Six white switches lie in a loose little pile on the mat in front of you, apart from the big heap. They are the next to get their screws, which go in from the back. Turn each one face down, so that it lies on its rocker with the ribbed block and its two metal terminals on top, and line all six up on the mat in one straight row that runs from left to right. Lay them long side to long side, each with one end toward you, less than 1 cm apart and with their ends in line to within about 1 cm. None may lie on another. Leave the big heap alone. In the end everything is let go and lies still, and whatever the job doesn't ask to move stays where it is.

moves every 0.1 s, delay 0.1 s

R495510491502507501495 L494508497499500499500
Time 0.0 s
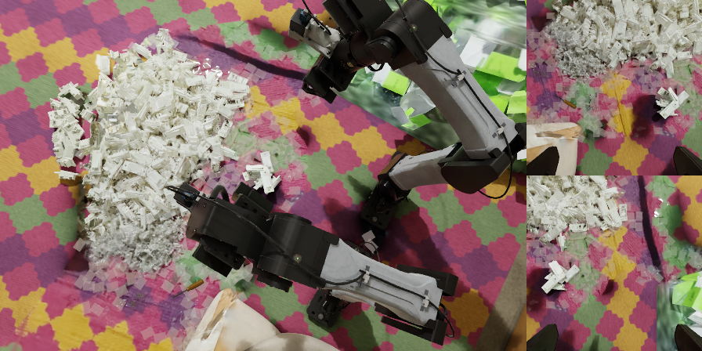C577 R525689341462590523551500586093 L480684266460588528557500582093

R490521482503513501495 L489516494498499497500
R492517483503514502492 L488515494498499498500
R495514484504518503492 L487514494498501498500
R492516484505520504492 L487513494
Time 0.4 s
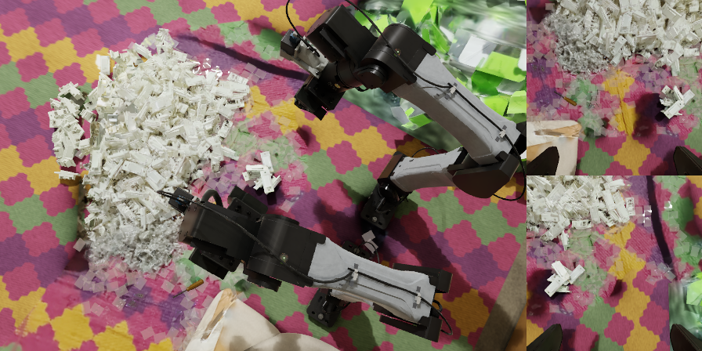C577 R521696335464590525555499583084 L478689264463589525555499583093

R490522479505521504492 L486515494499501499500
R495514489504518503492 L491511497
R495514491504519504492 L490511497
R491515488505518505492 L488512496500502500500
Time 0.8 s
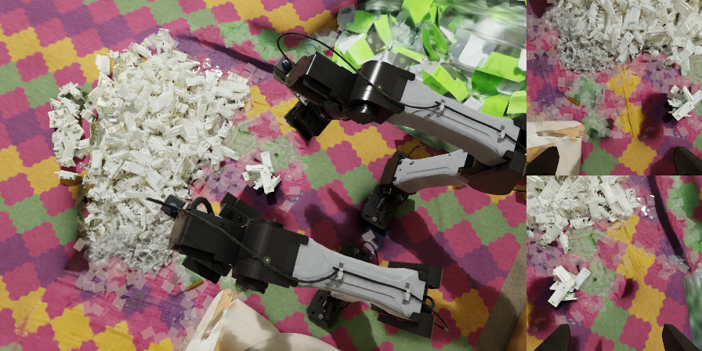C577 R518704327468589532565496576072 L475693262464590523555500584093

R488522481505518505492 L487516495499502499500
R493514490504516505492 L490512497
R492515491504517505492 L490511497
R488519488505517505492 L488512496500502500500
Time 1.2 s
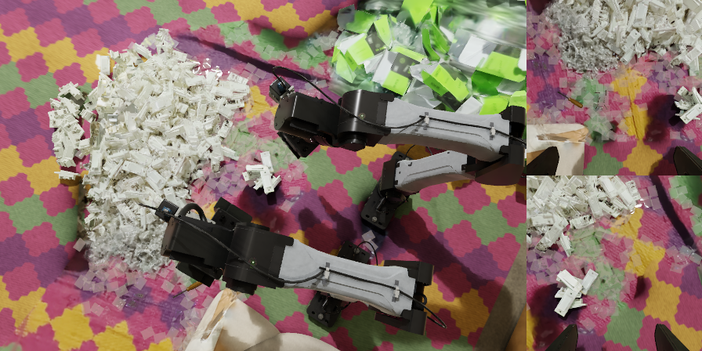C577 R514712320471587539574495567059 L471698261465591522555500584093

R485527481505517504492 L487515495500501499500
R490519490504515504492 L490512496
R490517491504516505492 L490512496500502499500
R487518487505517506492 L488512496500502499500
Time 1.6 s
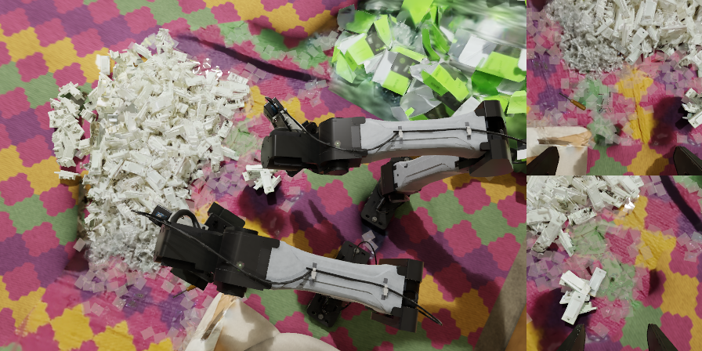C577 R511720314475587543579493561048 L469702259467592521554500584093

R484526481505517505492 L487516495
R489519489505514505494 L490513497
R489518490505516506500 L490512496500502499500
R487518488506517507500 L489512496
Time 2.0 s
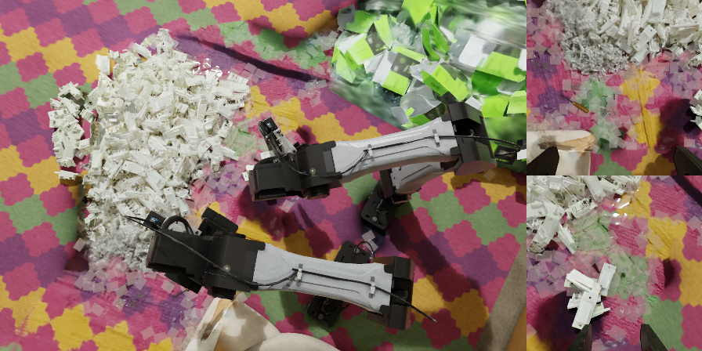C577 R508728308481585549586491550039 L466706258468593521554500584093

R484523484506517507500 L488515495500501499500
R485516488505515508500 L491513496
R485509492505516510500 L490512496500501498500
R484505494505517510500 L489512496499501497500
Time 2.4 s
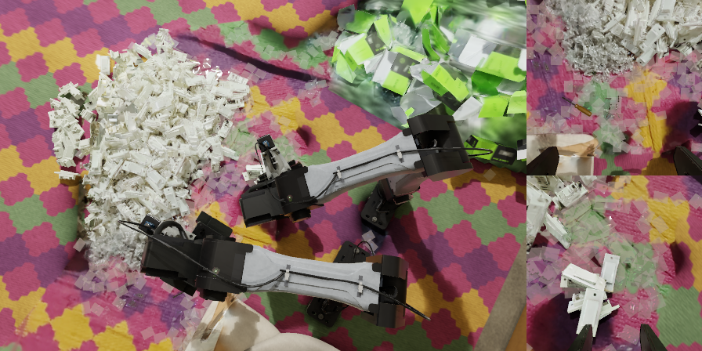C577 R506737303488583555591487539039 L463710256470593520554500584093

R484504494505516510500 L489512496499501497500
R486502495505514509500 L489509496
R488499497504511509500 L490503496
R489498499503507508500 L492500497
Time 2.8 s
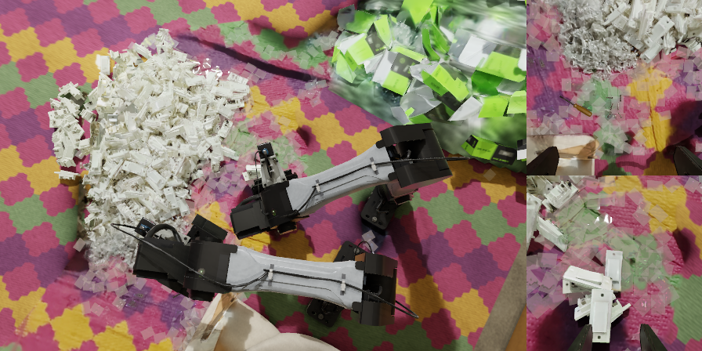C577 R504741301493580559596489526039 L461714255474595519554498584093

R490499501503504507500 L494500498
R490501502502502505500 L495500499
R491503502503501504500 L495500499
R493504503503501503500 L496500499
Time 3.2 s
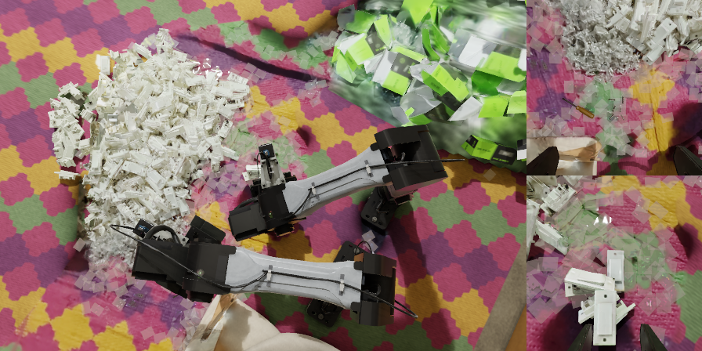C577 R503742301493580560597492522039 L460715255473594519554499584093

R495503504503501503500 L497499500
R497501504503501502500 L498498501
R498500504503501502500 L499497501
R497500504503501502500 L499497501
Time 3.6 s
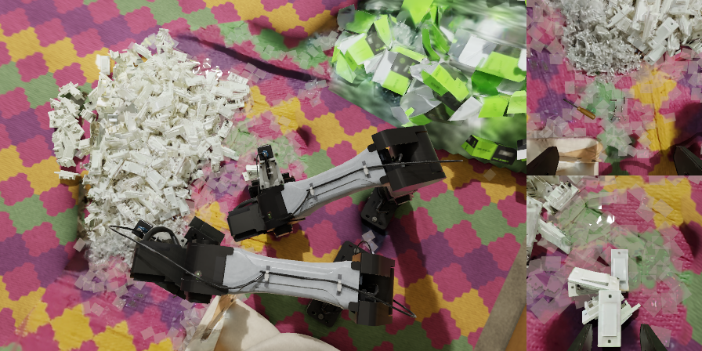C577 R503743301492580559597493522039 L460715254473595519555499584093

R497500504503501502500 L499497501
R497499504503501502500 L498497500
R498500503503501501500 L499498500
R499500502 L499497500
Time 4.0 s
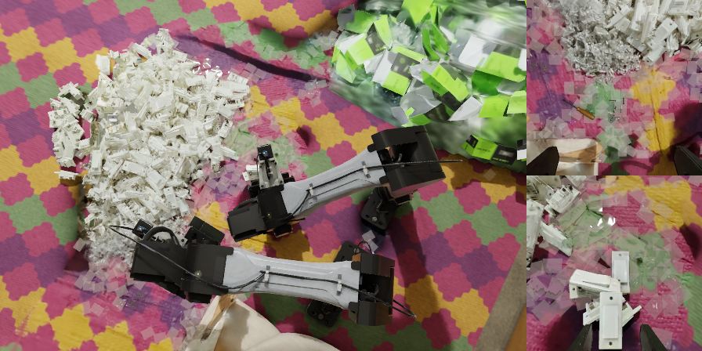C577 R502743301492579561597493522039 L460715255473594519555499584093

L499498500
L499498500
hold
hold
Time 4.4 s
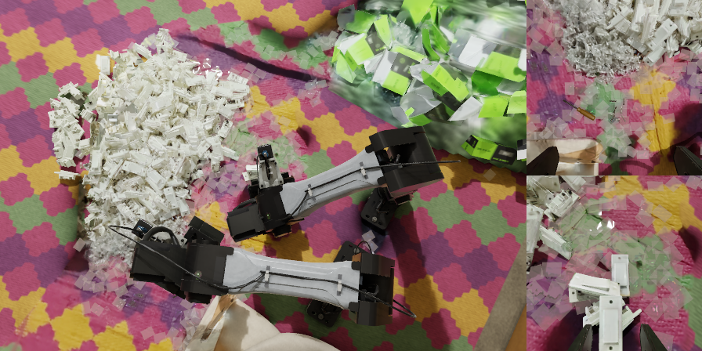C577 R502743302492578562598493521039 L460715255473594519555499584093

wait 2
R498508499498500500500
R496515499497500500500
R499517499497500499500
R503517501497500497500
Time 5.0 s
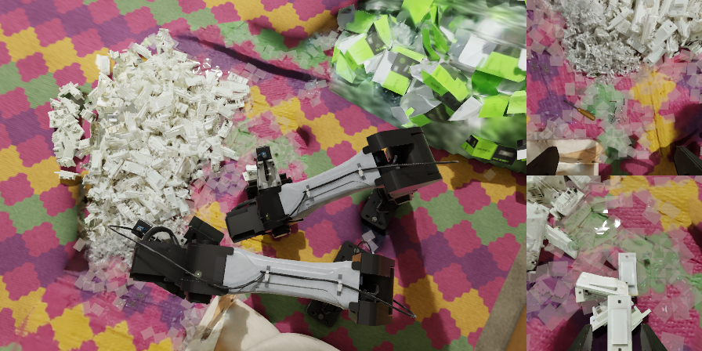C577 R500746301490578561598496521039 L459715255473594519555499584093

R503515502498500497500
R503514502498500497500
R504511501498499497500
R504510502498499497500
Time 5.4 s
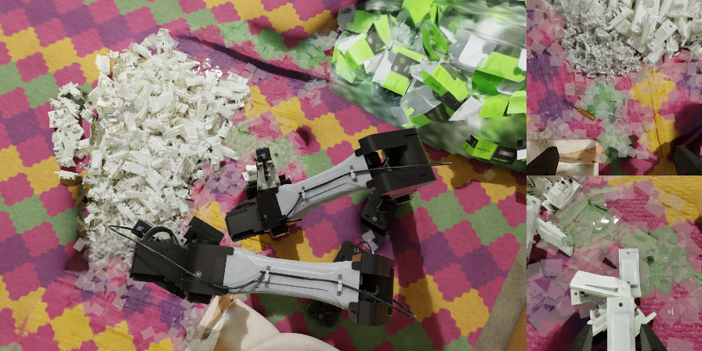C577 R500749302490579561598496520039 L459715255473594519555499584093

R503510502498499497500
R503511502498499497500
R503510501499499497500
R503507502499499497500
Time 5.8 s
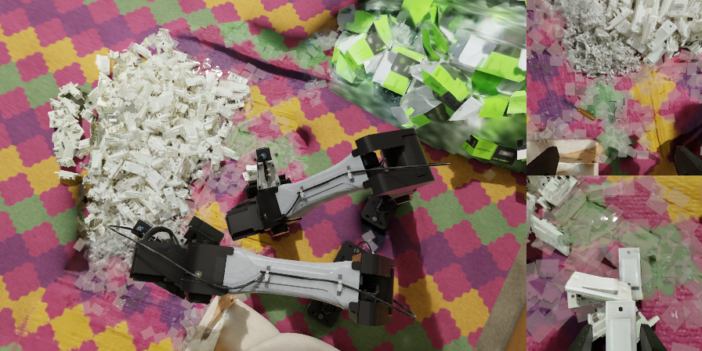C577 R500751302490579561598497520039 L459715255473594519555499584093

R502504502500499497500
R502502502
R502502502
R502501502
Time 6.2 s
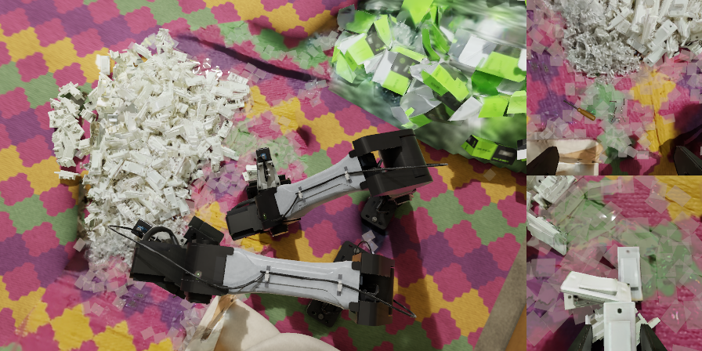C577 R500752303491579561598496520039 L459715255473594519555499584093

R502501502
R502501502
R502501501
R502501500
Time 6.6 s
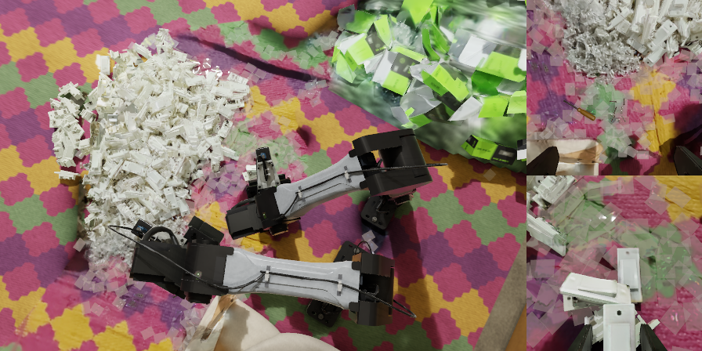C577 R500752303491579561598495520039 L459715255473594519555499584093

hold
hold
hold
R501501500499500500495 L500500500500500499495
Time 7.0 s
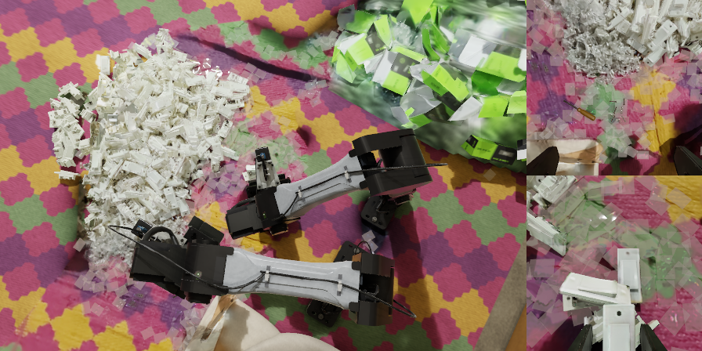C577 R501752303491579561598495521039 L459715255473594519555499584093

R500501500499500500495 L500500500500500499495
R500500500500500500492 L500500500500500499492
R499499499500500501492 L502503500500500498492
R499499499500500501492 L502503500500500498492
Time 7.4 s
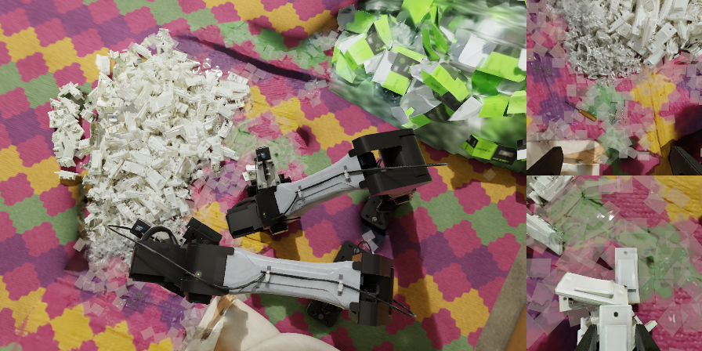C577 R501753303492579561598494521030 L459714255472594519555499584084

R499499499500500501492 L501503500500500499492
R499499499500500501492 L500502500500500499492
R499499499500500501492 L501502500500500499492
R499499499500500501495 L500502500500500499492
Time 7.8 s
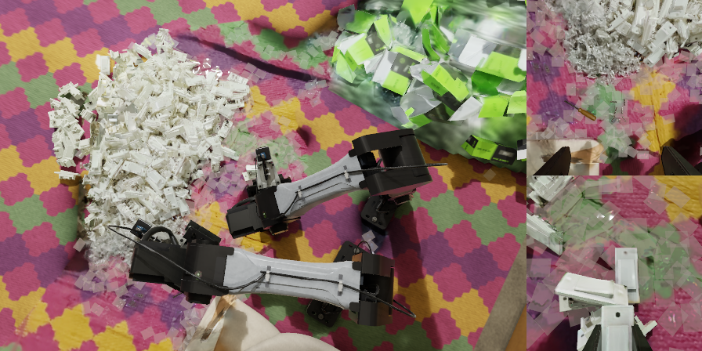C577 R501753303492579561598494521023 L459714255473594519555499584071

R499499500500500501495 L500501500500500500492
R499499500500500501506 L500501500500500500492
L500500500500500500492
L500500500500500500492
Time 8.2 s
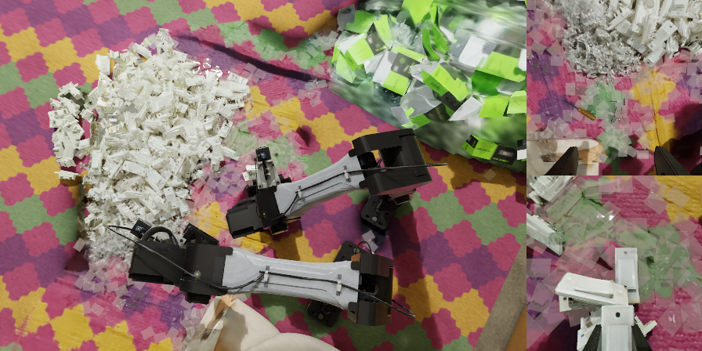C577 R501753303492579561598494521023 L459714255473594519555499584060

L500500500500500500492
L500500500500500500492
L501500500500500500492
L500500500500500500492
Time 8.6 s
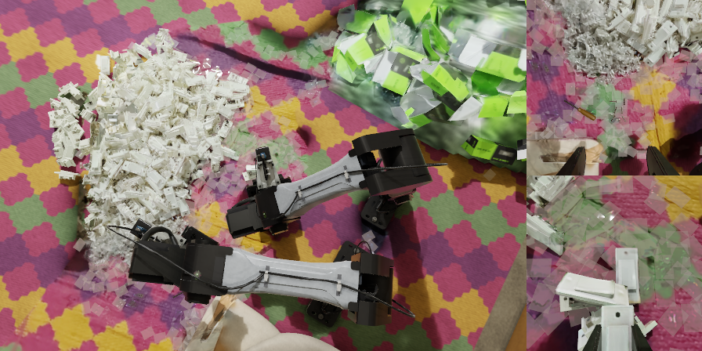C577 R501753303492579561598494521023 L459714255473594519555499584048

L500500500500500500492
L500500500500500500492
L500500500500500500492
L500500500500500500495
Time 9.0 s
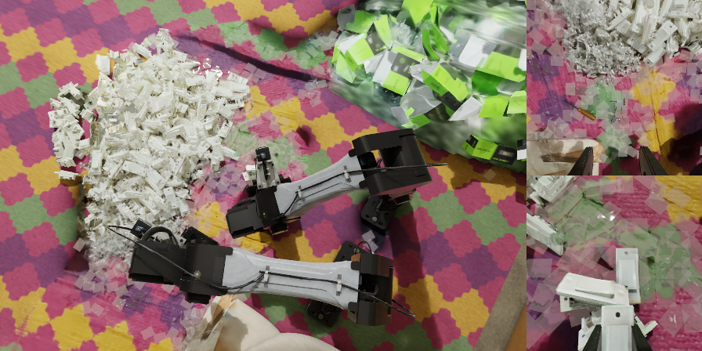C577 R501753303492579561598494521023 L459714255473594519555499584037

hold
hold
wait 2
R500495500500500501500 L505501504503498495500
R500490500499500503500 L509501507507496489500
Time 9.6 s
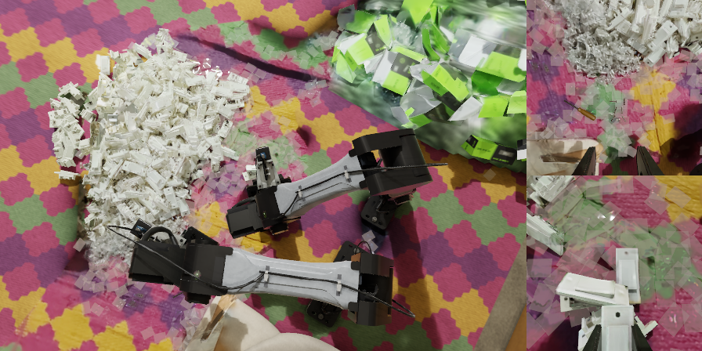C577 R501753303492579561598494521023 L460714255474595519555498584034

R499483500499500504500 L510500510510494486500
R499479500498500505500 L509499512511492486500
R499481500493500508500 L512498516512491486500
R500483499487501510500 L514498517513491486500
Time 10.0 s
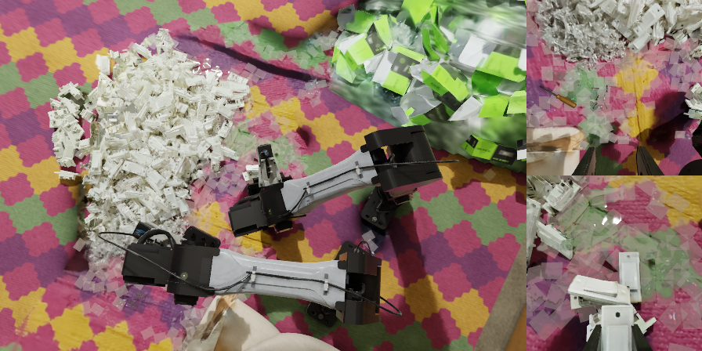C577 R500748303487580559598501521023 L465715257489596525549483586034

R502486499483501511500 L516498519513491485500
R502489498481500511500 L518498520513491484500
R504491496480499511500 L519498522513490484500
R504491495479498510500 L520498524513490484500
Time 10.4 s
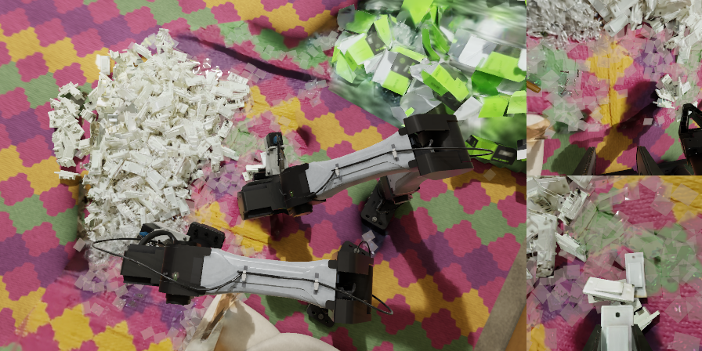C577 R500742304474585547597520516023 L471716261503593536537466586034

R504491494478497510500 L522499525513491484500
R503490493478497511500 L525502526513491482500
R503490492478497511500 L529505527513492480500
R503490491478496511500 L532505528513492479500
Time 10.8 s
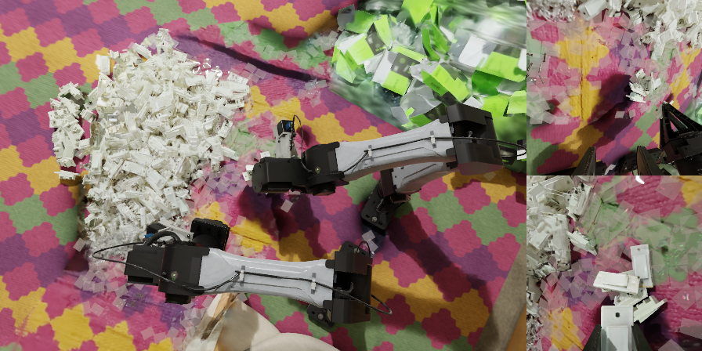C577 R501738304461587529592538508023 L477715267512587548521451584034

R502490491478496512500 L532503529513492480500
R502489490478496512500 L532501528513492480500
R502489489477496512500 L532499528513492481500
R502488488477495513500 L532497527513492481500
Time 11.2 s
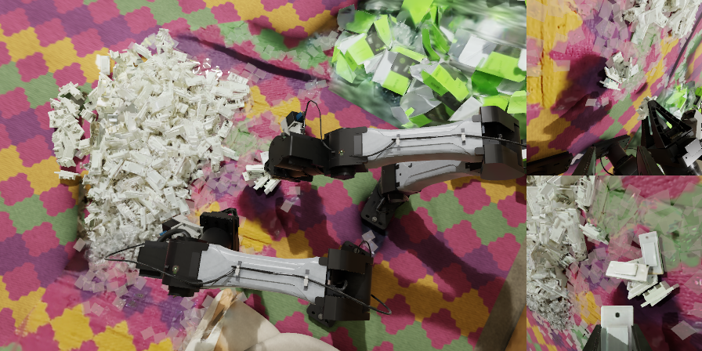C577 R502733305446583511584555496023 L486718275527575560500438578034

R502488488477495513500 L530496526513492482500
R502488487477495513500 L528495526513492482500
R501488487476495514500 L526495524513492482500
R501488487475495514500 L525495523514492482500
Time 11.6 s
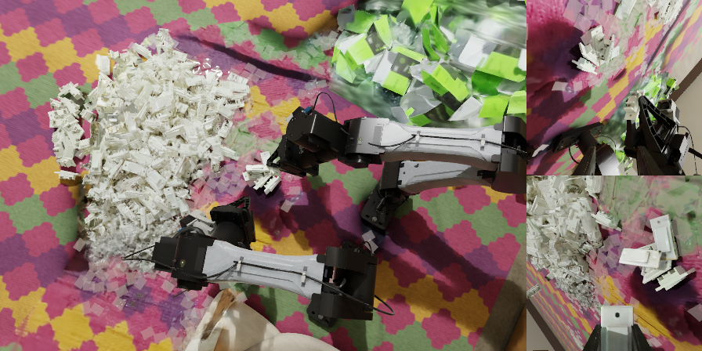C577 R503729305433574496573566484023 L494718281535562570480431570034

R502489486475495514500 L521495521514492483500
R502489485475495514500 L519495520514492483500
R502492485480495509500 L514494515510495488500
R501492486480495509500 L512495513510495487500
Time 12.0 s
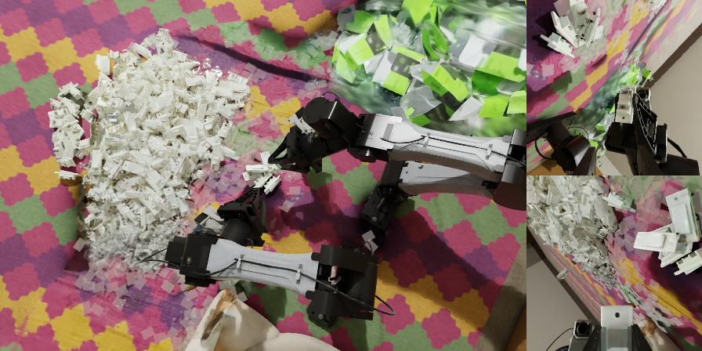C577 R504727304422561483563572470023 L499718286538547580463429559034

R500491488479496512500 L511497513511494486500
R502493490480496510500 L511500513509496488500
R503496488481496507500 L509502513506498491500
R502496489484495506500 L509503513503499495500
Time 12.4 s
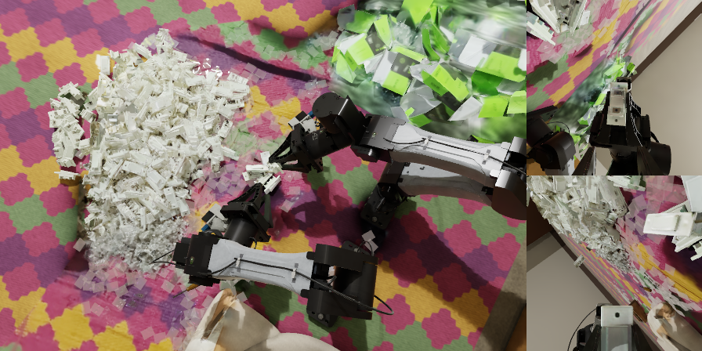C577 R503725304416549476554574460023 L501717288537538585455428552034

R502496490485496506500 L510504512502500495500
R502496491487496505500 L511503510501500494500
R502497492490496502500 L510500507501500496500
R502497493492496500500 L509499504500500497500
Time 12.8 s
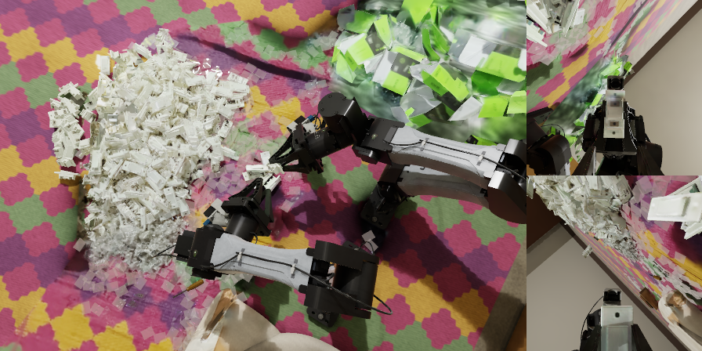C577 R503725303413539471549573452023 L501719291538536586453428551034

R501497494495497501500 L509499503
R500498495496497501500 L509499503
R500498495497497500500 L509499503
R500499496497498500500 L507498502
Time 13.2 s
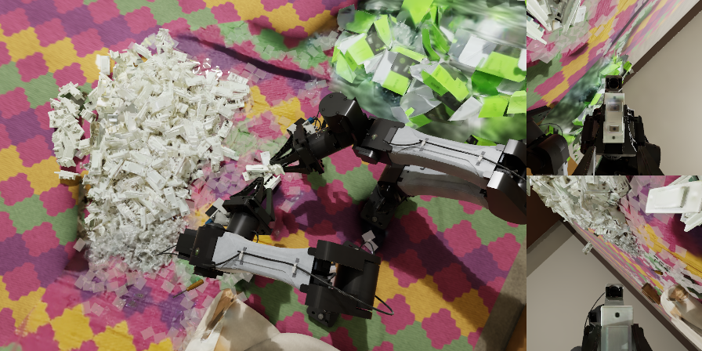C577 R503724302413538468549572451023 L502719292538535585452429551034

R500499498 L504499501
hold
hold
hold
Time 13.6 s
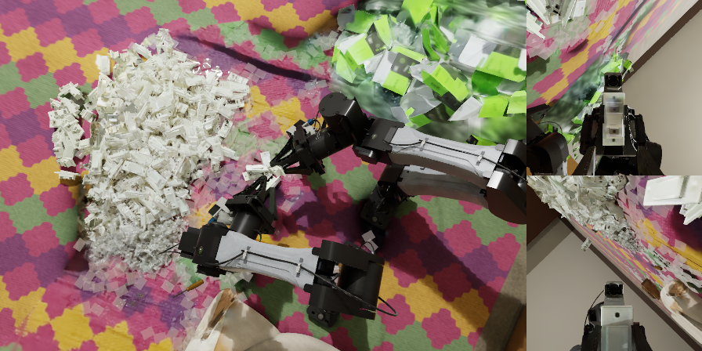C577 R504724301413537466550571450023 L503718292538535585451429551034

hold
hold
L503503504499504501500
L506505508498507502500
L507507509497508503500
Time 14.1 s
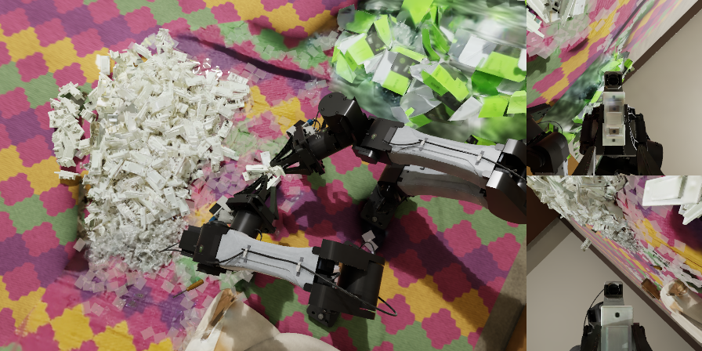C577 R504724301413537466550571450023 L504718293540535585453429552034

L504507508497505502500
L501506507498502501500
L501505507
L503505506
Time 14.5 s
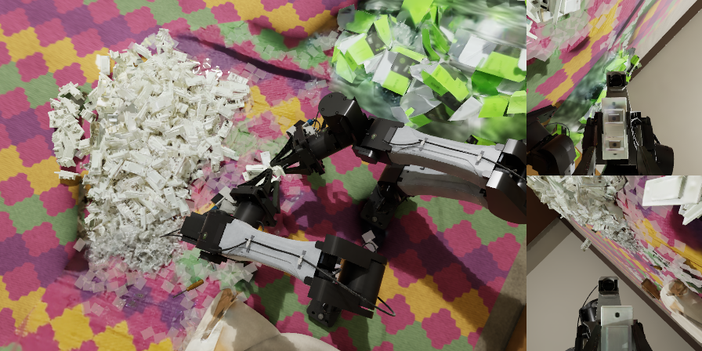C577 R504724301413537466550571450023 L506720296543537582459427554034

L505504506498500497500
L504502504498499497500
L502501502499499498500
hold
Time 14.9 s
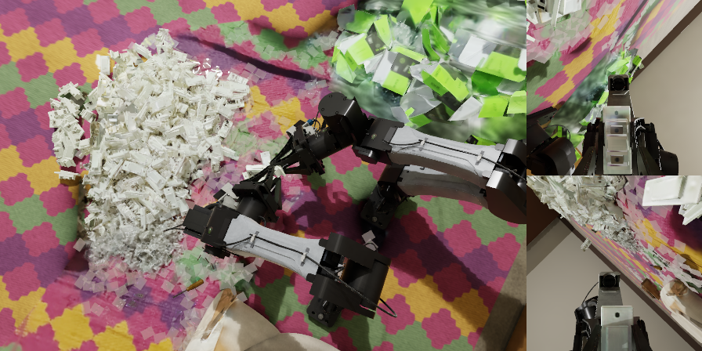C577 R504724301413537466550571450023 L507721298544537582458428555034

hold
hold
hold
L500500500500500499495
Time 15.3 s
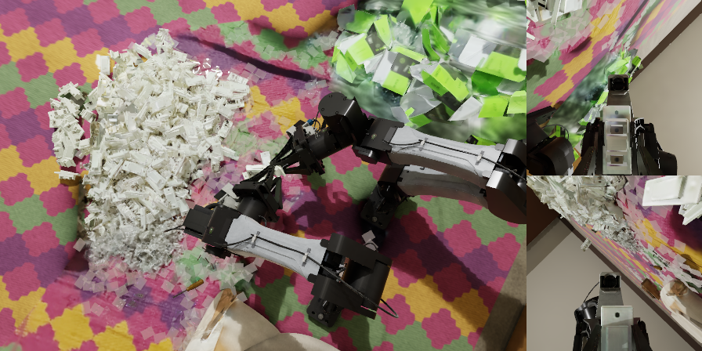C577 R504724301413537466550571450023 L507721298544537582457428555034

L500500500500500500495
L500500500500500500492
L500500500500500500492
L500500500500500500492
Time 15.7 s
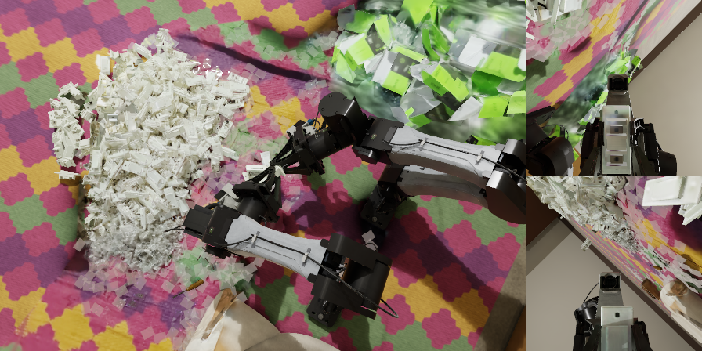C577 R503724301413537466550571450023 L507721298544537582457428555023

L500500500500500500492
L500500500500500500492
L500500500500500500493
L500500500500500500493
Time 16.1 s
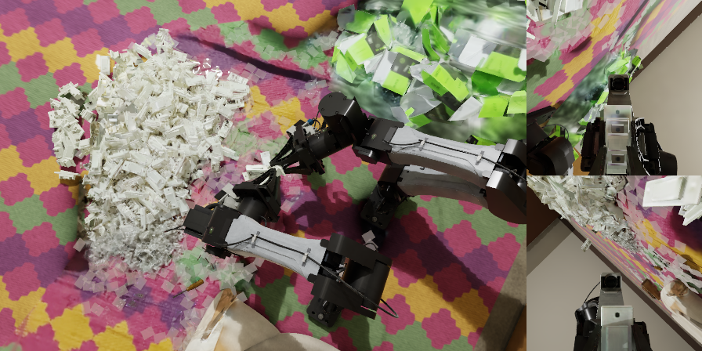C577 R503724301413537467550571450023 L507721298544537582457429555016

L499500500500500500495
L499500500500500500495
L500500500500500500506
hold
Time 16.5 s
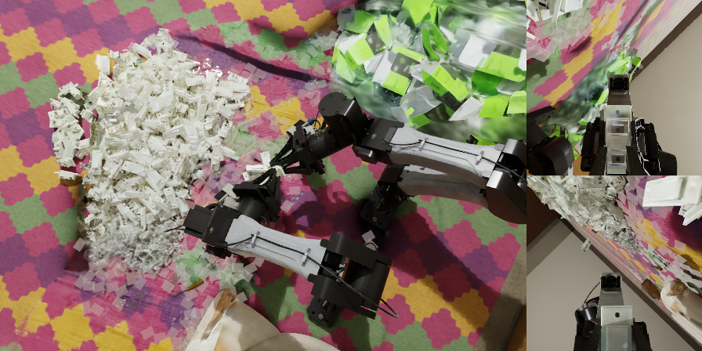C577 R503724301413537467550571450023 L507721298544537582457429555016

hold
hold
R500500500500500500540
R500500500500500500540
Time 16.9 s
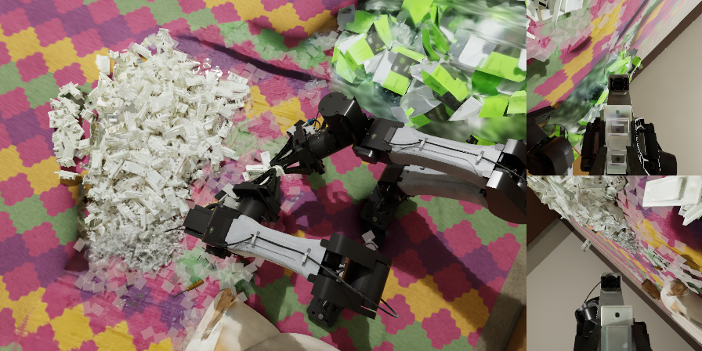C577 R503724301413537467550571450032 L507721298544537582457429555016

R500500500500500500528
R500500500500500500509
hold
hold
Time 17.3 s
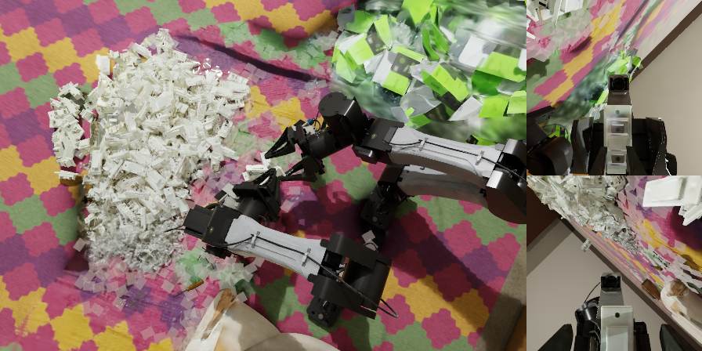C577 R503724301413537467550571450070 L507721298544537582457429555016

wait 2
R502498502 L498499498
R505496504500501500500 L497498497500498501500
R508493505500502501500 L495497495500497502500
R511489504500502503500 L494496493499496502500
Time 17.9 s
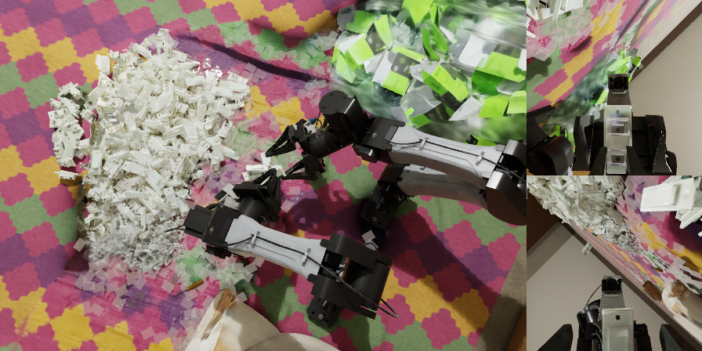C577 R504725303413538468550569448070 L508721298544537582457429555016

R510490503505500498500 L492498488495498508500
R509495501510498492500 L491501484491501515500
R503496502517497490500 L488505479488504521500
R499498505522497489500 L485507476487506525500
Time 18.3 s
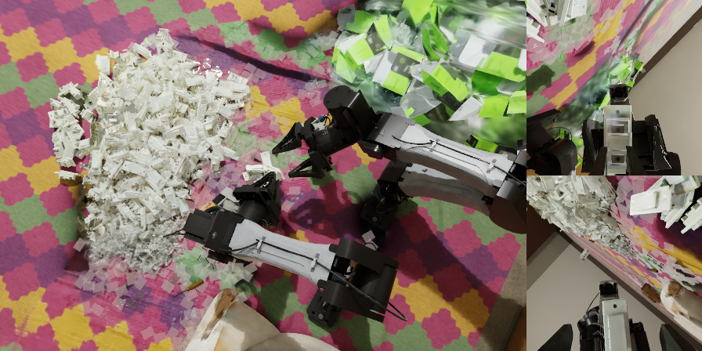C577 R508723304416546471554565447070 L507721295540543581462428558016

R496505506522498487500 L482511472487507527500
R495509508522498486500 L481513468486507527500
R494513508522499485500 L480515464485508527500
R493513508522499485500 L479516462485508528500
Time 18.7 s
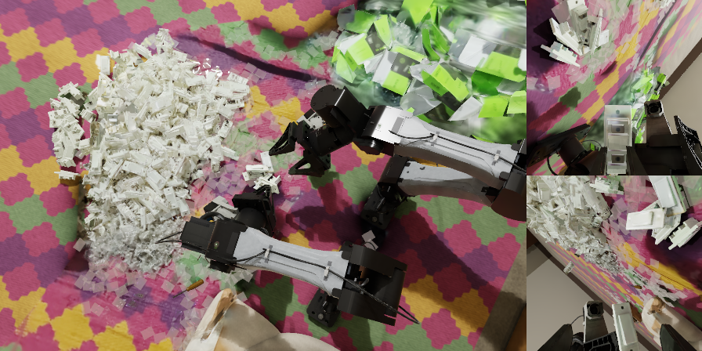C577 R507724304425563478566564461070 L503724288533560573482428567016

R493514509522500484500 L478517460485509528500
R493515510522500483500 L479518459485509527500
R492516510522500483500 L480521457484509527500
R492516510522500483500 L483524456484509525500
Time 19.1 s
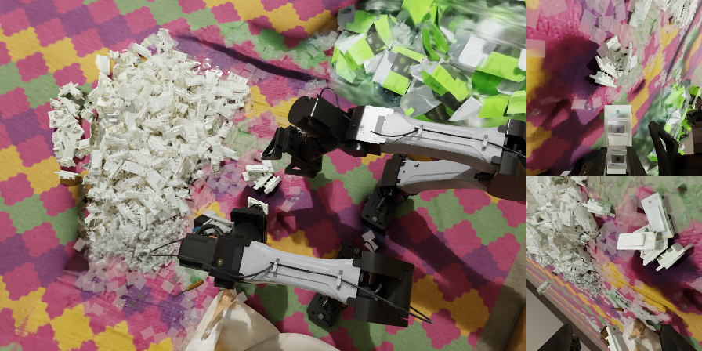C577 R504728305439578489578557474070 L496728277519575564505435575016

R492517510522500483500 L485525456483509524500
R492516510522500483500 L485525457483509523500
R492515510521500483500 L486524458483508523500
R493514510521500483500 L487523459483508523500
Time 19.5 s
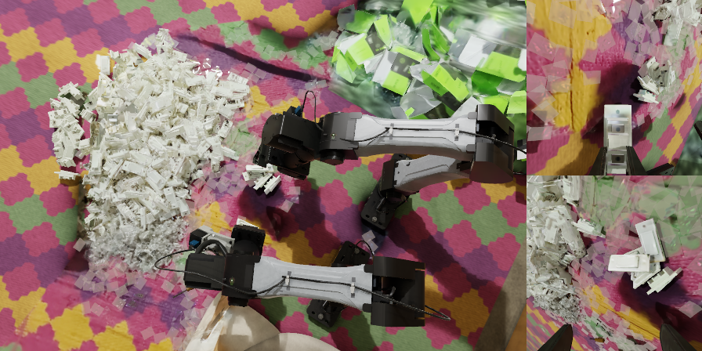C577 R501733306455589503588545485070 L490735266501585553526449582016

R493514510521500484500 L489522462483508522500
R494513509521500484500 L491520465483508521500
R497508508516501489500 L495515474486506513500
R498507508516501489500 L496514477486505513500
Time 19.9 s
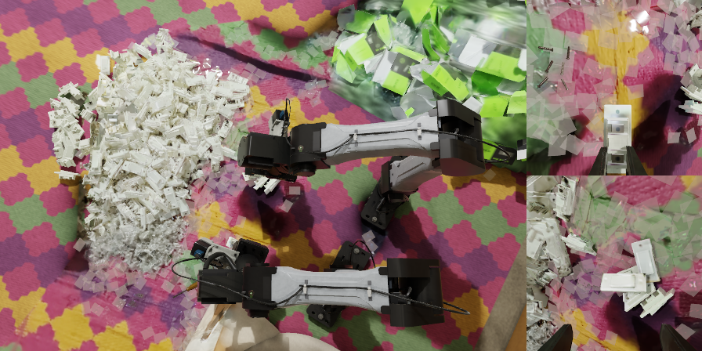C577 R498738307473594521596529495070 L486741256481589542544470585016

R499506507516501488500 L494514478486505515500
R498507505513501490500 L497511480488503512500
R500507507514501489500 L498511482487503513500
R501506508516501488500 L497511483487504516500
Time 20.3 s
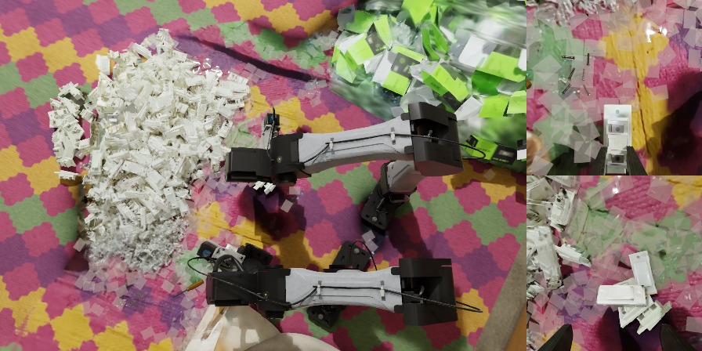C577 R497740308483594531598519497070 L484743253470588536551483584017

R500505506514500490500 L499509485489503512500
R500506505510500495500 L501510488491501505500
R501505505506501498500 L499511490494500501500
R502507503504500498500 L500512492495499500500
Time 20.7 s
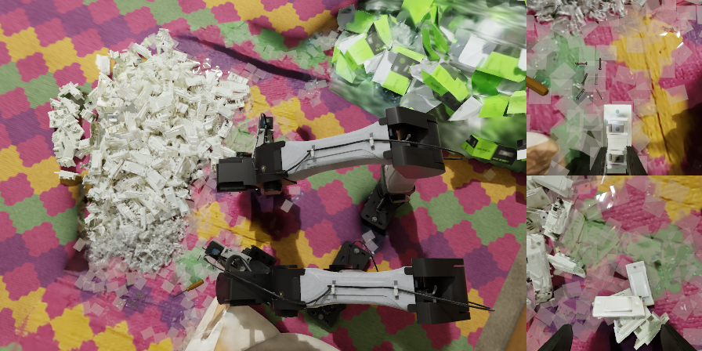C577 R496742310491591540599511498070 L483745251460586531555496583017

R502510502503500498500 L500513493496499500500
R502511501503500498500 L501513493496499499500
R505510501503500497500 L501511493496499498500
R506509501503500497500 L501508493496499498500
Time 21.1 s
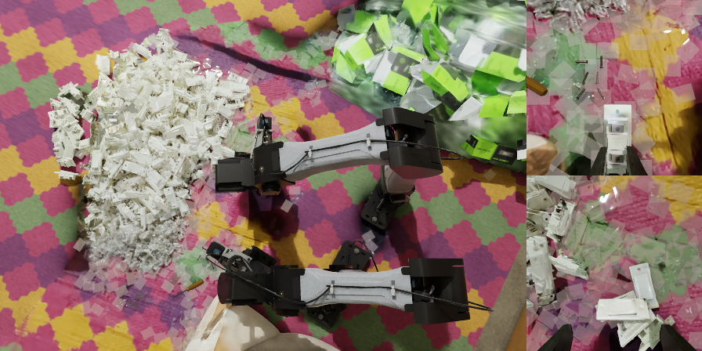C577 R495743310490591540599511498070 L483748251459586531556497583017

R506508501503500497500 L500506493496499499500
R507508501503500497500 L500505493497499499500
R507508501503500497500 L500505493497499499500
R507508501503500497500 L500505494497499499500
R507508501502500497500 L500504494497498499500
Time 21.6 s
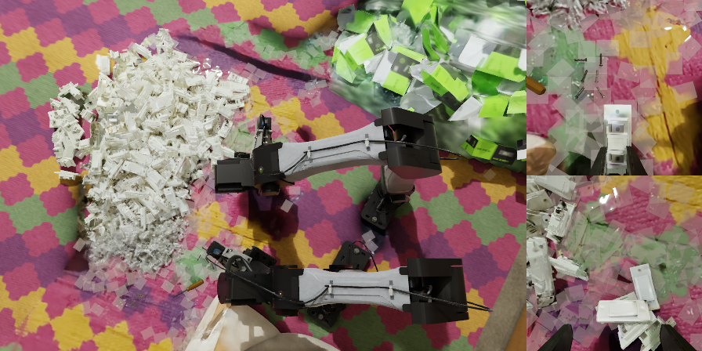C577 R495743310491591541599511498070 L483748250460586530556497583017

R505505500 L500503495
R503502500 L499502496
L500501498
hold
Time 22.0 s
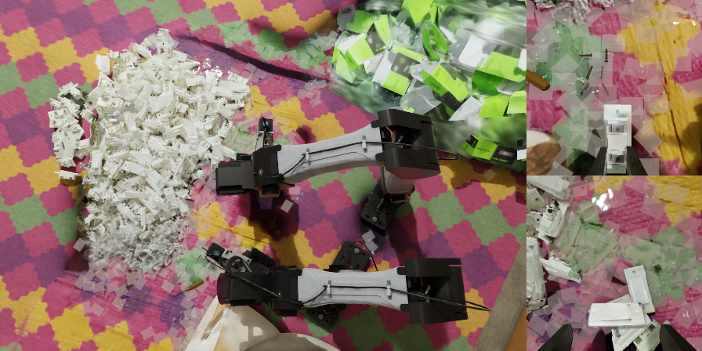C577 R497745310492590543600509498070 L483749249460587528555499584017

hold
hold
R498507499500499501500 L500506501
R497514498 L500510501
R498515497 L502511502
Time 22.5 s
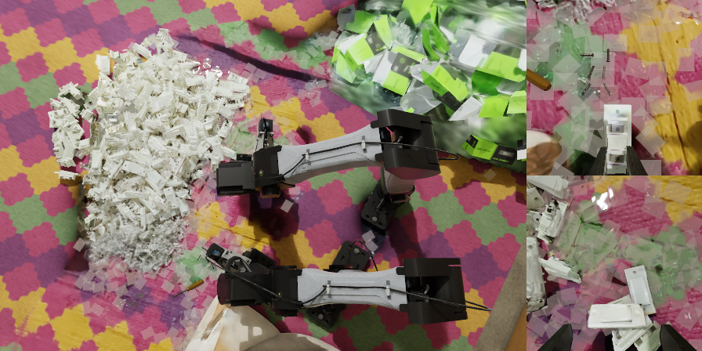C577 R496746310491590543599510498070 L483750249459587527555499584017

R499514498 L502511502
R498511500 L501511502
R498510500 L501511502
R499508500 L502508502
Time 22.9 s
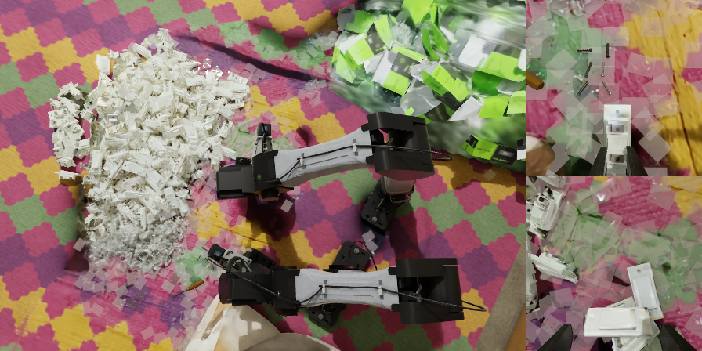C577 R495750309491590543599510499070 L483754249459587527555500584017

R500508501 L501507502
R499508501 L500507502
R499509500 L501509502
R500507501 L501507502
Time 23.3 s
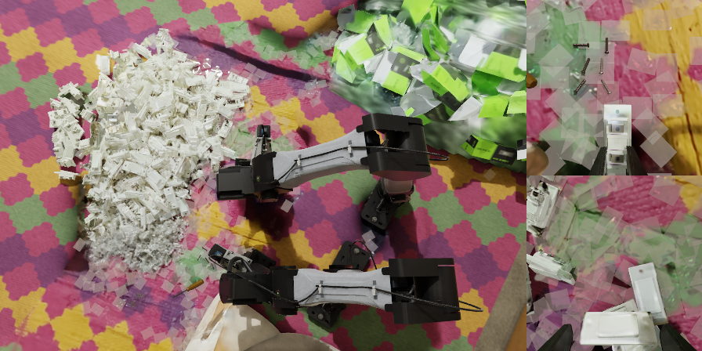C577 R495753309491590543599510499070 L483756249459587527555500584017

R500504501 L501504502
L501503502
L502503502
L502503502
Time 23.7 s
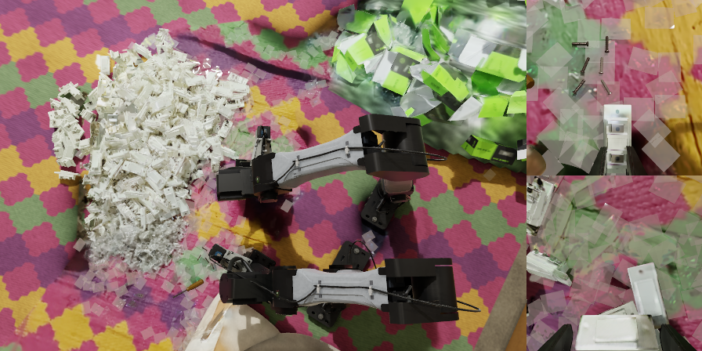C577 R495754309492590543600510499070 L483757249459587527555500584017

L502502501
L502502501
L502502501
L502502501
L502502500
L502502500
L501501500
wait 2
R499500500500500501495 L501501500500500500514
R500500500500500501495 L501501500500500500506
R501500500500500500492
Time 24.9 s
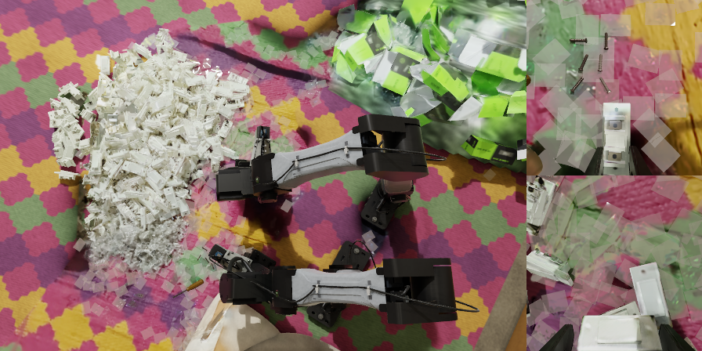C577 R495754309491590543599511499066 L483758249460587527554499584026

R502500500500500500492
R501500500500500500492
R501500500500500500492
R500499500500500500492
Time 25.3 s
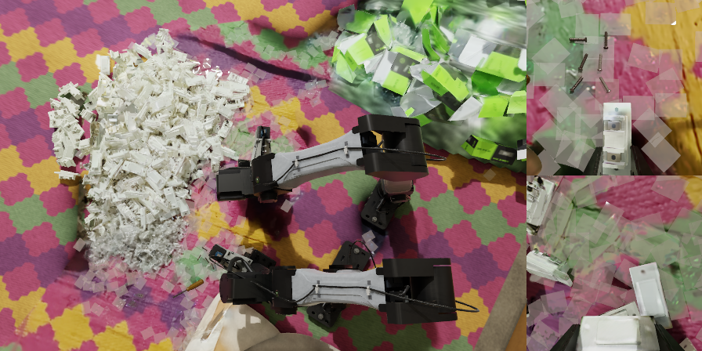C577 R495755309491590543599510499056 L483758249460587527554499584023

R500499500500500500492
R500499500500500500495
R500499500500500500495
R500494500500500501506 L499493501500500503500
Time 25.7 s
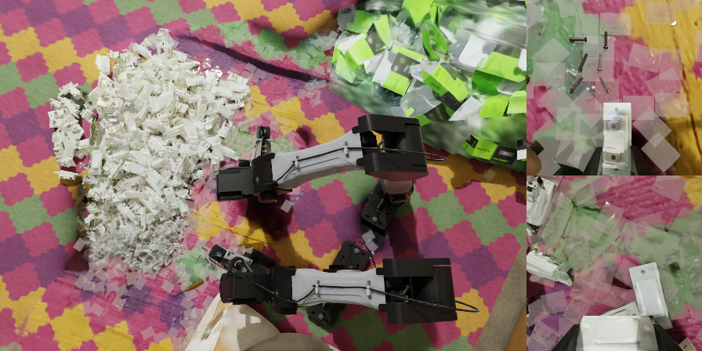C577 R495755309491590543599510499055 L484758249460587527554499584023

R500490500500500503500 L498488501500500505500
R500483500500500505500 L496481501500500508500
R499476500500500506500 L494475501500501510500
R498473499493498507500 L496475505508501505500
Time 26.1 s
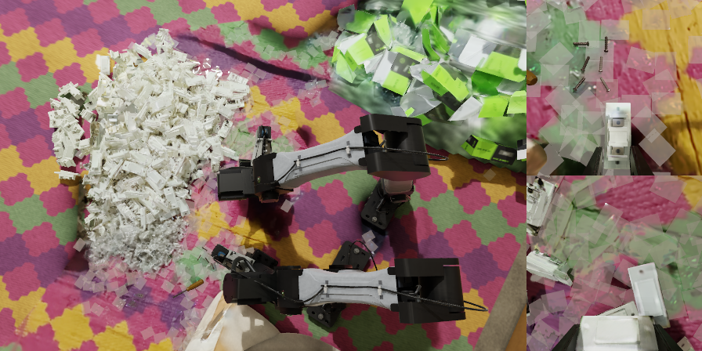C577 R495753309490590543599512499055 L484755249456586527554501584023

R497475497486496507500 L498475509515501500500
R496478493480494506500 L496471516522501497500
R496481488477492505500 L490462522525501499500
R494482483475491504500 L491460528527501500500
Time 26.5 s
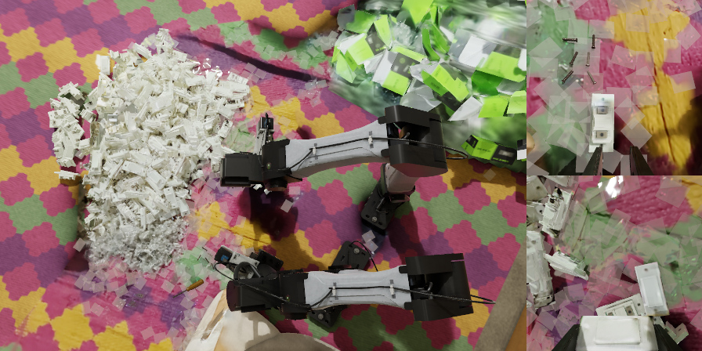C577 R495747310484593532598518499055 L487752251461584538553487584023

R491480480473490506500 L494460531528501499500
R486475479473490508500 L496459534528500498500
R484472477473490510500 L496457536528500497500
R483470476473490511500 L497458538528500496500
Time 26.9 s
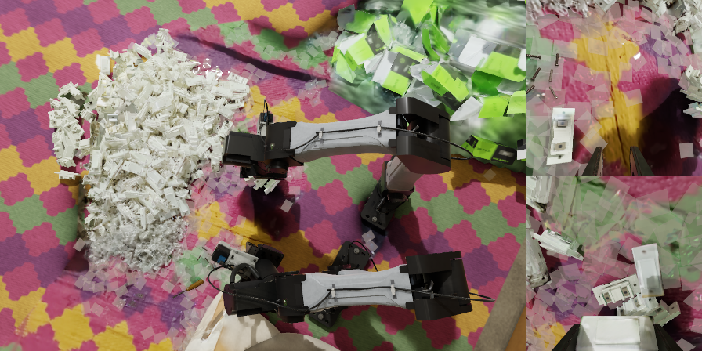C577 R495746307482598508598518499055 L489745260466574558550462578023

R484471476473490510500 L499458540529500496500
R484470476473490511500 L499459539529500496500
R484471477473490511500 L501463537529500495500
R487476481479492509500 L505475527522501494500
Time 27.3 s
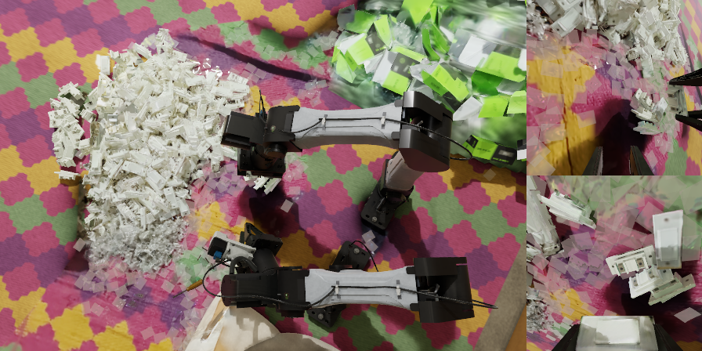C577 R493742302477596484597523500055 L489736271468558575548442566023

R487478482479492508500 L508481524521501491500
R488481483479492507500 L505482523521501492500
R488484486482493507500 L505483520519502493500
R489484486480493508500 L506487518520502490500
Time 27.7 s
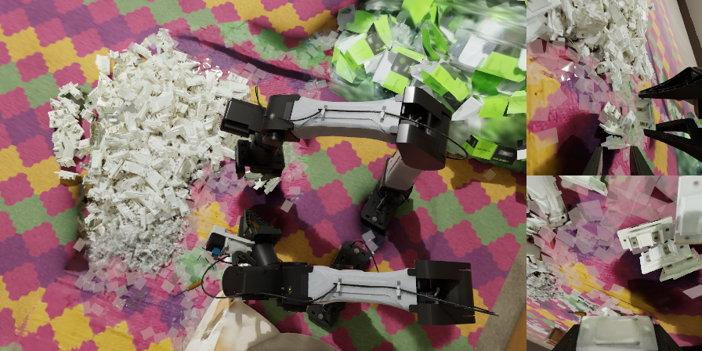C577 R491739299474590466596528500055 L489732278470544585544428553023

R489483486479493508500 L505488517521502491500
R490484488481494507500 L506491515518502490500
R490484489483494507500 L507495513512503489500
R490484491485494507500 L504496512507503492500
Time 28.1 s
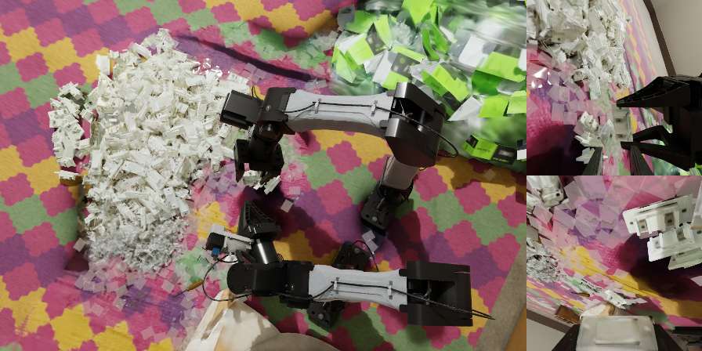C577 R490738296473583451595530499055 L490730282471529591541418539023

R490484493485495507500 L501497511504502496500
R490485494486495508500 L499498510502501497500
R491485494487496508500 L498499509
R491486494490497507500 L497499506
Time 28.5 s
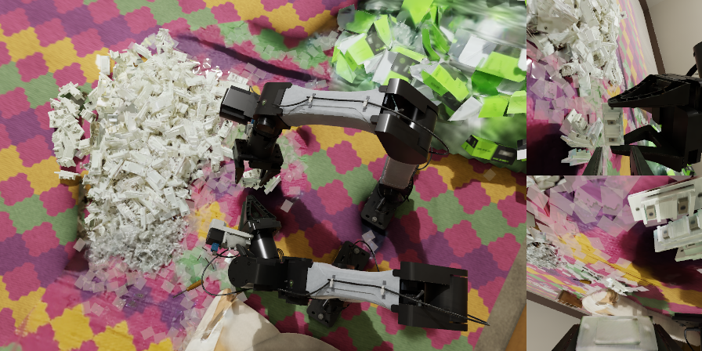C577 R490737295473577442595532499055 L491730286475527593537414535023

R491486495492497506500 L497498503
R492487496494498505500 L497498501
R492488498495499504500 L497497501
R492489498495499504500 L497497501
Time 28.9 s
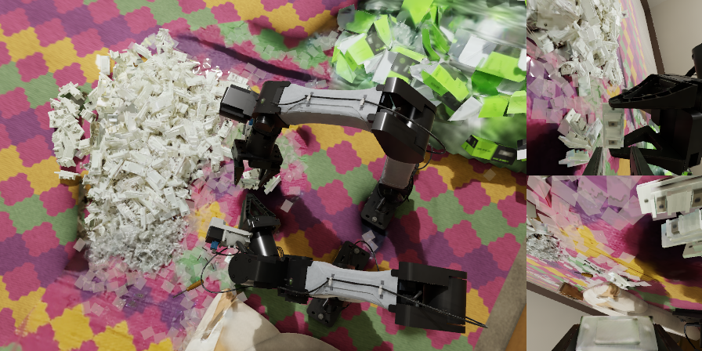C577 R489736294473574438594534499055 L491731286475527593535413535023

R494491499496499503500 L497497501
R497495499497499502500 L497496502
R498497499 L497496501
L497496501
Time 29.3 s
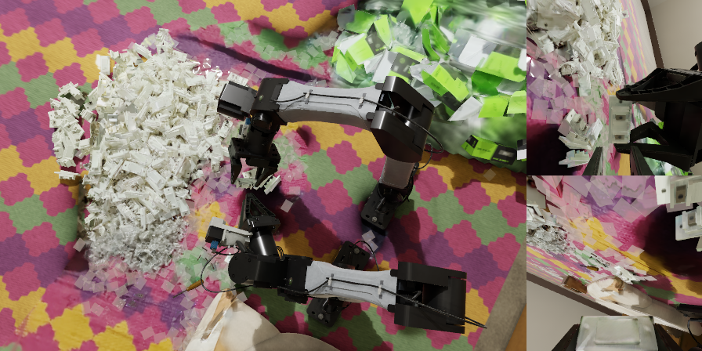C577 R488734294471570435593537499055 L491731286475527593535413535023

L497496501
L497496500
L498496500
L498496500
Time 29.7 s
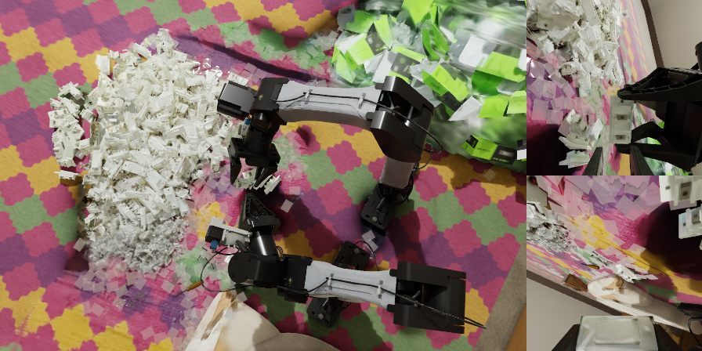C577 R487733293471570435593538499055 L490731286474527593535413535023

L498497506500499503510
L499499511499498503510
L500503511498496501505
L500509507498495497500
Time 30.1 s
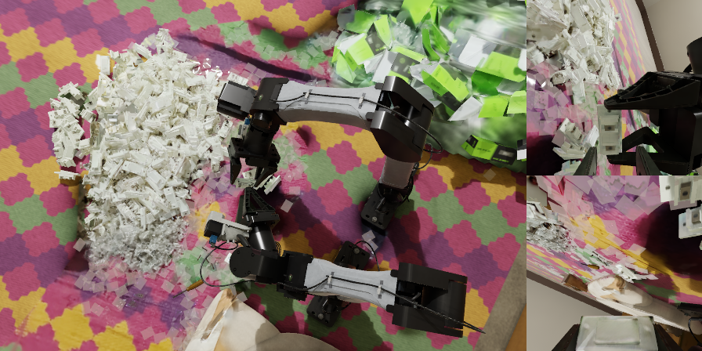C577 R487733293471570435593538499055 L489728289474525593541416535032

L500511504498496497500
L501514503498497496500
L501515504498498495500
L502515505499498495500
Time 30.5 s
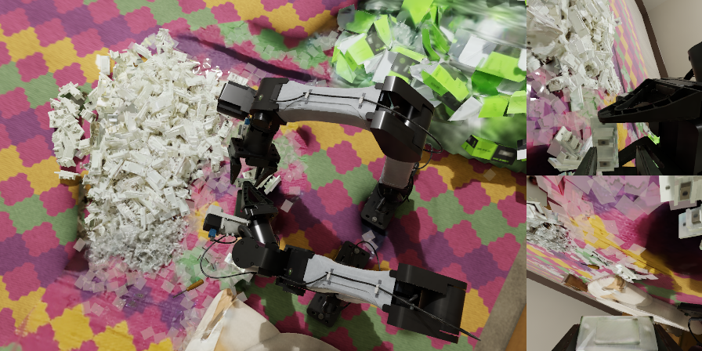C577 R487733294471570435593537499055 L488728292472526592541417536032

L502513504499498496500
R500499498 L503513501499498495500
R500499497 L504513499498498495500
R500498496 L505512498498499496500
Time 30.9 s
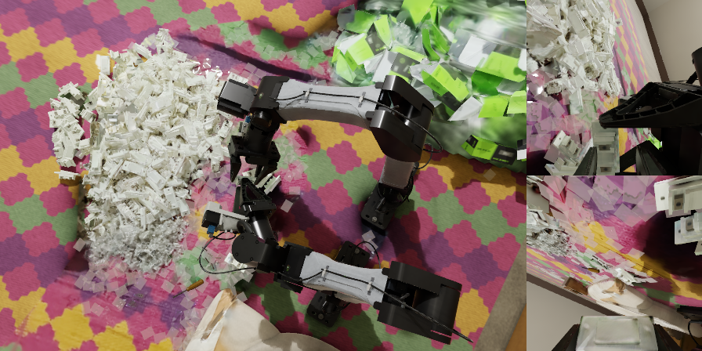C577 R487734295470571436593537498055 L487729294471526592541416536032

R500498496 L505512498499499496500
R500498496 L505512498499499496500
R500498496 L505512498499499496500
R500498497 L506511498498499496500
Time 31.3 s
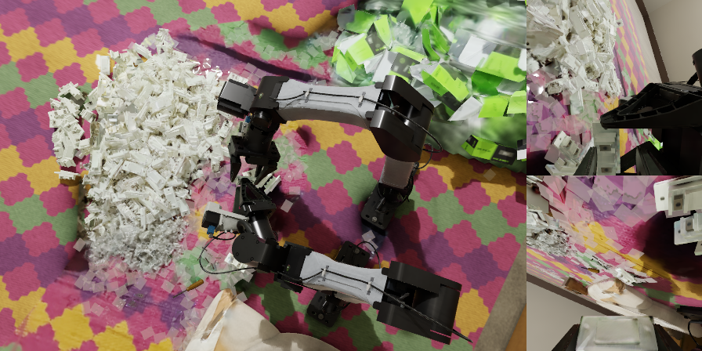C577 R487734295470571436593537498055 L487729294470526592540416537032

R500498497 L505509499499500497500
L502502499
R501502503
R501502503
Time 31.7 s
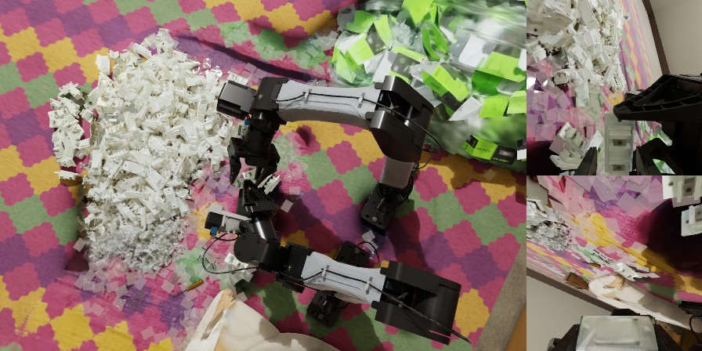C577 R487733293470569434593538498055 L489732293471529591537415538032

R501502503
R501502503
R501502503
R501502503
R501501502
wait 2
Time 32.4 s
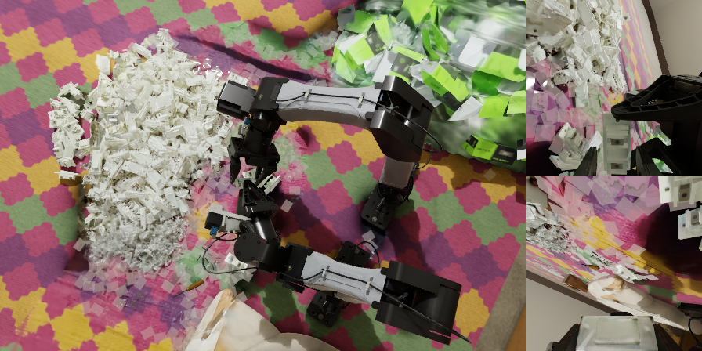C577 R487733294471570435593537498055 L489732293471528591537415538032

hold
hold
L500500500500501500495
L500500500500501500495
L500500501500501500492
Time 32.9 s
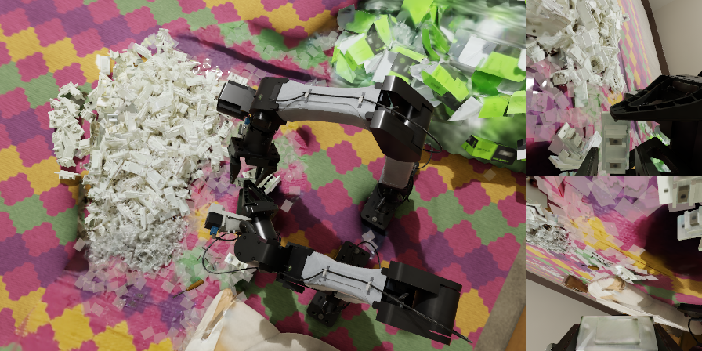C577 R487734294471570435593537498055 L489732293471528592537415538029

L500500501500500500492
L499500500500500500492
L499500500500500500492
L500499501500500501492
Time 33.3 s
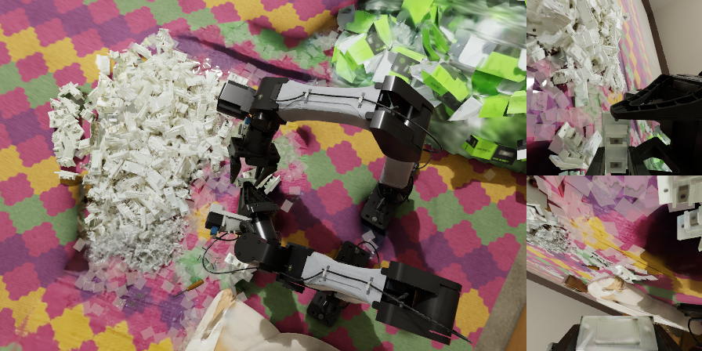C577 R487734294471570435593537498055 L489732293471529591537415538017

L500498501500501501493
L500498501500500501495
L499498500500500501495
L500498500500500501506
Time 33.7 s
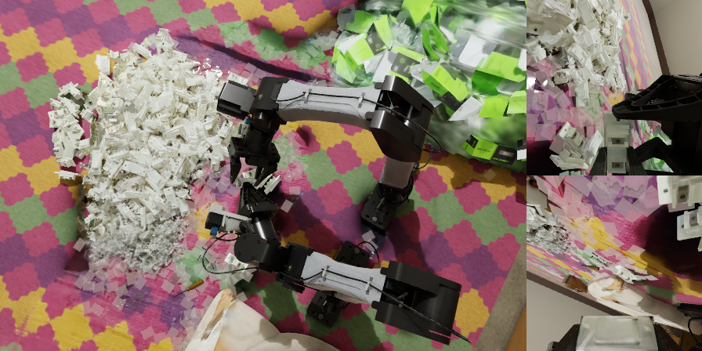C577 R487734294471570435593537498055 L489732293471529591537415538016

hold
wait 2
R500500500500500500516
R500501500500500500516
R500501500500500500510
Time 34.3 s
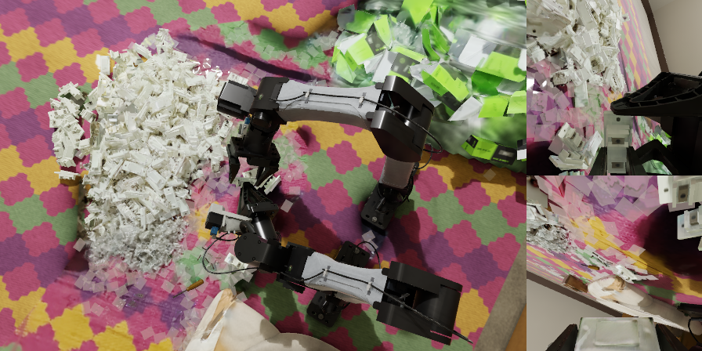C577 R487733294471570435593537498066 L489731293471528591538415538016

hold
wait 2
R502497503500502500500 L499501499
R503493506501503501500 L499500497500500499500
R504488510501504502500 L499499496501499499500
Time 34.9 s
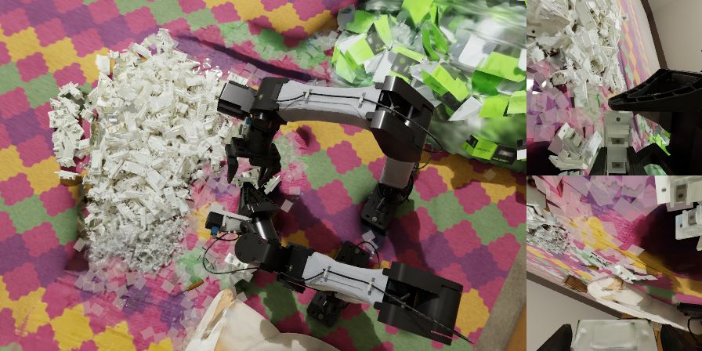C577 R488734294471570435593537498071 L489732293471528591538415538016

R504484514502505503500 L499496494
R505488514507500502500 L499497489494500500500
R506492512512494501500 L500499485486503499500
R504497511517489502500 L495493482482505506500
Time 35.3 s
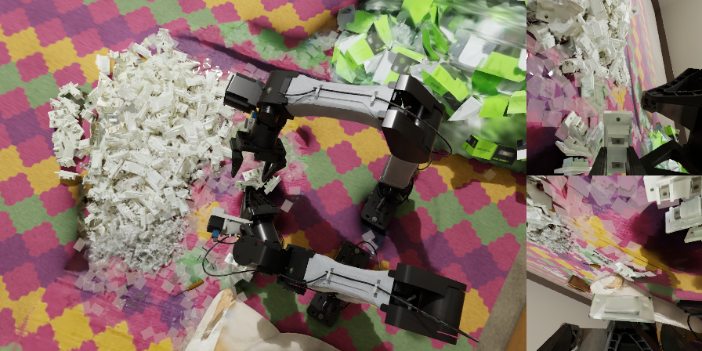C577 R491730296470572437593536497071 L491734291474536590529414543016

R500497512521487504500 L489488481480507513500
R502502510522485504500 L487493477478508514500
R505505507523484504500 L485499473477508514500
R506506506523484504500 L484504470476508512500
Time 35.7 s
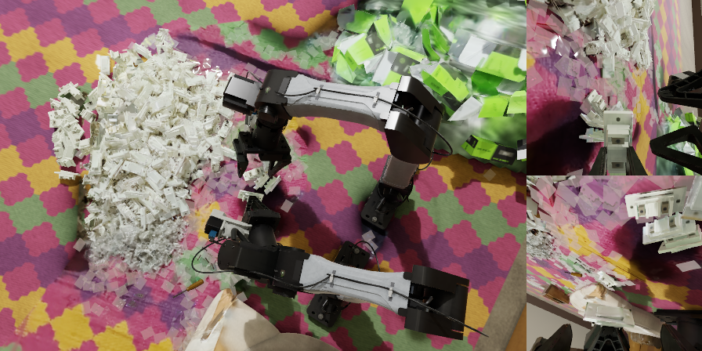C577 R494732298478581446593534513071 L492734284481555582531424558016

R508507506523484503500 L485508468475508511500
R512512504522485501500 L485510466474508510500
R514517504522485500500 L485512464473507509500
R512519504522485500500 L486514464473507507500
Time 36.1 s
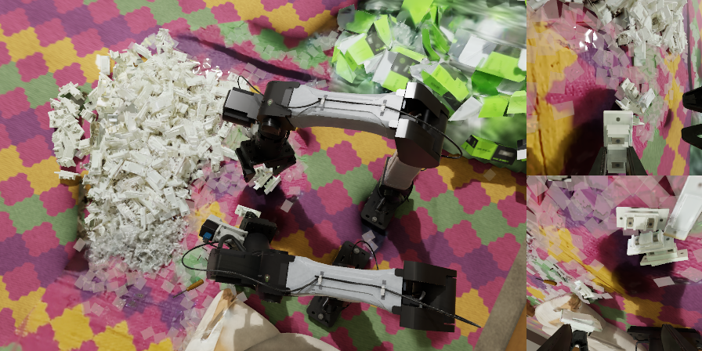C577 R498735298485590460589530534071 L490736275485572568539441571016

R510518505523485501500 L487514463472506506500
R509518505523485501500 L488515464472506504500
R509517506523486501500 L488515465472505504500
R506515507523486501500 L489515468472505503500
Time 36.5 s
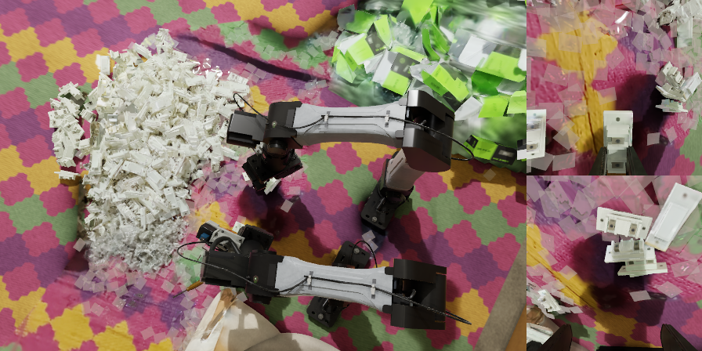C577 R503741296491597476583521553071 L488740265487587548547463580016

R505514508522487500500 L491513472472505502500
R501509508517490501500 L493509480479503501500
R500508510517490501500 L493508483479503501500
R498507510518489502500 L494508485478503501500
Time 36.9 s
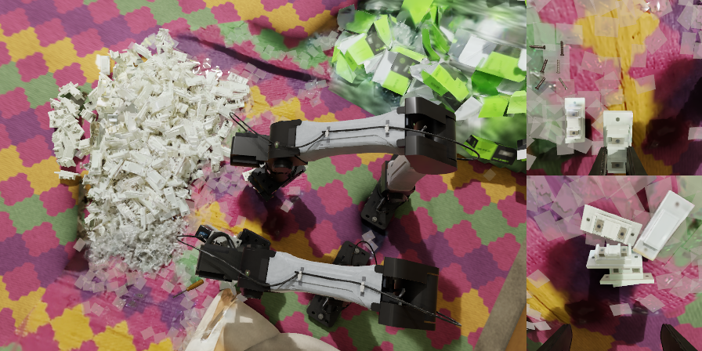C577 R505746297495600493575508566071 L487744258488596526552484584016

R498505508515491502500 L495506488481502501500
R497504508511494502500 L495506489487500501500
R495505507507497502500 L495506492492498501500
R495506505505498502500 L495508494495498501500
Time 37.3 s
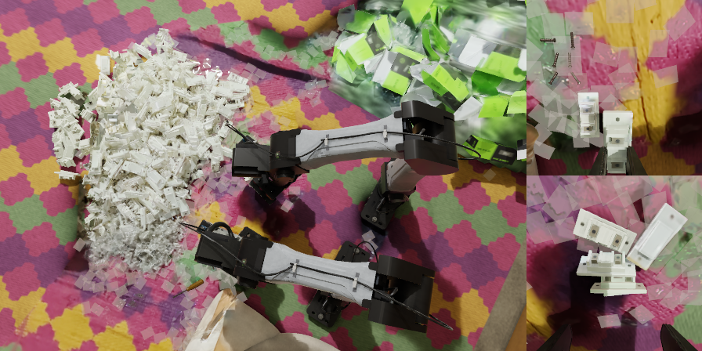C577 R506748298495600502570502572071 L487746256488598513556495583016

R496508504504498501500 L496510497497498501500
R497508503504499501500 L499511497498498500500
R497506502504499501500 L503511496498498498500
R497505502503499500500 L505510496497498497500
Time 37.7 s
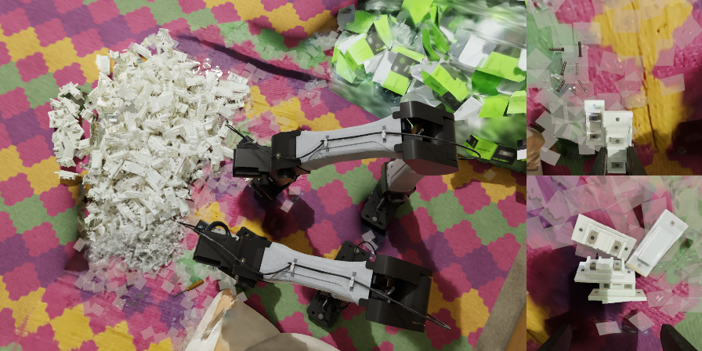C577 R506750298494600503569502572071 L484746256485598513556497583016

R496503502503499500500 L504509496497498498500
R496503503503499501500 L504509496497498498500
R496503503503499501500 L504509496498498498500
R496503503503499500500 L504506497498498498500
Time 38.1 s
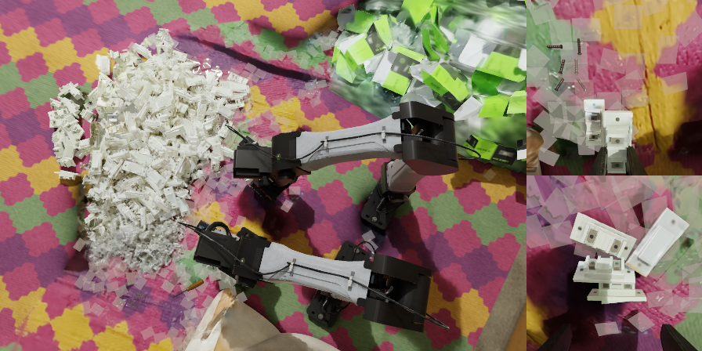C577 R506750298494600503569502572071 L485748256486598512556498583016

R498503502 L502503498
R498503501
R498502501
R498500500
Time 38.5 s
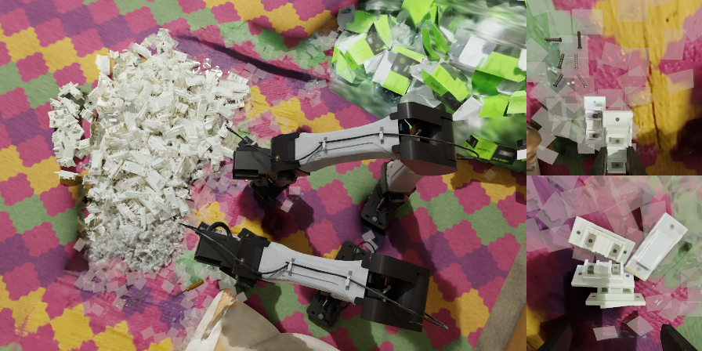C577 R505751299494600506569500573071 L485749255487599510555498584016

R498499500
R498499500
R498499500
R498499500
R497499500
R498499500
R498498500
R498498500
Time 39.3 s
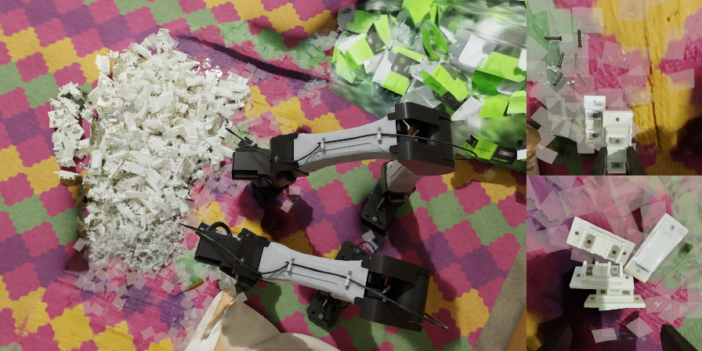C577 R505751299495600506568499573071 L485749255487599510554498584016

R498498500
R498498500
R498499500
R499499500
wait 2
R500507499501501500500 L501506502
R500514499 L502510503
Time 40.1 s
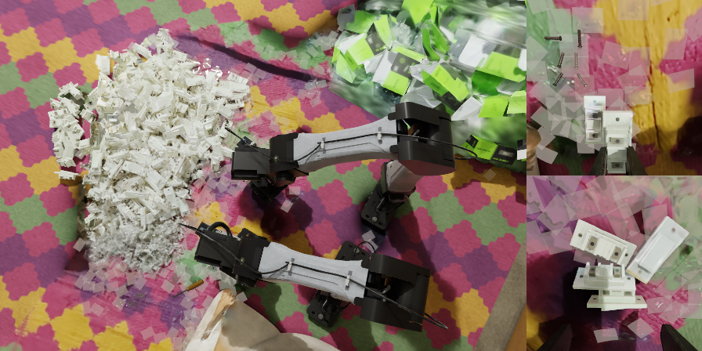C577 R504751299494600506568500573071 L485749255487599510554498584016

R503516499 L503511502
R510519500501502496500 L502510501
R513520500501502496500 L500510500
R513520500501502496500 L500510500
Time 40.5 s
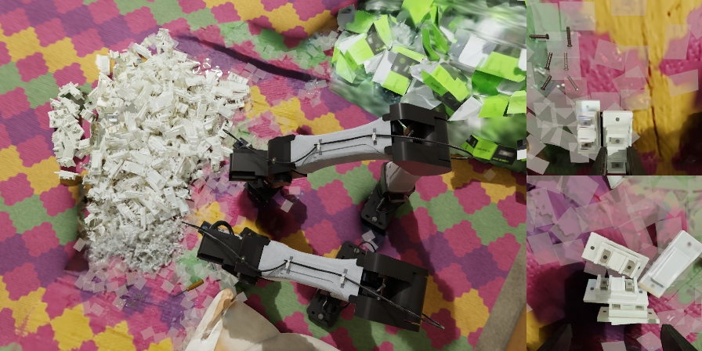C577 R501754299490599506568502573071 L486753256487599511555498584016

R513517500501502495500 L501507499
R513516500501502495500 L500506499
R512517500501502496500 L499507500
R512518500501502496500 L499508500
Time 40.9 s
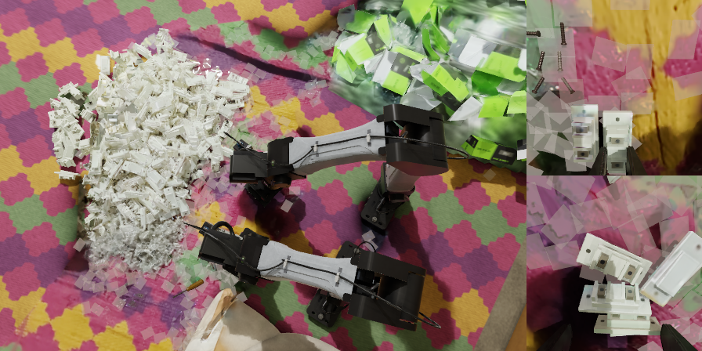C577 R501756299490599507568502573071 L486755256487599511555498584016

R515518499500502495500 L500507499
R515514499500502495500 L500503499
R513510499500502496500
R512509499500502496500
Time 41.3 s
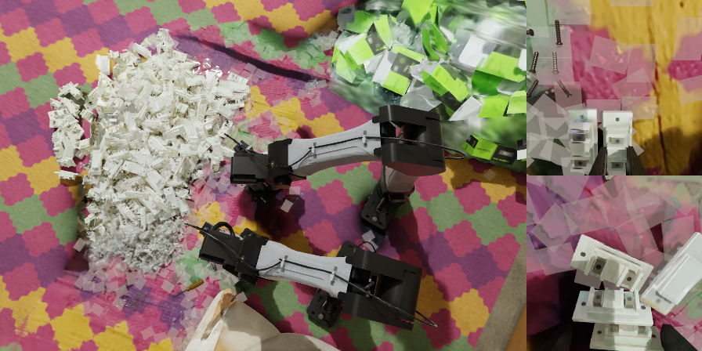C577 R502758299491599507568501573071 L486757256488599510555498584016

R512509499500502496500
R512509499500502496500
R510507499500502497500
R506504499
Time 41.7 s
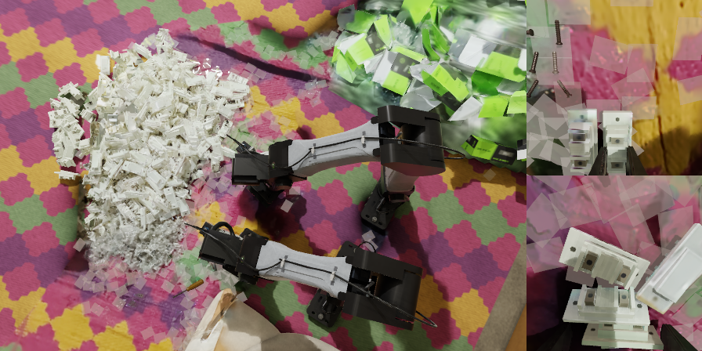C577 R504760299493599507569500573071 L486757256488599510555498584016

R503502500
hold
hold
hold
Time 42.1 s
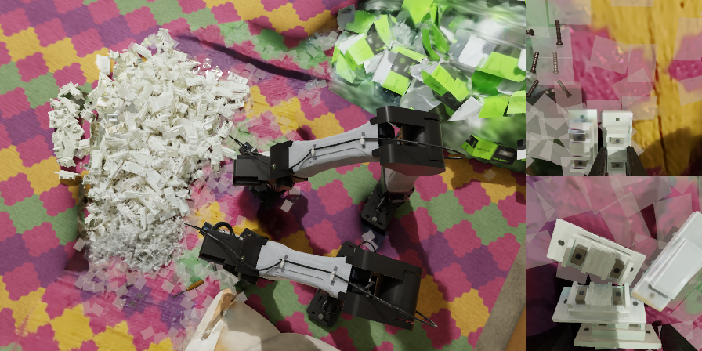C577 R505760299494600507570499572071 L486757256487599510555498584017

hold
R499500500500499500495 L500501500500500500514
R500499500500499500495 L500501500500500500506
R499499500500499500492
R499499500500499500492
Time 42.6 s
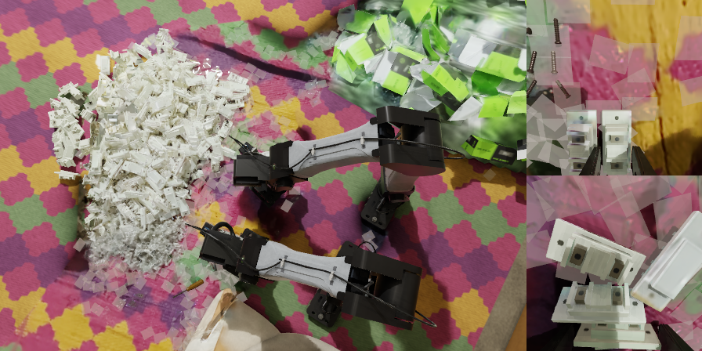C577 R505760299494600507570499572065 L486758256487599510554498584025

R499499500500499500492
R499499500500499500492
R499499500500500500492 L499498501
R499499500500500500492
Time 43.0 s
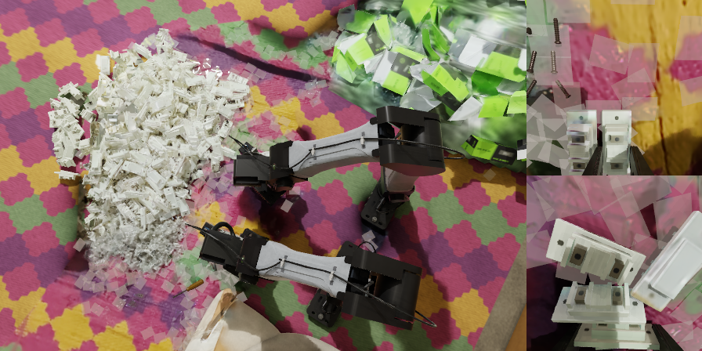C577 R505760299494600507570499572056 L486758256487599510554498584023

R499499500500500500495
R499500500500500500495 L499498500
R499495500500500502506 L498493500501500502500
R499490500 L497487501501500505500
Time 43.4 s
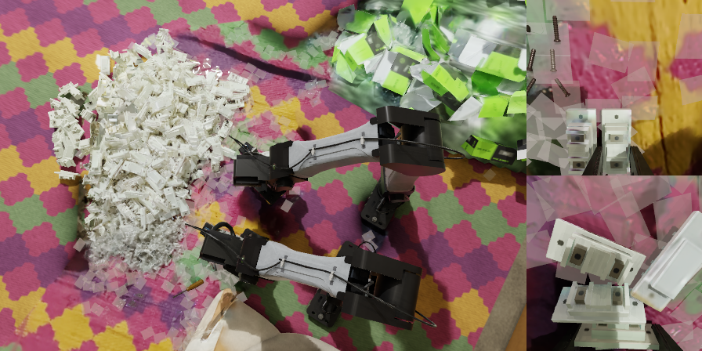C577 R505760299494600507570499572055 L487758256488599510554498584023

R499483500500500505500 L496479502502501508500
R497477500500500507500 L495474502503500510500
R496473501501496513500 L497474505505504504500
R497474501501491517500 L499475509507507498500
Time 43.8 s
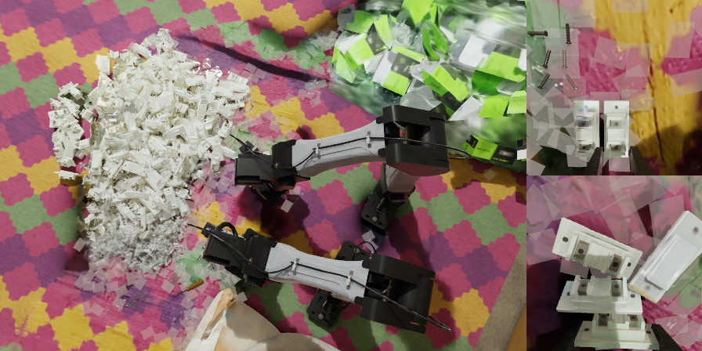C577 R505757299491599507569501572055 L487753255484598511554499584023

R500477501502488519500 L497473518509511495500
R502480501502486519500 L497472524512513494500
R503482501502485519500 L500472530513514493500
R503482501501485519500 L502471535513514492500
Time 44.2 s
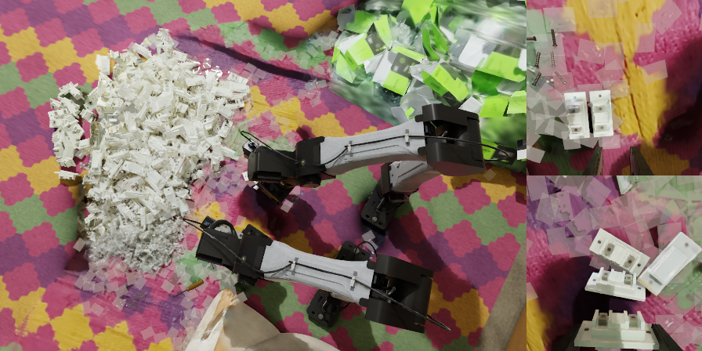C577 R503751299470595507559513580055 L489746259494598517560490580023

R504482501501485519500 L503469539513514492500
R503482500501484519500 L504469543514515492500
R503487498500488512500 L502478533512511496500
R503488498500487512500 L503478533512510495500
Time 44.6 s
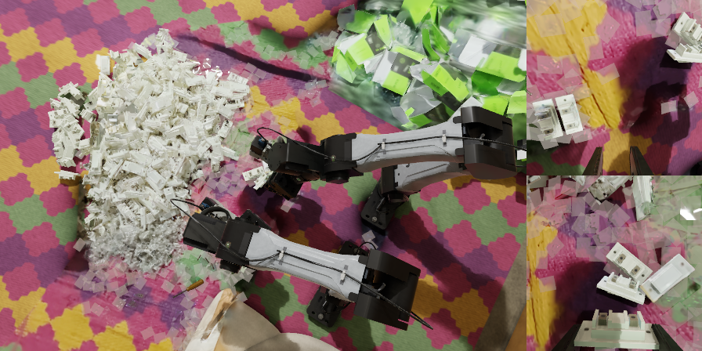C577 R503744300449586505543521588055 L491737270508596527567474570023

R502487498500486515500 L508475536512511493500
R503488498499489513500 L504479532510510495500
R503487496500487514500 L504479534512510495500
R502486496500486516500 L508477535512511492500
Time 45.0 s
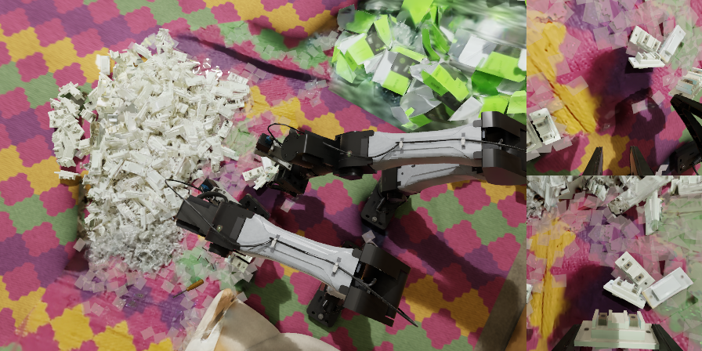C577 R503741301437578500531525592055 L493731277518593532569465563023

R503485496500484519500 L509476540513513491500
R503484495500483519500 L509477540514513491500
R504490492500486513500 L506483530512510494500
R503491491500485513500 L506485527513510494500
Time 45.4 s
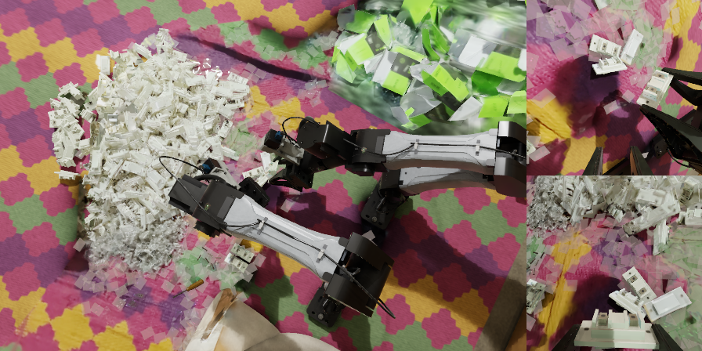C577 R504737302426567495518527594055 L495726286531588536570454554023

R502490492500485515500 L507486525513510493500
R503491493499487513500 L506488523512510494500
R504491491500485515500 L506491521513511493500
R503490492500484517500 L506493519513511493500
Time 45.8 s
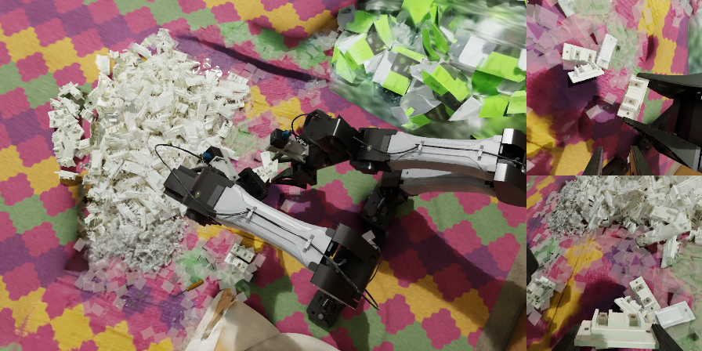C577 R503735302419557488505527596055 L497724291541583539569444546023

R504492491500486514500 L504494517512510495500
R505494489499487511500 L504496515510507498500
R504496489499488510500 L504497513509505500500
R504497491499489510500 L505500513507503500500
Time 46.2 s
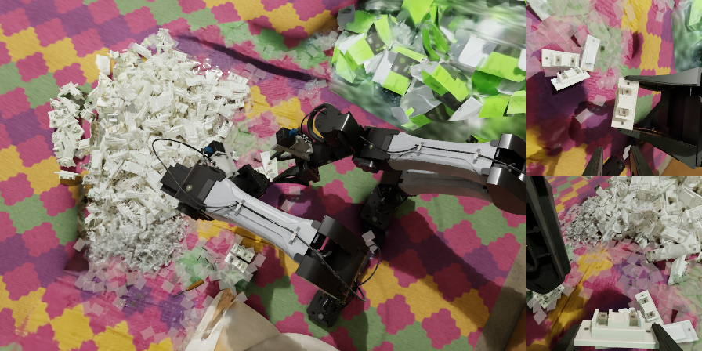C577 R503732301413545480492526596055 L499724294549578540568438538023

R505499491499489509500 L506502512506502500500
R505499492499490507500 L507503510505502499500
R505499492498492505500 L508502506504501498500
R504499492498494503500 L506500505504501498500
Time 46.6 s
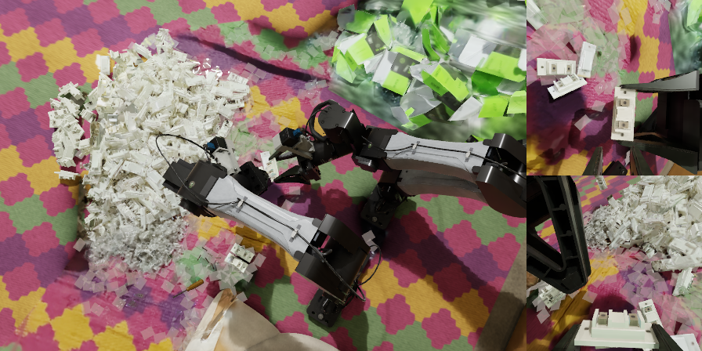C577 R503732301411538474482524595055 L499725296549577541570437535023

R504500493498496502500 L505499505504501498500
R504500495499497502500 L505498505504501499500
R504500495499497502500 L505498505504501499500
R503499497 L505499505504501499500
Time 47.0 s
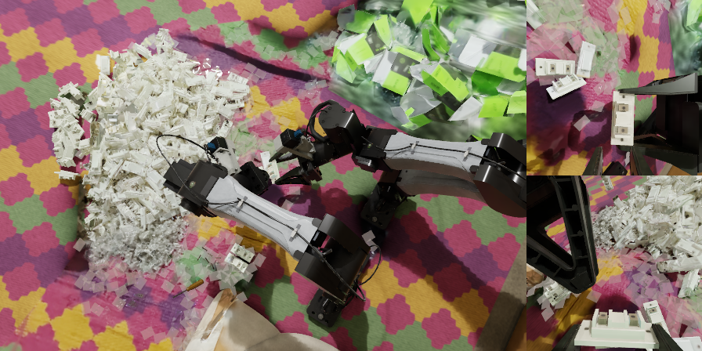C577 R504732300411537472480525595055 L500725296549577541570437535023

R501497498 L504498504503501499500
R501497499 L503498503
L501498502
hold
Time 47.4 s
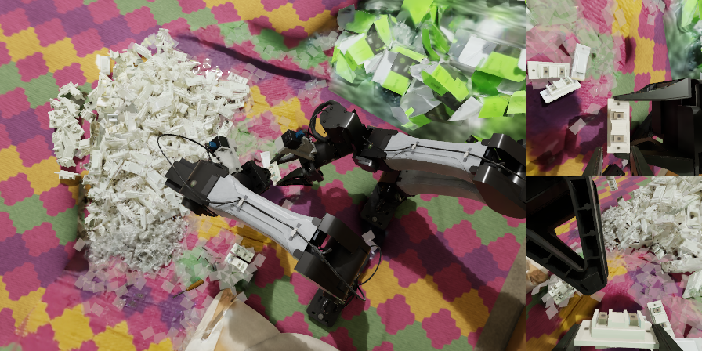C577 R504731299411535470478525594055 L501725297550575543569435533023

hold
hold
hold
L503504500498502501510
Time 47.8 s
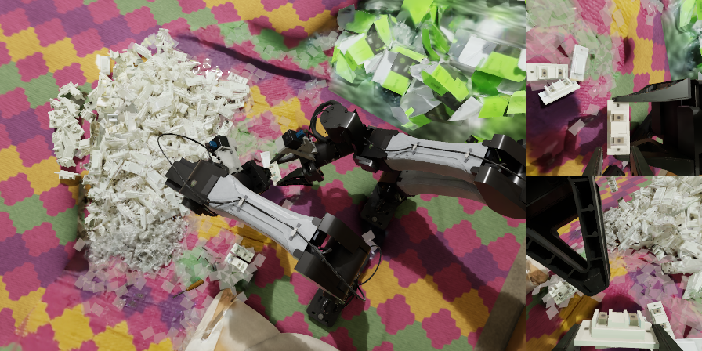C577 R504731299411535470478525594055 L501725297550575543569435532023

L506507501495503502510
L506509501495503502505
L505509500495501501500
L503508500496499500500
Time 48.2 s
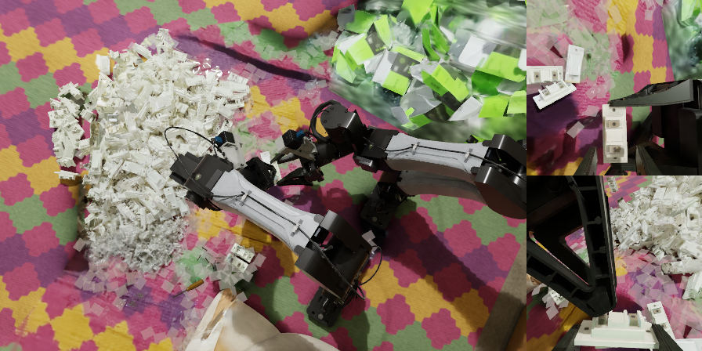C577 R504731299411535470478525594055 L503726299551576540571436530032

L503508500497498500500
L503508501497498499500
L504507501497498499500
L503505501498498499500
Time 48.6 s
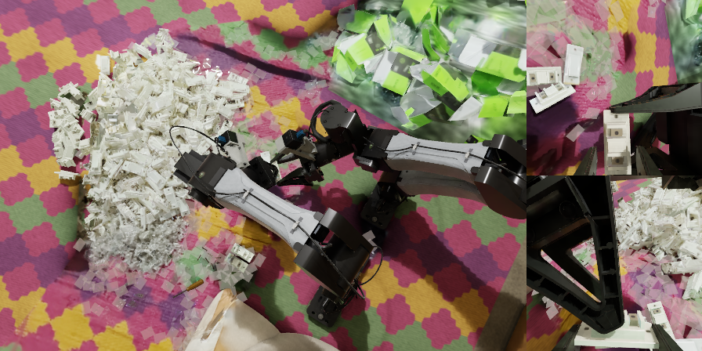C577 R504731299411535470478525594055 L504729300551576539571437530032

L502503500498497499500
L501501499498497499500
L500500499498497500500
hold
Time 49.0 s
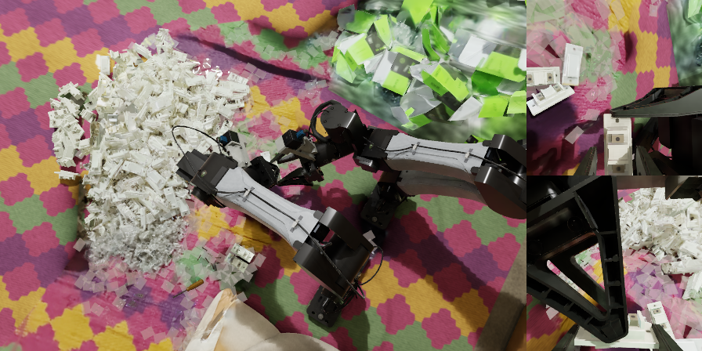C577 R504731299411535470478525594055 L505730300552576539571436530032

hold
hold
hold
hold
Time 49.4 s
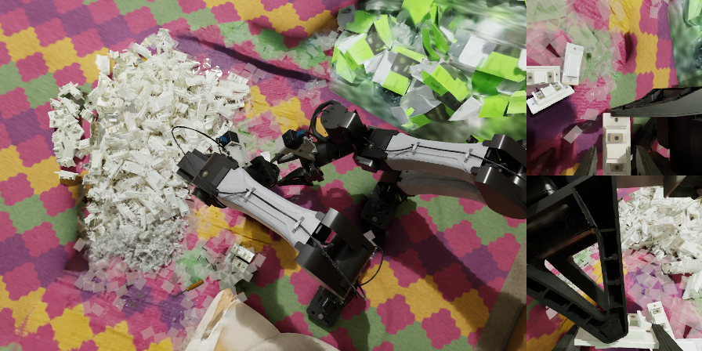C577 R504731299411535470478525594055 L505730300551576539570437532032

hold
L500501500500501500495
L500500500500501500495
L500500500500501500492
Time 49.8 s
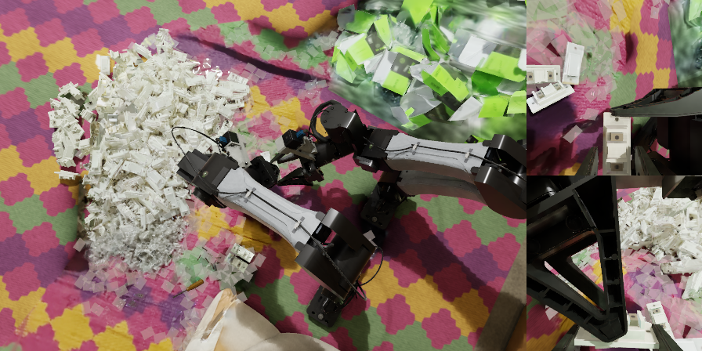C577 R504731299411535470478525594055 L505730300551577539570437533029

L500500500500501500492
L500500500500501500492
L500500500500501500492
L499500500500501500492
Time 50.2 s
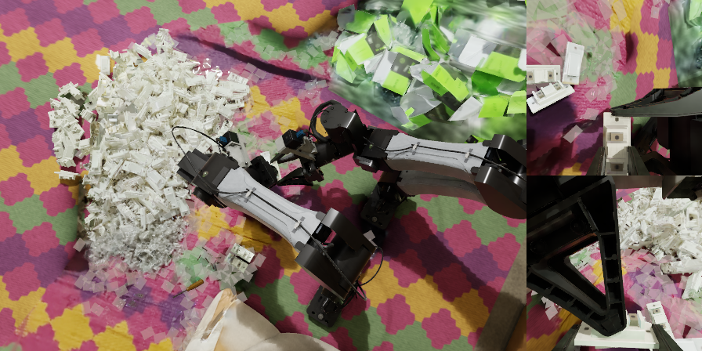C577 R504731299411535470478525594055 L505730300551577539570437533018

L499500501501500500493
L499500501501500500495
L499500501501500500495
L500500501501500500506
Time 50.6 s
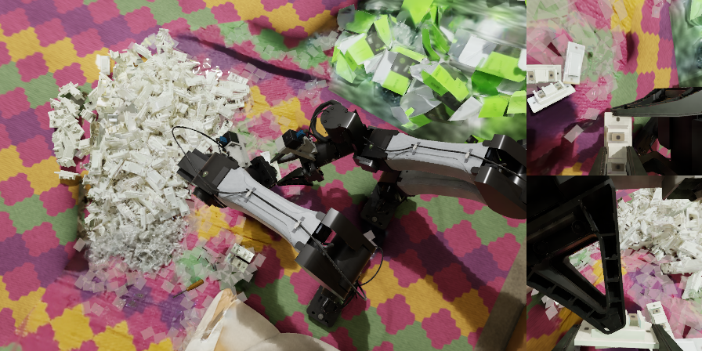C577 R504731299411535470478525594055 L505730300551577539570437533016

hold
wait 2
R500500500500500500526
R500501500500500500526
R500500500500500500514
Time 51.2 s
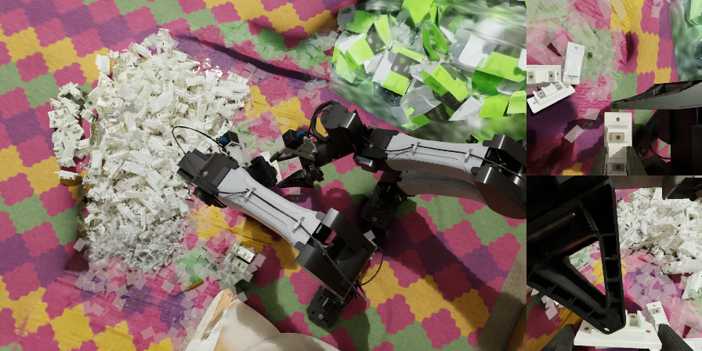C577 R504731299411535470478524594073 L505730300551577539571437532016

hold
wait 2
R502499502499501500500 L499498498
R504497503 L498496497500499501500
R507495504498502501500 L496494496501498502500
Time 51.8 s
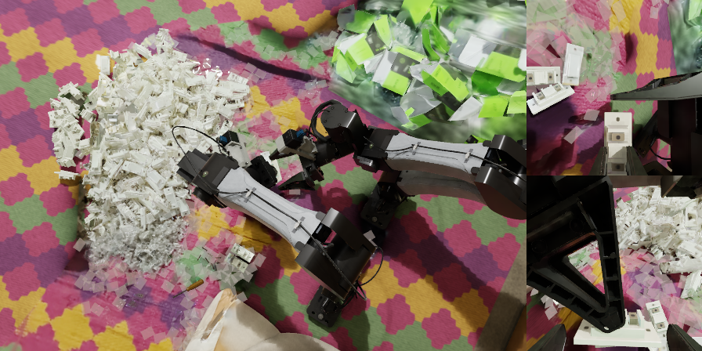C577 R505731300411535471479525595080 L505730300551577539571437532016

R508492504498501502500 L495491496502497503500
R508493503497507498500 L493491492500494507500
R507495502497513493500 L491492488499490510500
R503496507497519491500 L490497482496487512500
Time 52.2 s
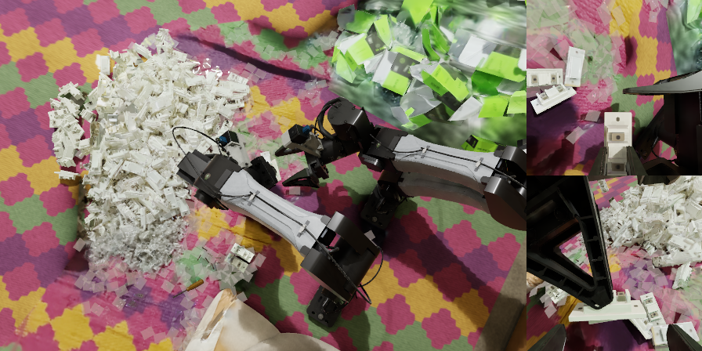C577 R508731301411537476485527595080 L504728300547578542573439531016

R498496512497523490500 L489502477494485511500
R494496517497526490500 L488507472492484511500
R491492520498528491500 L488510470492484511500
R489491522498529491500 L487512467491484511500
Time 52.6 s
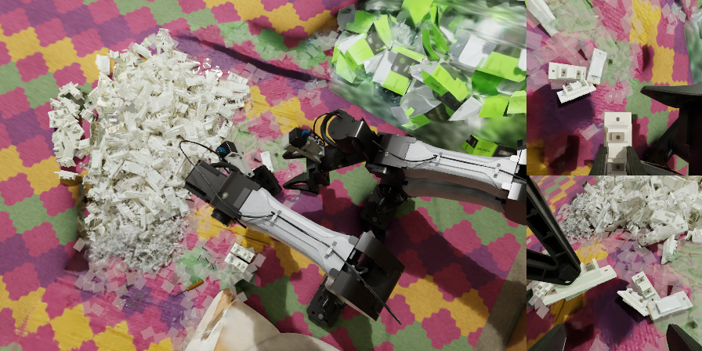C577 R510735302414550490507530595080 L501728295530583546577450540016

R488492522498530491500 L486513465492484511500
R488494523498531491500 L485514463492484512500
R488497523498531491500 L486515462492484512500
R487496523498531492500 L486516462492484512500
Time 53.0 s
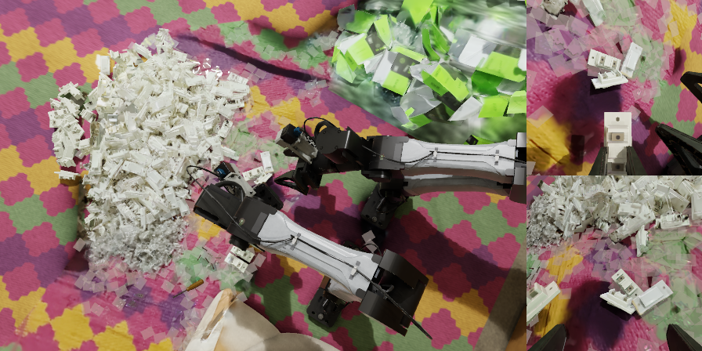C577 R508737305422562509533528590080 L498732285512588546576462552016

R486495521499531492500 L486517462492484512500
R486496520499530493500 L487517462492484511500
R485494519499530494500 L488517463492484511500
R485495517499530495500 L489517465492484511500
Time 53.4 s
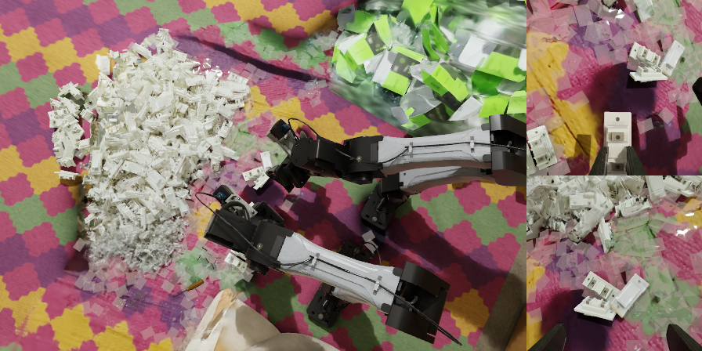C577 R506742311439575527560521577080 L494737275493590544573475563016

R484496515499530495500 L490517467493484511500
R484496514499529495500 L491516470493483511500
R484497514499529496500 L492515473493483511500
R484497512500528496500 L493513477493482510500
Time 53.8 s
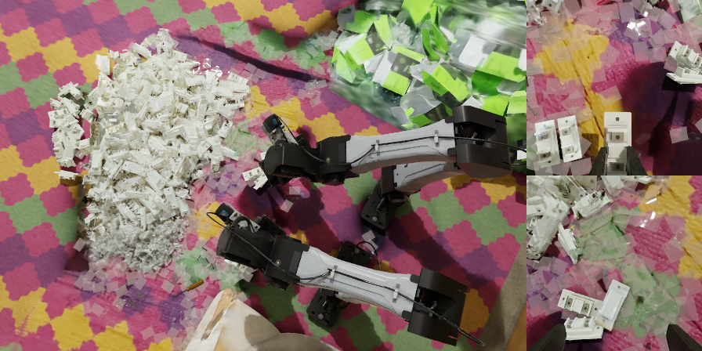C577 R505745315461583539581510558080 L491742268475589539568487572016

R485498510500528496500 L494513479493482510500
R485497507500526497500 L495515483494485506500
R486496505501523499500 L497516487495489503500
R487496504501520500500 L498515490496492500500
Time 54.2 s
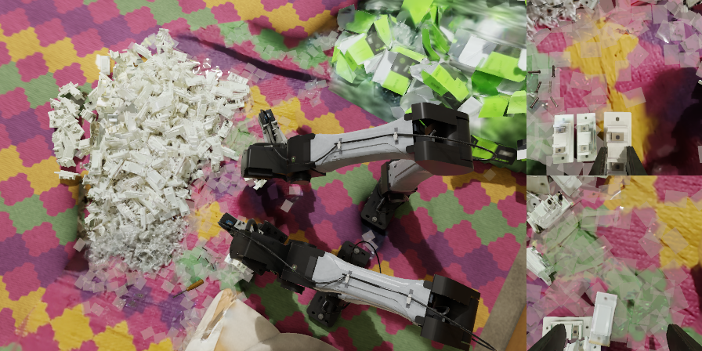C577 R504747318484588545594499535080 L489745264461586532559497580016

R488495502502514502500 L499511492497494499500
R488497501502509504500 L499507494497495499500
R489499501503505505500 L499504494498496499500
R490502501503503504500 L499503494498496500500
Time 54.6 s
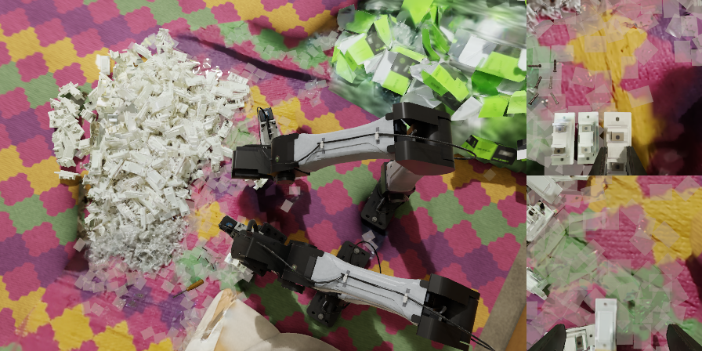C577 R504748319492588546597497523080 L489748263460587530558498582016

R490504500503502503500 L499503494498496500500
R493506500503501502500 L499503495498496500500
R495505500503501501500 L498502495498496500500
R497503500 L498501496498497500500
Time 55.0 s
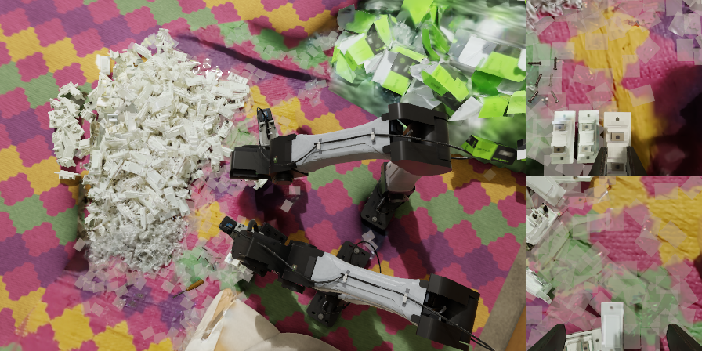C577 R502749319490588546598499522080 L489748262460587529556498583016

R498503500 L499501498
R498502499
R498502500
R497502499
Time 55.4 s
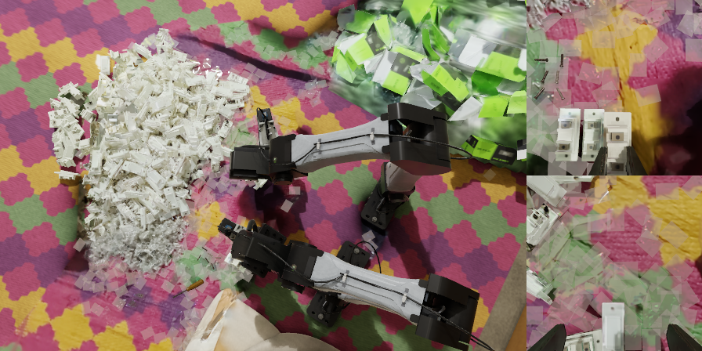C577 R502749319490588547598499522080 L489749261459587527554499584016

R498501500
R498500500
R498499501
hold
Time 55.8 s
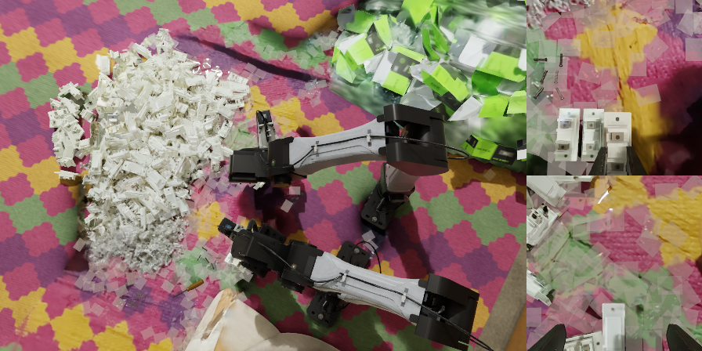C577 R501750319491587549598498521080 L489749262459587527554499584016

hold
hold
R499501499499499500495 L500505501498500502500
R498502498499499500495 L501510501496500503500
R499502497499499500492 L503517498496499501500
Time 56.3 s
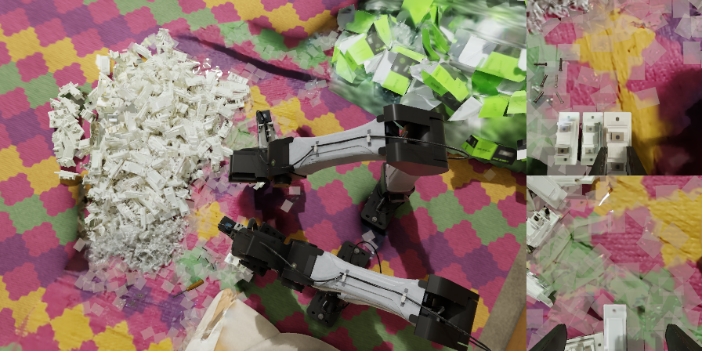C577 R501750319490587549598499521076 L488749263457586527556502583016

R499503497499498500492 L504521495497498500500
R499510499499499500492 L503520495498498499500
R501517501499500499492 L504518496
R504517501499500497492 L503513497
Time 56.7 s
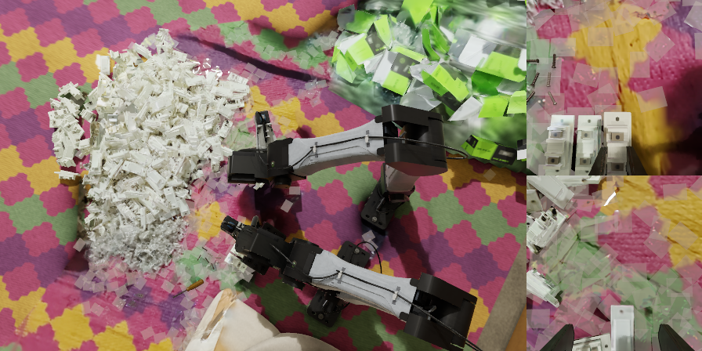C577 R499751319488586549598501521066 L489754262456586525555504584016

R506516502499500497492 L503508497
R504513502499500499492 L503505498
R504514503499500498492 L503504498
R505513502499500498492 L502503498
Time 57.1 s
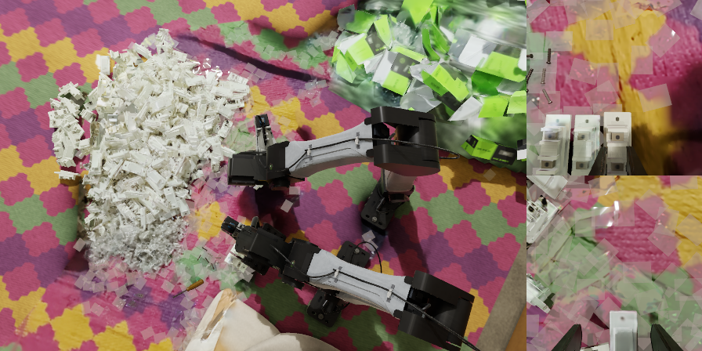C577 R499756319489586549598501521054 L489756262457587525555504584016

R504512502499500498492 L502503498
R505511502499500498492 L502502498
R504509502499499498492 L501502498
R504507500499499498494
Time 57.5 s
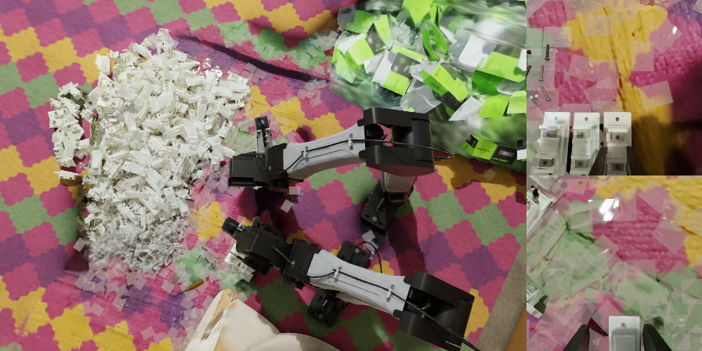C577 R499759319489586549598501521042 L489757262457587524555504584016

R503504499
R503503499
R503503500
R503503500
R503502500
R503502501
R503502500
R503502500
R502502499
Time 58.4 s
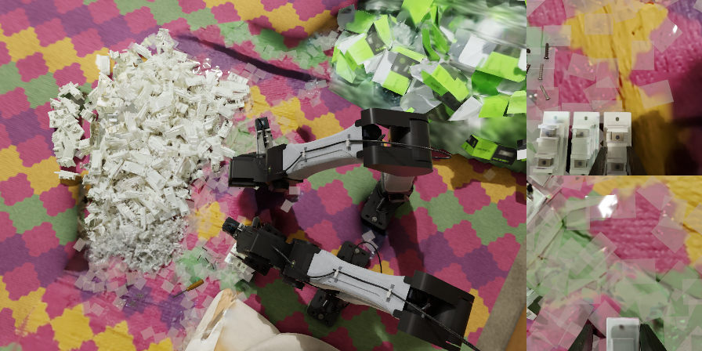C577 R500760319489587549598500521038 L490757262457587524555504584016

hold
hold
hold
R501500500500499499495 L500500501500500500514
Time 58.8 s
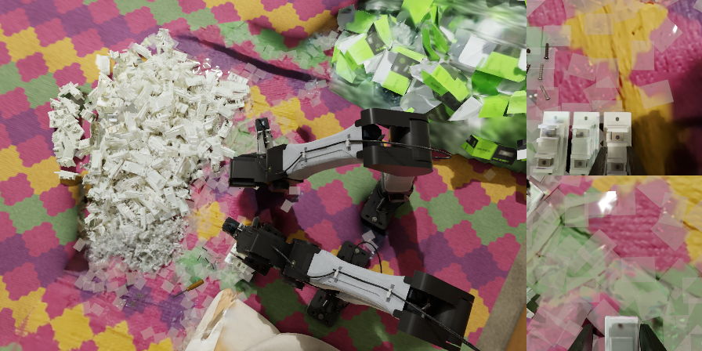C577 R500760318489587548598500522038 L490757262457587524555504584016

R501500501500499499495 L500500501500500500506
R501500501501499500492
R501500501501500500492
R500499501500500500492
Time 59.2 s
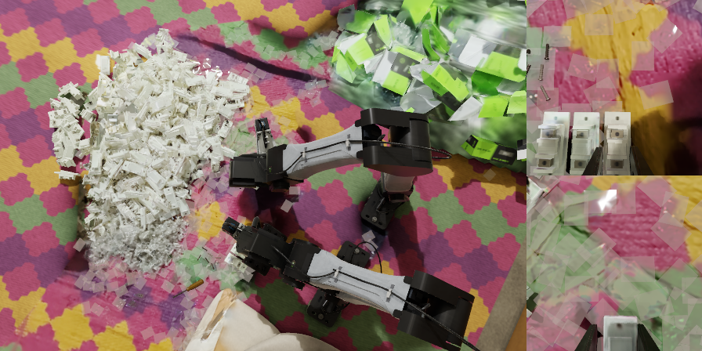C577 R500760318490587548597499523029 L489757262457587524555504584023

R499499500500500501492
R499499500500500501492
R499499500500500501492
R499499500500500501495
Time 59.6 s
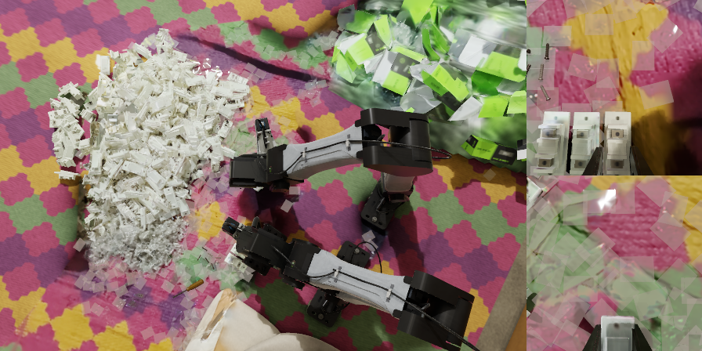C577 R500760318490587548597499523023 L489757262457587524554504584023

R499499500500500500495
R499494500500500502506 L499494500501500502500
R498489501500500503500 L499488500502500505500
R499483501501500504500 L498481501503500508500
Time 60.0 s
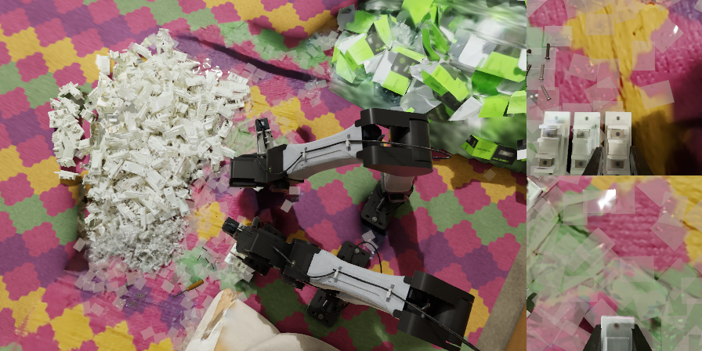C577 R500760318490587548597499523023 L489756262456587524554504584023

R498476501501500506500 L499479501504500508500
R497475500496499510500 L501482502508499500500
R497477499491497513500 L502484504513499492500
R496479498487495515500 L500481510518499488500
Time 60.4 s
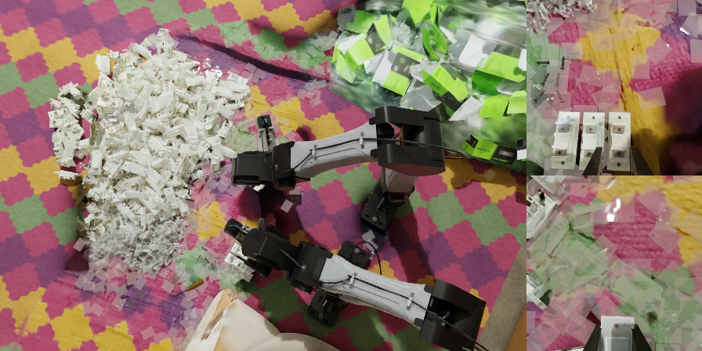C577 R500755319482587546597508523023 L491752261454585527552501585023

R495481495486493515500 L495472518522500489500
R494482492485491515500 L497472522524500487500
R494482490484490515500 L499471524524500487500
R493481488483490515500 L499469526525500487500
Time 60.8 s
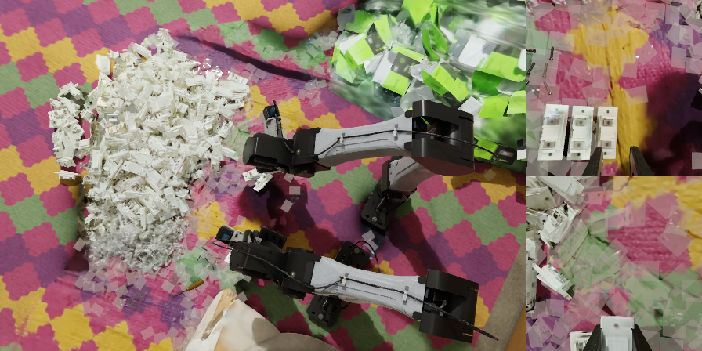C577 R499750319467588534594525525023 L491748263466585539548480586023

R492479487483490516500 L498467526525500487500
R491478486483490516500 L498466527525499487500
R491477485483490516500 L498466528525499487500
R490476485483489517500 L499465528526498487500
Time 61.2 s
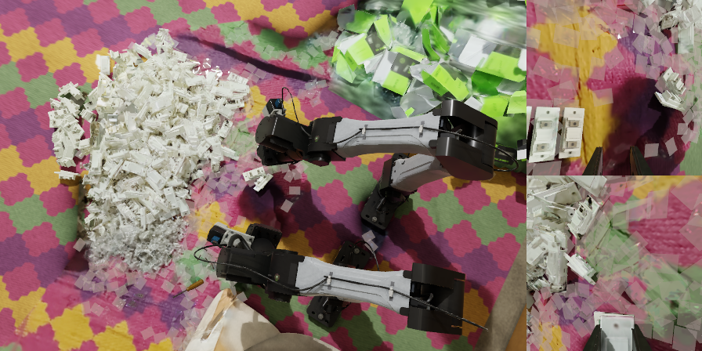C577 R497744317450585516586545525023 L492742270481580557539452579023

R491476484483489517500 L499465528526498486500
R491476484483489518500 L500465528525498485500
R491475483483489518500 L500465528525498485500
R492474483482489518500 L500466527525498485500
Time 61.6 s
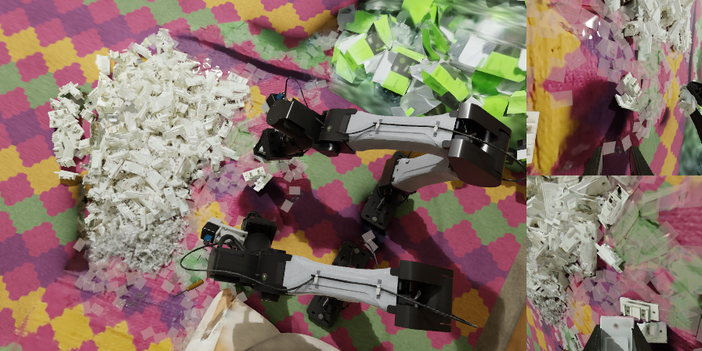C577 R495739316436576501575563521023 L493736278491568572526431568023

R493474482482488518500 L501466527525498484500
R493474482482488518500 L501466527526498484500
R494474482482488518500 L500466527526498485500
R495475483482489517500 L501468526526499484500
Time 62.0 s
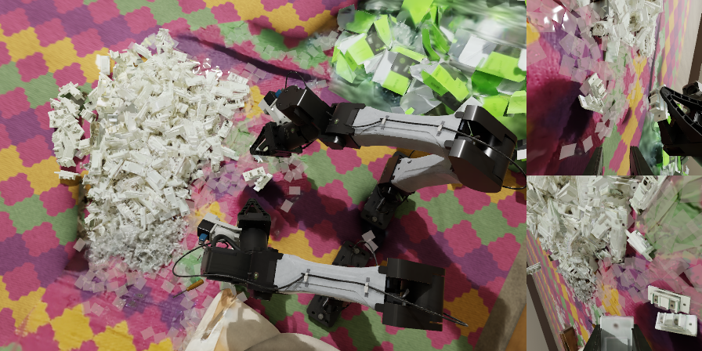C577 R493734314425565487563576517023 L493731283496555583513417555023

R496476483481489517500 L506472525525500481500
R497478483481489516500 L510478521524500478500
R499481483480489515500 L513483519524500475500
R501487484479489514500 L513487516524501474500
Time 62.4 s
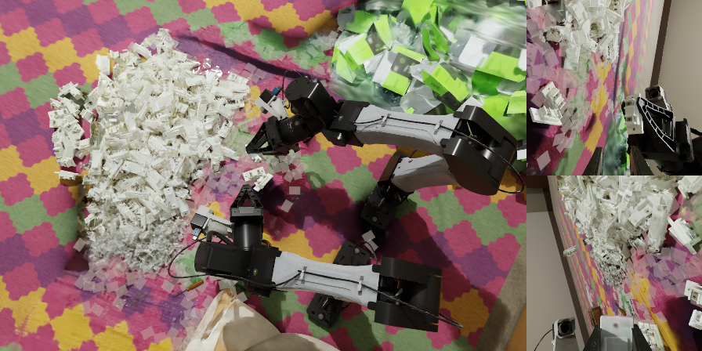C577 R490727312415545473544589511023 L490724291497535594504406535023

R502490485478489513500 L515489514523502471500
R504494486479490508500 L517494511515503472500
R505497487481490504500 L518499510508504472500
R504497490484491503500 L513501509503504480500
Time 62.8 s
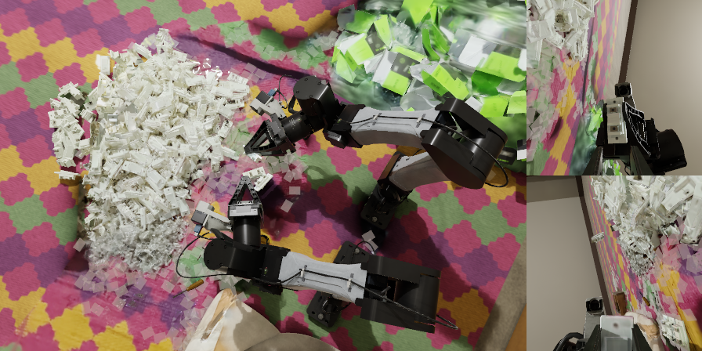C577 R489724310411526462528596500023 L491721295499515599491401514023

R503497492487492503500 L509500509502504487500
R504498492488494502500 L508501508501503492500
R504499493491495501500 L507501506501503495500
R503500495492496499500 L505501503500502496500
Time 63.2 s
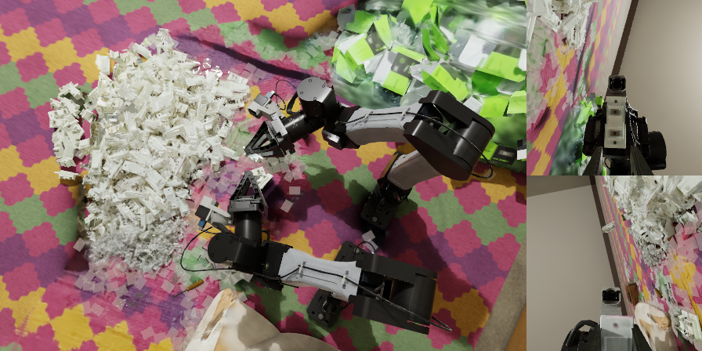C577 R489723309412516456521597493023 L493721298502513599480403513023

R502500496494497498500 L504501501
R502499497496497499500 L503501501
R502499498497497499500 L503500501
R502499498498498499500 L503500501
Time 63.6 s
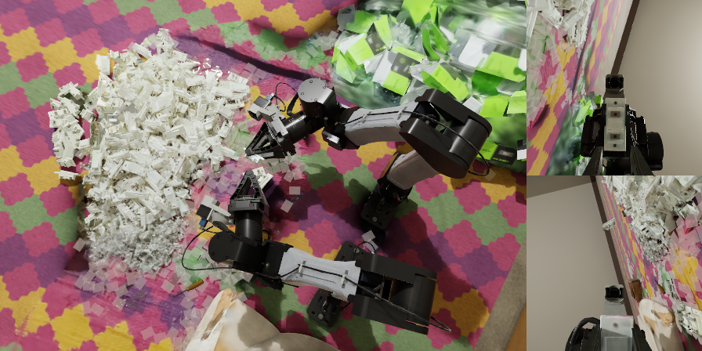C577 R490723308412515454522597489023 L494721298503513599478403513023

R501499498 L503500501
L502499501
L502499501
hold
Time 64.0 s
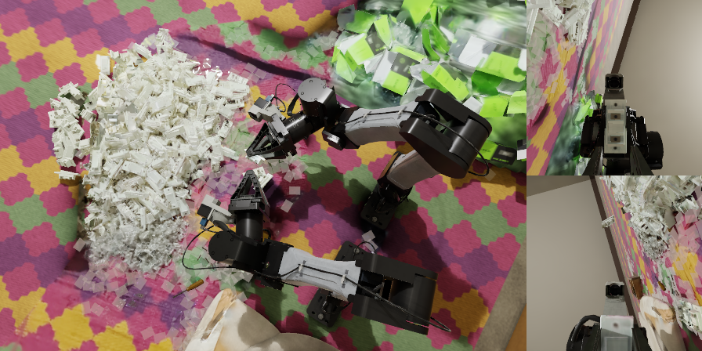C577 R490723308413515453523596488023 L494722298503513599478403513023

R499498500
R499498501
R499498501
R499497501 L502501505500502500510
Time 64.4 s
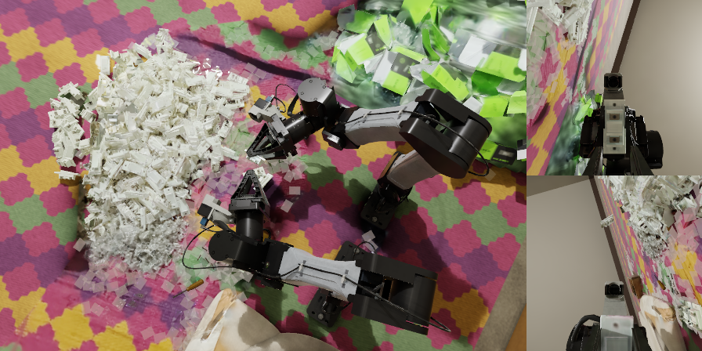C577 R490723307413515453524596487023 L494722298504513599478403513023

R499497501 L503502510500503499510
R499497501 L502502511500503499505
R499497501 L500502510
R499497501 L498501509
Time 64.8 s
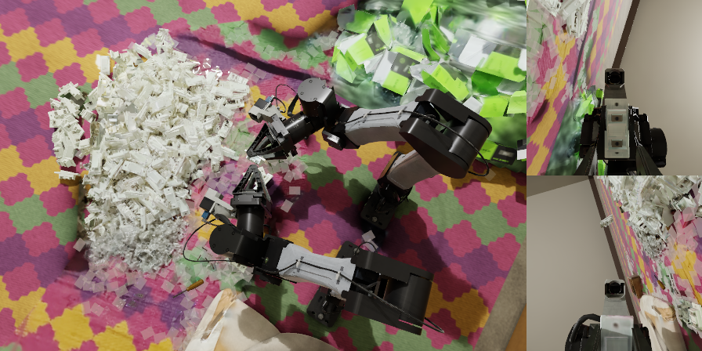C577 R490724307413516453524596487023 L496722302509512599478403514032

R499497501 L496502508
R499497501 L496503508499497498500
R499497501 L496504508499496498500
R499498500 L496505506498496497500
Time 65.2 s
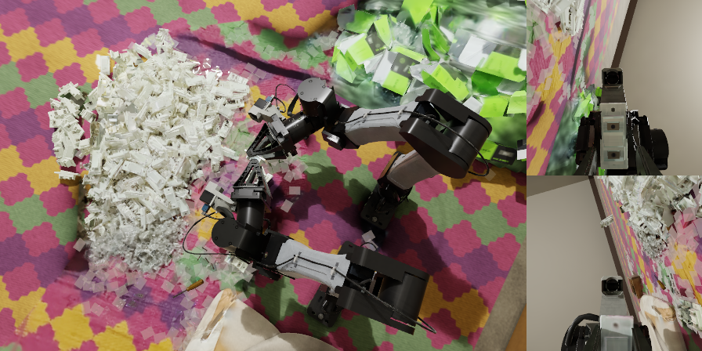C577 R490723308413515453524596487023 L496721305510511599480403513032

R499498500 L496506503498496496500
L496505501498497497500
L496504500498497498500
L497504500499497499500
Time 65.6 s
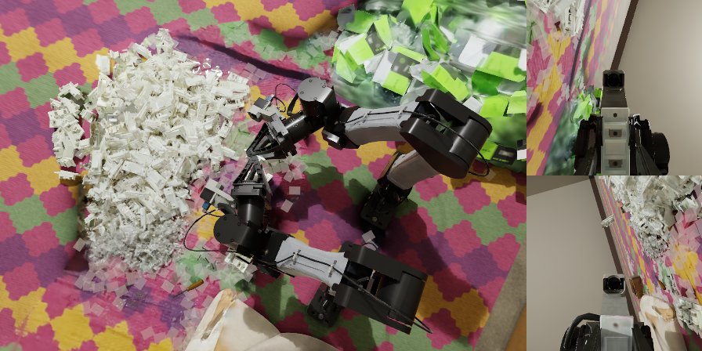C577 R490723308413515453524596488023 L496722305509512599478403514032

L496502500
L497503500
L499503500
L500502499
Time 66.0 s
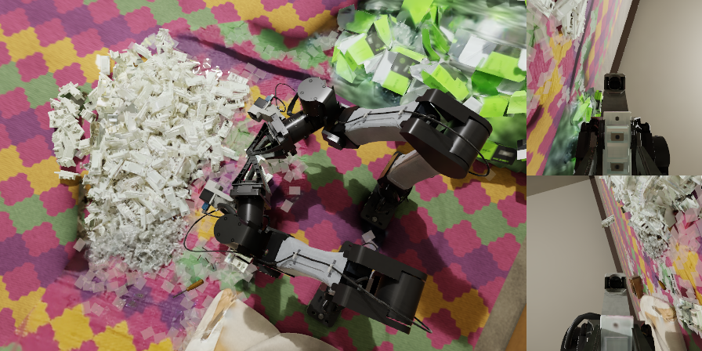C577 R490723308413515453524596488023 L496723306507512599477404514032

hold
hold
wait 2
L500499500500500500495
L500499500500500500495
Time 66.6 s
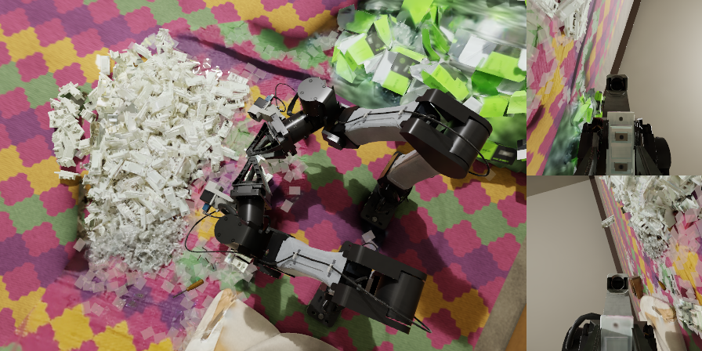C577 R490723308413515453524596488023 L496723305507513599476404514031

L500499500500500500492
L500499500500500500492
L500499500500500500492
L500499500500500500492
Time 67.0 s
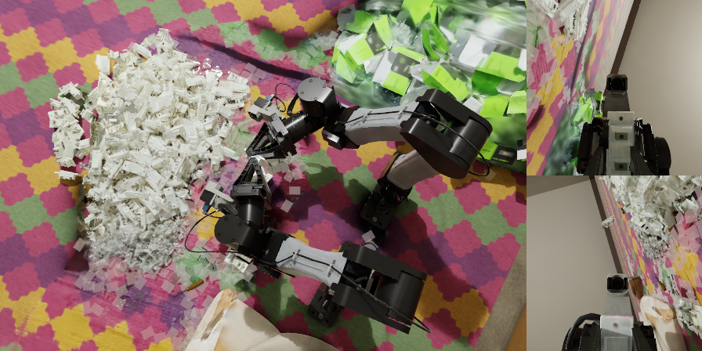C577 R490723308413515453524596488023 L496723305507513599477404514021

L500500500500500500492
L500501500500501499493
L500501500500501499495
L500501500500501499495
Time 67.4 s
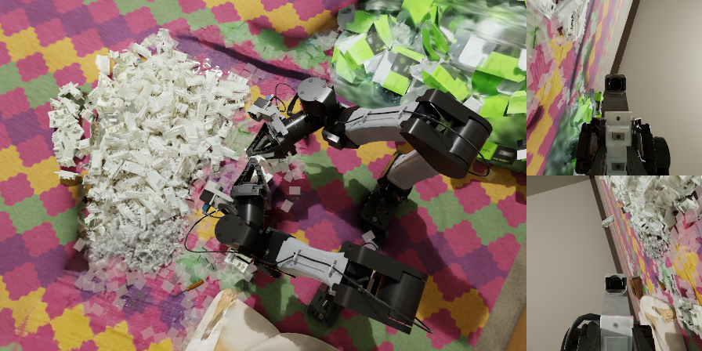C577 R490723308413515453523596488023 L496722305507512599477404514017

L500501500500501500506
hold
hold
hold
hold
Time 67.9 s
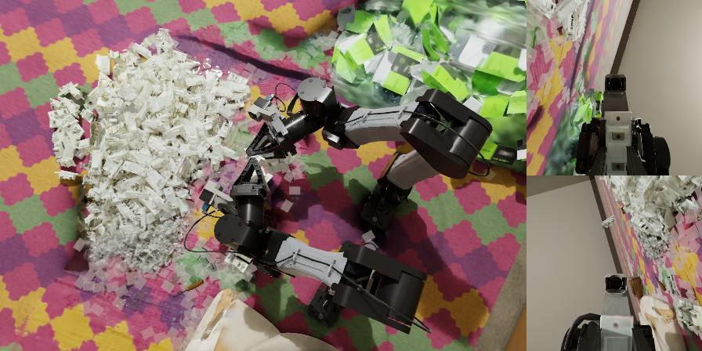C577 R490723308413515453523596488023 L495723306507512599477404514017

hold
hold
R500500500500499500516
R500500500499499500516
R500500500500499500509
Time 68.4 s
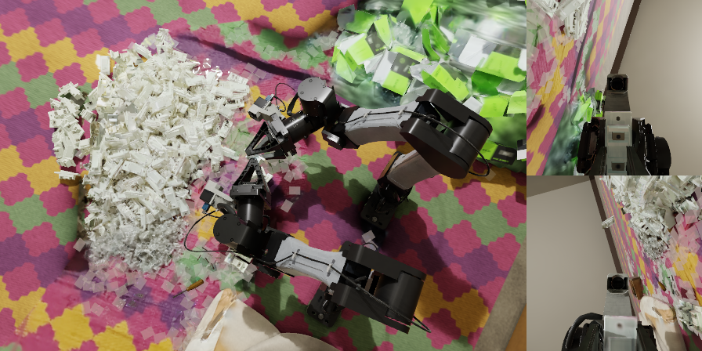C577 R489722308413515453523597488037 L496724306508513599475404515017

R501502499 L500497500
R501501499 L500497500
R501501499 L500497500
R505501501 L499497498500499501500
R510501504 L498497496
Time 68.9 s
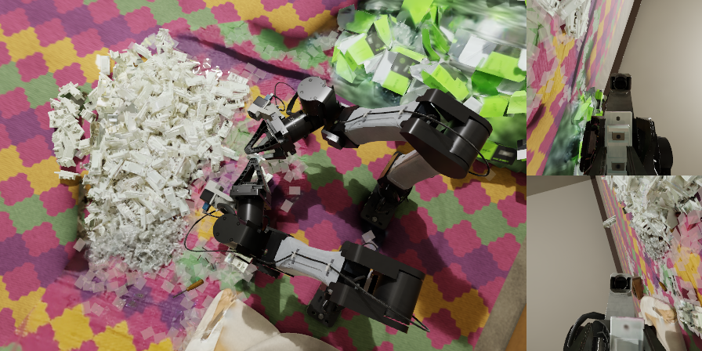C577 R490722308413515453523597488038 L496723306508513599476404514017

R515499507 L498496494501499500500
R518497508 L497495493
R516498504507494501500 L497496490496499504500
R513501501513489500500 L498498488491500508500
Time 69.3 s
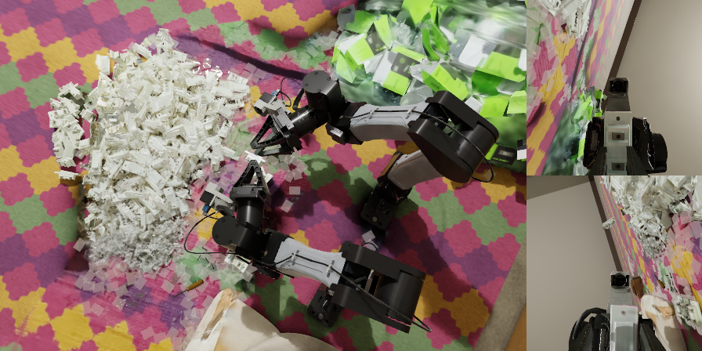C577 R494723311413517453526595486038 L496724304509514599472405516017

R507498500522484504500 L493492489490502520500
R503493501529482510500 L486487490491504530500
R500496501533480513500 L485492489489504532500
R498505502532480511500 L485496487488504532500
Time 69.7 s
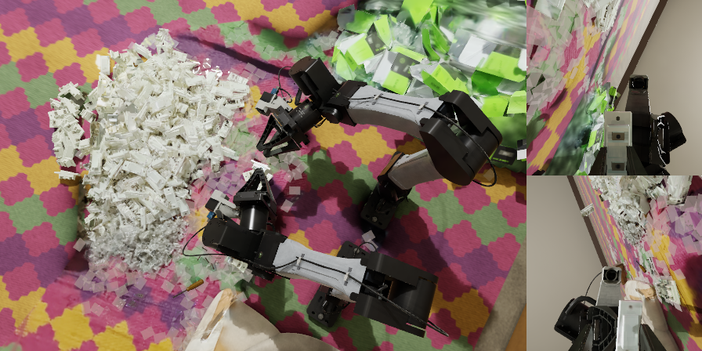C577 R497723310423529443537593498038 L499726300512528595472409530017

R497511502532480509500 L485499485487504532500
R496514502531481507500 L485500483486504530500
R496517499530480505500 L486502481485504528500
R496520498528481503500 L486504480485504527500
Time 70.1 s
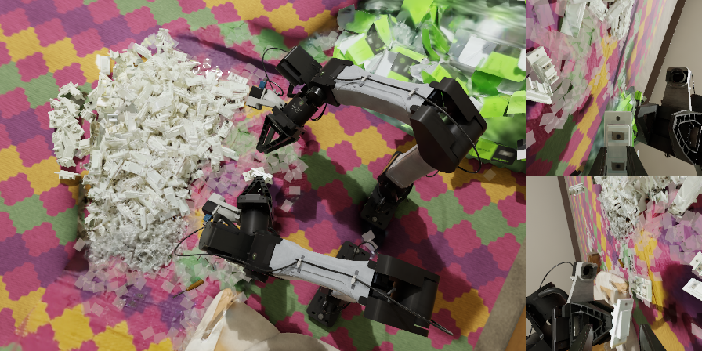C577 R497723310433541438530591528038 L498728295510543590493410544017

R496522498527481501500 L487505479484503525500
R497523497525482498500 L487506478483503524500
R497523497524482497500 L487506478483503523500
R498524497524482496500 L487507477483503522500
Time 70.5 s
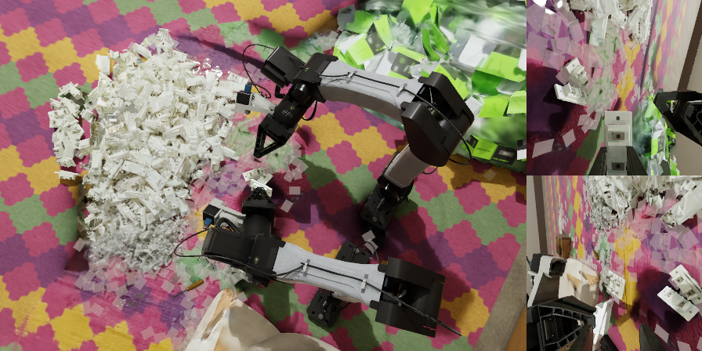C577 R495726309444556439521581555038 L498732289505557582512418556017

R498524497523483495500 L488508476482503521500
R498525497523483494500 L489508475482502520500
R498525498523483494500 L490510475481502519500
R498525498523483494500 L492512474481501517500
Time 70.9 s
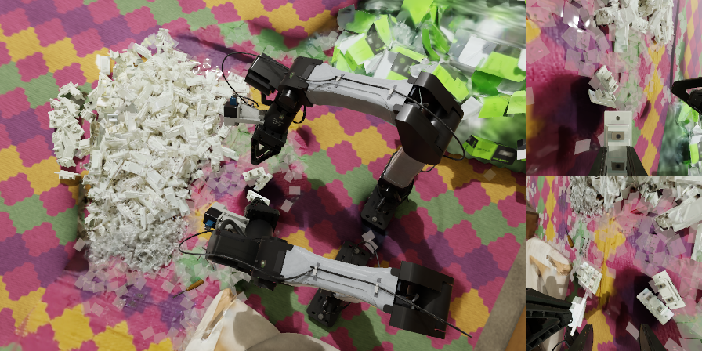C577 R493731307456571445511565575038 L496734283496569572529432567017

R499524499523484493500 L495516474480501515500
R500524499522484493500 L498518474480501514500
R500524500522484493500 L498518476480502514500
R501524501523484493500 L497516477480502515500
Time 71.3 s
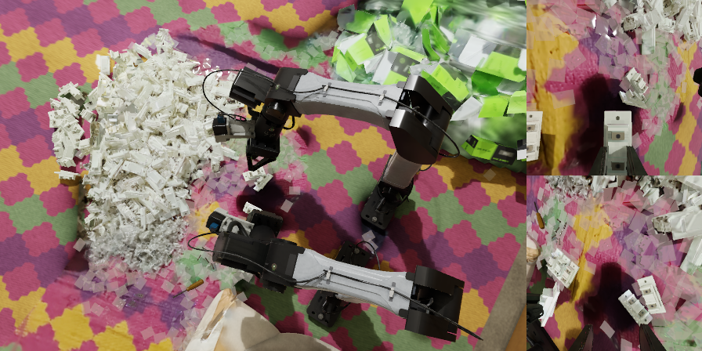C577 R491735305467583456498546589038 L494737276485579560540449576017

R501523501523484492500 L497515480480502515500
R502522502523485492500 L497514481480502515500
R502521504523485493500 L496514482480501515500
R503520505524485493500 L495513483480500515500
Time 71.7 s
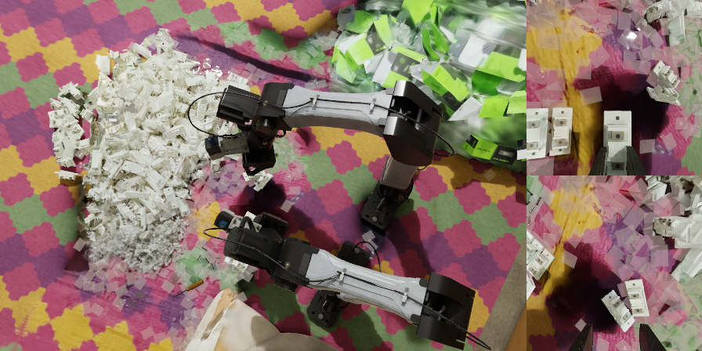C577 R490740304477593473482524595038 L494742272474585546551472581017

R503519507524484493500 L495511484480500515500
R503517509524484493500 L494510484479499515500
R503517509518489494500 L494510486484498511500
R503517508512494495500 L494510487489496507500
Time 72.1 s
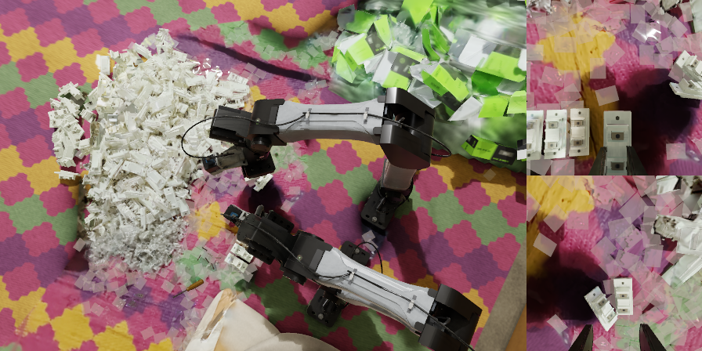C577 R491744305484598490467505594038 L494745270464587534557492582017

R503518506507498496500 L495509489493496504500
R503519503504499496500 L497509492496497503500
R506520501502499495500 L498509494497497502500
R508519499501499495500 L499507495497498501500
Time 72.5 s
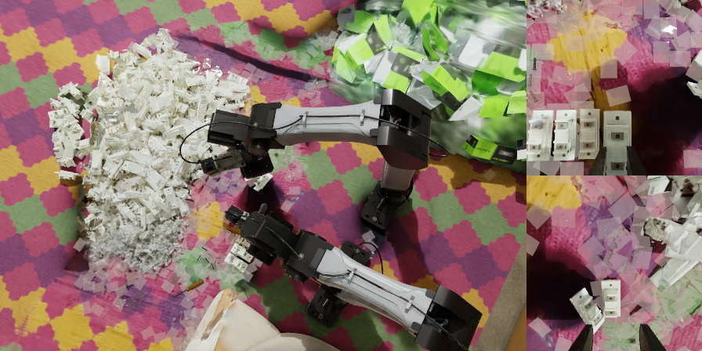C577 R489745306483598494466500594038 L493747268461587530556497583017

R509518499501499495500 L499504495497498501500
R511517498501499494500 L498502496497498501500
R511517498501500494500 L498502496497498501500
R511517498501500494500 L498502496498498501500
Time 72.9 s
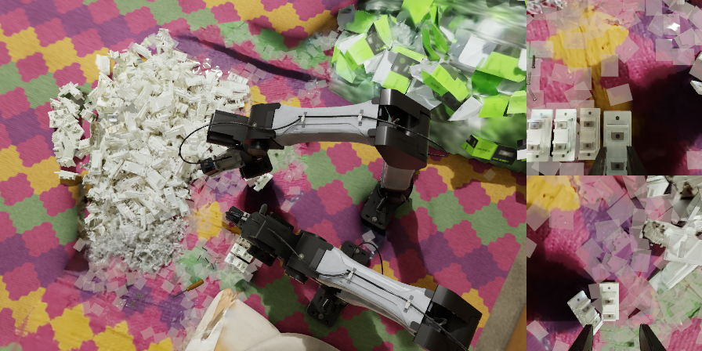C577 R489745307483598494465499594038 L493748268461587530556497583017

R511517498501500494500 L498502496498498501500
R509514499501500495500 L499502496
R505508500 L500501497
R502503500
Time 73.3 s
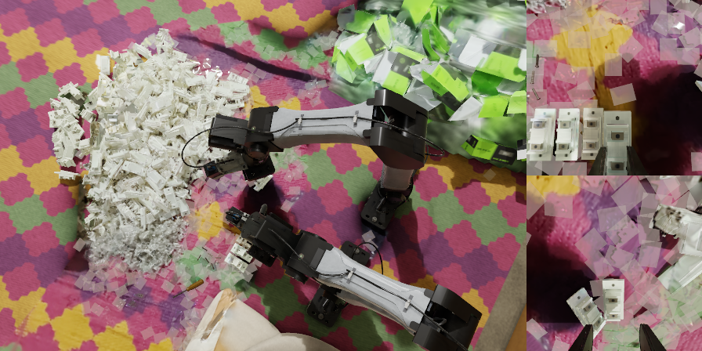C577 R491749306487599495465500594038 L493748267460587528555499583017

hold
hold
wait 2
R500504500502500495495 L501507502
R501508500504500490495 L502515504
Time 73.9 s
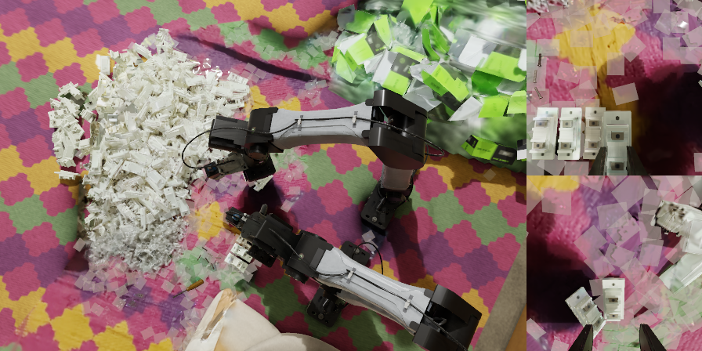C577 R492750306488599495464500593037 L493749267459587527555500584017

R499509501506501487492 L502519502
R494505503507501489493 L502519500
R491498504506502494495 L501513499
R492499504504502499500 L500509499
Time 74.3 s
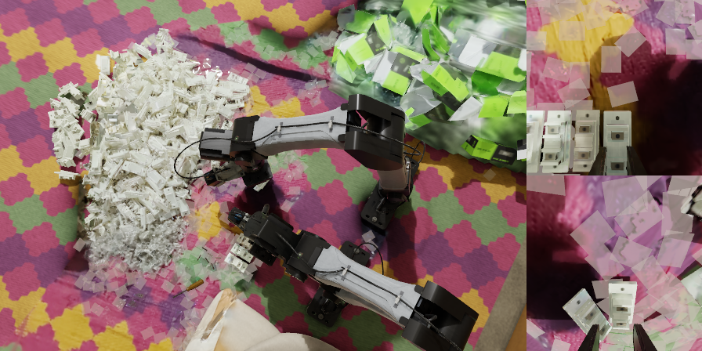C577 R494755305504600499463503593028 L493754268459587528555499583017

R493500504502502501500 L500508500
R495502503 L500509500
R494503502 L500507499
R495504502 L500504499
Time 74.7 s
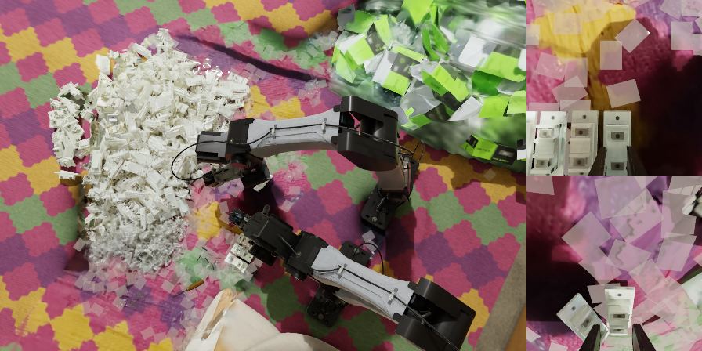C577 R493756305506600501464502593027 L494757268459587528555499583017

R497505502
R498506502
R501506502
R501504501
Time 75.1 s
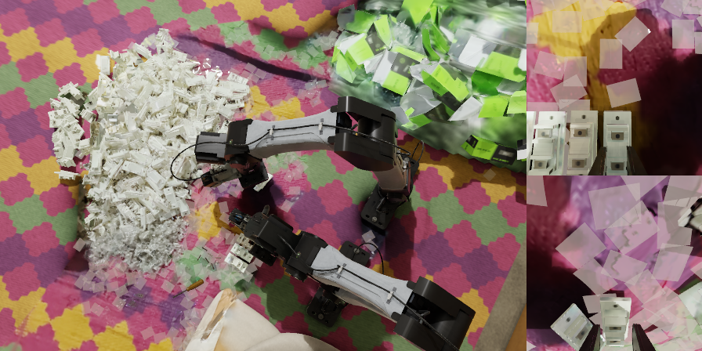C577 R492758306505600501464501593027 L494757268459587528555499583017

R501502501
hold
hold
hold
hold
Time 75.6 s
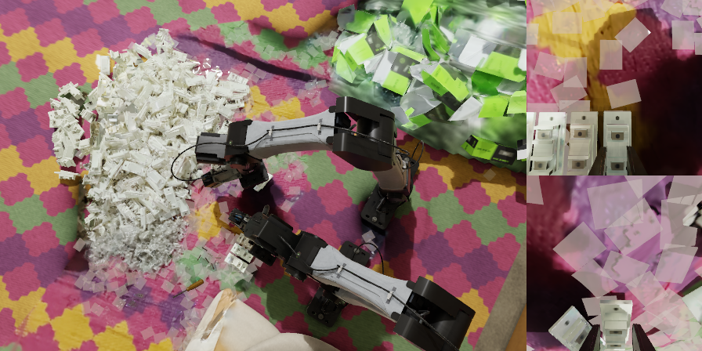C577 R492759306505600501464501593027 L493757268459587528555499583017

R500501501500501500495 L501500500500500500514
R500500501500500500495 L501500500500500500506
R500500501500500500492 L500500500
R501500501500500500492 L499498501
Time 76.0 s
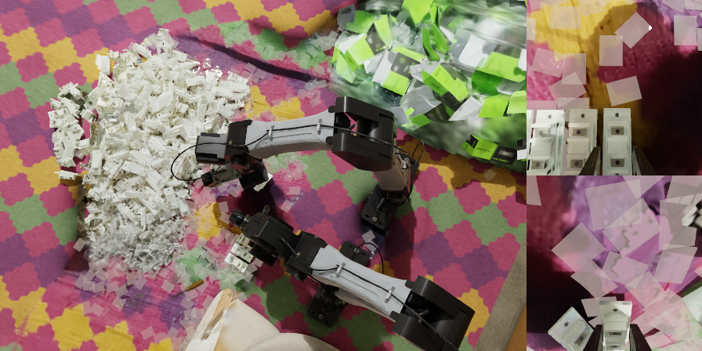C577 R492759306505600501464501593019 L494758268460587527555499584023

R501500501500500500492 L499499501
R501500501500500500493 L499498501
R501500501500500500495
R500500500500500500495 L499499501
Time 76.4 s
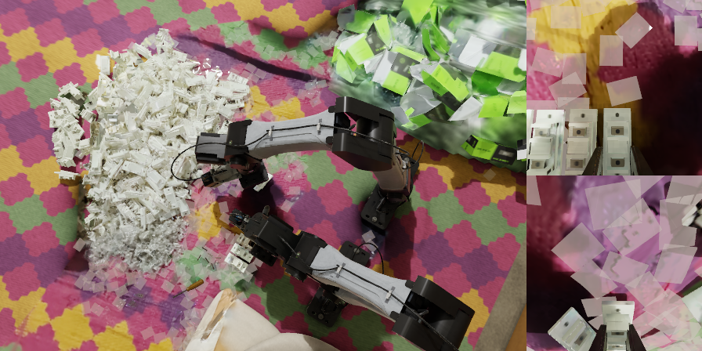C577 R492759306505600501464501593016 L494758268460587527555499584023

R499496503501501502506 L498493501501500502500
R498492505501501503500 L497488502502500504500
R496486508501502506500 L497481502504500507500
R494480511501503508500 L497477502505500509500
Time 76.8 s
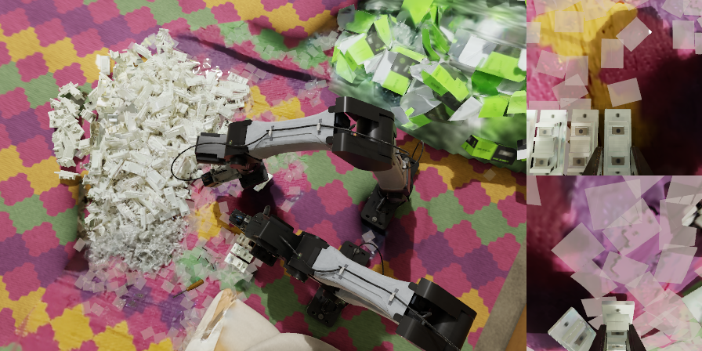C577 R492759306505600501464501593016 L494756268458586528554499584023

R494476508501510506500 L494472496502500505500
R494471502501516503500 L493471489498501500500
R494469489500520501500 L485465485498501500500
R490467481501523503500 L479460486499503502500
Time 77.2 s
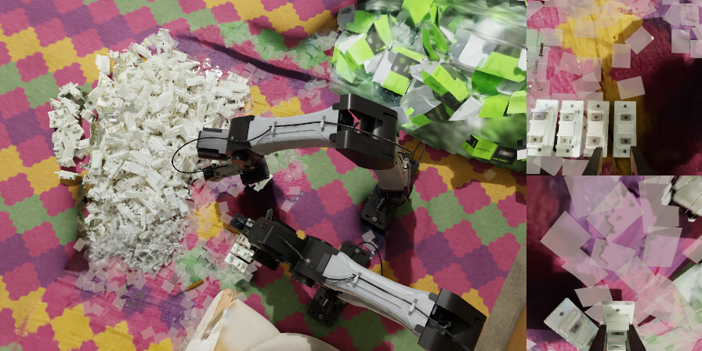C577 R494757307507600501474501596016 L493750264456586526552500586023

R491469470501524503500 L480463484499505502500
R494471463500525502500 L481464484500507502500
R494471459500527502500 L481466484500507501500
R495472457499528502500 L481466484500508501500
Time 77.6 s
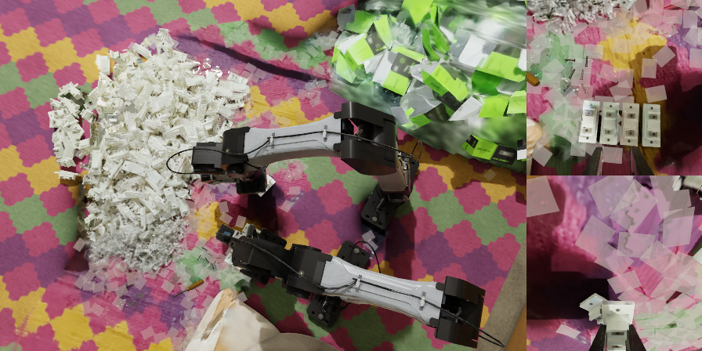C577 R495752299512599502494499600016 L488740256456587523549502587023

R493476469498521504500 L486474492501508503500
R495479468498521503500 L486475491501508503500
R497479465498523502500 L486473487501507502500
R497481460497525501500 L480467482501506503500
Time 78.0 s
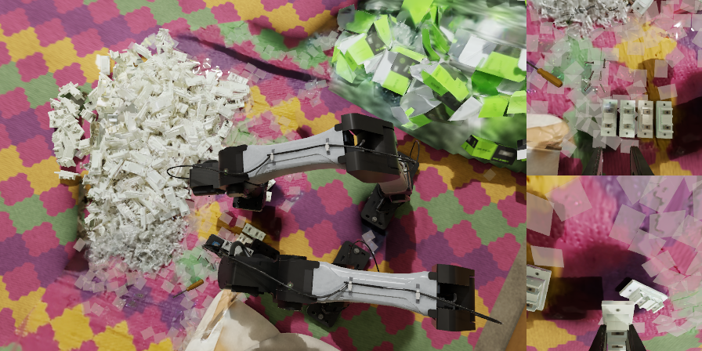C577 R496749288515599500518497598016 L484734250460589523551500586023

R497484461497526501500 L480466481502506503500
R496486474497520501500 L486475489502506504500
R495490482497519501500 L486477491502507504500
R495493488497518500500 L488478491502506503500
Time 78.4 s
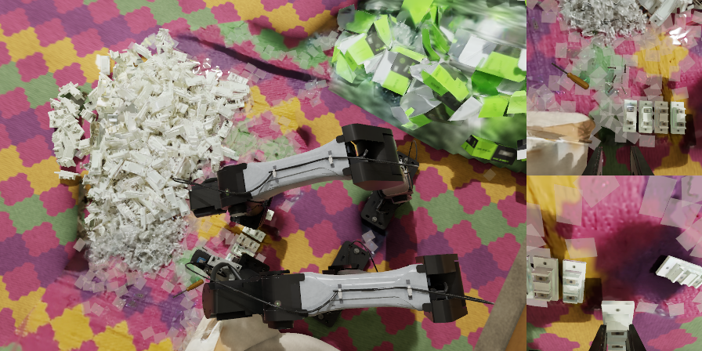C577 R496747280516599497535497593016 L480728244461589523551500586023

R495495489497517500500 L486476488502505503500
R495495490498512500500 L489481493501505504500
R495497492498507500500 L490483495502505504500
R495499493498504501500 L492484496502504503500
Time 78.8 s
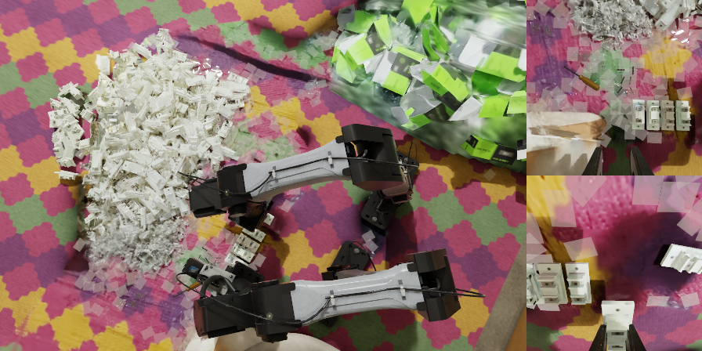C577 R497747279517598494549497587016 L477724240461589524552500585023

R495500494 L491483495502503503500
R495500494 L491484495502503504500
R497502494 L492485495502503504500
R499503495 L493485496502503503500
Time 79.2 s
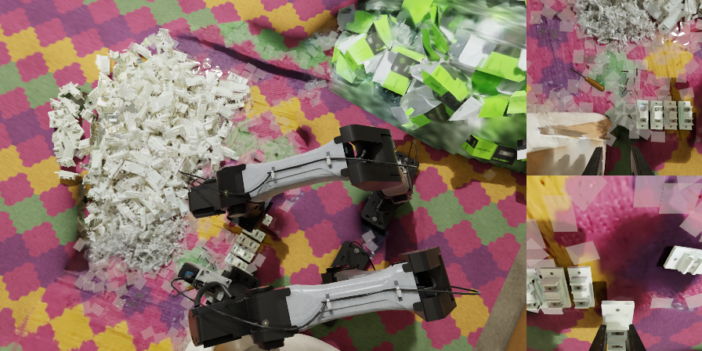C577 R496748278516599494551497586016 L476722238461589525552499585023

R500504495 L492485496503503503500
R500503495 L492486497502503503500
R500502495 L494488499502503503500
R500500495 L496489501502503503500
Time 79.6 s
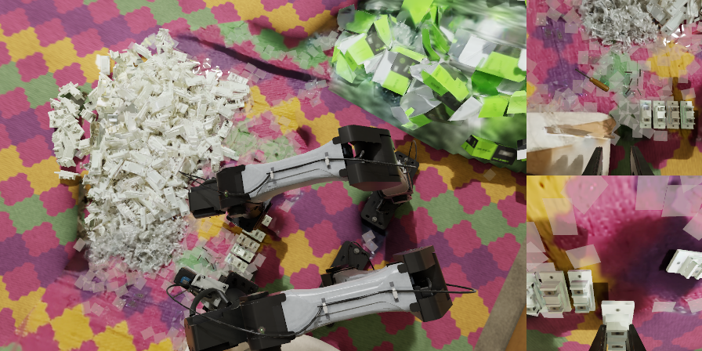C577 R495749278516599494551498586016 L474720236461589525552499585023

R500500495 L496490501502503503500
R500499495 L496490501502503503500
R500499495 L496490501502503503500
R500499496 L497493501501502503500
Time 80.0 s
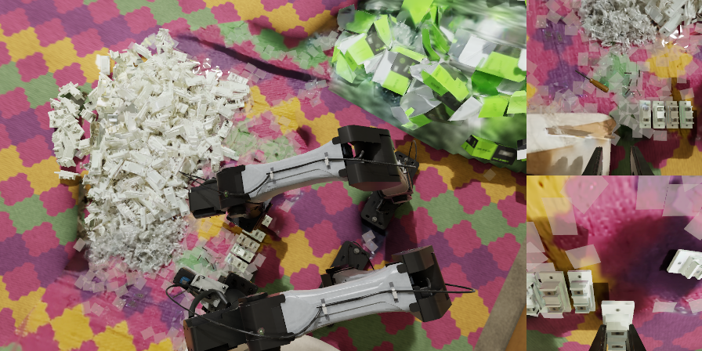C577 R496749278516598493551498586016 L474719236461588526553498585023

R500500497 L498496501
R499500498 L499498501
hold
hold
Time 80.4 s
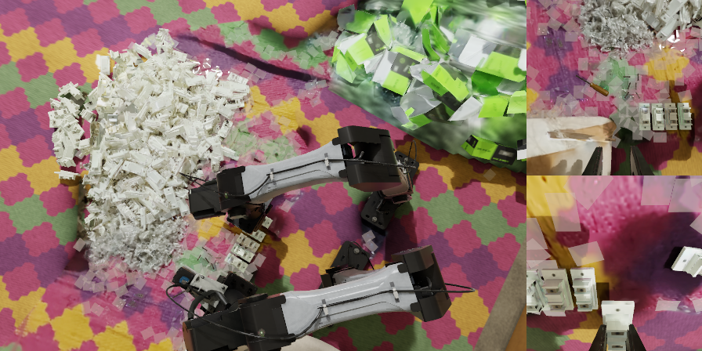C577 R496750277516598492551498586016 L473718237460587528555499584023

hold
hold
R498506497
R498511495
R500512495
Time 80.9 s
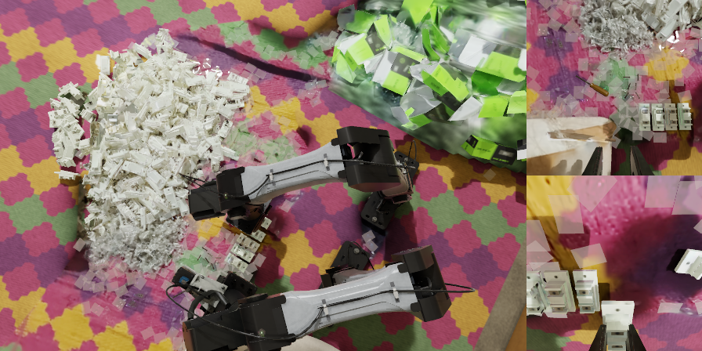C577 R495750276515599492551499586017 L473718237460587528555499584023

R505513498
R504513500
R504512501
R504510501
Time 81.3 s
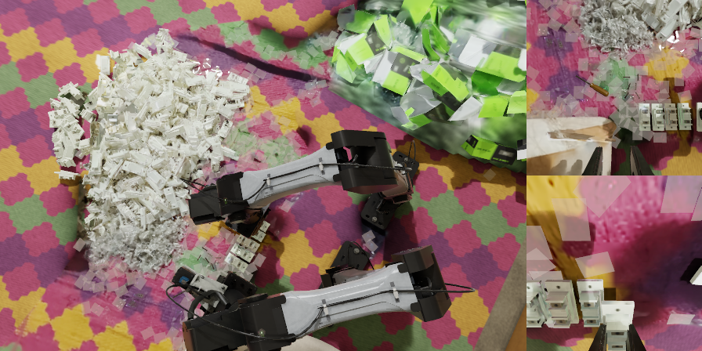C577 R494754275514599492551500586017 L473718237460587528555499584023

R505509501
R504510501
R504511501
R504509501
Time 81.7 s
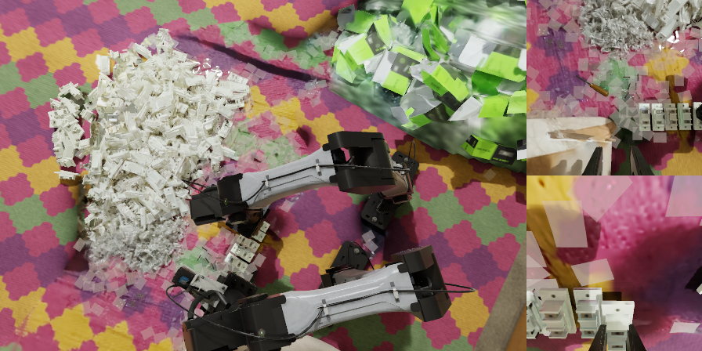C577 R494756275514599492551500586017 L473718237460587528555499584023

R505506501
R504504501
R504503501
R503502501
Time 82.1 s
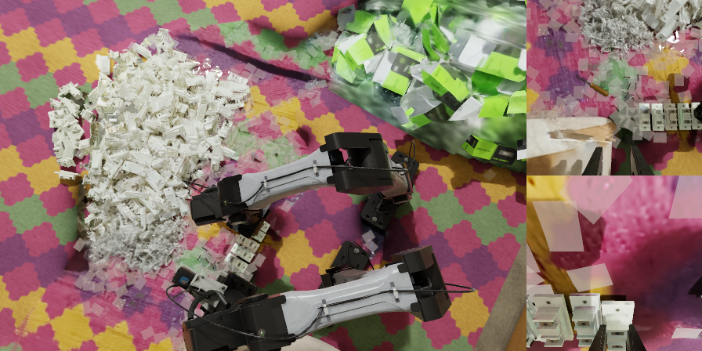C577 R494758275515599492551499586017 L473718237460587528555499584023

R504502501
R503502501
R502501501
hold
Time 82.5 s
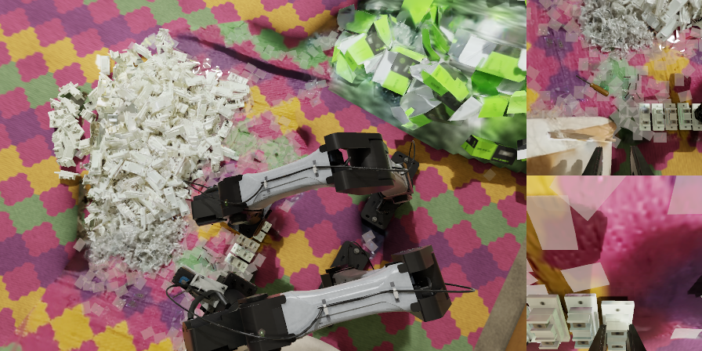C577 R495758276516598492551499586017 L473718237460587528555499584023

hold
hold
R499500500500499500514
R499500500500499500506
hold
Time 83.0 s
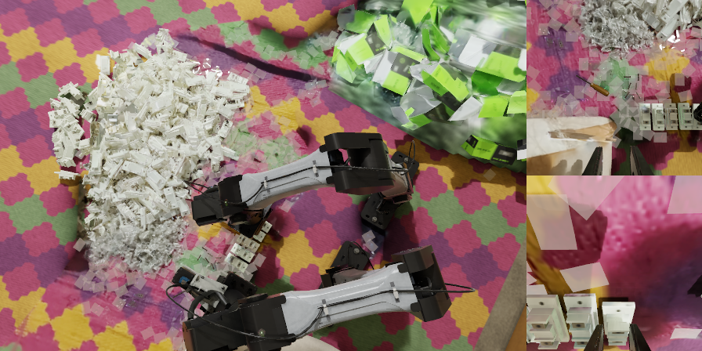C577 R495758276516598492551499586024 L473718237460587528555499584023

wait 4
R499493500500500502500
R498487500500500503500
R499479500499500505500
R497472500499500507500
R498461516499504506500
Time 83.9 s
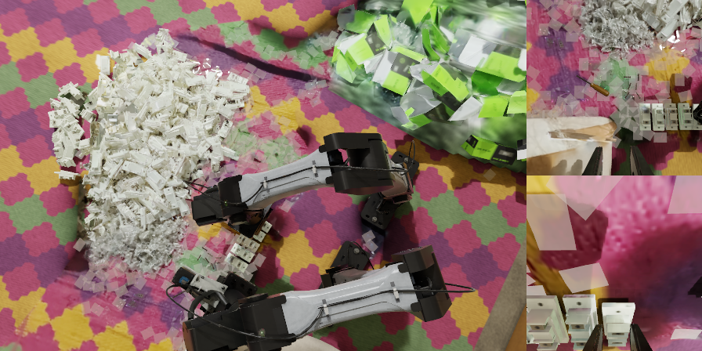C577 R496758276516598492551499586023 L473718237460587528555499584023

R499455532499508504500
R495460542499510505500
R492468546499509506500
R495474540500506505500
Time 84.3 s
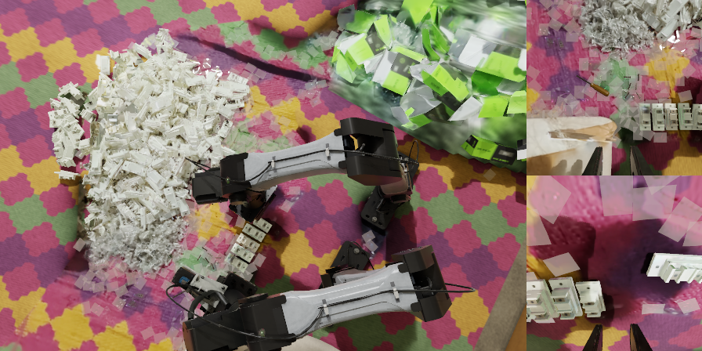C577 R497750285517598490558498581023 L473718237460587528555499584023

R497482535500506505500
R496486529500506505500
R497488525501506504500
R497489521501505504500
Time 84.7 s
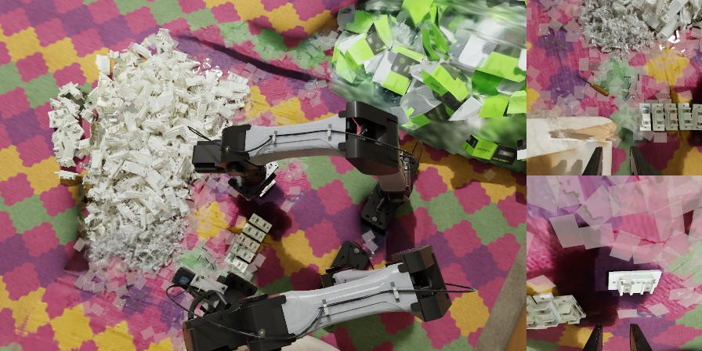C577 R497748295516598488564499576023 L473718237460587528555499584023

R497490518501504504500
R497490515501503504500
R497493510501502504500
R497496507501501503500
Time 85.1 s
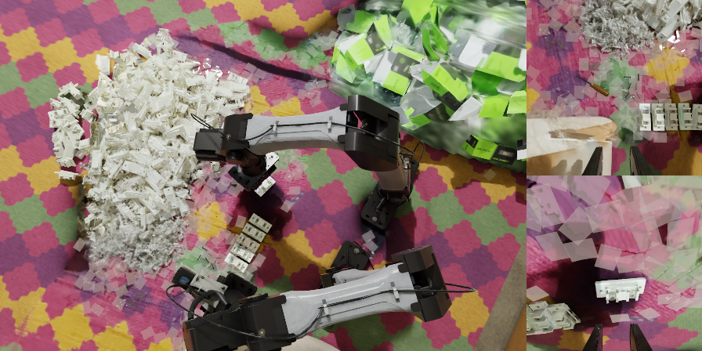C577 R497748300516598487568499574023 L473718237460587528555499584023

R498499505501501503500
R498501505501501503500
R501503505
R503502505
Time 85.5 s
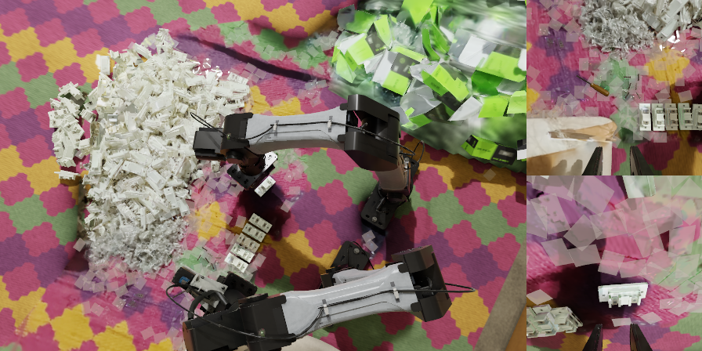C577 R496749300513598487568500574023 L473718237460587528555499584023

R503500505
R503499505
R503499505
R503499505
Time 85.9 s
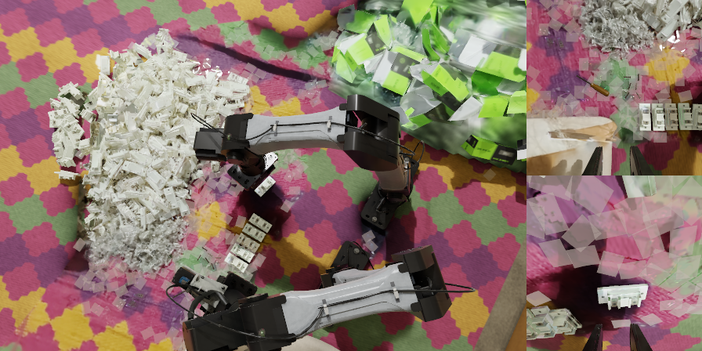C577 R496749300514598487568500574023 L473718237460587528555499584023

R502498504
R500497503
R500497502
R499496501
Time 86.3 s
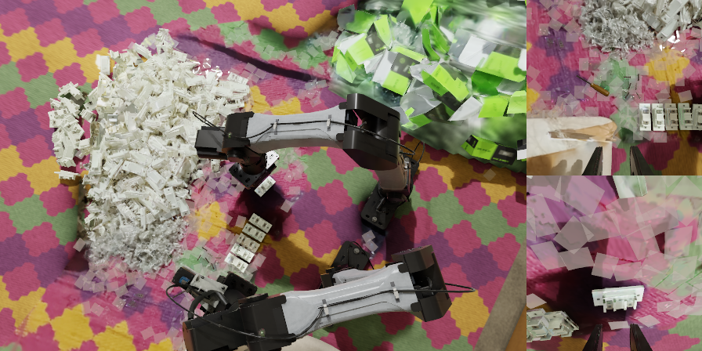C577 R497750301514598487568500573023 L473718237460587528555499584023

R499496501
R499496501
R499497500
R500499500
hold
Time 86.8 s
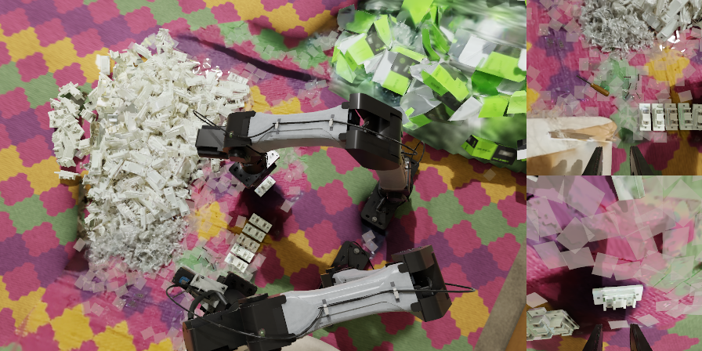C577 R497749301513598488568500573023 L473718237460587528555499584023

hold
R503501497502499506526
R507502493504499512526
R512501492505499514513
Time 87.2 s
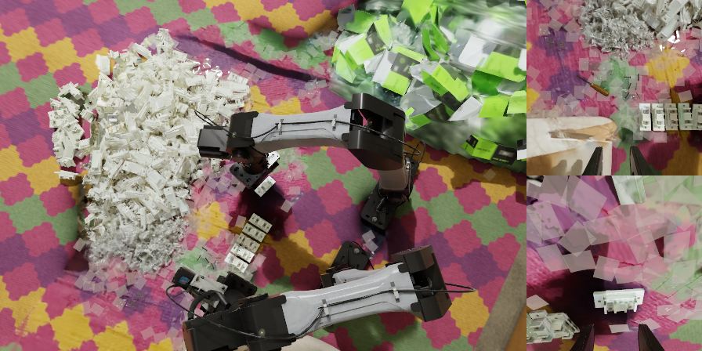C577 R497750301508599489568503573042 L473718237460587528555499584023

R513500491505500514500
R509509493504501508500
R506516494
R504516496
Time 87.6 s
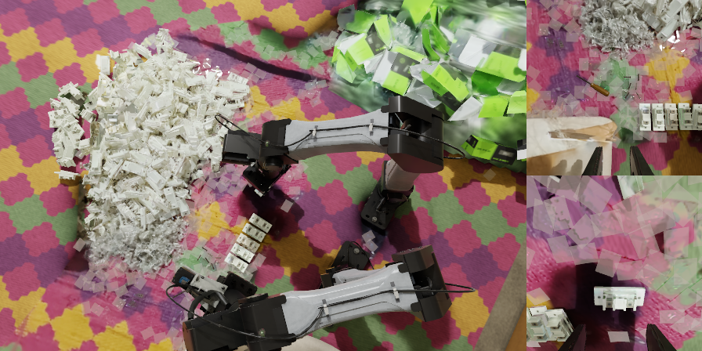C577 R499750300491599494566511574048 L473718237460587528555499584023

R503516496500501497500
R502517495500501497500
R502519495499501497500
R504520495499501496500
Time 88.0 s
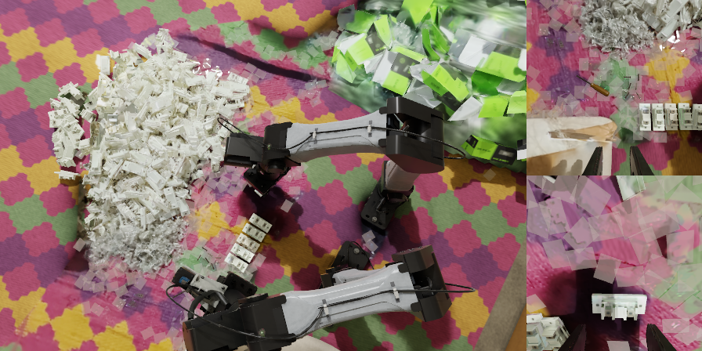C577 R499752300489599495566511574048 L473718237460587528555499584023

R504521495499500495500
R504521494499500495500
R504519494499500495500
R505516496499501495500
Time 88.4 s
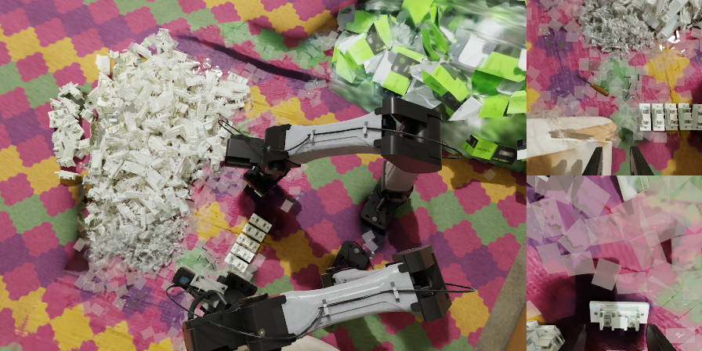C577 R499755300488599495566511574048 L473718237460587528555499584023

R504514498499502495500
R504513498499502495500
R504513498499502495500
R503512498499502496500
R503512498499501496500
R503512498499501496500
R503510498499501496500
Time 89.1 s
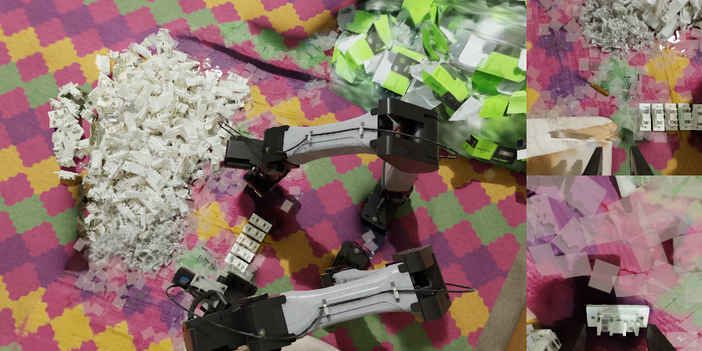C577 R499757300490599495567510574048 L473718237460587528555499584023

R502506498
R501502499
hold
hold
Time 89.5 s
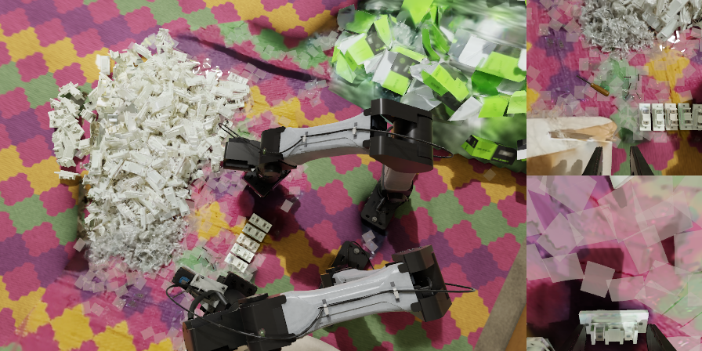C577 R500758300493600495568509573048 L473718237460587528555499584023

R500500499500500500495
R500500499500500500495
R500500499500500500492
R500500499500500500492
R500500499500500500492
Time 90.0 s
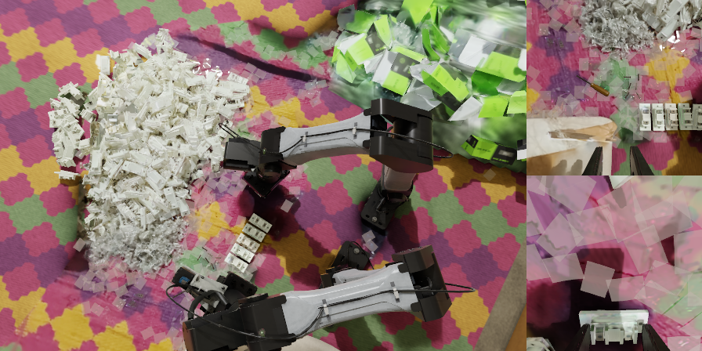C577 R500758300493600495568509573040 L473718237460587528555499584023

R500500499500500500492
R500500499500499500492
R500500499500499500492
R500500499500499500495
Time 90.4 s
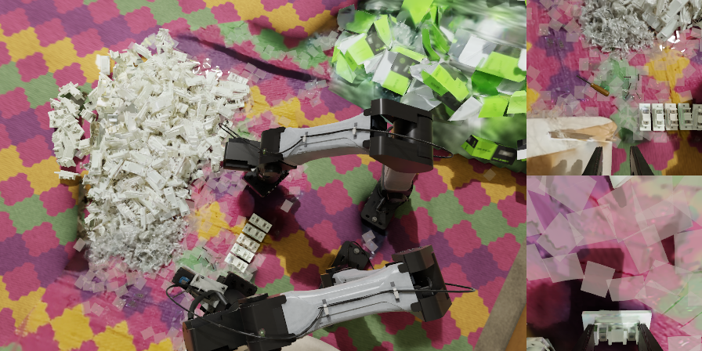C577 R500758300493600495568509573034 L473718237460587528555499584023

R500500499500500500495
R500495500500500501506
R499490500500500503500
R499484500500500505500
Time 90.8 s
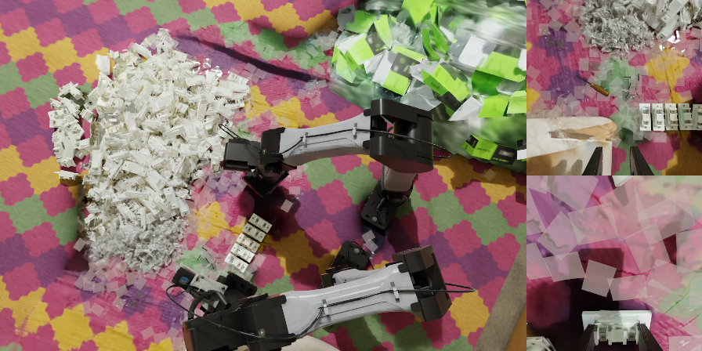C577 R500758299493600495568509573034 L473718237460587528555499584023

R499477500500500506500
R499475499501492507500
R499476498501485507500
R499480496501478507500
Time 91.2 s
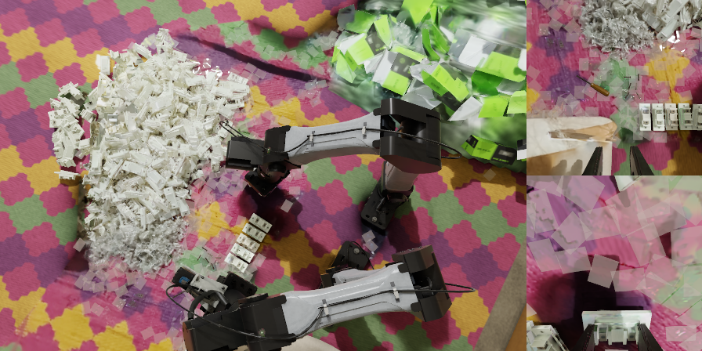C577 R500754299489599495564511576034 L473718237460587528555499584023

R499481494501474508500
R499482492501472508500
R500483490501471508500
R501484489501471507500
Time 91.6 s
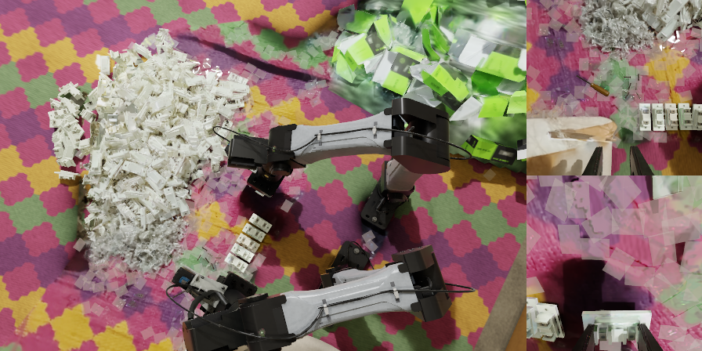C577 R499751298485599493544513589034 L473718237460587528555499584023

R501484488501471507500
R501484486501471507500
R501484486501471508500
R501485485501471508500
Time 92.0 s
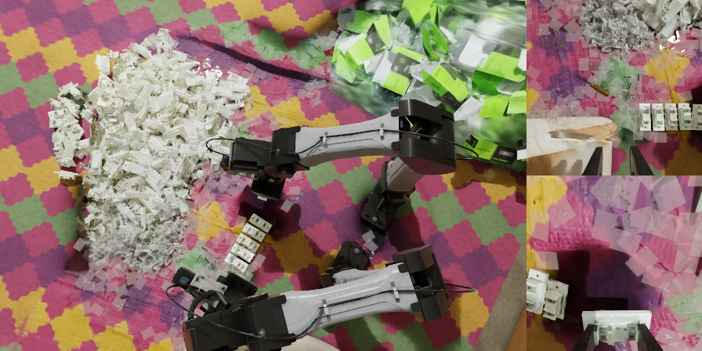C577 R499749294483598490521513597034 L473718237460587528555499584023

R502486485501471507500
R502487484501471507500
R502487485501471507500
R502486485501471508500
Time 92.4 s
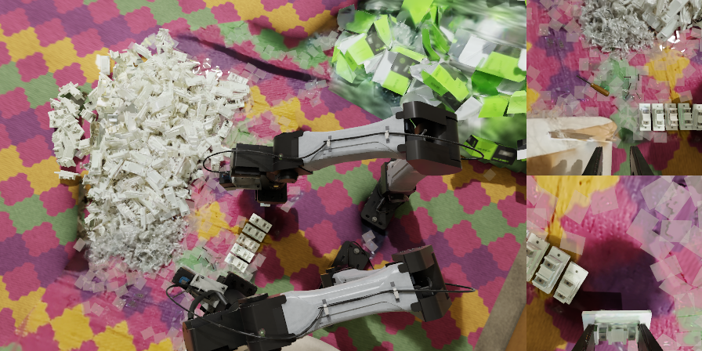C577 R499748290481597487494512599034 L473718237460587528555499584023

R502486485500471508500
R502487485500471508500
R502489485500471508500
R502489486500471508500
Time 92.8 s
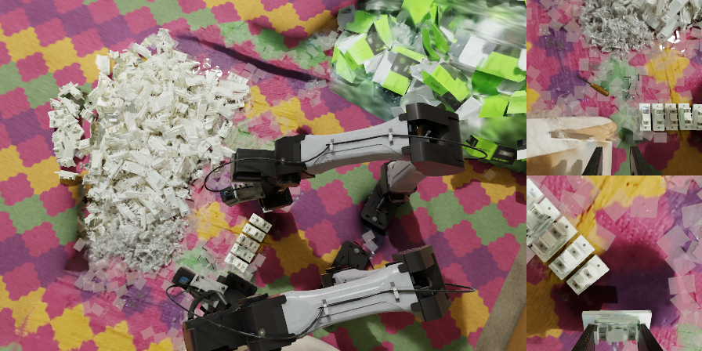C577 R499746286481597483468510594034 L473718237460587528555499584023

R502490487500471508500
R501490489500471508500
R501491490500471508500
R501493491500470508500
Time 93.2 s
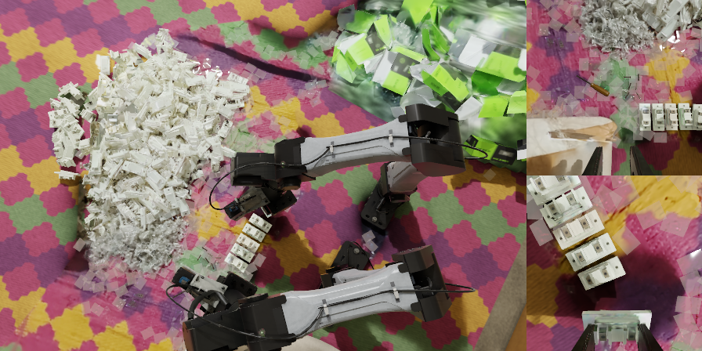C577 R500746283481596479444507582034 L473718237460587528555499584023

R501494491500470508500
R501496491500470507500
R501498491500470507500
R501502492499478505500
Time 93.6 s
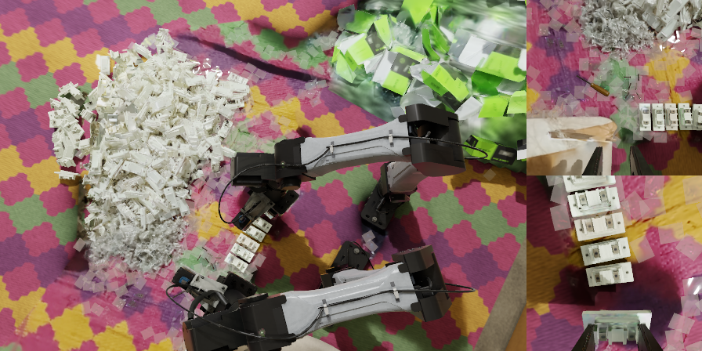C577 R500746281481595475423502564034 L473718237460587528555499584023

R501504494499486503500
R501506495498492502500
R501508496498495501500
R501508496498496500500
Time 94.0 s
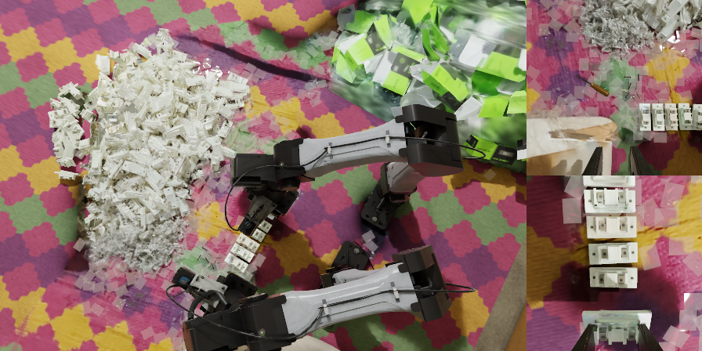C577 R500747280482595473416499554034 L473718237460587528555499584023

R501505496498497500500
R501501496498497500500
R501500496498498500500
R501499496498498500500
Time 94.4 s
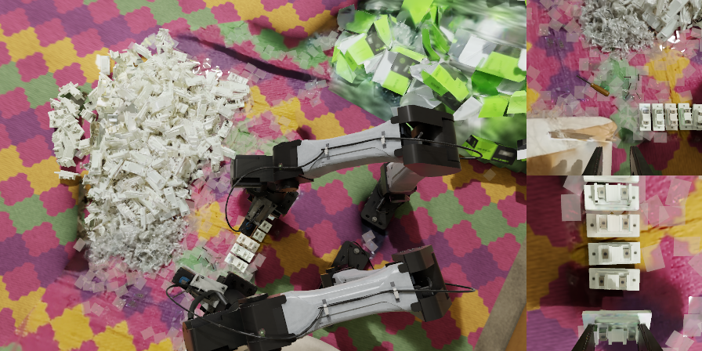C577 R500749280482595473415499553034 L473718237460587528555499584023

R501499496498498500500
R500499497
R500500498
hold
hold
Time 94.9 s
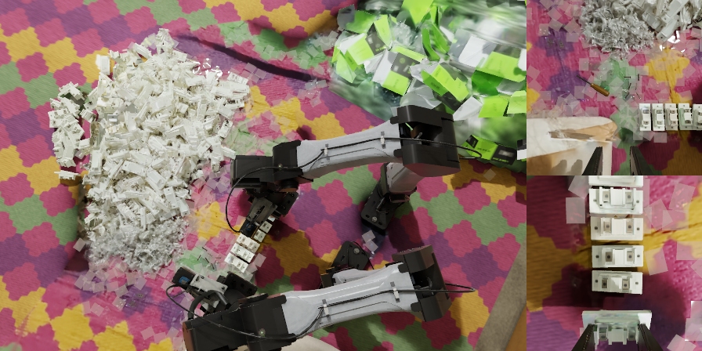C577 R500749279483594472414500552034 L473718237460587528555499584023

hold
hold
R499506503504500499500
R499513505507500497500
R499512505507501498500
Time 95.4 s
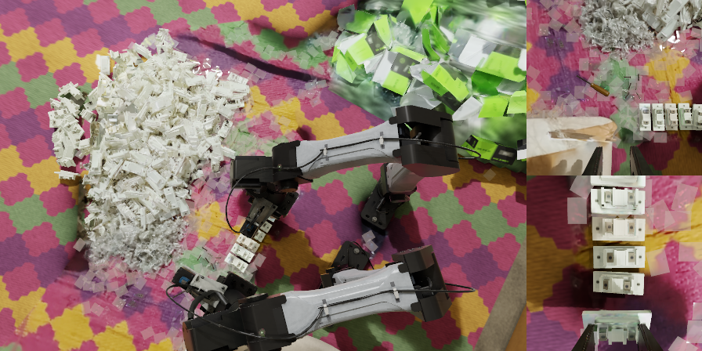C577 R501751279485595472414501551034 L473718237460587528555499584023

R497511506506501500500
R496509506504502501500
R500512505503502500500
R502511504503501499500
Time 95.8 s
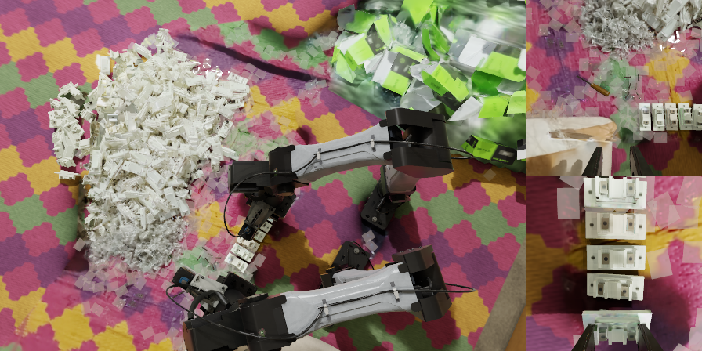C577 R500753279485596475413499550034 L473718237460587528555499584023

R502509504503502499500
R500509504503502500500
R501511504503502500500
R502510504502502499500
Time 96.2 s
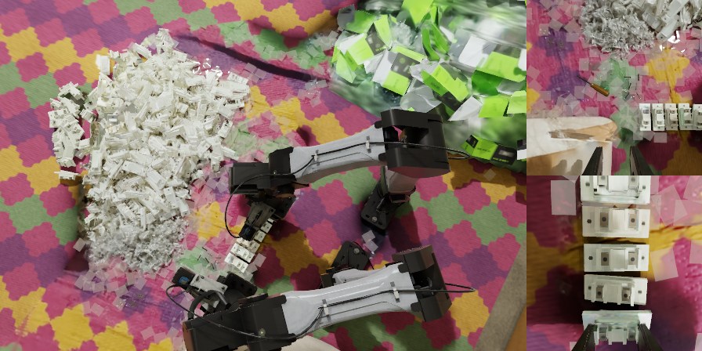C577 R500756279485596475413499550034 L473718237460587528555499584023

R502506502
R501503501500501499500
R500502501
hold
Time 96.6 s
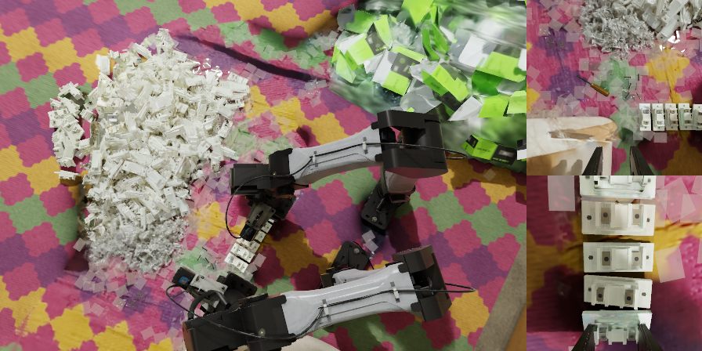C577 R500757279486596475413500550034 L473718237460587528555499584023

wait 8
R500501501500501500516
R500501501501501500516
R501500501501501500509
R500498501
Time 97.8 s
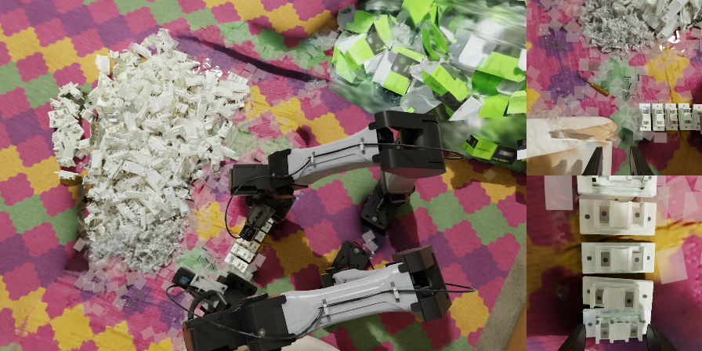C577 R500758279486596475414500551049 L473718237460587528555499584023

R500497501
R499497501
R499491501501500502500
R498485501500500504500
R498478500500500506500
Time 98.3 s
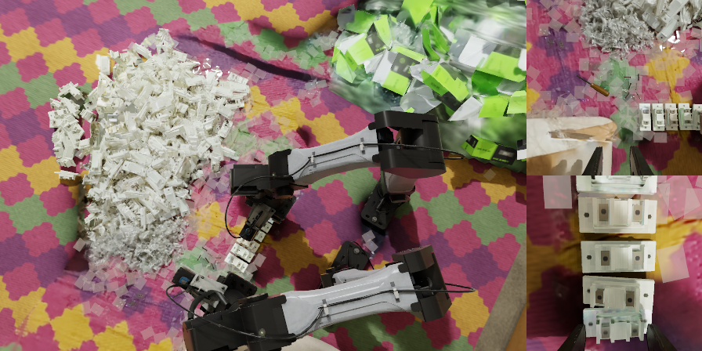C577 R500758279486596476414500551049 L473718237460587528555499584023

R498472500500500508500
R496460495500500504500
R494451489500500500500
R482444480500499500500
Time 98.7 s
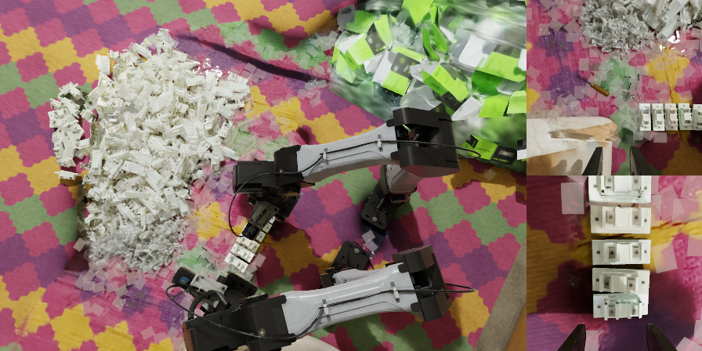C577 R503750279487596476414502551049 L473718237460587528555499584023

R472440474500500502500
R478460481
R486483490
R495497498
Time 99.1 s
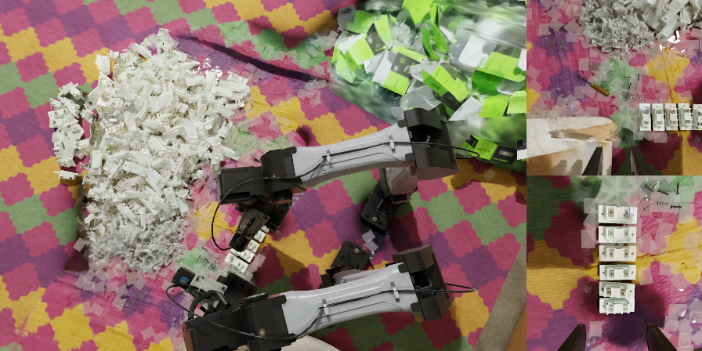C577 R496735273485596475414500550049 L473718237460587528555499584023

R497497499
R497496498
R496496498
R496496498
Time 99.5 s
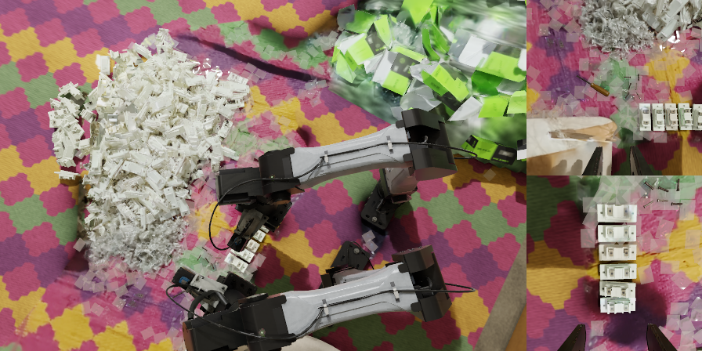C577 R496735273486596476414501552049 L473718237460587528555499584023

R497497499
hold
hold
hold
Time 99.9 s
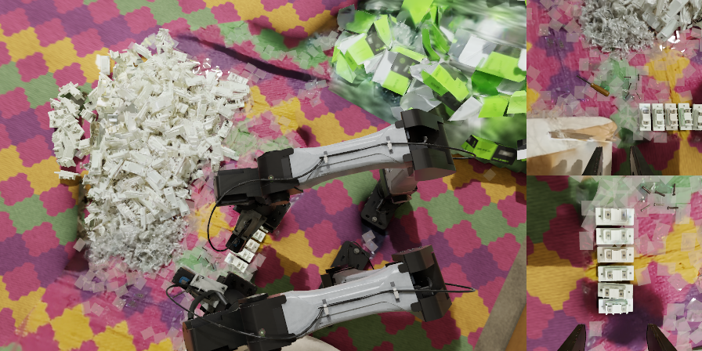C577 R495735272485596476414500551049 L473718237460587528555499584023

hold
hold
hold
hold
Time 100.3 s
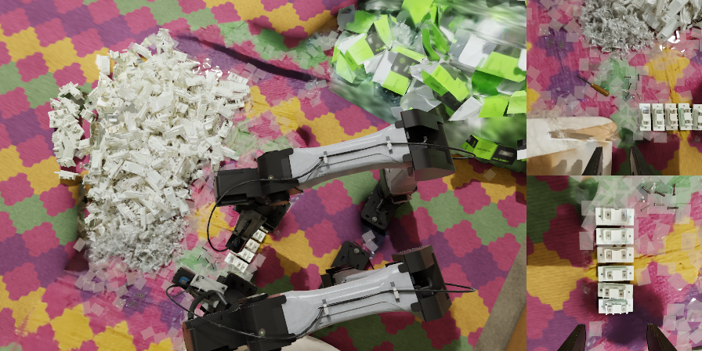C577 R495735272485596476414500551049 L473718237460587528555499584023

hold
hold
hold
hold
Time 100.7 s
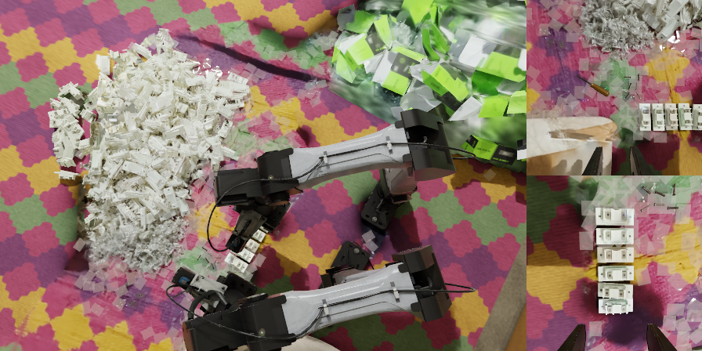C577 R495735272486596476414500551049 L473718237459587528555499584023

hold
hold
hold
hold
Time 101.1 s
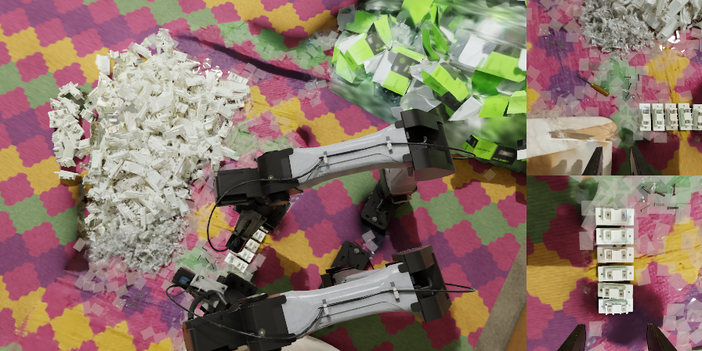C577 R495735272486596476414500551049 L473718237459587528555499584023

done
